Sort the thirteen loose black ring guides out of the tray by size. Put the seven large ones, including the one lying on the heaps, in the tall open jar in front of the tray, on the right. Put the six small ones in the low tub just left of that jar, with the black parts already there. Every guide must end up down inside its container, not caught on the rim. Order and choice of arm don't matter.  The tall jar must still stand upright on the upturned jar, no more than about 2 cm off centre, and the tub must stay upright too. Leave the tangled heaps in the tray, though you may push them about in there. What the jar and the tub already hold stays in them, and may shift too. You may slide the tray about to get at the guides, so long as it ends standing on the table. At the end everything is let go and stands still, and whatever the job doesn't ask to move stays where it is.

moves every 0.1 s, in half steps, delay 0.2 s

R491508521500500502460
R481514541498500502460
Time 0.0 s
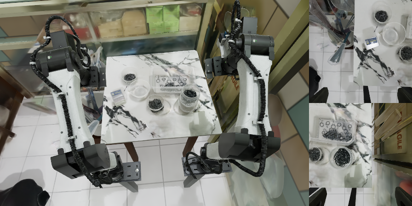C559 R558633370496588547600500509094 L435634360496589545599499511094

R471528565497500505460
R466538579495502505461
R469536581497504505471
R468536577498506502490
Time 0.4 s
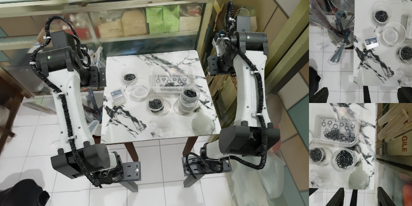C559 R554637375494590543599502511036 L435634360496589545599499511094

R466534575498506502500
R464532574500506502500
R463536572500506502500
R461538570500506502500
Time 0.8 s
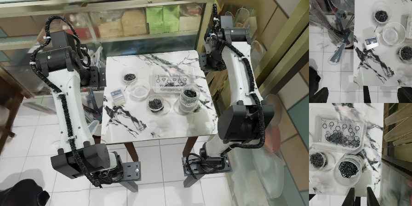C559 R549646385492592537599504512017 L435634360496589545599499511094

R459538568500506500500
R457542567500504500500
R454544563500504500500
R456544559500506500500
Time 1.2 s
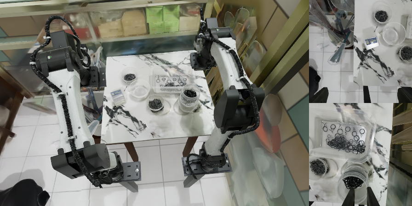C559 R542656393491594532599506511017 L435634360496589545599499511094

R455548557498506500500
R453550555498506498500
R452552551498506498500
R452556545498506498500
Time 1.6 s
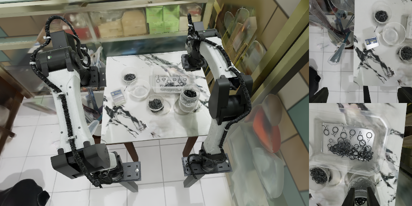C559 R535665400491596528599506511017 L435634360496589545599499511094

R453558541498506498500
R455554539500506498500
R466538533
R473532526500504498500
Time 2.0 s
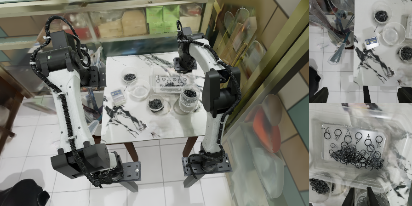C559 R528676405492597523599506510017 L435634360496589545599499511094

R481528523
R482532519497504496500
R482530517497504496500
R482526513
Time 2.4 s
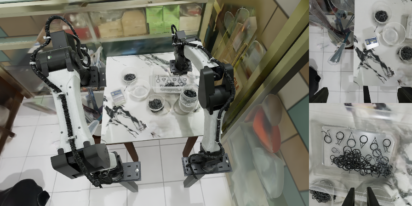C559 R525682407492597522599506510017 L435634360496589545599499511094

R484520514499502496500
R486516514
R487520512497502496500
R487520512
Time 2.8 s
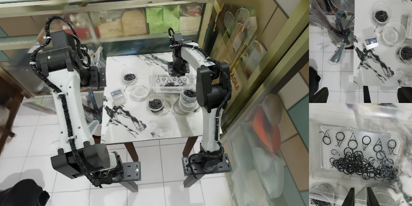C559 R523686408493598520599506509017 L435634360496589545599499511094

R487516512
R489510510
R491506509
R493504509
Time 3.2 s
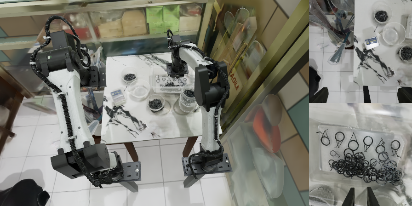C559 R522689408493598518599505509017 L435634360496589545599499511094

R493504509
R495504507
R495504507
R495504505
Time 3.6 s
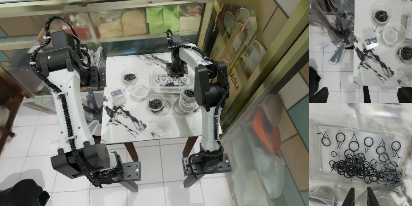C559 R521689409493598519599505509017 L435634360496589545599499511094

R496502503
hold
hold
hold
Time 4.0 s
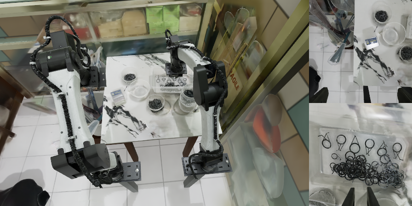C559 R521690409494598519600504509017 L435634360496589545599499511094

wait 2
R500516500494500499500
R500532502492500497500
R501546496487500496500
R504550487485500496500
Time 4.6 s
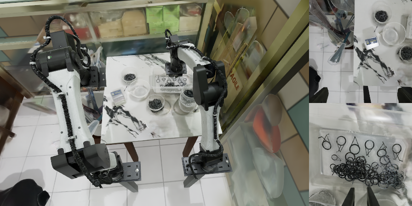C559 R520690410494598519600504508017 L435634360496589545599499511094

R504540487487500496500
R503528490490500497500
R503522490492500497500
R501520492492500499500
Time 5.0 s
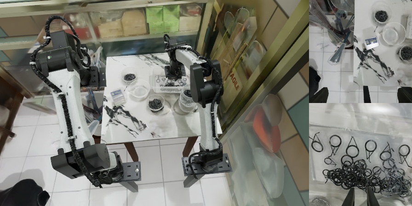C559 R521697410496599514600503508017 L435634360496589545599499511094

R503518490492500499500
R503520490492500499500
R502518488492500499500
R503514490494500499500
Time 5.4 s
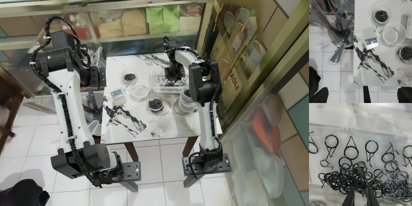C559 R521700410497599511600502508017 L435634360496589545599499511094

R503512490494500499500
R503508490
R503508490
R503506490
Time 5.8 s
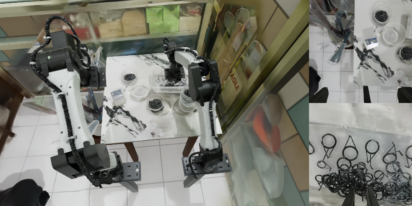C559 R521702410497599510600502508017 L435634360496589545599499511094

R503506492
R503506492
R501506490
R501504492
R501504492
R501504492
R501502492
R501502492
R501500494
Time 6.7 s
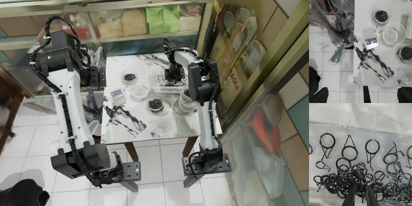C559 R521703409498600509600502508017 L435634360496589545599499511094

R501502496
hold
hold
hold
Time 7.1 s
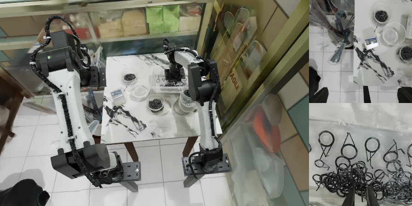C559 R521703409498600508600502508017 L435634360496589545599499511094

R500500498500500500484
R500500498500500500484
hold
hold
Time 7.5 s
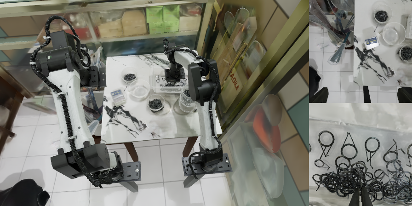C559 R521703409498600508600502508003 L435634360496589545599499511094

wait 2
R498486502504500501500
R499470504506500503500
R497426508519500505500
R496380515529500508500
R496382515529500508500
R494400517525500509500
R496436513517500506500
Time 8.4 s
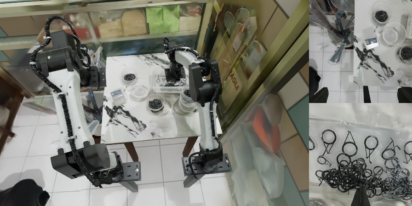C559 R521701408497600509600502508001 L435634360496589545599499511094

R497464508510500503500
R497466508508500503500
R497468508508500503500
R497468508508500503500
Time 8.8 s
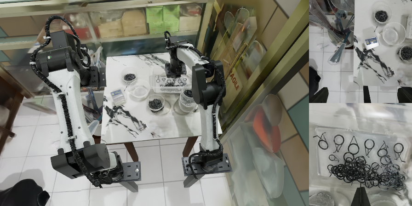C559 R521692410495598517600503508001 L435634360496589545599499511094

R497468508510500503500
R497470508508500503500
R497478508506500503500
R499490506
hold
R500504502
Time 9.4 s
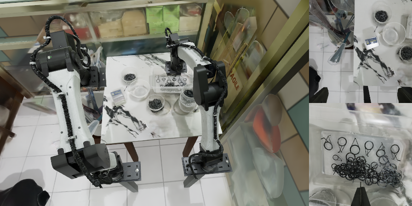C559 R521687411494598520600504508001 L435634360496589545599499511094

R500504502
R500504502
hold
R500504502
R500504502
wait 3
R485486492504498501500
R471470482509496505500
R453458464513492506500
R437448450517490510500
R435450452517490510500
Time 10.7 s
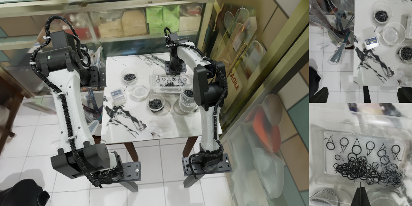C559 R520687410494598521600504508001 L435634360496589545599499511094

R435464454516490512500
R437480450514492512500
R442494447510492511500
R442508445506490511500
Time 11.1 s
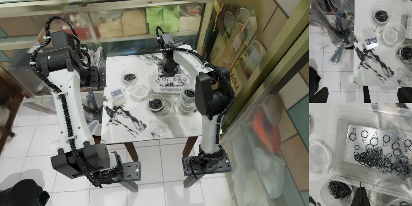C559 R509678401488595528598507516001 L435634360496589545599499511094

R440520448505490509500
R449530451501492508500
R458548457497494505500
R468560470492496501500
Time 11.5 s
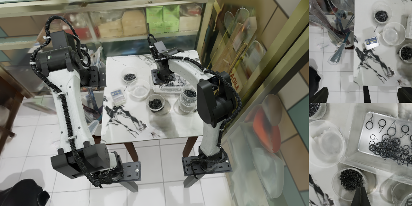C559 R501679391484595527597510522001 L435634360496589545599499511094

R476566475492498499500
R482556484492498499500
R490566485489498495500
R494572489487498494500
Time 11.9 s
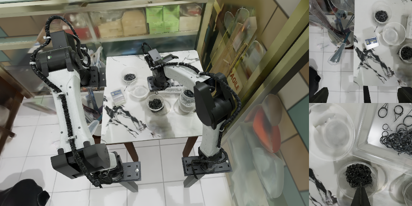C559 R496684386484596524596511524001 L435634360496589545599499511094

R498576488485500492500
R498574486487498492500
R498566486487498494500
R498558486489498495500
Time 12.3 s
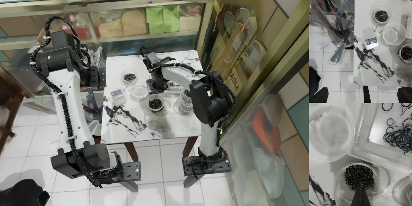C559 R496690385486597520597509524001 L435634360496589545599499511094

R498556486489498495500
R500556484489498493500
R500558484489498493500
R500556484489498493500
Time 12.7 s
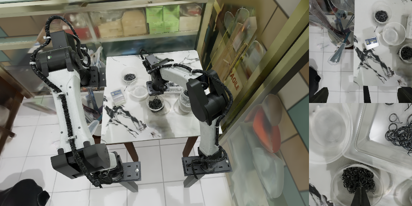C559 R496693385487598518597509524001 L435634360496589545599499511094

R500550484491498495516
R500544486492498497516
R500540486494498497512
R500538486494498497500
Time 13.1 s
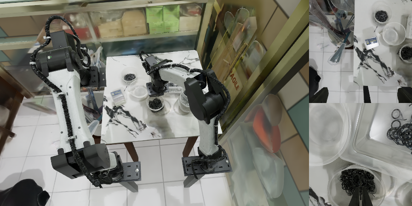C559 R496695384488598516597508524004 L435634360496589545599499511094

R500538486494498497500
R500538486494498497500
R500534488494500497500
R499522492
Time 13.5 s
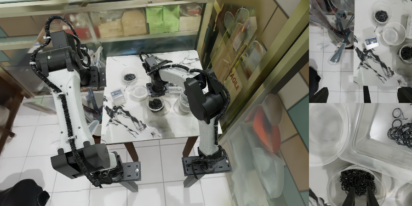C559 R496697384488598515597508524016 L435634360496589545599499511094

R498508498
hold
hold
hold
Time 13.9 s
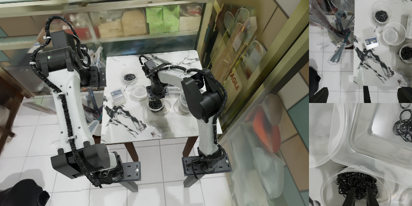C559 R496701383490599513597507524016 L435634360496589545599499511094

hold
R505478507504500501500
R510456517511500505500
R523424537515504508500
R536394556521506509500
R545380575517514508500
R546382583513518504500
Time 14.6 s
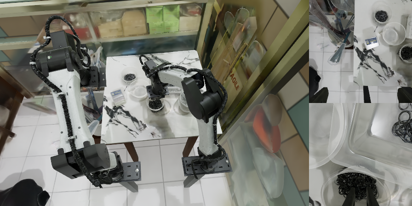C559 R497699384489598514597508522016 L435634360496589545599499511094

R539408563504514499500
R542462543487516492500
R548514530470520484500
R554550523459524481500
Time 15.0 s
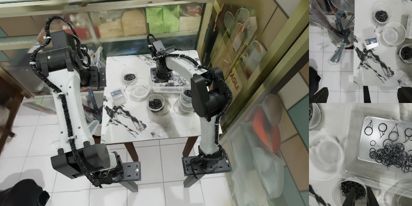C559 R501682399485595526598512514016 L435634360496589545599499511094

R559554516461526481500
R553536503468520484500
R546522494474514487500
R541514490480510489500
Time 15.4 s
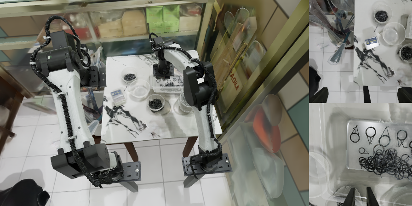C559 R505691406493599512600507502016 L435634360496589545599499511094

R539516491483508490500
R537518491484506490500
R533514493487506492500
R532510496489504493500
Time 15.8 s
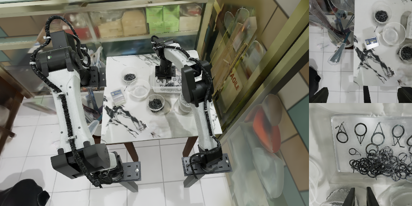C559 R508695406497600504600504498016 L435634360496589545599499511094

R530506498489504493500
R530506498489504493500
R530508496489504493500
R527504492489504493500
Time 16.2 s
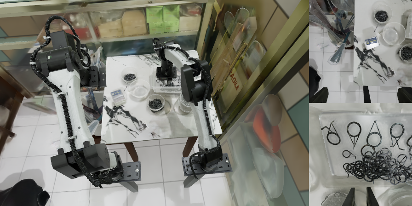C559 R510698406498600501600502497016 L435634360496589545599499511094

R525498492491502493500
R523494493493502495500
R521492493493502495500
R521494493493502495500
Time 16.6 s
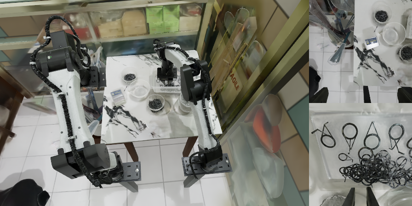C559 R511700406499600499600501496016 L435634360496589545599499511094

R521494493493502495500
R519494493493502495500
R515498494495500497500
R509500495
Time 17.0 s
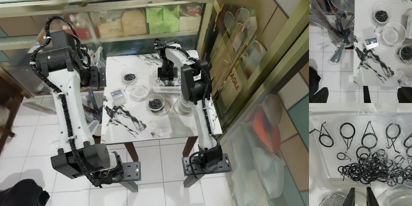C559 R512699406499600498600501495016 L435634360496589545599499511094

R506502497
R504502497
hold
hold
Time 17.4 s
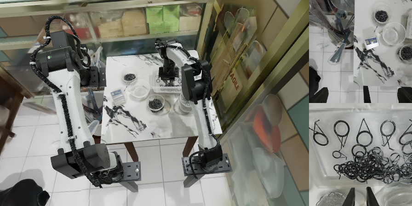C559 R514699405500600496600500494016 L435634360496589545599499511094

hold
hold
R503510495498498498500
R505518495496500499500
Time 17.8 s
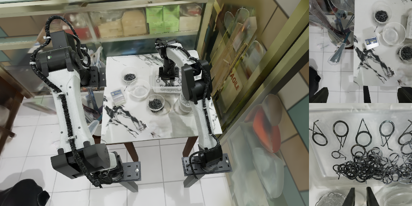C559 R514699405500600496600499494016 L435634360496589545599499511094

R507520495
R506520497496500499500
R506522497
R502524500496500499500
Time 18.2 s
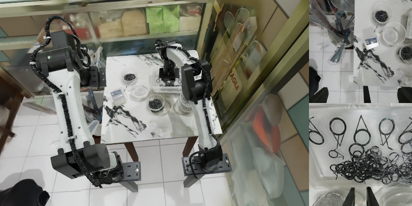C559 R515700404501600494600498495016 L435634360496589545599499511094

R502526500
R500524500
R500518502
R499512506
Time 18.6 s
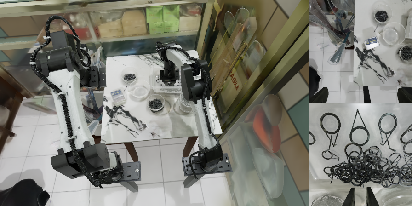C559 R515703403502600491600497495016 L435634360496589545599499511094

R497508510
R497508510
R497508510
R497508508
R499506506
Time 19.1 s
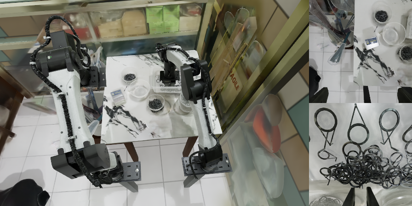C559 R515704403503600491600497495016 L435634360496589545599499511094

R499506504
hold
hold
hold
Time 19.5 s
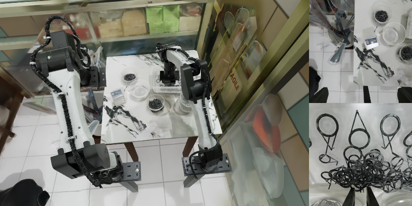C559 R515705404502600492600497495016 L435634360496589545599499511094

hold
hold
R500496500498500500484
R500496500498500500484
hold
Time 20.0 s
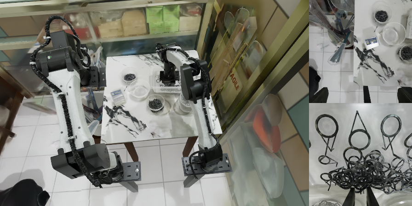C559 R515705404502600492600497495010 L435634360496589545599499511094

hold
hold
R501496496
R500482498502500500500
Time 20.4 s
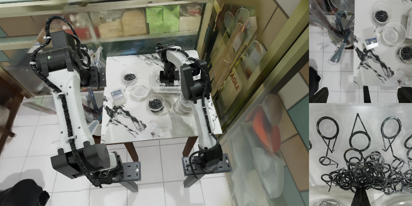C559 R515705404502600492600498495001 L435634360496589545599499511094

R498466500506500501500
R495422509517500506500
R494376515530500510500
R494378515530500510500
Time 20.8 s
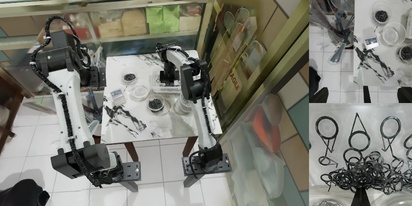C559 R515705404502600492600497495001 L435634360496589545599499511094

R494390515527500508500
R495424509519500505500
R498456502510500503500
R498464500508500503500
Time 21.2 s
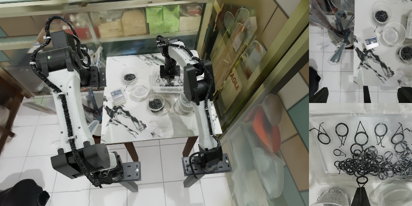C559 R515695406499600500600501495001 L435634360496589545599499511094

R498464500508500503500
R498464502508500503500
R498468500506500503500
R498480500
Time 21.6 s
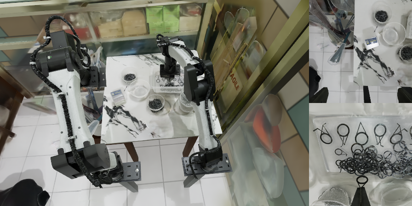C559 R515693406499600502600501495001 L435634360496589545599499511094

R498494500
hold
R498504500
R498504500
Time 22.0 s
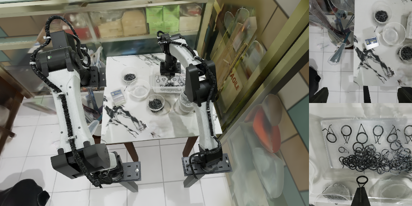C559 R515689406498600504600502495001 L435634360496589545599499511094

R498504500
R500504500
R500504500
R498504500
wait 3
R485486492506498503500
R472470484513494504500
R455458468519490509500
R434444461528486512500
R430446463530486514500
R428460463528486516500
R432478461526488517500
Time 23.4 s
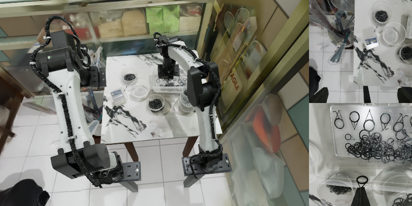C559 R510684398496600508600504501001 L435634360496589545599499511094

R438492460522490515500
R438506460518490516500
R438516460516492516500
R444522463514492514500
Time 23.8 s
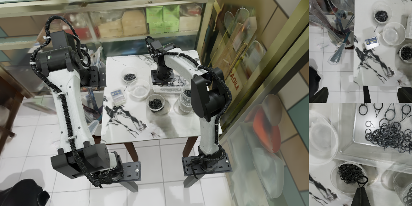C559 R502681389491598515599508511001 L435634360496589545599499511094

R451538466508494511500
R456548476503496508500
R463552481501500506500
R470540490
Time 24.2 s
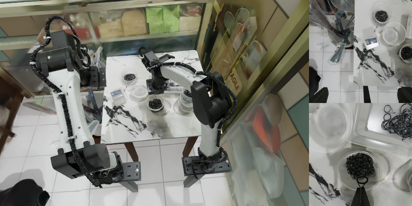C559 R496687380489598515598509518001 L435634360496589545599499511094

R477544495498502502500
R484548498494502501500
R485556496492502499500
R487560494492502497500
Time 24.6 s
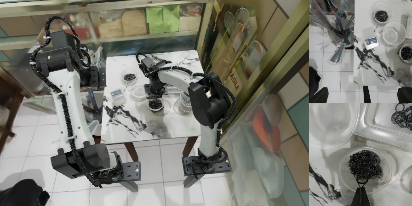C559 R494691377488598515598509519001 L435634360496589545599499511094

R487554494492502497500
R487550492494502499500
R489548491494502499500
R489548491494502499500
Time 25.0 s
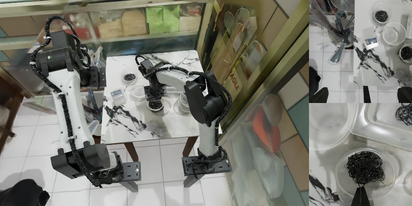C559 R494695377490599511598507519001 L435634360496589545599499511094

R491550491492502497500
R491548491494502497500
R489542493494504499516
R489534493496504501516
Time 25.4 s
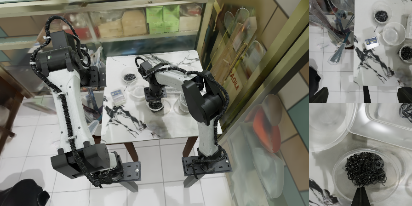C559 R494697377491599510598507519001 L435634360496589545599499511094

R489530495496502501512
R489530495
R489530495
R491526495
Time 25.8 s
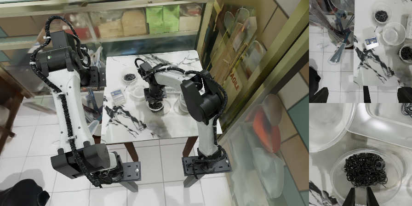C559 R494699376492599508598506518016 L435634360496589545599499511094

R493516495
R498508498
hold
hold
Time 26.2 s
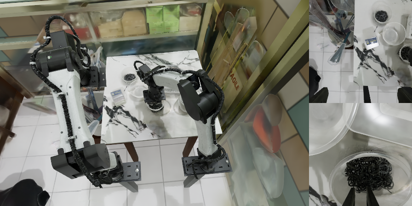C559 R493702376492599507598506518016 L435634360496589545599499511094

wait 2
R499476504506500503500
R495452509511502509500
R501424536520506511500
R506396562526508517500
R516390587530512514500
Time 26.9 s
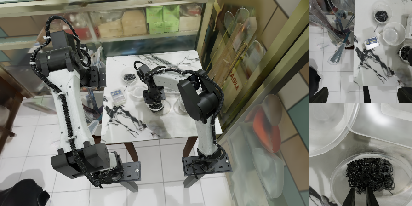C559 R492702376492599507598507517016 L435634360496589545599499511094

R524394604530516512500
R529412593523514507500
R540440583516514500500
R549464580509512495500
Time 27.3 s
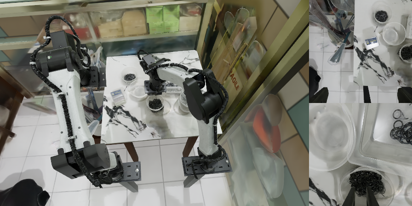C559 R493692387485597518599513511016 L435634360496589545599499511094

R552484574505512489500
R560506570500512486500
R561512564500510484500
R559512561500508486500
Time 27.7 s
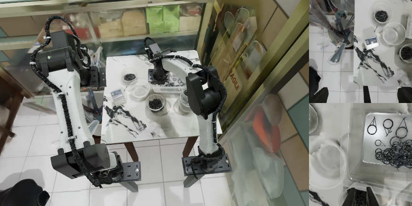C559 R497688398485596524599515504016 L435634360496589545599499511094

R548502544500504486500
R541504531498502488500
R531508520498500488500
R530512516496498488500
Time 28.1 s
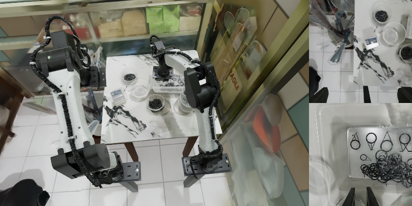C559 R504693407490597523599511497016 L435634360496589545599499511094

R528514514496498488500
R529506518498498488500
R529500518499500490500
R527498519501500490500
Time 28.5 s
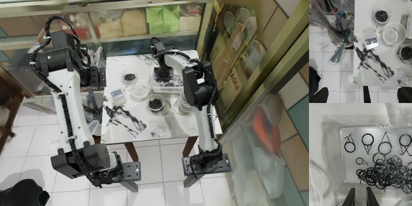C559 R505698408492598519600509496016 L435634360496589545599499511094

R528500514499500490500
R528502512499498490500
R526498513501498490500
R524492513501498490500
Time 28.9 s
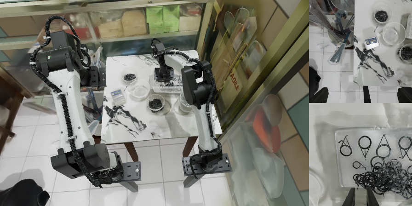C559 R506700409493598518600508495016 L435634360496589545599499511094

R522486513503498492500
R522486513503498492500
R522486511503498492500
R522486511503498492500
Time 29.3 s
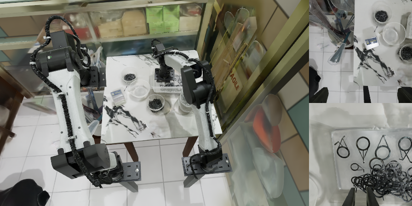C559 R507701409494598517600507495016 L435634360496589545599499511094

R519488509501498494500
R515492504
R508498499
R501502496
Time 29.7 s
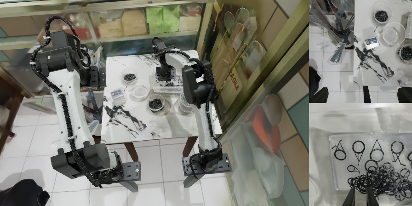C559 R509699411496598518600505495016 L435634360496589545599499511094

R498502498
hold
hold
hold
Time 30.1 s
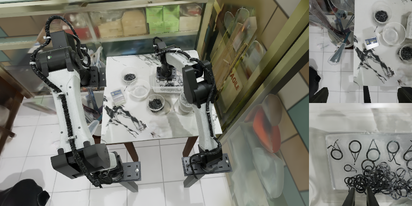C559 R510699411497598517600503496016 L435634360496589545599499511094

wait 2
R498508498498500500500
R500514498
R499520496496500499500
R499518496
R499518496
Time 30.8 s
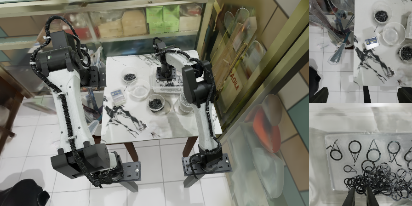C559 R510700411498599517600503496016 L435634360496589545599499511094

R501518496496500499500
R501520496
R501522496
R502514498
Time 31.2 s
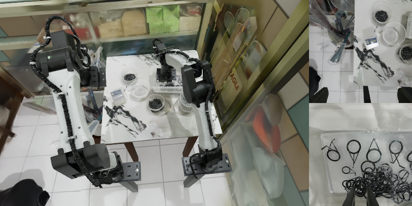C559 R510702410498599515600502496016 L435634360496589545599499511094

R500508498
R500508498
R500508498
R500508498
R500508498
R501508496
R502508498
R500506498
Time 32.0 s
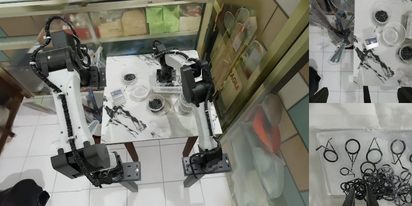C559 R510704410499599514600502496016 L435634360496589545599499511094

hold
hold
hold
hold
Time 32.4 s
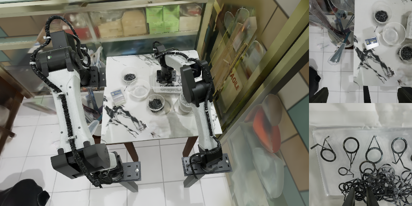C559 R511705409499599513600501496016 L435634360496589545599499511094

hold
hold
R500498500498500500484
R500498500498502500484
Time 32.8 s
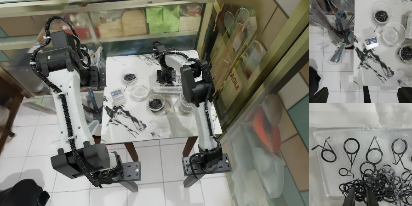C559 R510705409499599514600502496016 L435634360496589545599499511094

hold
hold
hold
hold
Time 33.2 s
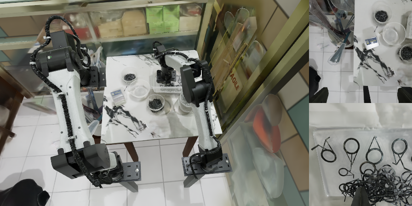C559 R511705409499599514600502496000 L435634360496589545599499511094

R499482504504500501500
R497468505506500503500
R495424511517500506500
R494378517528500510500
R494380517526500511500
R496390515523500509500
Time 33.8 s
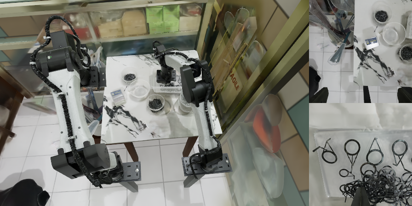C559 R510705410499599514600502496000 L435634360496589545599499511094

R497420508517500508500
R500448500511500505500
R500454498508500503500
R500454498508500503500
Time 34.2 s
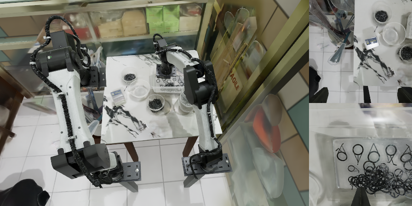C559 R509695412496598522600505496000 L435634360496589545599499511094

R502458498508500503500
R502466498506500503500
R502484498
R501504496
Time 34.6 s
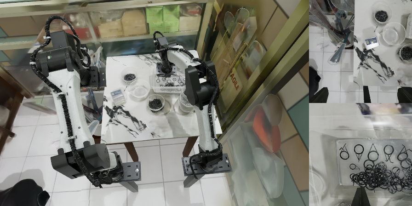C559 R509692412495597524600506496000 L435634360496589545599499511094

R501516494
R501516494
R501514496
R500510500
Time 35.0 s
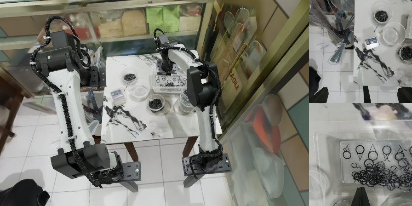C559 R509688412494596527600508496000 L435634360496589545599499511094

R498508500
R498508500
R498508500
R500508500
R500508500
R490484489504498501500
R481460476508494503500
R471448453511490505500
R459426439517484508500
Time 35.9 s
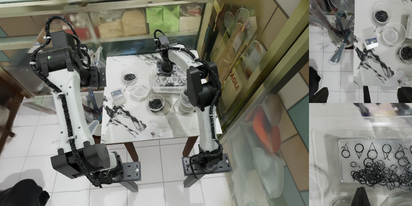C559 R510690411494597525600507496000 L435634360496589545599499511094

R450416432521482509500
R458426459522486511500
R461454463519488509500
R466482456513488506500
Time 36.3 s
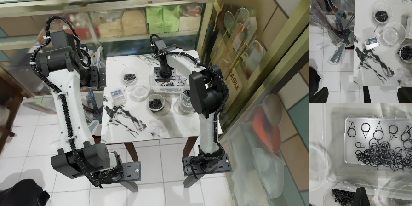C559 R506685399493597524600507504000 L435634360496589545599499511094

R463496436509484505500
R464484457513488506500
R465492468511490507500
R470506474509492505500
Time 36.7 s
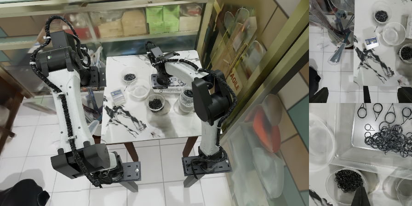C559 R502686388492597522599506511000 L435634360496589545599499511094

R471524468502492502500
R474518473502494502500
R478516487502498502500
R484520498502500502500
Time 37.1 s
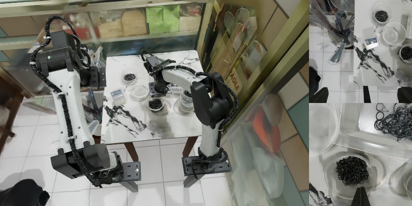C559 R500691380493598518598504517000 L435634360496589545599499511094

R486528500500502500500
R488532500498500498500
R486536498497500496500
R488532498
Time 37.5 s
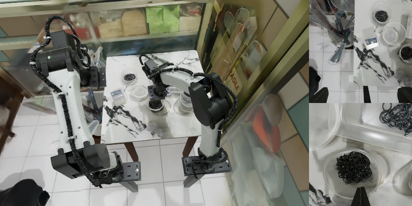C559 R499694378493598517598504518000 L435634360496589545599499511094

R488528500500500498500
R490524501500502498500
R490524503500502498500
R490524501500502498500
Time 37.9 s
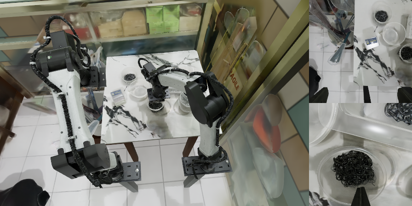C559 R499698377495599513598502518000 L435634360496589545599499511094

R488518504
R488514504502500500516
R488510504502500500516
R491508505502500502512
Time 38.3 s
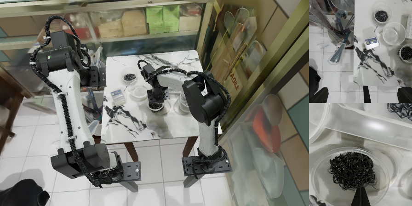C559 R499701376497599511598501518000 L435634360496589545599499511094

R491508505
R489506506
R490506503
R492504503
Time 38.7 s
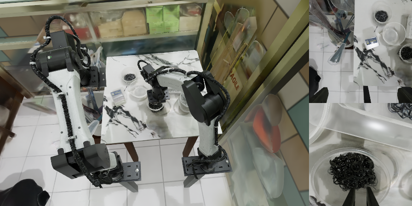C559 R499701376497599511598501518016 L435634360496589545599499511094

R496502503
hold
hold
hold
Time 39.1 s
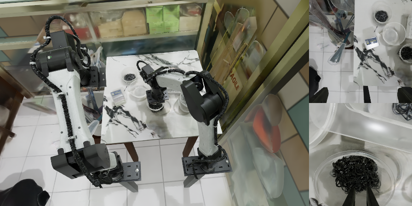C559 R497702377496599512598502518016 L435634360496589545599499511094

hold
R499476510505502503500
R499452520511502507500
R497426555511508509500
R498398589512514511500
R503394607508518511500
R521428592495520505500
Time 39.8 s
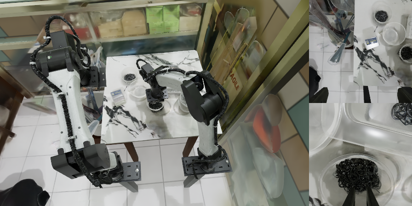C559 R497701378495599513598502518016 L435634360496589545599499511094

R533464562482518498500
R539502545471518494500
R542518541467518492500
R543528534467518492500
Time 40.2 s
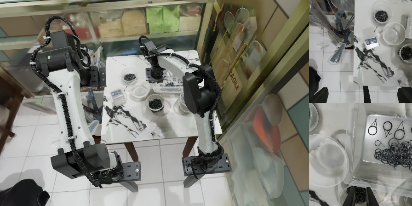C559 R496686399491597523599508508016 L435634360496589545599499511094

R536520511473512494500
R529522488475508495500
R521520477477504495500
R514522482481502497500
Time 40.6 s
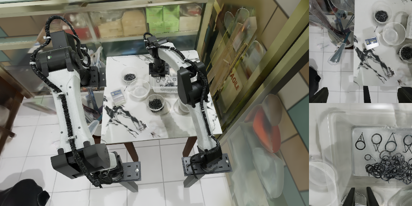C559 R501692409496599511600504498016 L435634360496589545599499511094

R512524486484502498500
R512520486484502498500
R511514488486502498500
R511510490488502500500
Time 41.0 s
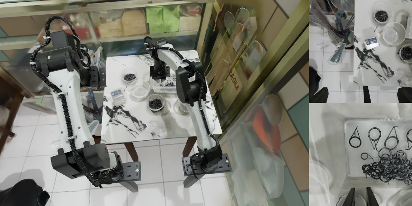C559 R502696407498600505600502497016 L435634360496589545599499511094

R513508490488504500500
R513508490488504500500
R513508492488504498500
R513504492490504499500
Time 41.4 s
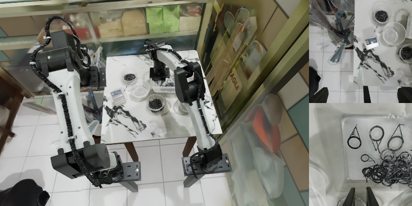C559 R502700407499600502600501497016 L435634360496589545599499511094

R515498490492502499500
R515492490492502499500
R515492490492502499500
R515490490492502501500
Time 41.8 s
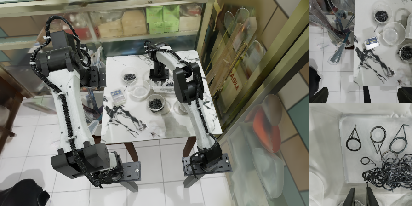C559 R502702407500600500600500497016 L435634360496589545599499511094

R515490490494502501500
R511492492494502501500
R507492495
R499492496
R498494498
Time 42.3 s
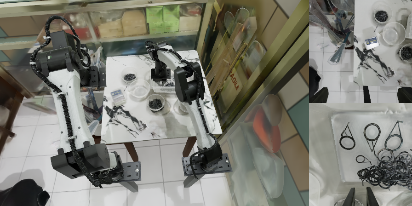C559 R503702406500600498600500495016 L435634360496589545599499511094

hold
hold
hold
hold
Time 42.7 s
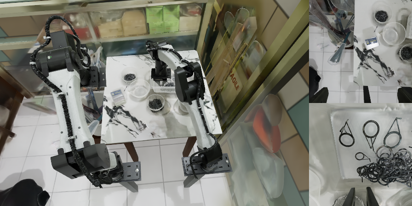C559 R504701406500600496600500495016 L435634360496589545599499511094

R500508498500500498500
R501514496498500498500
R503520495
R503522495
R503526494495500497500
R503532494494500497500
R503536494494500497500
R503536494494500497500
R503528494
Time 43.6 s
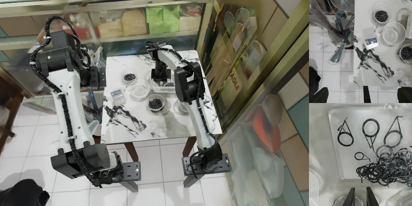C559 R504702405500600495600499495016 L435634360496589545599499511094

R501520496
R501520496
R501520496
R501520496
R501518496
R502516500
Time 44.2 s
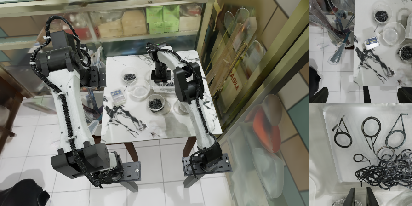C559 R504704405501600493600499495016 L435634360496589545599499511094

R499508504
R499502504
R499498504
hold
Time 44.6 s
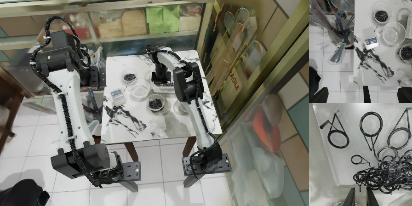C559 R505706404502600492600498495016 L435634360496589545599499511094

hold
hold
hold
R500498500500500500485
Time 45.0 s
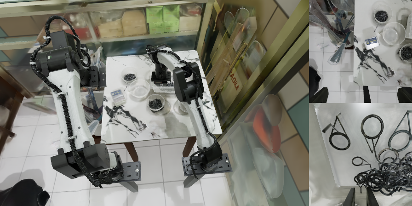C559 R504706404501600492600498495016 L435634360496589545599499511094

R500498500500500500485
hold
hold
hold
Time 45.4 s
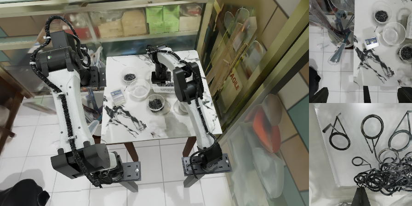C559 R504706404501600492600498495001 L435634360496589545599499511094

hold
R498482502504500501500
R497468506508500503500
R496422513517500508500
R493378519528500512500
R493380519528500512500
R494396515523500509500
R497432508515500506500
R499462504508500503500
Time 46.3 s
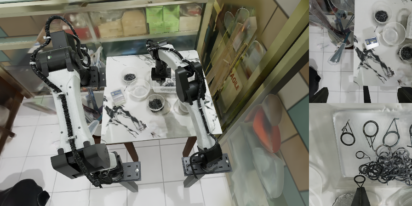C559 R504698406498600499600502495001 L435634360496589545599499511094

R499466504508500503500
R499466504508500503500
R499466504506500503500
R498468502506500503500
R498476502
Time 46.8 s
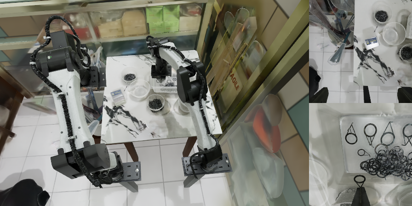C559 R503695406497600502600503495001 L435634360496589545599499511094

R500484502
R500494500
hold
hold
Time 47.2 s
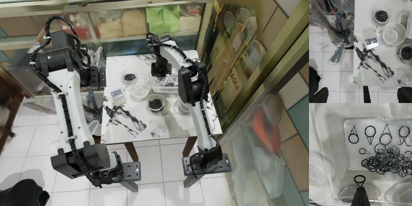C559 R503691407496600505600504495001 L435634360496589545599499511094

hold
R495480497504498501500
R489456491510498503500
R477430467521492505500
R466412442527486508500
R457436423527482506500
R454466432529480506500
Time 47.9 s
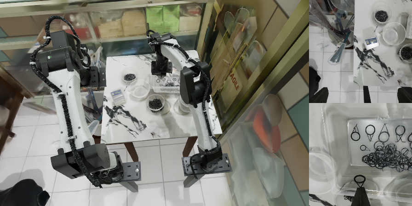C559 R503686406494600508600506496000 L435634360496589545599499511094

R465502450523484503500
R476538459516488498500
R481554464514488496500
R485558464512490496500
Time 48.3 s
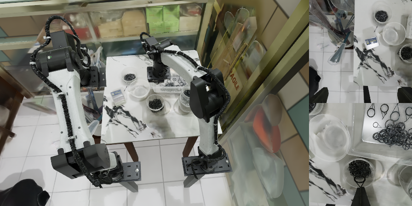C559 R498675388489598516599509509000 L435634360496589545599499511094

R486564472507490493500
R490566485505492493500
R493570491503494492500
R495558497503496492500
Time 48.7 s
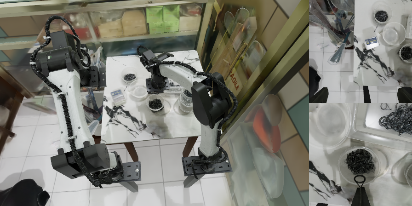C559 R497684379491599515599506515001 L435634360496589545599499511094

R496558501501496492500
R499560504499498490500
R502568500494498489500
R504574497492498487500
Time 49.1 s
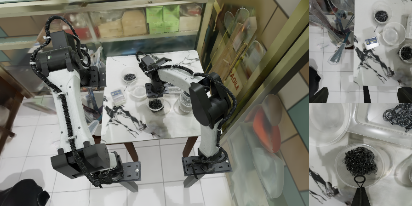C559 R496688377493599514599505516001 L435634360496589545599499511094

R503574495492498487500
R503570495492498487500
R503566495492498487500
R503564495492498487500
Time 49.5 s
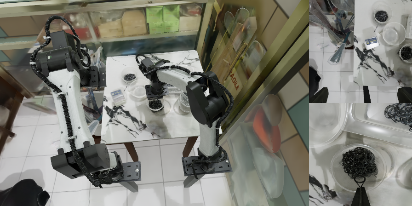C559 R497692377495599512599503516001 L435634360496589545599499511094

R503564495492498487500
R503558495494498489500
R504552497497498490516
R502546498497498490516
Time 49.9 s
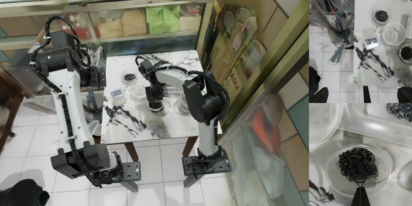C559 R497695376497600509599502516001 L435634360496589545599499511094

R502546498497498490512
R504546497497498490500
R504546497497498490500
R503540495497498492500
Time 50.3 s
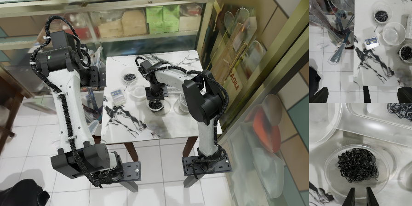C559 R497696376498600508599501516016 L435634360496589545599499511094

R504524497
R500508500
hold
hold
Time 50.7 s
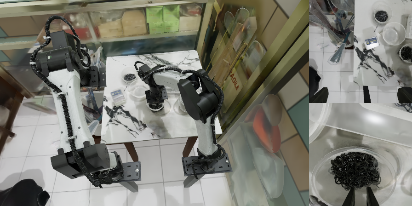C559 R497702376501600506598498517016 L435634360496589545599499511094

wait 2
R501476506507500505500
R500452514511500509500
R516426540516506512500
R532400568520510515500
R544396587518514514500
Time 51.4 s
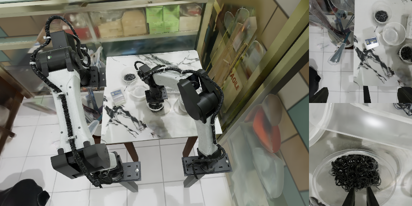C559 R497702376501600508598498517016 L435634360496589545599499511094

R555402589514516512500
R554422567507512507500
R557450551498510502500
R563470546490510499500
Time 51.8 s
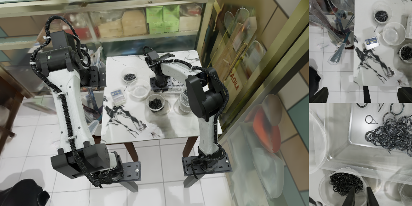C559 R503691390496598517600502509016 L435634360496589545599499511094

R565488544486510500500
R570508539482512498500
R569518529480510499500
R560518524480510501500
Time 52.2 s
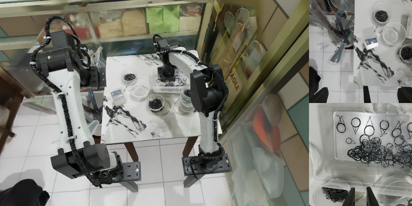C559 R513687400498598518600501502016 L435634360496589545599499511094

R540510515484506502500
R527514502482504502500
R515518494482502504500
R511522492482500504500
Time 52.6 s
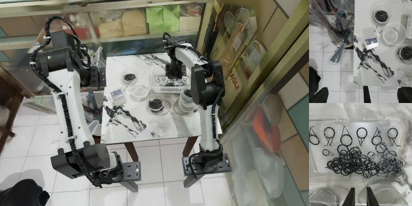C559 R523691406502599511600498496016 L435634360496589545599499511094

R511522490484500504500
R511514494486502504500
R512508496489504506500
R510506497491504505500
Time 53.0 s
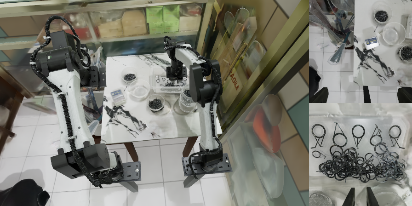C559 R524696405503600505600497496016 L435634360496589545599499511094

R511508494489502506500
R509508495488502504500
R509506495489502506500
R507500495491502505500
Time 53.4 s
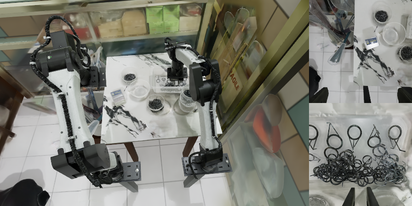C559 R525699406504600502600496496016 L435634360496589545599499511094

R505494493493502505500
R505490493493502505500
R503490494495502505500
R503492494493502505500
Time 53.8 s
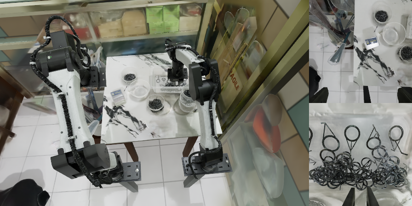C559 R526700406504600501600496496016 L435634360496589545599499511094

R503494495495502505500
R503496495495502505500
R501500494
R497502496
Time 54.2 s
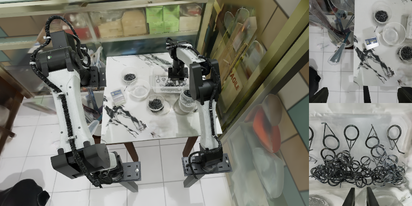C559 R526699406503600499600497495016 L435634360496589545599499511094

hold
hold
hold
hold
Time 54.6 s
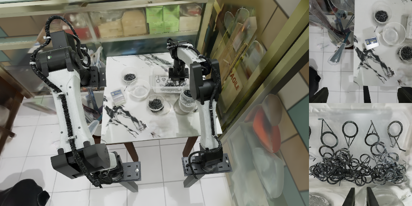C559 R526700405501600497600498494016 L435634360496589545599499511094

hold
R500508500
R502514498498500498500
R501520496
R501520496
R503522495496500499500
R503524495
R503530494494500497500
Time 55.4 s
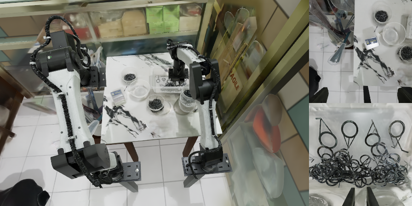C559 R526701405502600496600498494016 L435634360496589545599499511094

R501528494
R501520496
R504512497
R502508500
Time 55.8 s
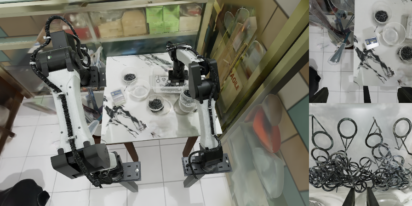C559 R527703404502600494600497494016 L435634360496589545599499511094

R502506500
R502506500
R504506499
R502506500
R502506500
R502506500
R502506500
R500504500
hold
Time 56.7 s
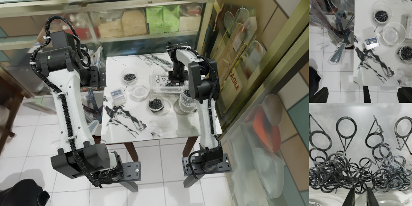C559 R527704404502600493600497494016 L435634360496589545599499511094

hold
hold
hold
hold
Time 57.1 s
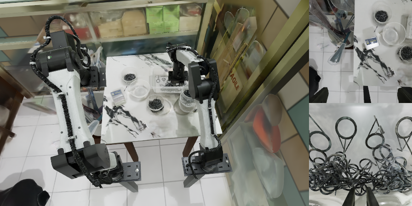C559 R527705404502600493600497494016 L435634360496589545599499511094

R502500500500500500484
R500500500500500500484
hold
hold
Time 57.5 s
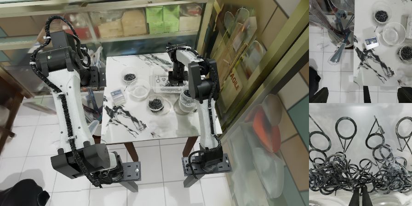C559 R527705404502600493600497494002 L435634360496589545599499511094

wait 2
R501484504504500501500
R499468506508500501500
R496424513521500505500
R495378519531500508500
R497380521531500508500
R497398519527500506500
R498436512517500504500
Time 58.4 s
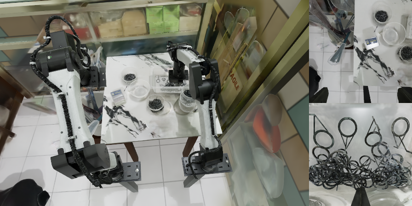C559 R527700404501600497600499494000 L435634360496589545599499511094

R499462508510500503500
R499466506508500503500
R499466506508500503500
R497466506508500501500
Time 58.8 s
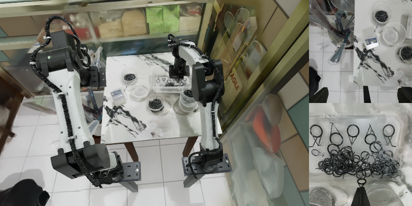C559 R526694405500600503600500494001 L435634360496589545599499511094

R497468506508500501500
R499472506508500501500
R501482504
R500492502
hold
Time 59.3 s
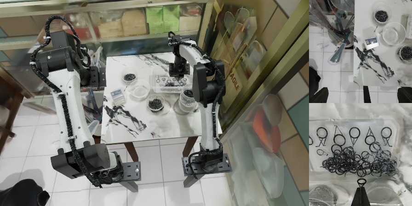C559 R526690406499600507600501494001 L435634360496589545599499511094

R502504500
R502506500
R502506500
R502506500
R502504500
R502504500
R500506500
R500504500
R500504500
R483488490504498501500
R465474481508494503500
R443464465515490506500
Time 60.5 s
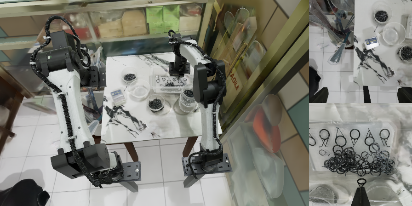C559 R526689407499600508600501494001 L435634360496589545599499511094

R425456454519486507500
R423456456521488509500
R426470460522488511500
R430486457520490511500
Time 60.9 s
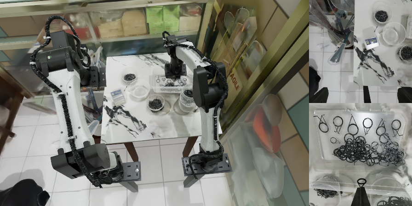C559 R519684400498599511600502501001 L435634360496589545599499511094

R435496454517492510500
R431506453516490510500
R433512453514492510500
R437520454510492511500
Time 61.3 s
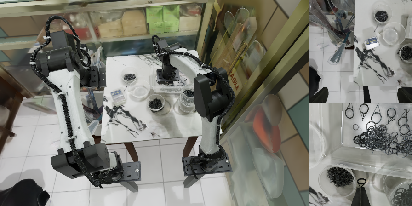C559 R508682391494598517599505510001 L435634360496589545599499511094

R446534459505494507500
R450546462501496504500
R457550464498498502500
R468540476
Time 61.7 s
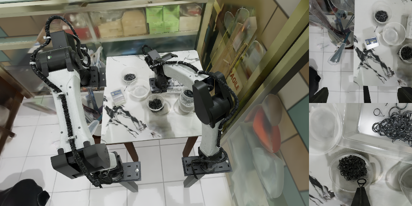C559 R500686382491598517598506517001 L435634360496589545599499511094

R480546485496502501500
R488550489494502499500
R490556489491502495500
R492564485489502493500
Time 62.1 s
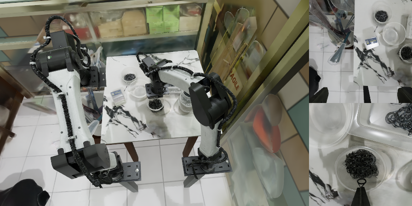C559 R496690378491598515598506518001 L435634360496589545599499511094

R492562483489502493500
R494556485491502495500
R494550487493502495500
R496552484493500495500
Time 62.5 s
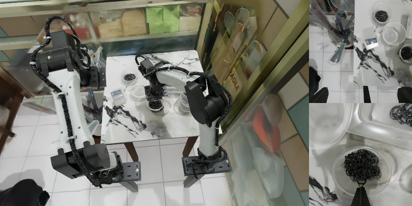C559 R495694377493599512598505518001 L435634360496589545599499511094

R496552484491500495500
R498550484491500495500
R498544486493502495516
R496538488494502497516
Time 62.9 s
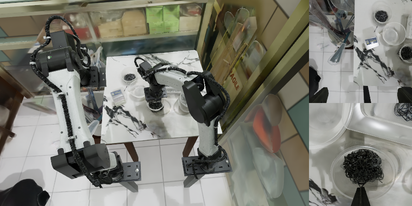C559 R495697376494599510598504518001 L435634360496589545599499511094

R496536488496502499512
R497534490
R499534490
R499530490
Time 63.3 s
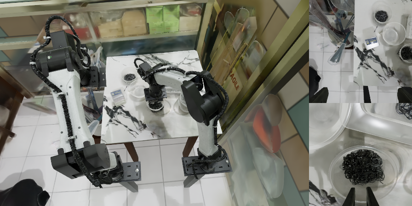C559 R495698376495599510598503518016 L435634360496589545599499511094

R497518494
R498506498
hold
hold
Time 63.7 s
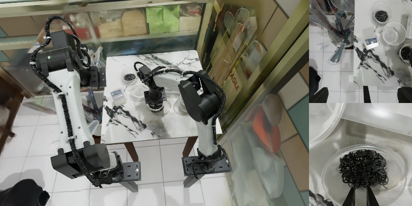C559 R495702375496600508599502517016 L435634360496589545599499511094

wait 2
R498476502505500503500
R495450509511500509500
R507422533520504513500
R520392558529506518500
R537392578528510516500
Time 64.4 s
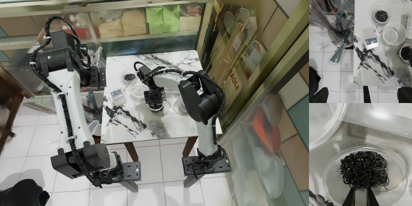C559 R495701375496600509599503517016 L435634360496589545599499511094

R551406590528512512500
R548426584523508507500
R553444576518504502500
R557452575516504498500
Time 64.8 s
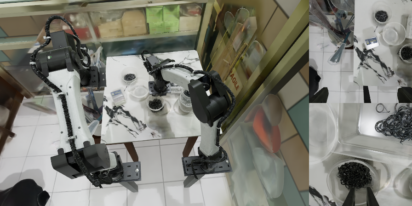C559 R500692384491598519599508509016 L435634360496589545599499511094

R561460574514504496500
R568478571509506493500
R573496565505506489500
R572506557500504488500
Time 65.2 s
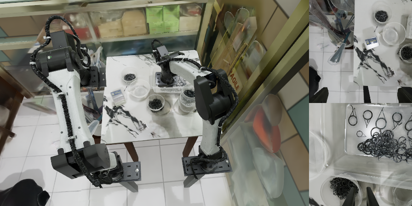C559 R507687393490596525599509504016 L435634360496589545599499511094

R576510552498504488500
R576510550498502488500
R573510545499502490500
R555506533499500490500
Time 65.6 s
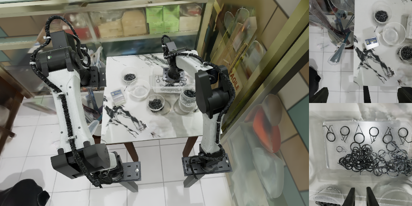C559 R519690403495597525600506498016 L435634360496589545599499511094

R541510523497498492500
R533510518497496492500
R530514516495496493500
R528512516495496493500
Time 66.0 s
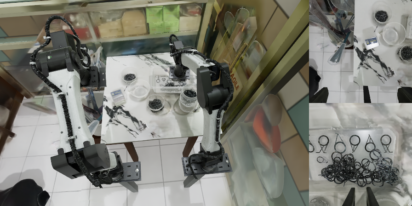C559 R526694407498597523600503494016 L435634360496589545599499511094

R528508516497498494500
R526504515497498494500
R526502513497498494500
R524502513497496494500
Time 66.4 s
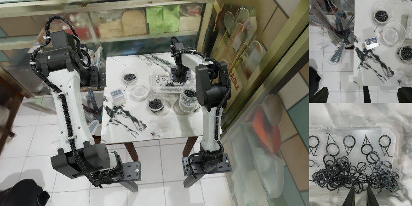C559 R528698407499598520600502494016 L435634360496589545599499511094

R526504511497498494500
R524500511497496494500
R520494511499496494500
R517492510499496494500
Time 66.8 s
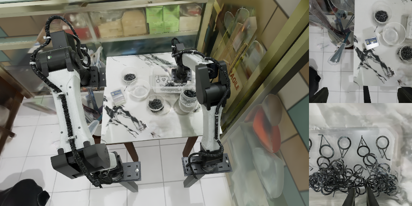C559 R530700408500598518600501494016 L435634360496589545599499511094

R515490508
R515490508
R515488508
R515492506
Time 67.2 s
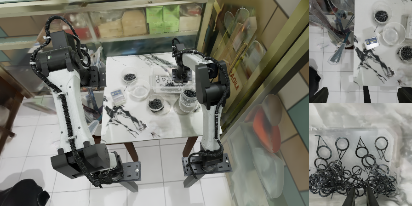C559 R530701408501598518600500494016 L435634360496589545599499511094

R512496500
R506500497
hold
hold
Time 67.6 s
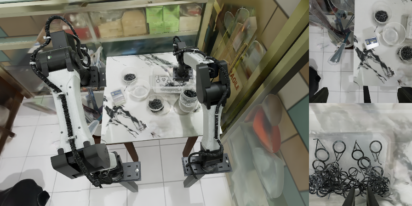C559 R532699409502598518600499495016 L435634360496589545599499511094

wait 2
R500508500
R502514498498500500500
R502520498
R502520498496500501500
R501522496
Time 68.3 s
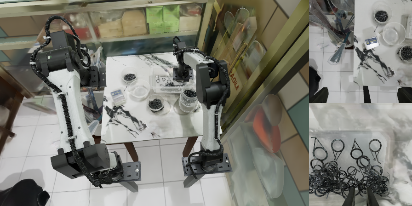C559 R533700409503599517600498496016 L435634360496589545599499511094

R501522496496502501500
R503522495
R503522495496502501500
R502518498
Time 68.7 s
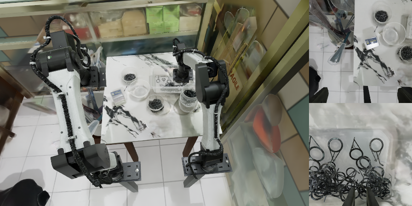C559 R533702408503599515600497496016 L435634360496589545599499511094

R502514498
R502510500
R502506500
R502506500
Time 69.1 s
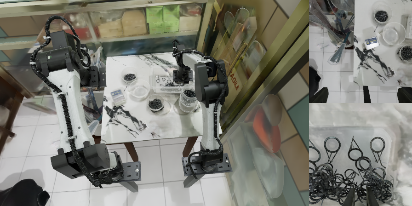C559 R533704408503599513600497496016 L435634360496589545599499511094

R500506500
R500506500
R500506498
R499506496
R500506498
R498504498
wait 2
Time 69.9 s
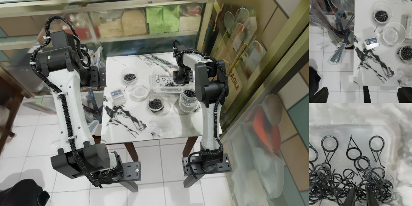C559 R533704408504599512600497496016 L435634360496589545599499511094

hold
hold
hold
R498500500500500500484
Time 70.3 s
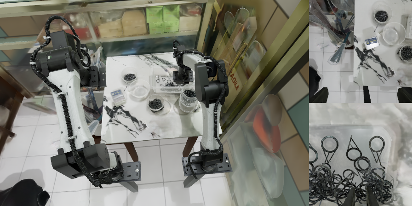C559 R533705408504599513600497495016 L435634360496589545599499511094

R498500500500500500484
hold
hold
hold
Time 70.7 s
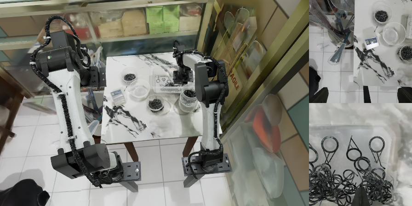C559 R533705408504599513600497495000 L435634360496589545599499511094

hold
R498484502504500501500
R499470506508500503500
R498424512519500503500
R497380519531500506500
R497382519531500506500
R496398515527500506500
R497436508517500504500
R499464504508500503500
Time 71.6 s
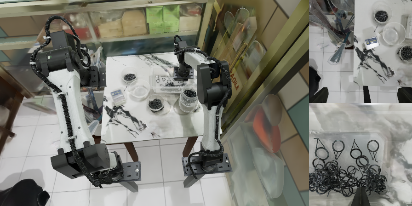C559 R533696409502598521600499495000 L435634360496589545599499511094

R501470504508500501500
R499470504508500501500
R501470504508500501500
R499472504506500501500
R500476502
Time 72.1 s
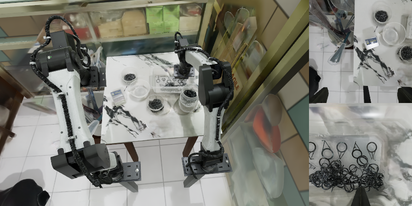C559 R533693410501597523600500495000 L435634360496589545599499511094

R500486502
R500496500
hold
hold
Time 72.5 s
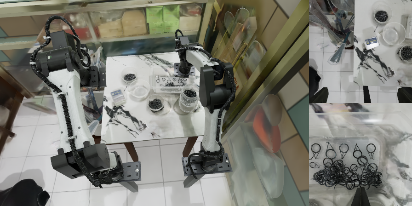C559 R533690410501597526600500495000 L435634360496589545599499511094

R488478498504498501500
R475458493511498505500
R453448482513496506500
R429450469511492507500
R420470461507490505500
R421498452499490504500
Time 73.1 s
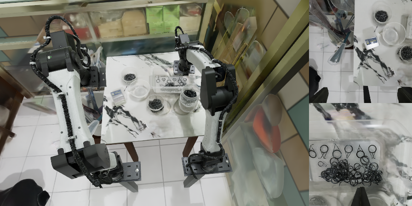C559 R531685410500595530600502495000 L435634360496589545599499511094

R426514448494490503500
R433516451494492503500
R430516447494492503500
R432518443494492503500
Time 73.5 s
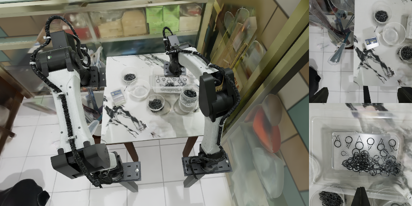C559 R517680404494594533600505503000 L435634360496589545599499511094

R434520443494492503500
R438528442492490501500
R439532442492490501500
R444534443492492501500
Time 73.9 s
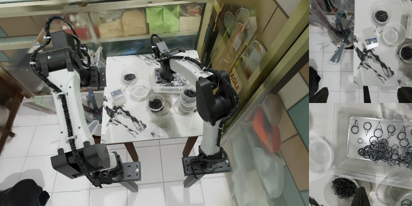C559 R506681395491595530599506509000 L435634360496589545599499511094

R445542441490492499500
R450546444490492497500
R455548450490494497500
R469542464492496497500
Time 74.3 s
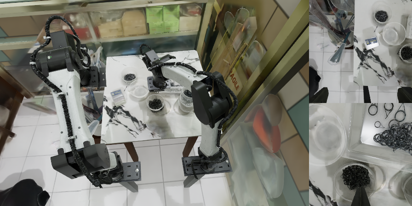C559 R497686385491596525599506515000 L435634360496589545599499511094

R482552474491498495500
R492560483489500493500
R496566482487500492500
R494568483486498490500
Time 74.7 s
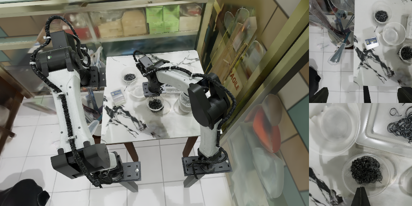C559 R493688380490597522598506517000 L435634360496589545599499511094

R494570483486498490500
R496566482486498490500
R496564482486498490500
R498562482487498492500
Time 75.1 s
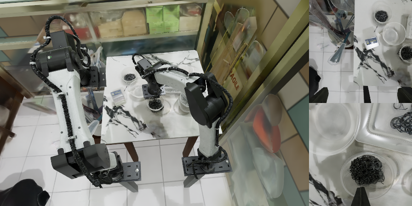C559 R492692379492598519599504517000 L435634360496589545599499511094

R498562482487498492500
R498558482489498491500
R498554484489498491516
R498550484491498491516
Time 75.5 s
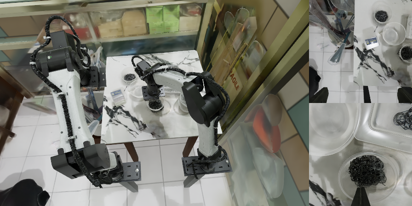C559 R492694378494598517599503517000 L435634360496589545599499511094

R498546486491498493512
R498544486491498493500
R498544486491498493500
R500540488493498495500
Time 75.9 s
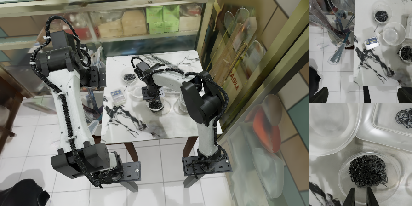C559 R492696378495599516599503517016 L435634360496589545599499511094

R501524492495498497500
R500506498
R498498502
R498498502
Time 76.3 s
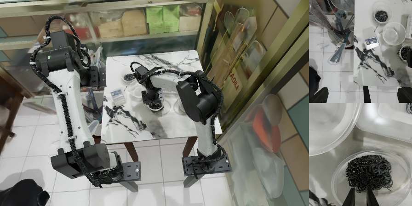C559 R492701376498599512598500518016 L435634360496589545599499511094

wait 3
R499472508507500505500
R500448516511500509500
R516418540522504511500
R533388566530506514500
R550388582530508512500
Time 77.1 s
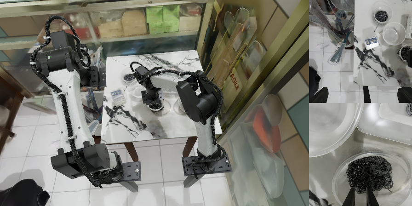C559 R492701376497599513598501518016 L435634360496589545599499511094

R561404593529510506500
R564430584522508499500
R568454571515506492500
R574466571513506488500
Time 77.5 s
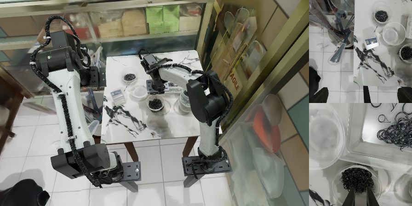C559 R498691387492597523599505511016 L435634360496589545599499511094

R578480568510506483500
R585502563503506479500
R589514556499506478500
R592516550497506478500
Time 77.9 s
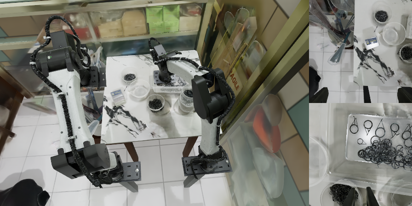C559 R507686398495595530600504506016 L435634360496589545599499511094

R593514548495506478500
R591514542495504480500
R586514537495504480500
R570510525496502482500
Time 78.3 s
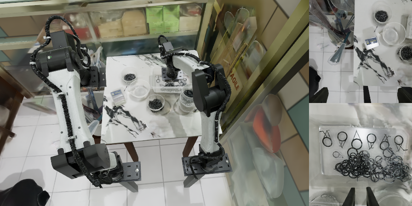C559 R519691406502596528600497501016 L435634360496589545599499511094

R559508518494500485500
R552506513494498487500
R550508509494498487500
R549508507494500487500
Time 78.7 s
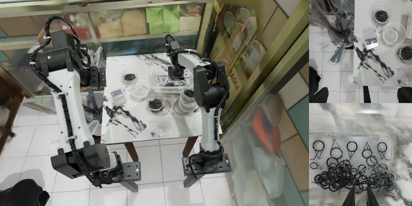C559 R527695410507597525600493498016 L435634360496589545599499511094

R545506506494500489500
R541504506494500489500
R539500507494500489500
R537500507497500490500
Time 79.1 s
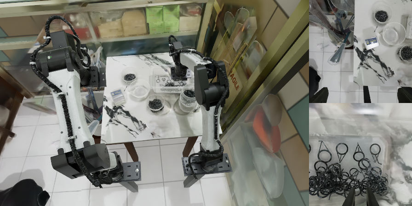C559 R531697410509597523600491498016 L435634360496589545599499511094

R539500505495500491500
R535500503495500491500
R531500502497500490500
R524496501497498490500
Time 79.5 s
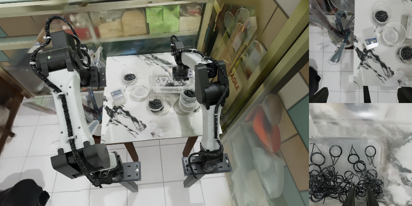C559 R533698411510597522599490498016 L435634360496589545599499511094

R522494501497498490500
R522494501497498490500
R522494501497498492500
R520494499497500492500
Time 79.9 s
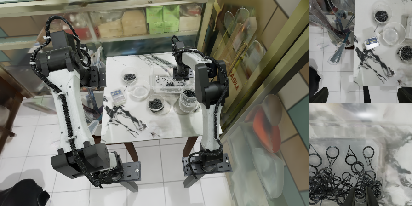C559 R535699411511597521599489498016 L435634360496589545599499511094

R516496498
R508498499
hold
hold
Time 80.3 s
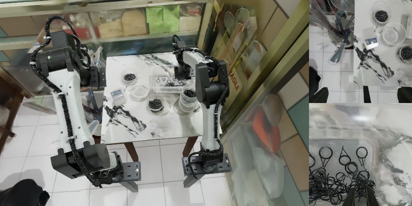C559 R537698412514597520599486498016 L435634360496589545599499511094

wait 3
R500510498
R501518496498500500500
R503524494496500501500
R503526492
R503528490494500501500
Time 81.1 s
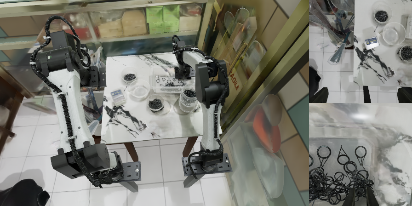C559 R537698411515597519599485498016 L435634360496589545599499511094

R503528490494500499500
R502532488492500499500
R502532488492500499500
R501526492
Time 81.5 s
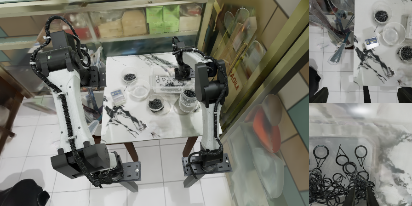C559 R538701411515597517599485499016 L435634360496589545599499511094

R501516492
R501510494
R501510494
R501510494
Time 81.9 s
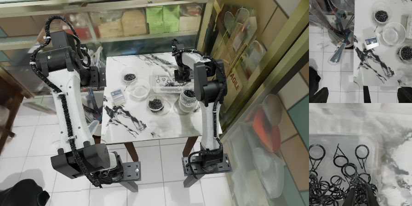C559 R538703410516598515599484499016 L435634360496589545599499511094

R501510494
R501508494
R501508496
R500504498
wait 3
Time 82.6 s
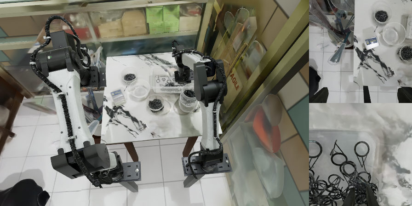C559 R538704409516598513599484499016 L435634360496589545599499511094

R498500502502500502484
R500500500502500502484
hold
hold
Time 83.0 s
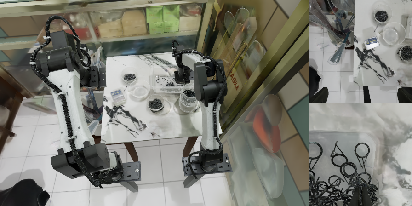C559 R538705409516598514599484499004 L435634360496589545599499511094

hold
hold
R498484500502500502500
R499468504506500503500
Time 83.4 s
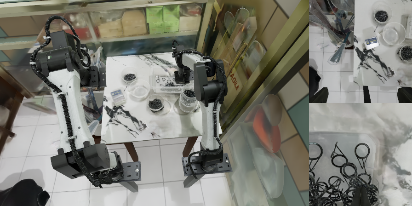C559 R538705410516598515599484499001 L435634360496589545599499511094

R497422510519500505500
R496378517529500508500
R493382521529500506500
R491404521525498507500
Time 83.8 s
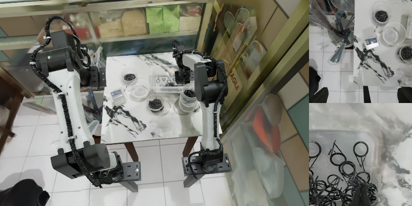C559 R539703409516597516599484499001 L435634360496589545599499511094

R492444513515498504500
R491468511508498503500
R491470511506500503500
R491470511506500503500
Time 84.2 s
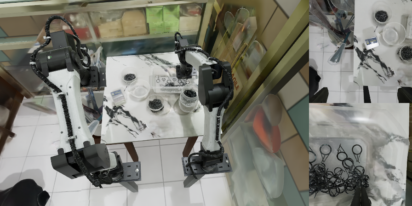C559 R539693411514596524599486497001 L435634360496589545599499511094

R491470511506500503500
R491472509506500503500
R495476507506500501500
R498482502
R500488500
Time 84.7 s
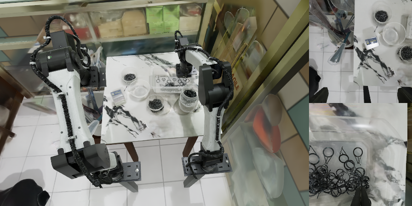C559 R538691412513596526599487497001 L435634360496589545599499511094

R500494500
hold
hold
hold
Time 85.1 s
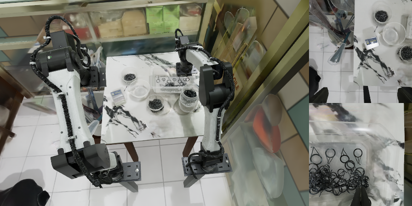C559 R538689412513595528599488497001 L435634360496589545599499511094

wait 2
R500474498506500501500
R499446494513500504500
R499408478519498507500
R500384460524496511500
R501390431520494513500
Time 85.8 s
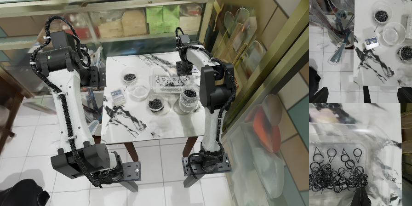C559 R538687412512595530599488497001 L435634360496589545599499511094

R502410411514490516500
R499450405506488513500
R498478409500486512500
R498492415495488511500
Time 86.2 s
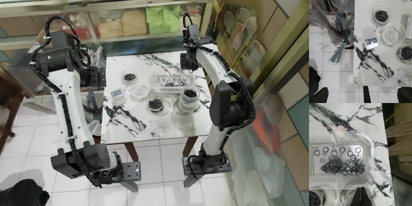C559 R538661403505588548600496497001 L435634360496589545599499511094

R497520418489486512500
R494540414484486512500
R493554418479486511500
R492578445471488506500
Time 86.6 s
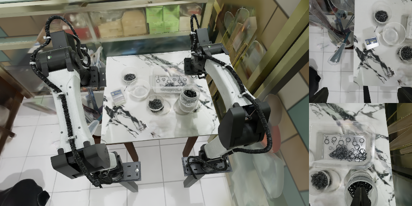C559 R538655389497587550600502501001 L435634360496589545599499511094

R492594469466490503500
R492604485464492501500
R495592491468492500500
R497588494470494500500
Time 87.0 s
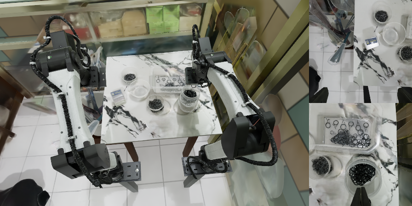C559 R538661380493591542600506505001 L435634360496589545599499511094

R499578494474496500500
R499578494473496498500
R499576494473496498500
R499572494476496499500
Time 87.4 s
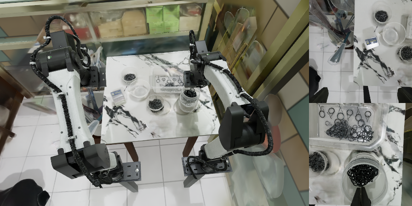C559 R537668380493594534600506505001 L435634360496589545599499511094

R499566492478496499500
R499562492480496499500
R499560492480496499500
R499562492480496499500
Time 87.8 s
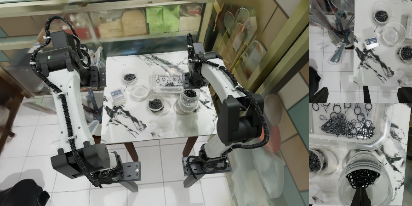C559 R537673380494596527600505505001 L435634360496589545599499511094

R499560490480496499500
R501552490482496500516
R501546490486496500516
R501544490486496500511
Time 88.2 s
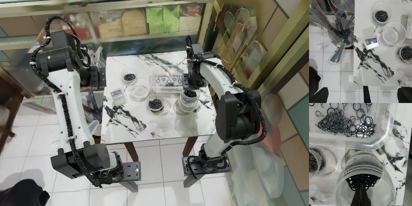C559 R537676381494597524600505505001 L435634360496589545599499511094

R501542490486496500500
R501542490486498500500
R501538492488498500500
R499524496494498501500
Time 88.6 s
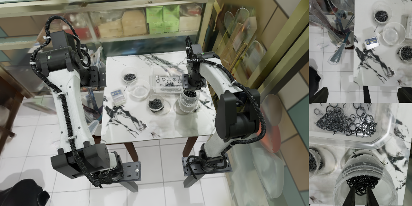C559 R537678380494598521600505506016 L435634360496589545599499511094

R498508502
R499500506
R499498508
R499498506
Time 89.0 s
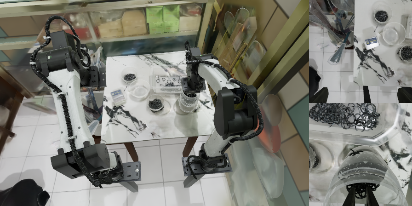C559 R537682378494599516600505506016 L435634360496589545599499511094

hold
hold
hold
hold
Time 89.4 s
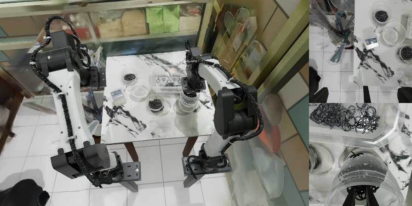C559 R537682379494598517600505506016 L435634360496589545599499511094

hold
R500474498508500501500
R500448498519500503500
R499410508533502506500
R498378516547502506500
R488394546547504506500
R480420575541506502500
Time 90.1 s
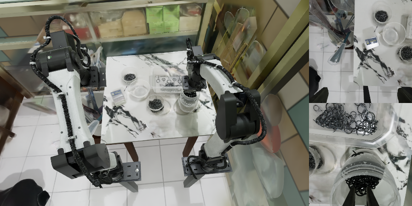C559 R537676379493597524600506507016 L435634360496589545599499511094

R475442598535508501500
R479458580526508500500
R479480580522510499500
R477490584518512498500
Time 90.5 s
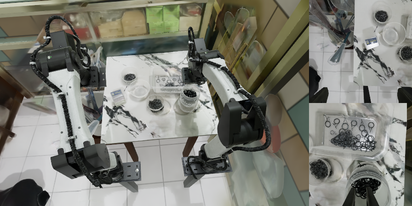C559 R535667387490591539599507508016 L435634360496589545599499511094

R469496601520512497500
R475492584518510498500
R475496580518512498500
R473500582518512498500
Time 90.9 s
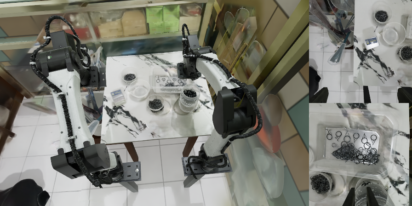C559 R531670397492591542600506506016 L435634360496589545599499511094

R464510594518512498500
R472508575516512498500
R473512570514512498500
R472514573516512498500
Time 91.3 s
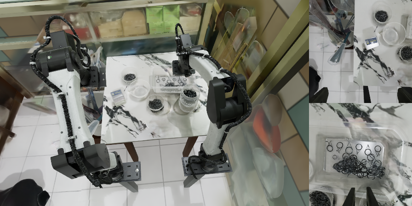C559 R527676406493590543600505505016 L435634360496589545599499511094

R465524584516512498500
R471518569514510498500
R472524562512510498500
R473526564514512498500
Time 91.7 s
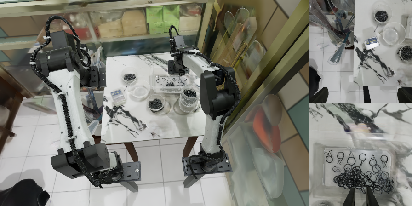C559 R523684414495590543600504503016 L435634360496589545599499511094

R467532569514512496500
R470528559514510496500
R476524548512510496500
R483516541512510498500
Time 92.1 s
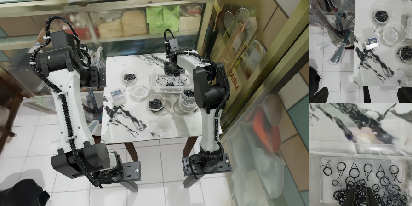C559 R520691419497590543600503501016 L435634360496589545599499511094

R486512542512510498500
R485512538510508497500
R487510534510508497500
R486504530510506497500
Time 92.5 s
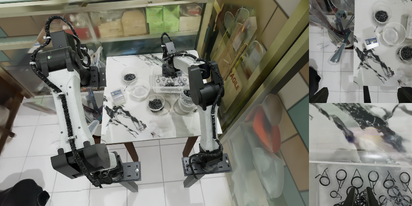C559 R518699422499590543600502499016 L435634360496589545599499511094

R488500530510508499500
R488500530510508499500
R488502530510508497500
R488504528510506497500
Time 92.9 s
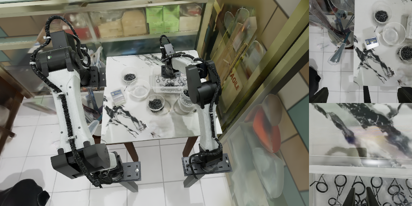C559 R517702423499591542600501499016 L435634360496589545599499511094

R487498526510506497500
R489492526510506499500
R491486525510506499500
R491486525510506499500
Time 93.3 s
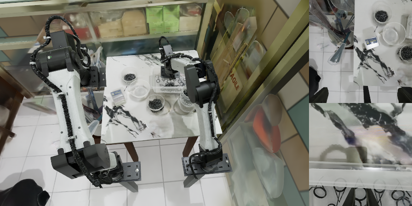C559 R516704424500591541600501499016 L435634360496589545599499511094

R491486523510506499500
R493488523510506499500
R494492517508506497500
R495494511506504497500
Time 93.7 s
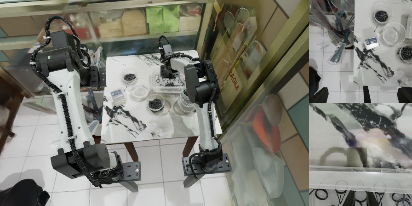C559 R516704425500590543600501498016 L435634360496589545599499511094

R499498506
hold
hold
hold
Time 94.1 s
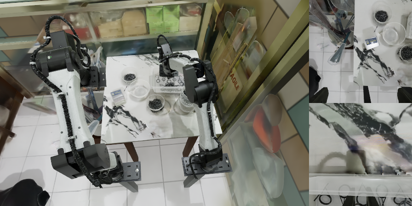C559 R515703427502589545600500496016 L435634360496589545599499511094

hold
R500508500498500500500
R500516498496500501500
R499522496494500499500
R501518496
R501516494
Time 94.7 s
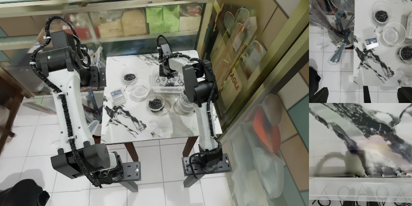C559 R515704427503589545600499496016 L435634360496589545599499511094

R501516492494500499500
R501518492494500499500
R503522490494498499500
R503518490494498499500
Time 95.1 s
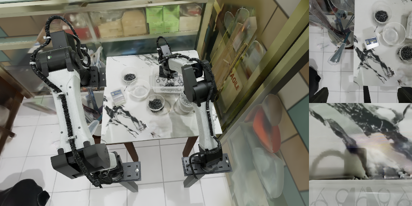C559 R515706427503590544600499496016 L435634360496589545599499511094

R503510492
R503510492
R503508492
R501508492
R501506492
R503508492
R501506492
R501508492
R501506492
R503506492
R501506492
R501506492
R501506492
R502510488
R506512485
R506510487
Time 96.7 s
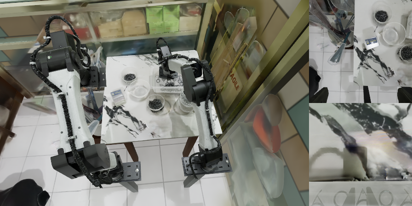C559 R515708427503590543600498496016 L435634360496589545599499511094

R503502494
R501502494
R503502495
R503500495
R503500494
R501502494
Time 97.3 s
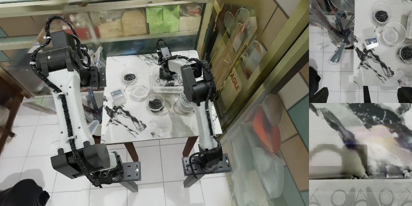C559 R515709426504591541600498496016 L435634360496589545599499511094

R501502494
R503500495
R503500495
R501500494
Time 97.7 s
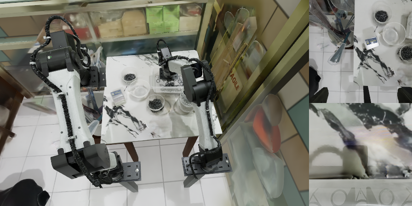C559 R515709426503590543600498496016 L435634360496589545599499511094

R501500494
R501500496
R501500496
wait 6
R502500498498502500485
R502500498498502500485
R504500497500502498493
R502500498500502498493
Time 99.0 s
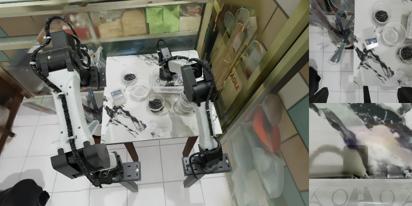C559 R515709426503591542600499496009 L435634360496589545599499511094

R502500498500502500493
R502484502502502500493
R501470504506502501493
R498424512515500504493
R493380525527500508493
R500358514519502505493
R508354497506502499500
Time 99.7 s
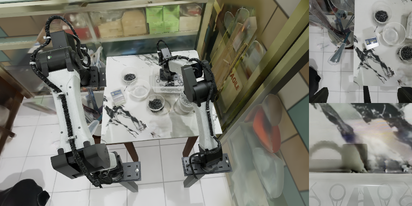C559 R516708424503591540600498496004 L435634360496589545599499511094

R506386503
R500414514510500501500
R499438520514500502500
R496444527517500504500
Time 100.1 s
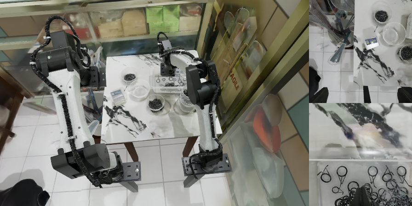C559 R517696420505593537600497497001 L435634360496589545599499511094

R491440536521500505500
R489440540523500507500
R489440540523500507500
R491450536521500505500
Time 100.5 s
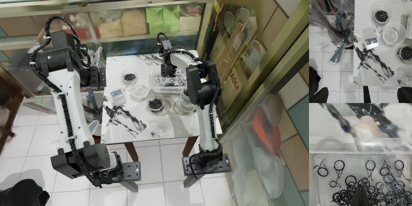C559 R518696418506594534600495497001 L435634360496589545599499511094

R492466527517500504500
R495488519510500501500
R499502510
R503506506
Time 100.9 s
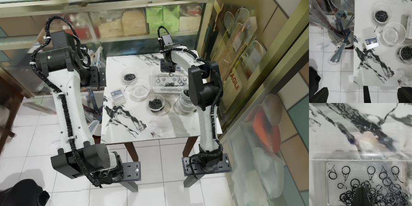C559 R516688422503591542600498496001 L435634360496589545599499511094

R503508504
R500508502
R500508500
R500510498
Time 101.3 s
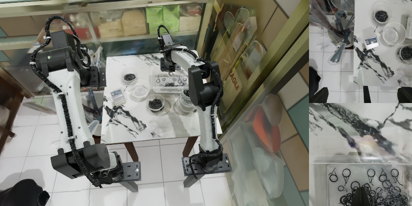C559 R516687423503590544600498496001 L435634360496589545599499511094

R500510498
R500510498
R502510498
R502508498
R508484487500500502500
R517460475503498504500
R533424449505496505500
R548392425505494507500
R555378404507494509500
R555388387503492510500
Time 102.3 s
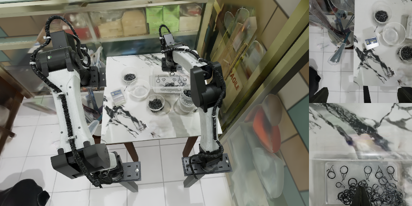C559 R519683420503589545600498497001 L435634360496589545599499511094

R546432379493490507500
R537466384487488506500
R531490389482488504500
R520504410482490504500
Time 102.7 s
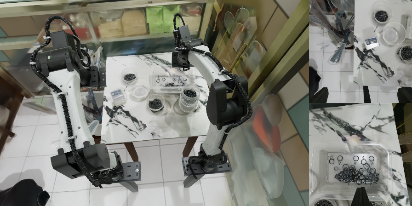C559 R529662408500584554600501497001 L435634360496589545599499511094

R520510408482490504500
R519514403483490506500
R525520388478490505500
R518512409483492506500
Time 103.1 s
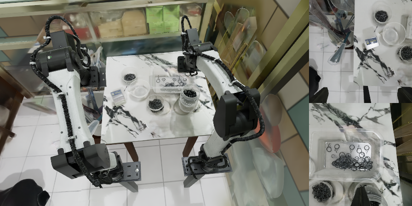C559 R533660397499586551600502500001 L435634360496589545599499511094

R512538424475492506500
R507568432466492503500
R507590432458492502500
R502572441464492503500
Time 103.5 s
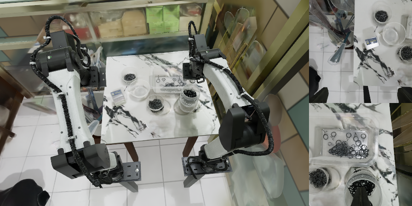C559 R537660388497588548600502502001 L435634360496589545599499511094

R498568456466494503500
R495568464468496502500
R493572467466498503500
R495570466468498502500
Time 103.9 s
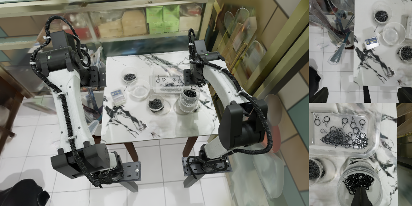C559 R539668384498593538600501504001 L435634360496589545599499511094

R495560466470498504500
R495552466472498504500
R495548466474498504500
R495546466474498504500
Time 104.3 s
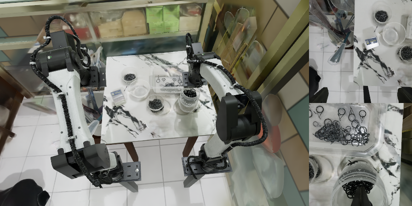C559 R539674384499595531600500504001 L435634360496589545599499511094

R495544466476498503500
R495544466476498503500
R495538466478498505516
R495532466480498505516
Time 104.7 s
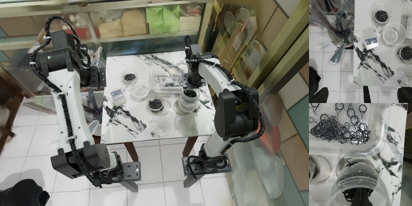C559 R539678384500596527600499504001 L435634360496589545599499511094

R495528464480500505512
R495528466480500505500
R495528466480500505500
R495528466480500505500
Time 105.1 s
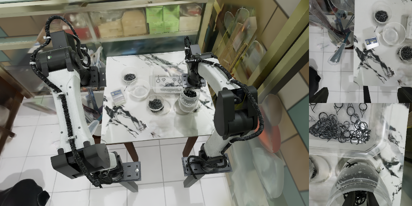C559 R539679384500597525600499504016 L435634360496589545599499511094

R496524468484500504500
R498516474488500504500
R500508484492500503500
R499502494
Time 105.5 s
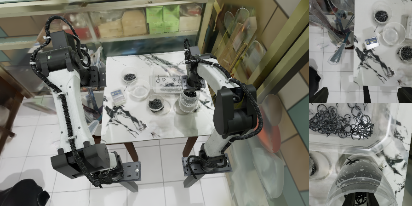C559 R538682382498598520600501505016 L435634360496589545599499511094

hold
hold
hold
hold
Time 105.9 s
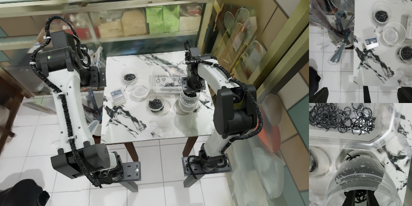C559 R538683380497598518600502504016 L435634360496589545599499511094

R500476502510500501500
R500452502518500502500
R495414509531502506500
R488378516544502510500
R475384540542504512500
R462400564536506515500
R452424577527506519500
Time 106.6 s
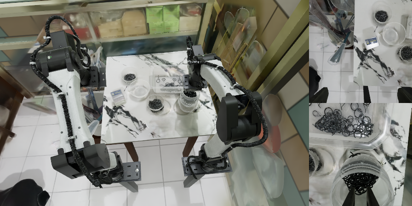C559 R538674380495596527600504505016 L435634360496589545599499511094

R443452583519506518500
R440474589513508518500
R438480589513508518500
R436484592513508518500
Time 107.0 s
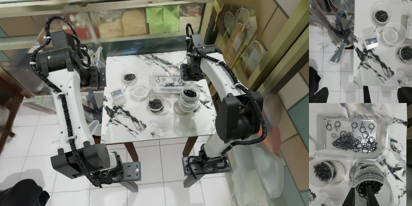C559 R533666389490593536600509503016 L435634360496589545599499511094

R434484596515508520500
R432488596515508520500
R430498594513508518500
R430504590511508519500
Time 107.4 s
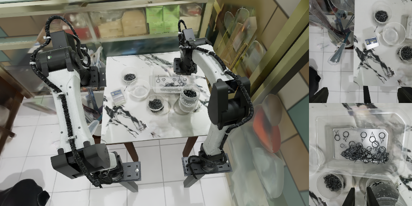C559 R526668398487593534599514500016 L435634360496589545599499511094

R429508588511508519500
R431516584510508517500
R432520580508508517500
R432522578508508517500
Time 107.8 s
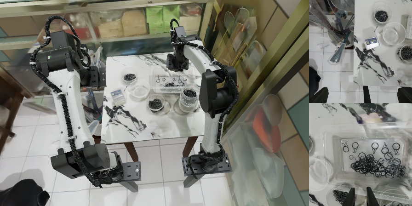C559 R518675410482593531598520497016 L435634360496589545599499511094

R431528574508508517500
R433534570508508515500
R436532563506506515500
R447518554508504513500
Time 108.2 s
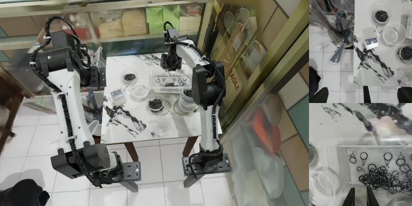C559 R511684418479594528597524493016 L435634360496589545599499511094

R456512544510504511500
R463508537509504509500
R463508537509504509500
R463510537509504509500
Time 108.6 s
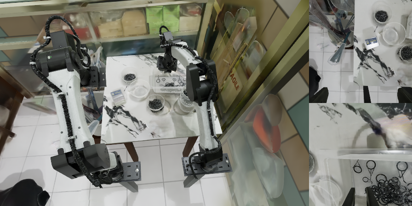C559 R506691422477594525596526490016 L435634360496589545599499511094

R464508535509502507500
R466504533511502507500
R468498533511502507500
R470498530511502507500
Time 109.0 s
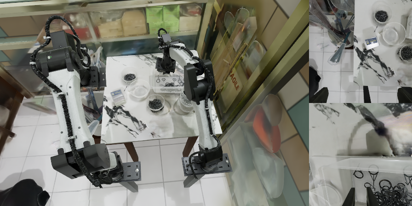C559 R505696423477594523596526488016 L435634360496589545599499511094

R470502530509502507500
R470500530509502507500
R470496528511502507500
R471490526511502507500
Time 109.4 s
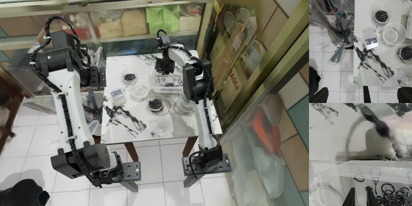C559 R504698424477595523596526488016 L435634360496589545599499511094

R473486526511500507500
R475486526511500507500
R475486526511500507500
R477488525511500507500
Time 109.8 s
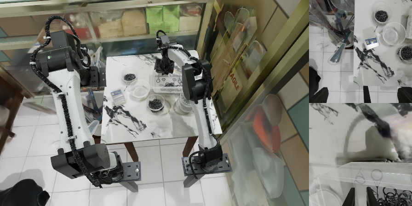C559 R503699424477595522596526487016 L435634360496589545599499511094

R479488521511500505500
R484492516509500505500
R491494509
R499498506
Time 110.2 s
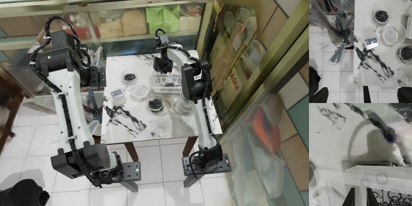C559 R501698426475593525595529489016 L435634360496589545599499511094

hold
hold
R504502497
R504502497
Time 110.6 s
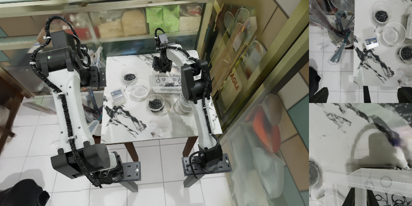C559 R500697427474592528595530489016 L435634360496589545599499511094

R504502497
R504502497
R504502497
R504502497
R504502497
R505522491494502497500
R504542485489500495500
R504556483487500494500
R505568479485500494500
R505558481487500494500
R504538485491500495500
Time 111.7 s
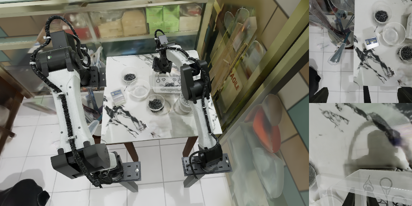C559 R500700427474593526595529488016 L435634360496589545599499511094

R501520494
R499512496
R499512496498500498484
R499512496498500498484
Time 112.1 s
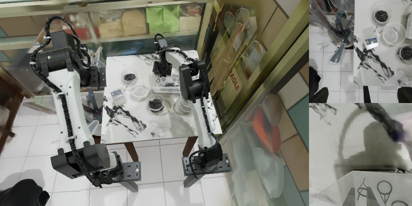C559 R500705425476594522595528487016 L435634360496589545599499511094

R499512496
R499512496
R499510496
R501510496
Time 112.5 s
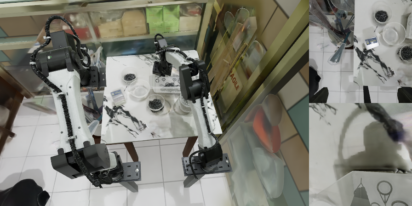C559 R500705425476594522595528487001 L435634360496589545599499511094

R500494498500500500500
R498480500504500501500
R497434506513500504500
R495390511521500507500
R495392511521500507500
R495394511521500507500
R495406509519500505500
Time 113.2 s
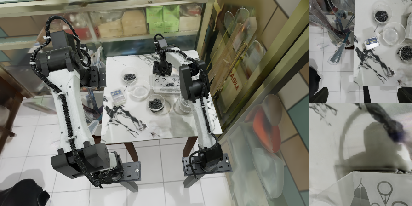C559 R500705426475594523595528487001 L435634360496589545599499511094

R497422506515500504500
R497430505513500504500
R497430506513500504500
R497434505513500504500
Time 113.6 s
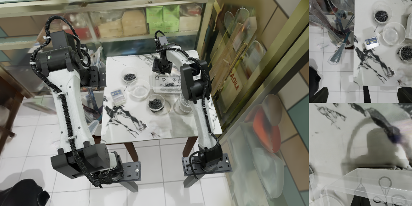C559 R500700426474593525595529488001 L435634360496589545599499511094

R499444504510500503500
R498464502506500501500
R500492498
R502508498
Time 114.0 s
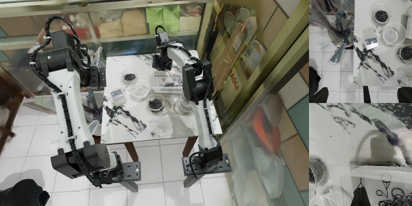C559 R499692427472591531594532490001 L435634360496589545599499511094

R502510498
R502510498
R502510498
R502510500
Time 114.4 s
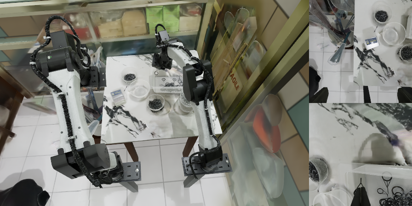C559 R499691427472591532594532490001 L435634360496589545599499511094

R500508500
R500508502
R500508502
R500508502
R500506502
R500506502
R507484495502500500500
R516460486506500497500
R534428465509498495500
R551396447513496492500
R567368430519496491500
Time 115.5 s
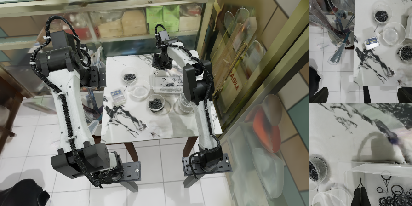C559 R500691426473591531594532490001 L435634360496589545599499511094

R575360429523494489500
R584380420520494487500
R589406413516494484500
R585438412509494481500
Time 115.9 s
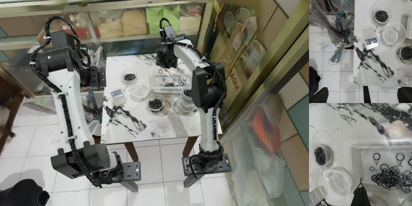C559 R505676417474590535595530493001 L435634360496589545599499511094

R577454417507494481500
R570462424508494483500
R570474422506494483500
R572478419503494481500
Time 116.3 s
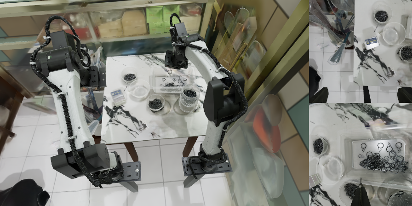C559 R516663404479589541597525496001 L435634360496589545599499511094

R570482420503494481500
R569496418501494480500
R569510418497492480500
R568518420495492480500
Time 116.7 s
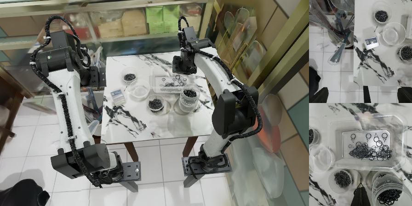C559 R525660393484590541598519497001 L435634360496589545599499511094

R562540437487494480500
R554556452481494480500
R548564465479494481500
R537552475484494486500
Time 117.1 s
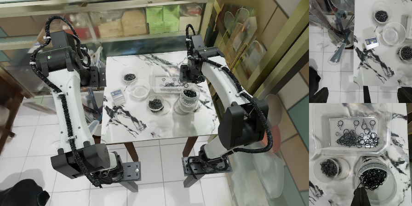C559 R532662383489592538599512498001 L435634360496589545599499511094

R526552482482494488500
R518552487481496491500
R516556488481496491500
R516550488483496492500
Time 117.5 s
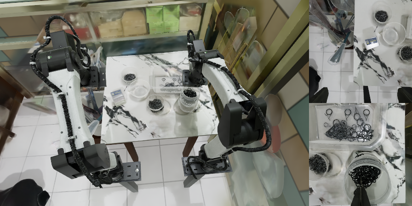C559 R536669381494595530600507499001 L435634360496589545599499511094

R516540486485496492500
R516536486487498494500
R516536486487498494500
R516536486487498494500
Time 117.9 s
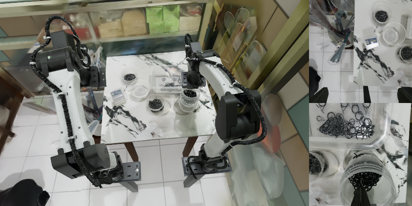C559 R536674381495597524600505499001 L435634360496589545599499511094

R516536486487498494500
R516532486487498494500
R516526486491498493516
R516520486493498495516
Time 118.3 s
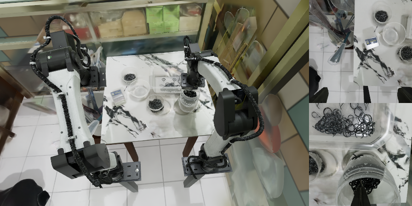C559 R536677381496598520600504499001 L435634360496589545599499511094

R514516486495498495512
R514516486495498495500
R514516486495498495500
R513512488495498497500
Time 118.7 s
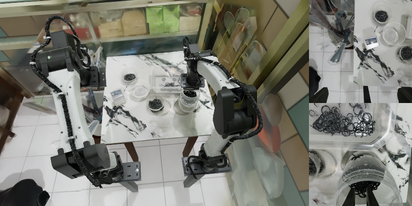C559 R537679381497598519600504499016 L435634360496589545599499511094

R509506493
R506500497
hold
hold
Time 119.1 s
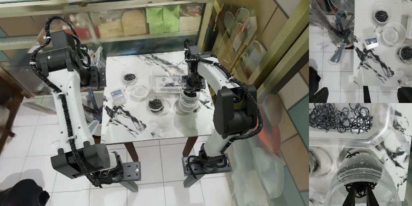C559 R538680379498599517600502499016 L435634360496589545599499511094

hold
R500474500510500503500
R500450498519500503500
R495418511531500506500
R491390525544500508500
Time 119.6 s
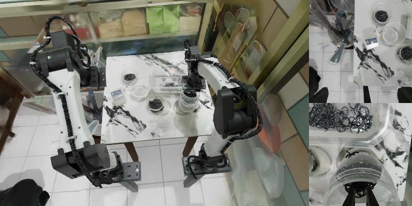C559 R538681379498599516600502500016 L435634360496589545599499511094

R477408552539500507500
R463430580533500506500
R455450595527502506500
R445480600521500505500
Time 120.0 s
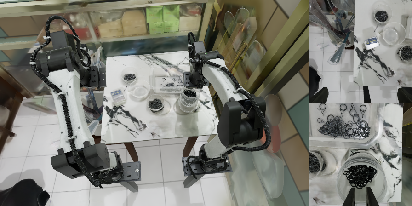C559 R538669381496595531600504500016 L435634360496589545599499511094

R441500599517502506500
R440504595515504506500
R438508595515506508500
R436510596515506508500
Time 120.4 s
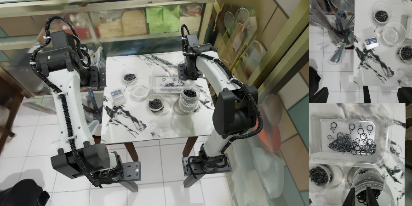C559 R532669392496594535600503503016 L435634360496589545599499511094

R438514591515506506500
R435524588513506506500
R433530584513506506500
R434532580511506507500
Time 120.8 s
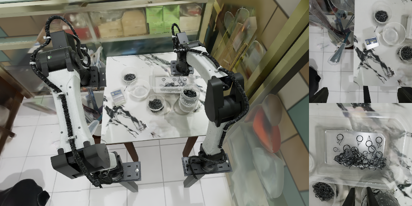C559 R526674401496593535600504503016 L435634360496589545599499511094

R434538576511504507500
R435540571511504507500
R438540565511506507500
R449524553511506507500
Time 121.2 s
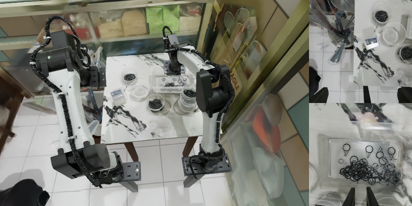C559 R518683411496594534600503503016 L435634360496589545599499511094

R454520547509506507500
R461516542509506505500
R461518540509504505500
R464522533507504505500
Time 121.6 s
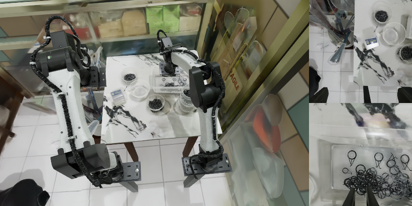C559 R514690414496594533600503503016 L435634360496589545599499511094

R466518529507504505500
R466512531509504505500
R466510533509504505500
R466510533509504505500
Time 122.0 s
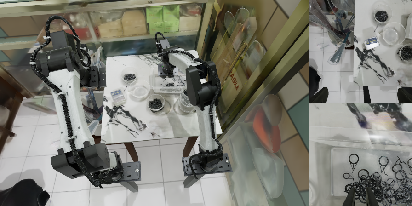C559 R512695416497595532600502502016 L435634360496589545599499511094

R468512531509504505500
R469510526509504505500
R471504526509504505500
R473500524509504505500
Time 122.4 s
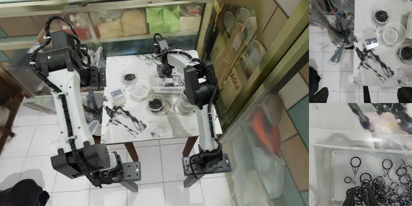C559 R511697417498595532600502502016 L435634360496589545599499511094

R475500524509504505500
R475498524509504505500
R473498524509504505500
R476498519507502505500
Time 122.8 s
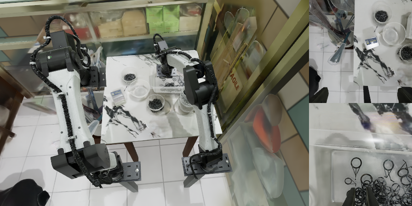C559 R510697417498595532600502502016 L435634360496589545599499511094

R486498514505502503500
R495498507
R501498504
hold
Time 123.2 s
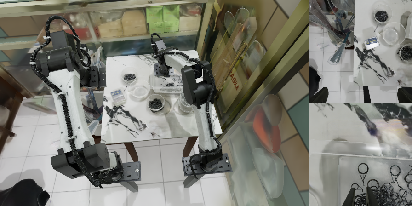C559 R507697420496594535600504501016 L435634360496589545599499511094

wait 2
R504520497496500499500
R505540495492500497500
R507554493487500496500
R509558491487500496500
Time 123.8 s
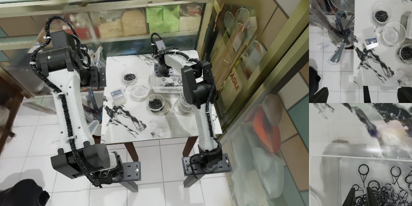C559 R507698420496594535600504500016 L435634360496589545599499511094

R507538493492500497500
R505518495
R506506497
R506504497
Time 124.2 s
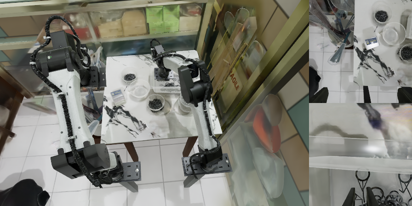C559 R507706419499596529600501500016 L435634360496589545599499511094

R505504495496500499484
R507504493496500499484
R507504493
R507504493
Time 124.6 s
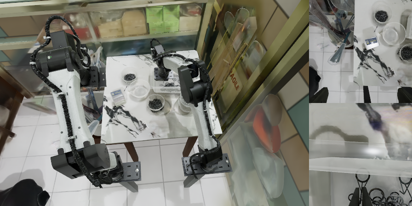C559 R507706419498595530600502500004 L435634360496589545599499511094

R505504491
R505504491
R503490494500498500500
R502474498502498502500
R496430503513498506500
R495384509521498509500
R495386509521498509500
R495398507519498509500
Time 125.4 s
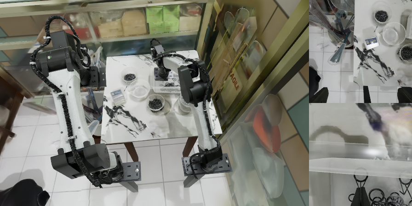C559 R507705420498595531600502500001 L435634360496589545599499511094

R497428505513498506500
R498452500509498505500
R500458498506498503500
R498458500506498503500
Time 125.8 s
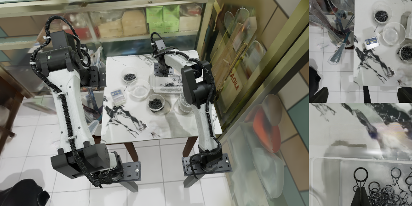C559 R506697421496593536600504501001 L435634360496589545599499511094

R500460500506498503500
R498466500506498503500
R498478500
R498494500
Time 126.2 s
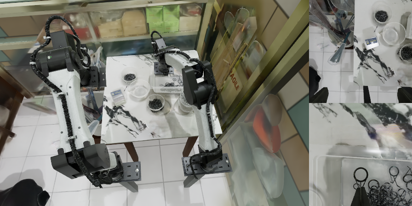C559 R507695421495593537600505501001 L435634360496589545599499511094

R500508498
R500512498
R500512498
R500512498
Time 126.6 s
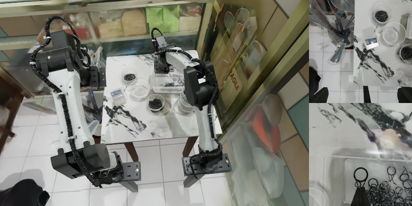C559 R506690421494591540600506501001 L435634360496589545599499511094

R500512498
R502512498
R502512498
R502512498
R500510500
R500508500
R500506502
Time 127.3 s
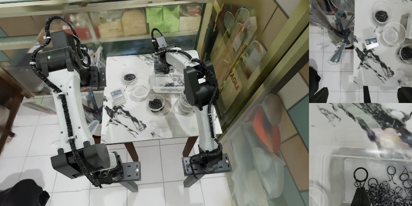C559 R506691421494592539600505502001 L435634360496589545599499511094

R500506502
R507482495502500502500
R516458486
R532422469506500503500
R545380458511498505500
R555350442515496504500
R559348433515496504500
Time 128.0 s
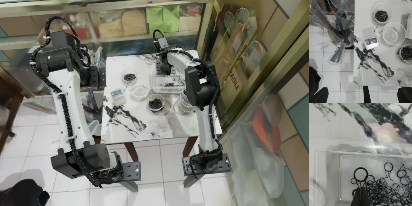C559 R508692419495593537600505501001 L435634360496589545599499511094

R561372417508494503500
R562400405502494500500
R556426406498494498500
R550440408496494499500
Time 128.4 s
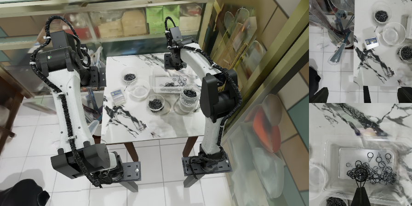C559 R519668409492589545600508502001 L435634360496589545599499511094

R545448415496494499500
R543460413494494499500
R542466409494494497500
R542472407492494497500
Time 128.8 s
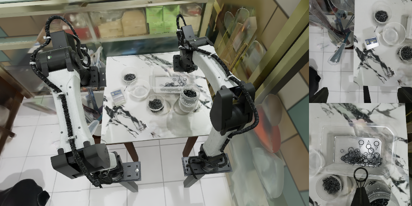C559 R528660397492590544600507504001 L435634360496589545599499511094

R540492410485494496500
R540512412479494497500
R533526419475494497500
R522546440469494496500
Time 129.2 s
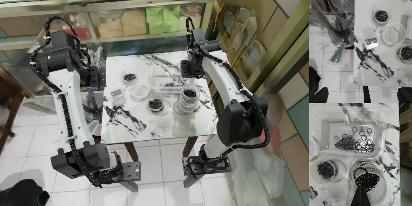C559 R535657385493592539600505505001 L435634360496589545599499511094

R511552462469494496500
R505554477471494496500
R502562484469496496500
R502556486473498498500
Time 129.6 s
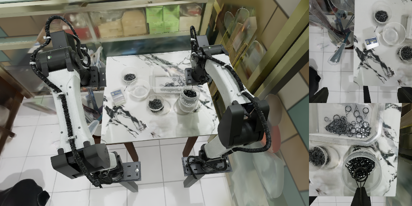C559 R538664378495596527600504506001 L435634360496589545599499511094

R500544488478498499500
R500534488482500498500
R499528490484500498500
R499524490486500498500
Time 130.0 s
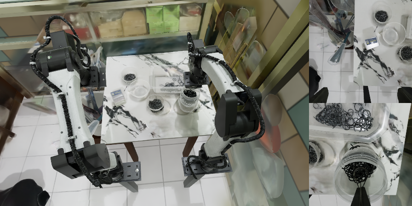C559 R539672378496598517600503507001 L435634360496589545599499511094

R499522490486500498500
R499520490486500498500
R499520490486500498500
R499514490488500500500
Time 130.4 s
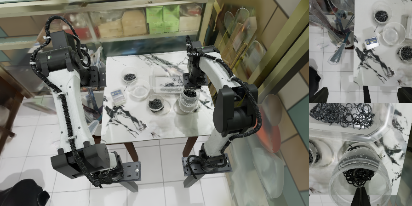C559 R539676378497599511600503506001 L435634360496589545599499511094

R499506490492500499516
R498502488494500501516
R499500490494500501512
R499500490
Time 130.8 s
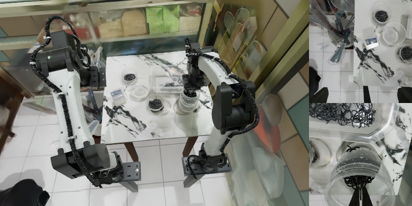C559 R539678378497600508600502506010 L435634360496589545599499511094

R501500490
R501500490
R501500492
R499500494
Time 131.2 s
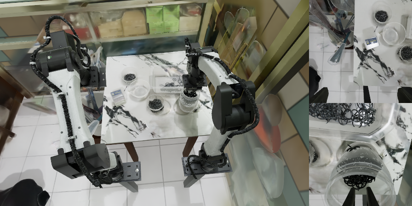C559 R539679378497600508600502506016 L435634360496589545599499511094

hold
hold
hold
hold
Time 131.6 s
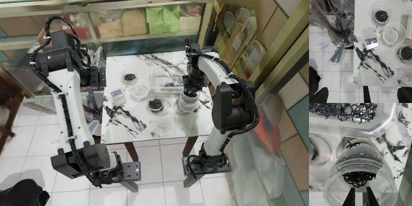C559 R539679377497600505600503506016 L435634360496589545599499511094

R501498504
R501498504
R501498504
R501498504
R501496504
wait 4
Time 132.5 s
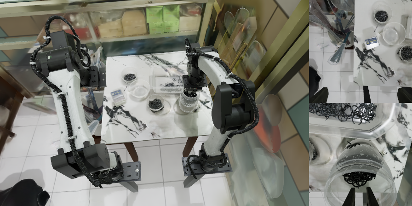C559 R539679377497600506600503506016 L435634360496589545599499511094

R500478498508500501500
R500456498518500502500
R493434519531504504500
R483416541543506504500
R477432570543512504500
R472460589539516503500
R469484597535518503500
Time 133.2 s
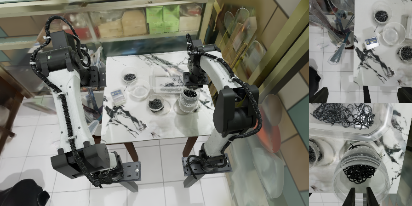C559 R538672379495599514600504506016 L435634360496589545599499511094

R469510601528518500500
R470524603524520499500
R470522603524520499500
R468524603524520501500
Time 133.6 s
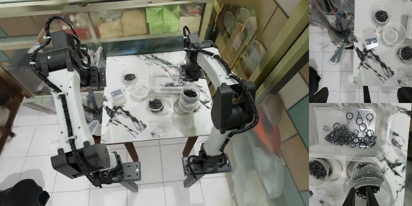C559 R534672390495597524600505501016 L435634360496589545599499511094

R469528601524520501500
R469532597522520501500
R468540593522518499500
R468542589522518499500
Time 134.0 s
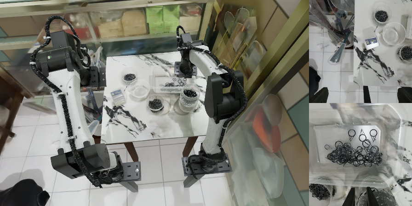C559 R530679402496596528600505495016 L435634360496589545599499511094

R471538583520518499500
R477524568520514499500
R482518557518514500500
R484516547516512498500
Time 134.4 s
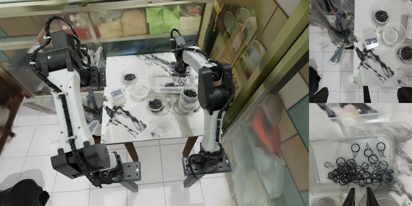C559 R526688411498596529599505489016 L435634360496589545599499511094

R484520545514510498500
R483522539514508498500
R485518534514508498500
R487512534514508498500
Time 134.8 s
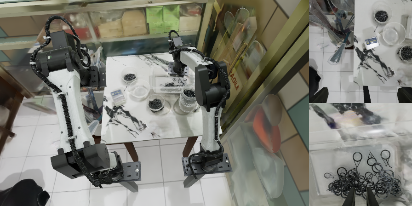C559 R525693414499595530599505486016 L435634360496589545599499511094

R488510532512508496500
R488512530512508496500
R488512530512508496500
R488508528512506498500
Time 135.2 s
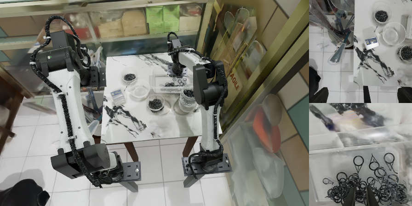C559 R525696416500595530599505485016 L435634360496589545599499511094

R490502528512506498500
R490498528514506498500
R489494526514506498500
R489494524514506498500
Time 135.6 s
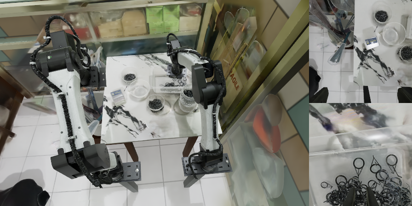C559 R524698416500596529599505484016 L435634360496589545599499511094

R491494523512506498500
R491494523512506498500
R493496519510504499500
R496498515508502499500
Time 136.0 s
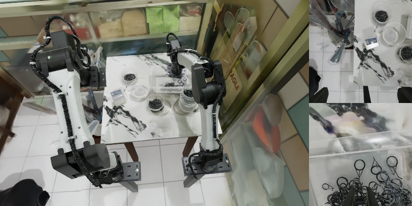C559 R524698418500595531598505483016 L435634360496589545599499511094

R499500508
hold
hold
R501504496
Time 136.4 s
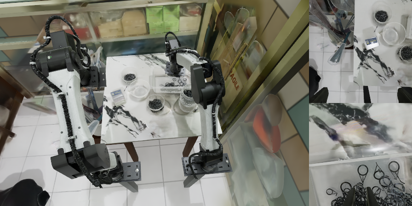C559 R523697420501594535598505482016 L435634360496589545599499511094

R501504496
R501504496
R501504496
R501504496
R501504496
R499504496
R501504496
R501524492494500497500
R500542488490500497500
R500556484485500496500
R502558484485500496500
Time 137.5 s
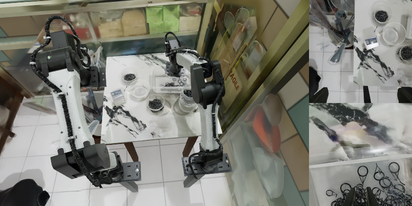C559 R523698420502594535598505482016 L435634360496589545599499511094

R500538486490500497500
R499520490
R499506492
R497502494
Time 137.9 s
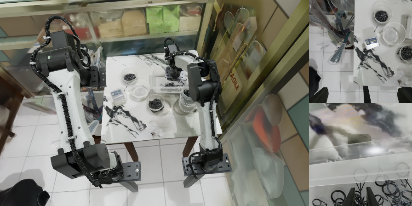C559 R524706419503596529598502482016 L435634360496589545599499511094

R497502494498500498484
R499502494498500498484
R499502494
R501502494
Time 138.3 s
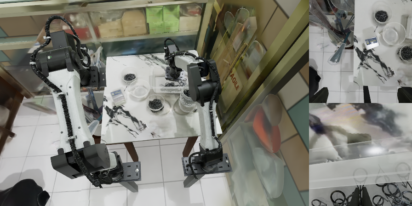C559 R523706418503596528598502482003 L435634360496589545599499511094

R501502494
R501502494
R502488498502500500500
R500472502506500501500
R499428508515500504500
R498382514525500509500
R498384514525500509500
R498396512523500507500
R499428506515500506500
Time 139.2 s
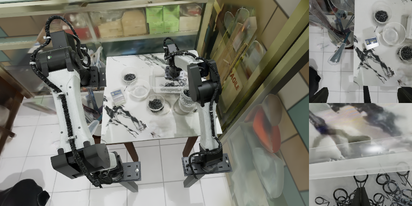C559 R523705419503596529598502482001 L435634360496589545599499511094

R500456502508500503500
R500462502508500503500
R500462502508500503500
R500464502508500503500
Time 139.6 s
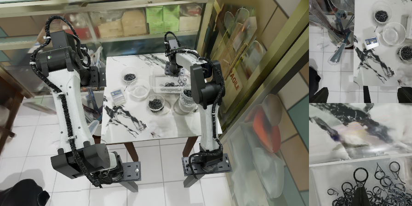C559 R523696420501593536598505483001 L435634360496589545599499511094

R500466502506500503500
R500478502
R500494500
R502504498
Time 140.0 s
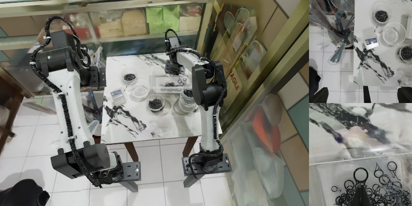C559 R522692420501592539598507483001 L435634360496589545599499511094

R502506500
R500506500
R500504500
R500504500
R500504500
R500504502
R500504500
R500504500
R503480492502500502500
R508454483504498501500
R517418459506494503500
R524384442510492503500
R532370425510490503500
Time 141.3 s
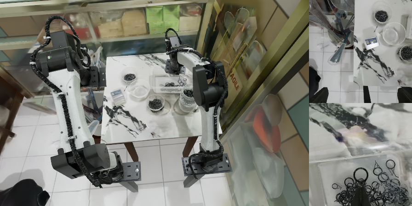C559 R523691420500592539598507483001 L435634360496589545599499511094

R537376416508488501500
R539402402502486500500
R539426390496484499500
R536452392492484497500
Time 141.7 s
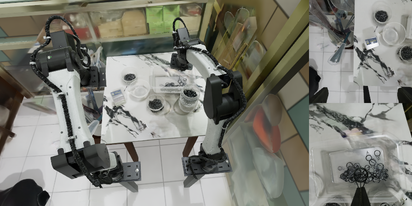C559 R527670410497589546598511485001 L435634360496589545599499511094

R531466399491484495500
R528476407491484495500
R528498407483484494500
R528512407479484495500
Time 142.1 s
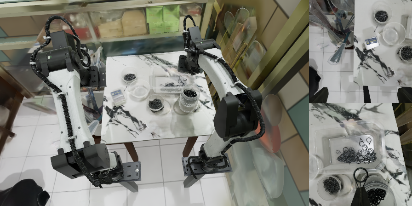C559 R533658393495589546599511490001 L435634360496589545599499511094

R525522414475484495500
R517550435469486494500
R512564458465488495500
R507570475467490494500
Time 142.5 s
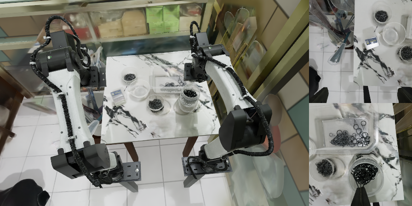C559 R538658380495593537599508493001 L435634360496589545599499511094

R504572487467492494500
R501570492471492496500
R501560494475494497500
R501550496479494497500
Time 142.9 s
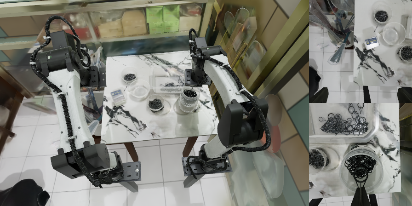C559 R539666377497597524600505495001 L435634360496589545599499511094

R500542498482494498500
R500540498484494498500
R500538498486494498500
R501536496486496498500
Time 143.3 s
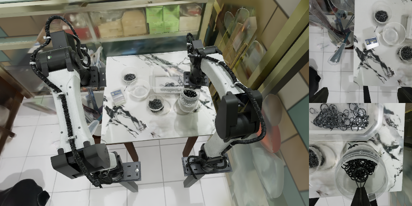C559 R539672377498599517600503495001 L435634360496589545599499511094

R502536498486496498500
R500534498486496498500
R499528496488496500516
R501520496492496499516
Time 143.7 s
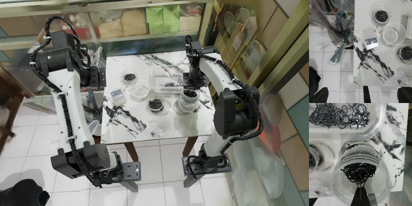C559 R539675377498599513600502495001 L435634360496589545599499511094

R501516496492496499512
R501516496492496499500
R501516496492496499500
R501514496494496501500
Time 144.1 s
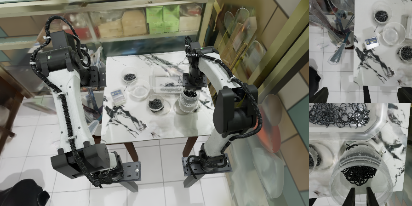C559 R539676377498599512600502495016 L435634360496589545599499511094

R501510496
R499506496
R499506496
R499506496
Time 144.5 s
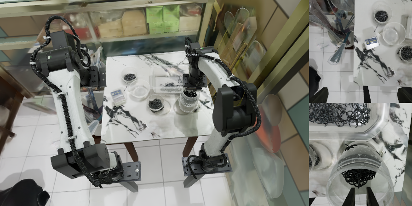C559 R539677377498599510600502497016 L435634360496589545599499511094

R499504496
hold
hold
hold
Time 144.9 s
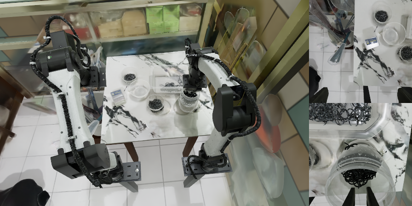C559 R539678377498600509600502497016 L435634360496589545599499511094

R500476500508500501500
R500454500518500502500
R496432527531500504500
R493414553545498506500
R489428584545498504500
R484446607545498502500
R482460622541498502500
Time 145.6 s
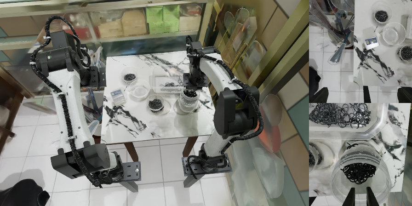C559 R539674378497599515600503498016 L435634360496589545599499511094

R483488624534498499500
R485502623530498500500
R485504623530498498500
R485504623530498498500
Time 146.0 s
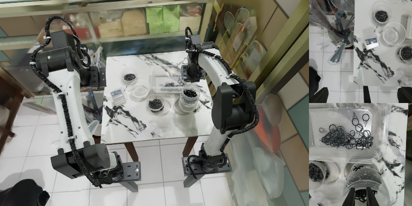C559 R536673390495597525600505499016 L435634360496589545599499511094

R485508623530500498500
R486512619528500496500
R488520615528500496500
R487522611527500494500
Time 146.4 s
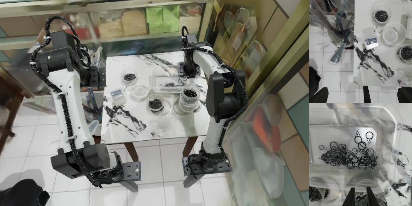C559 R534681403495596528600505500016 L435634360496589545599499511094

R488520603525498494500
R490504588525498494500
R491500578524498497500
R491498568522500495500
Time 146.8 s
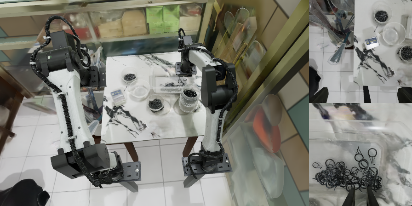C559 R533690413496596529600504501016 L435634360496589545599499511094

R491500566520500495500
R492502560520500495500
R491498554518500496500
R491492552520500495500
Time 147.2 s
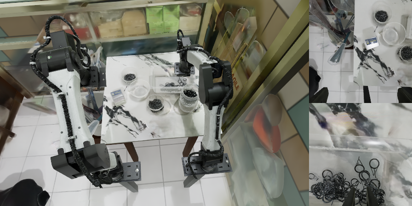C559 R533695417496595530600504501016 L435634360496589545599499511094

R491490552518500496500
R491490552518500496500
R491490552518500496500
R490490548518500496500
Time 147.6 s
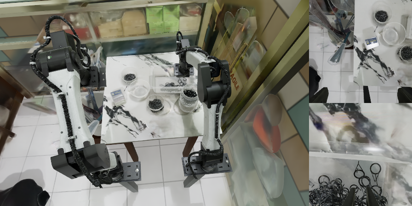C559 R533698418496596529600503501016 L435634360496589545599499511094

R492484545518500498500
R492478544520500497500
R492474544520500497500
R492476542518500498500
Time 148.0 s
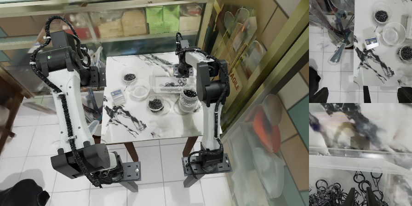C559 R532700419497596529600503501016 L435634360496589545599499511094

R491476540518500498500
R493478535516500496500
R493486523510500497500
R498496512
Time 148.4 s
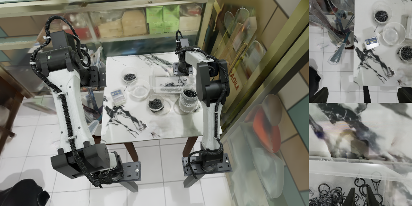C559 R532698423497594533600503501016 L435634360496589545599499511094

R501502504
R504504499
hold
hold
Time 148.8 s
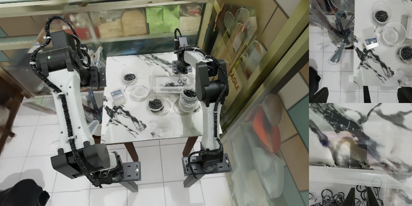C559 R531697425498593537600501502016 L435634360496589545599499511094

hold
R501518494496500501500
R501538490492500499500
R500552488488500498500
R502562484486500498500
R502546486488500500500
R501524490494500499500
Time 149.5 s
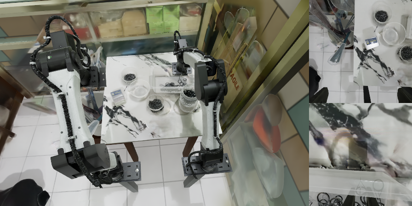C559 R531702425499594533600501502016 L435634360496589545599499511094

R499508494
R499504494
R499504494498500500484
R499504494498500500484
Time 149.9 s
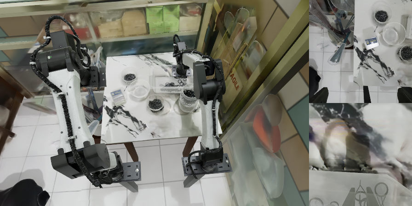C559 R531706424499595530600500502016 L435634360496589545599499511094

R499504494
R499504494
R499504494
R499504494
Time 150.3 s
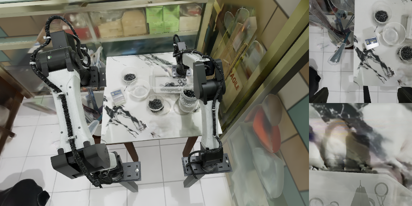C559 R531706424499595530600500502001 L435634360496589545599499511094

R500488498502500502500
R498474500504500501500
R499428506515500504500
R496384513525500507500
R496386513525500505500
R498398512523500505500
R499432506515500504500
R498458502508500503500
R498464500506500503500
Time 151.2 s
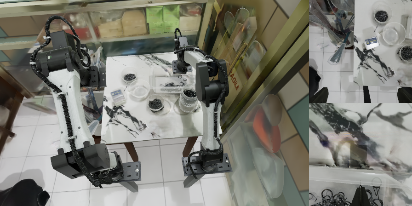C559 R531696425498593538600501502001 L435634360496589545599499511094

R498464500506500503500
R498466500506500503500
R498468500506500501500
R500480500
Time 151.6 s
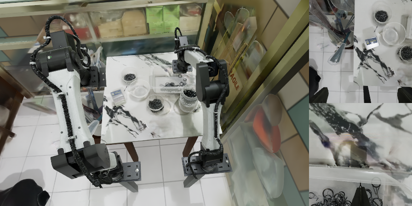C559 R531695425498592539600502502001 L435634360496589545599499511094

R500496498
R499506496
R499508496
R499508496
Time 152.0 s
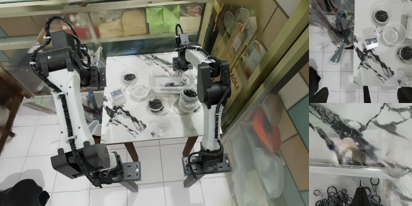C559 R531691426497591542600502502001 L435634360496589545599499511094

R499508496
R499508496
R499508496
R499508496
R500508498
R500506498
R499482490502500502500
R498458482505498503500
R501422462508498503500
R503382449515498504500
R507364432517496506500
R511370422515496506500
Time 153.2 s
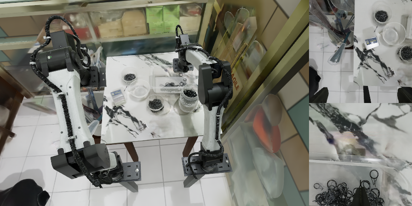C559 R531688421497591541600502502001 L435634360496589545599499511094

R515398407509496505500
R518420399502494502500
R519446401498494502500
R517458407498494500500
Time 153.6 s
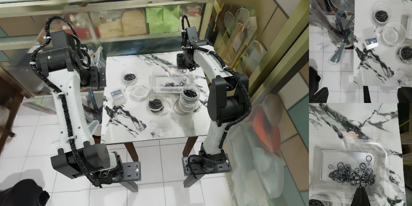C559 R533668411496587549600504503001 L435634360496589545599499511094

R517470415498494500500
R517486417494494501500
R519496415490494499500
R517504419488494500500
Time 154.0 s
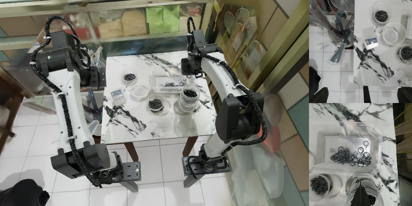C559 R536660394495587549600503504001 L435634360496589545599499511094

R513532436480494499500
R510552452473494498500
R508562467471496498500
R505562481471496498500
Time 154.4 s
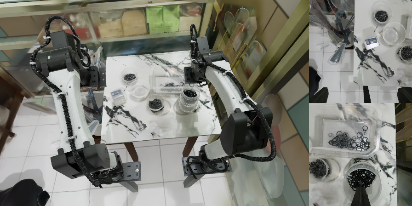C559 R538662382495590543600503506001 L435634360496589545599499511094

R503560494476498499500
R504554501478498499500
R504546501482498498500
R505536503486500500500
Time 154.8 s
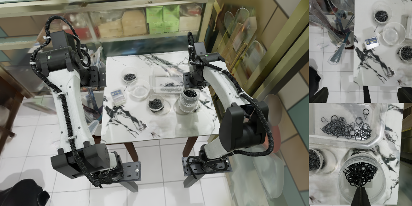C559 R538670379496595532600502507001 L435634360496589545599499511094

R504532501488500500500
R504530501488500500500
R504532501486500500500
R504534501486500500500
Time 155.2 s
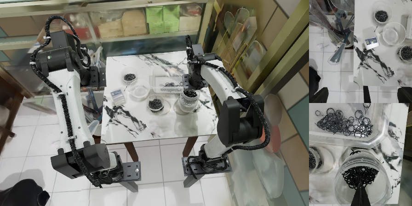C559 R538674379497596527600501507001 L435634360496589545599499511094

R504528501488500502500
R504518501492500501516
R504514501494500501516
R504514501494500501512
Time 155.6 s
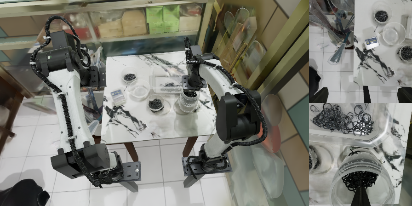C559 R538677379498597523600500507001 L435634360496589545599499511094

R504512501494500501500
R504512501494500501500
R504510501
R502506502
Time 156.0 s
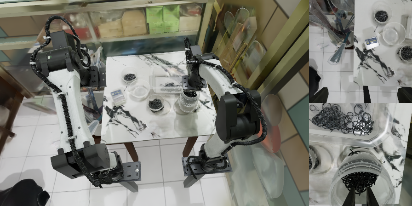C559 R538678379498598522600500507016 L435634360496589545599499511094

hold
hold
hold
hold
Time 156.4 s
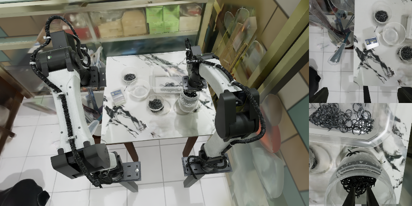C559 R538679379498598520600501507016 L435634360496589545599499511094

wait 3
R500474502508500503500
R500452500517500504500
R501424522531504504500
R500396542543508502500
R499410569538512501500
R500438589532516498500
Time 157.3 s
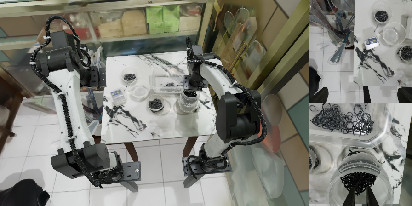C559 R538676380496597524600502507016 L435634360496589545599499511094

R504470590522520495500
R505506594513522492500
R507522596511522490500
R507520594513522490500
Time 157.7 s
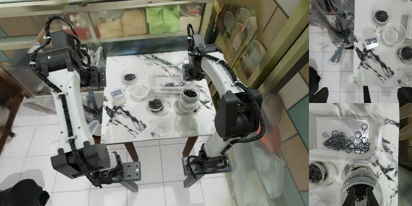C559 R538668391497594535600502504016 L435634360496589545599499511094

R505522594515522490500
R505528592513520490500
R502530587513520490500
R501540581511518490500
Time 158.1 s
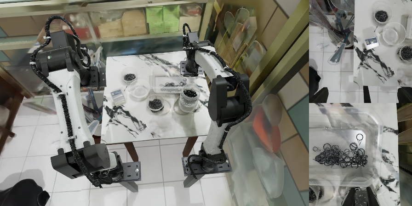C559 R539675402503595532600497497016 L435634360496589545599499511094

R500544573509518491500
R499544567509516491500
R499526553511514490500
R498522541509512493500
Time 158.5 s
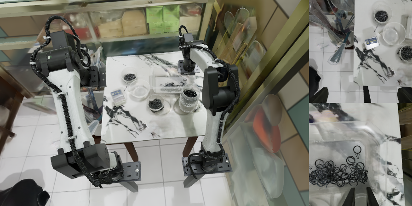C559 R539685411509595530599494491016 L435634360496589545599499511094

R497516535509510493500
R495518535509508493500
R496520529507508493500
R495518525507506493500
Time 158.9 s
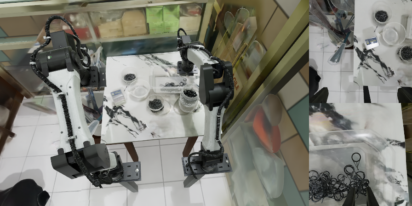C559 R540691414511595528599492488016 L435634360496589545599499511094

R496510527509506495500
R494506527509506495500
R494508527509506495500
R495510525507506493500
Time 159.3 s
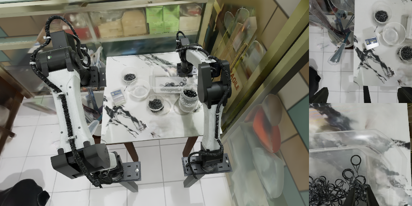C559 R540695415513596525599490488016 L435634360496589545599499511094

R495508523507506493500
R495502521509506495500
R495496519509506495500
R495494519509506495500
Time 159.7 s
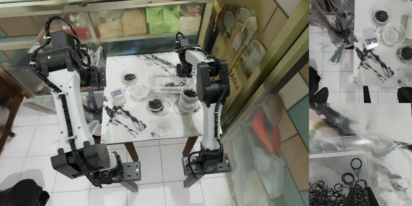C559 R540698416513596524599490488016 L435634360496589545599499511094

R495494519509506495500
R494494517509506495500
R496496515507504495500
R499498510506504497500
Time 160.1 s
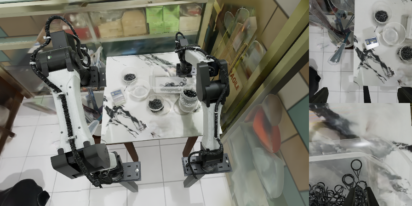C559 R539698417514596525598489487016 L435634360496589545599499511094

R501498508
R503498504
hold
hold
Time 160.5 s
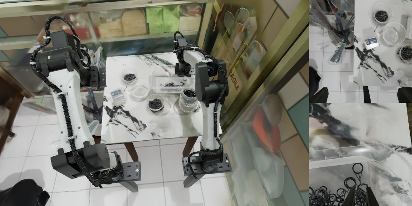C559 R539697418516595528598488484016 L435634360496589545599499511094

hold
R501520496496498499500
R501540494490498497500
R503556490488500498500
R504560485484498498500
R502538488490498497500
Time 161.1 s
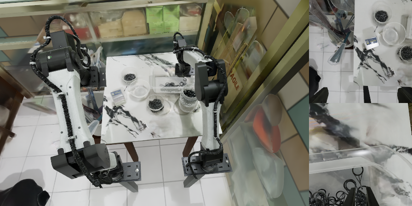C559 R539700419517595526598487484016 L435634360496589545599499511094

R503520490494498499500
R501508494
R501504494
R503504492496498501485
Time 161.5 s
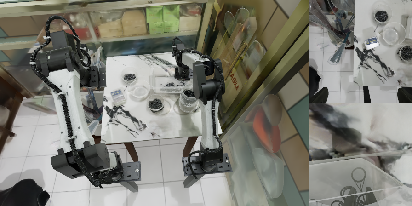C559 R539706418518596521598485485016 L435634360496589545599499511094

R503506492496500501485
R503506492
R503506492
R503506492
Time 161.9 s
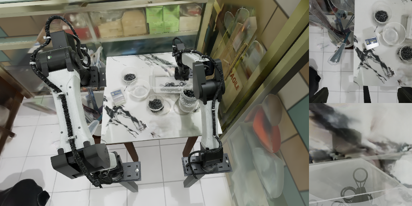C559 R539706418518596522598485485001 L435634360496589545599499511094

R501506492
R501490494500498500500
R500474498504498501500
R499430504515500504500
R498386512525500505500
R497388510525500505500
R499402508521498505500
R500434502514498502500
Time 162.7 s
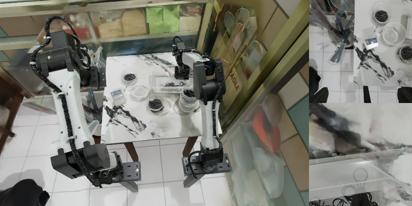C559 R539702419517595525598487484001 L435634360496589545599499511094

R500460498506500501500
R499466496506500501500
R501466496506500501500
R501468496
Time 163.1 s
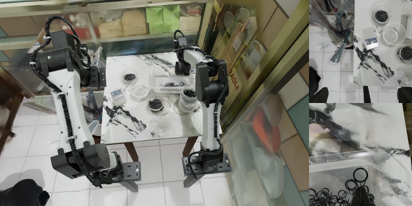C559 R539696420516594530598488484001 L435634360496589545599499511094

R500472498
R500484498
R501498496
R501506496
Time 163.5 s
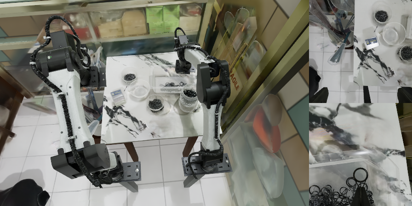C559 R539692420515593533598490483001 L435634360496589545599499511094

R501506496
R500506498
R500506498
R500504500
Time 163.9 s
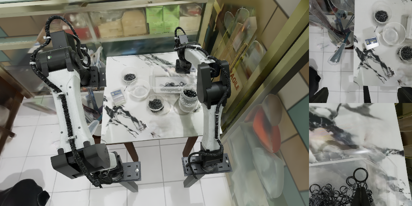C559 R539691420515593533598490483001 L435634360496589545599499511094

R500504500
R500504500
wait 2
R499480492502498502500
R500456484505498503500
R499420464509494507500
R497384450514492510500
R497370432514490512500
R495376422512488513500
R495402408504486514500
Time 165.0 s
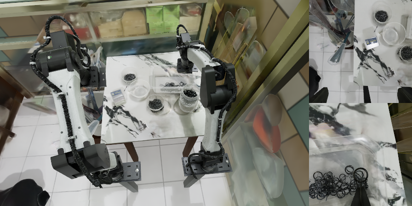C559 R540681413514592536598492484001 L435634360496589545599499511094

R496424398500484512500
R496446400495484511500
R495460404493484511500
R494468414493486511500
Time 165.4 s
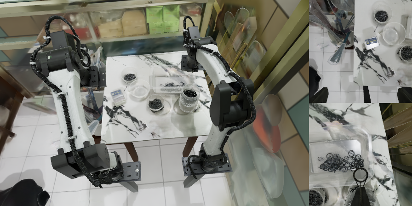C559 R540663400507590542599497489001 L435634360496589545599499511094

R494490414485486510500
R494508412481486509500
R493516420479486509500
R492542441473490506500
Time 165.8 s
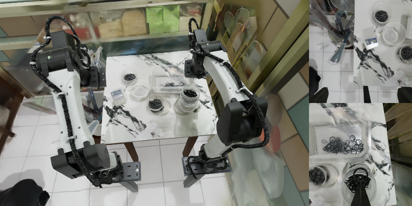C559 R540658386502592539600500494001 L435634360496589545599499511094

R491554465470492504500
R491560479470494504500
R491564491470494502500
R492560497472494502500
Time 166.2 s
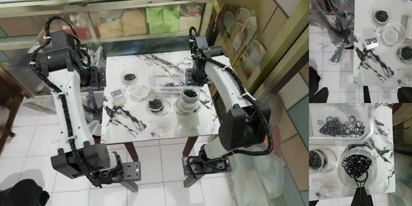C559 R540663377500596529600501497001 L435634360496589545599499511094

R494552501476496503500
R494544499480496503500
R494536499484498502500
R494534499484498502500
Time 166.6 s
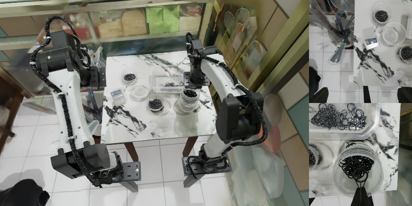C559 R540670377501598518600499498001 L435634360496589545599499511094

R494534499484498502500
R494536499484498502500
R494534499484498502500
R494528499486498504500
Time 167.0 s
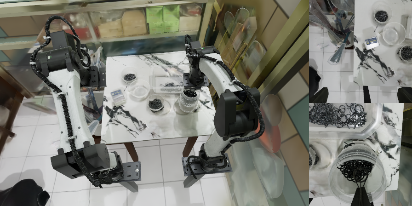C559 R540674377502599514600499498001 L435634360496589545599499511094

R494522497488498504516
R494516497493498505516
R494514497493498505512
R494514497493498505500
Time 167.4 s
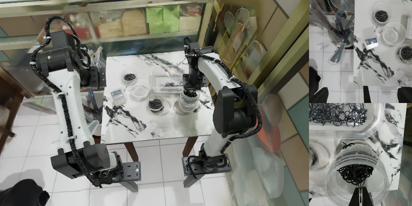C559 R540676377502599511600498498010 L435634360496589545599499511094

R494514497493498505500
R496514499492498503500
R498512498494498501500
R500506498
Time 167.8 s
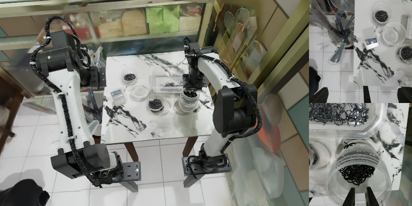C559 R539676377501599511600499498016 L435634360496589545599499511094

hold
hold
hold
R502476498508500501500
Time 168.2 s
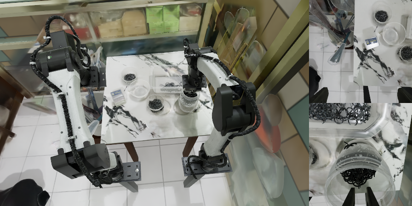C559 R539678377500600508600500499016 L435634360496589545599499511094

R501452496517500504500
R516412498529498506500
R532376498540496509500
R548352495544494508540
R552346497545490506540
R551350487542486500540
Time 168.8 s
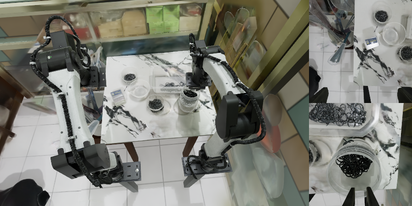C559 R541671376498599515600502499016 L435634360496589545599499511094

R549360475538484499539
R550366467536482495529
R551370461535482491510
R530406472527484492500
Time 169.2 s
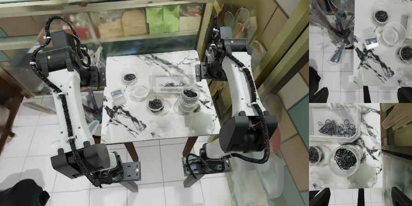C559 R551650374496594533600504501084 L435634360496589545599499511094

R507440481518486496500
R493468493512488498500
R492474501510492499500
R493472505512496498500
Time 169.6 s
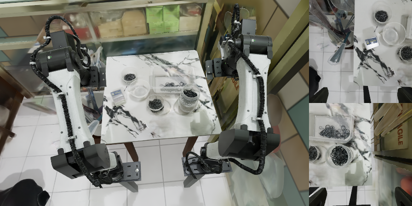C559 R559637369497590543600500505093 L435634360496589545599499511094

R495472507514498498500
R495474507514498500500
R497480505510498501500
R497482506510498499500
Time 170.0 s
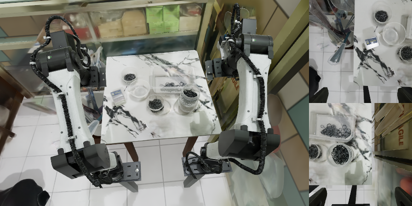C559 R558636369496590543600500508093 L435634360496589545599499511094

R499486506508500499500
R499492506
R499496508
R501498508
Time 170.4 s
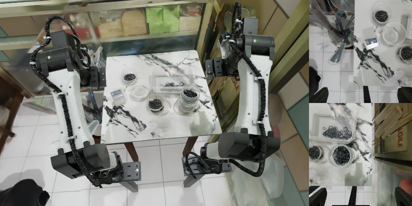C559 R558634369496589545600500509093 L435634360496589545599499511094

R501498506
hold
hold
hold
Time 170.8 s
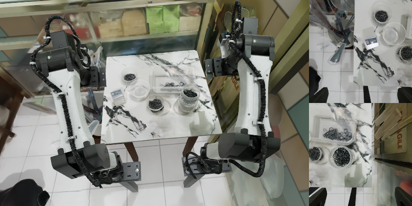C559 R558634369496588547600500509093 L435634360496589545599499511094

hold
hold
hold
hold
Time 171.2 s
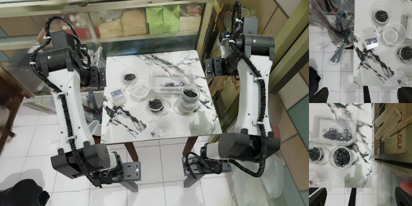C559 R558633369496588547600500509093 L435634360496589545599499511094

hold
hold
hold
hold
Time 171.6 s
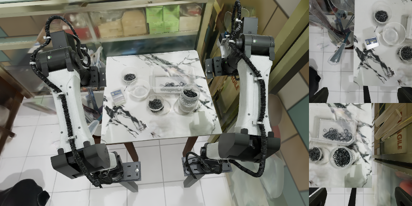C559 R558633370496588547600500509093 L435634360496589545599499511094

hold
hold
hold
hold
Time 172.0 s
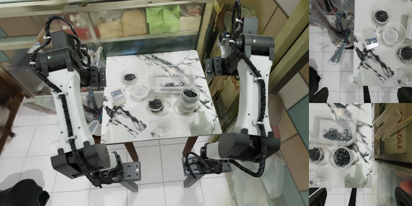C559 R558633370496588547600500509093 L435634360496589545599499511094

done
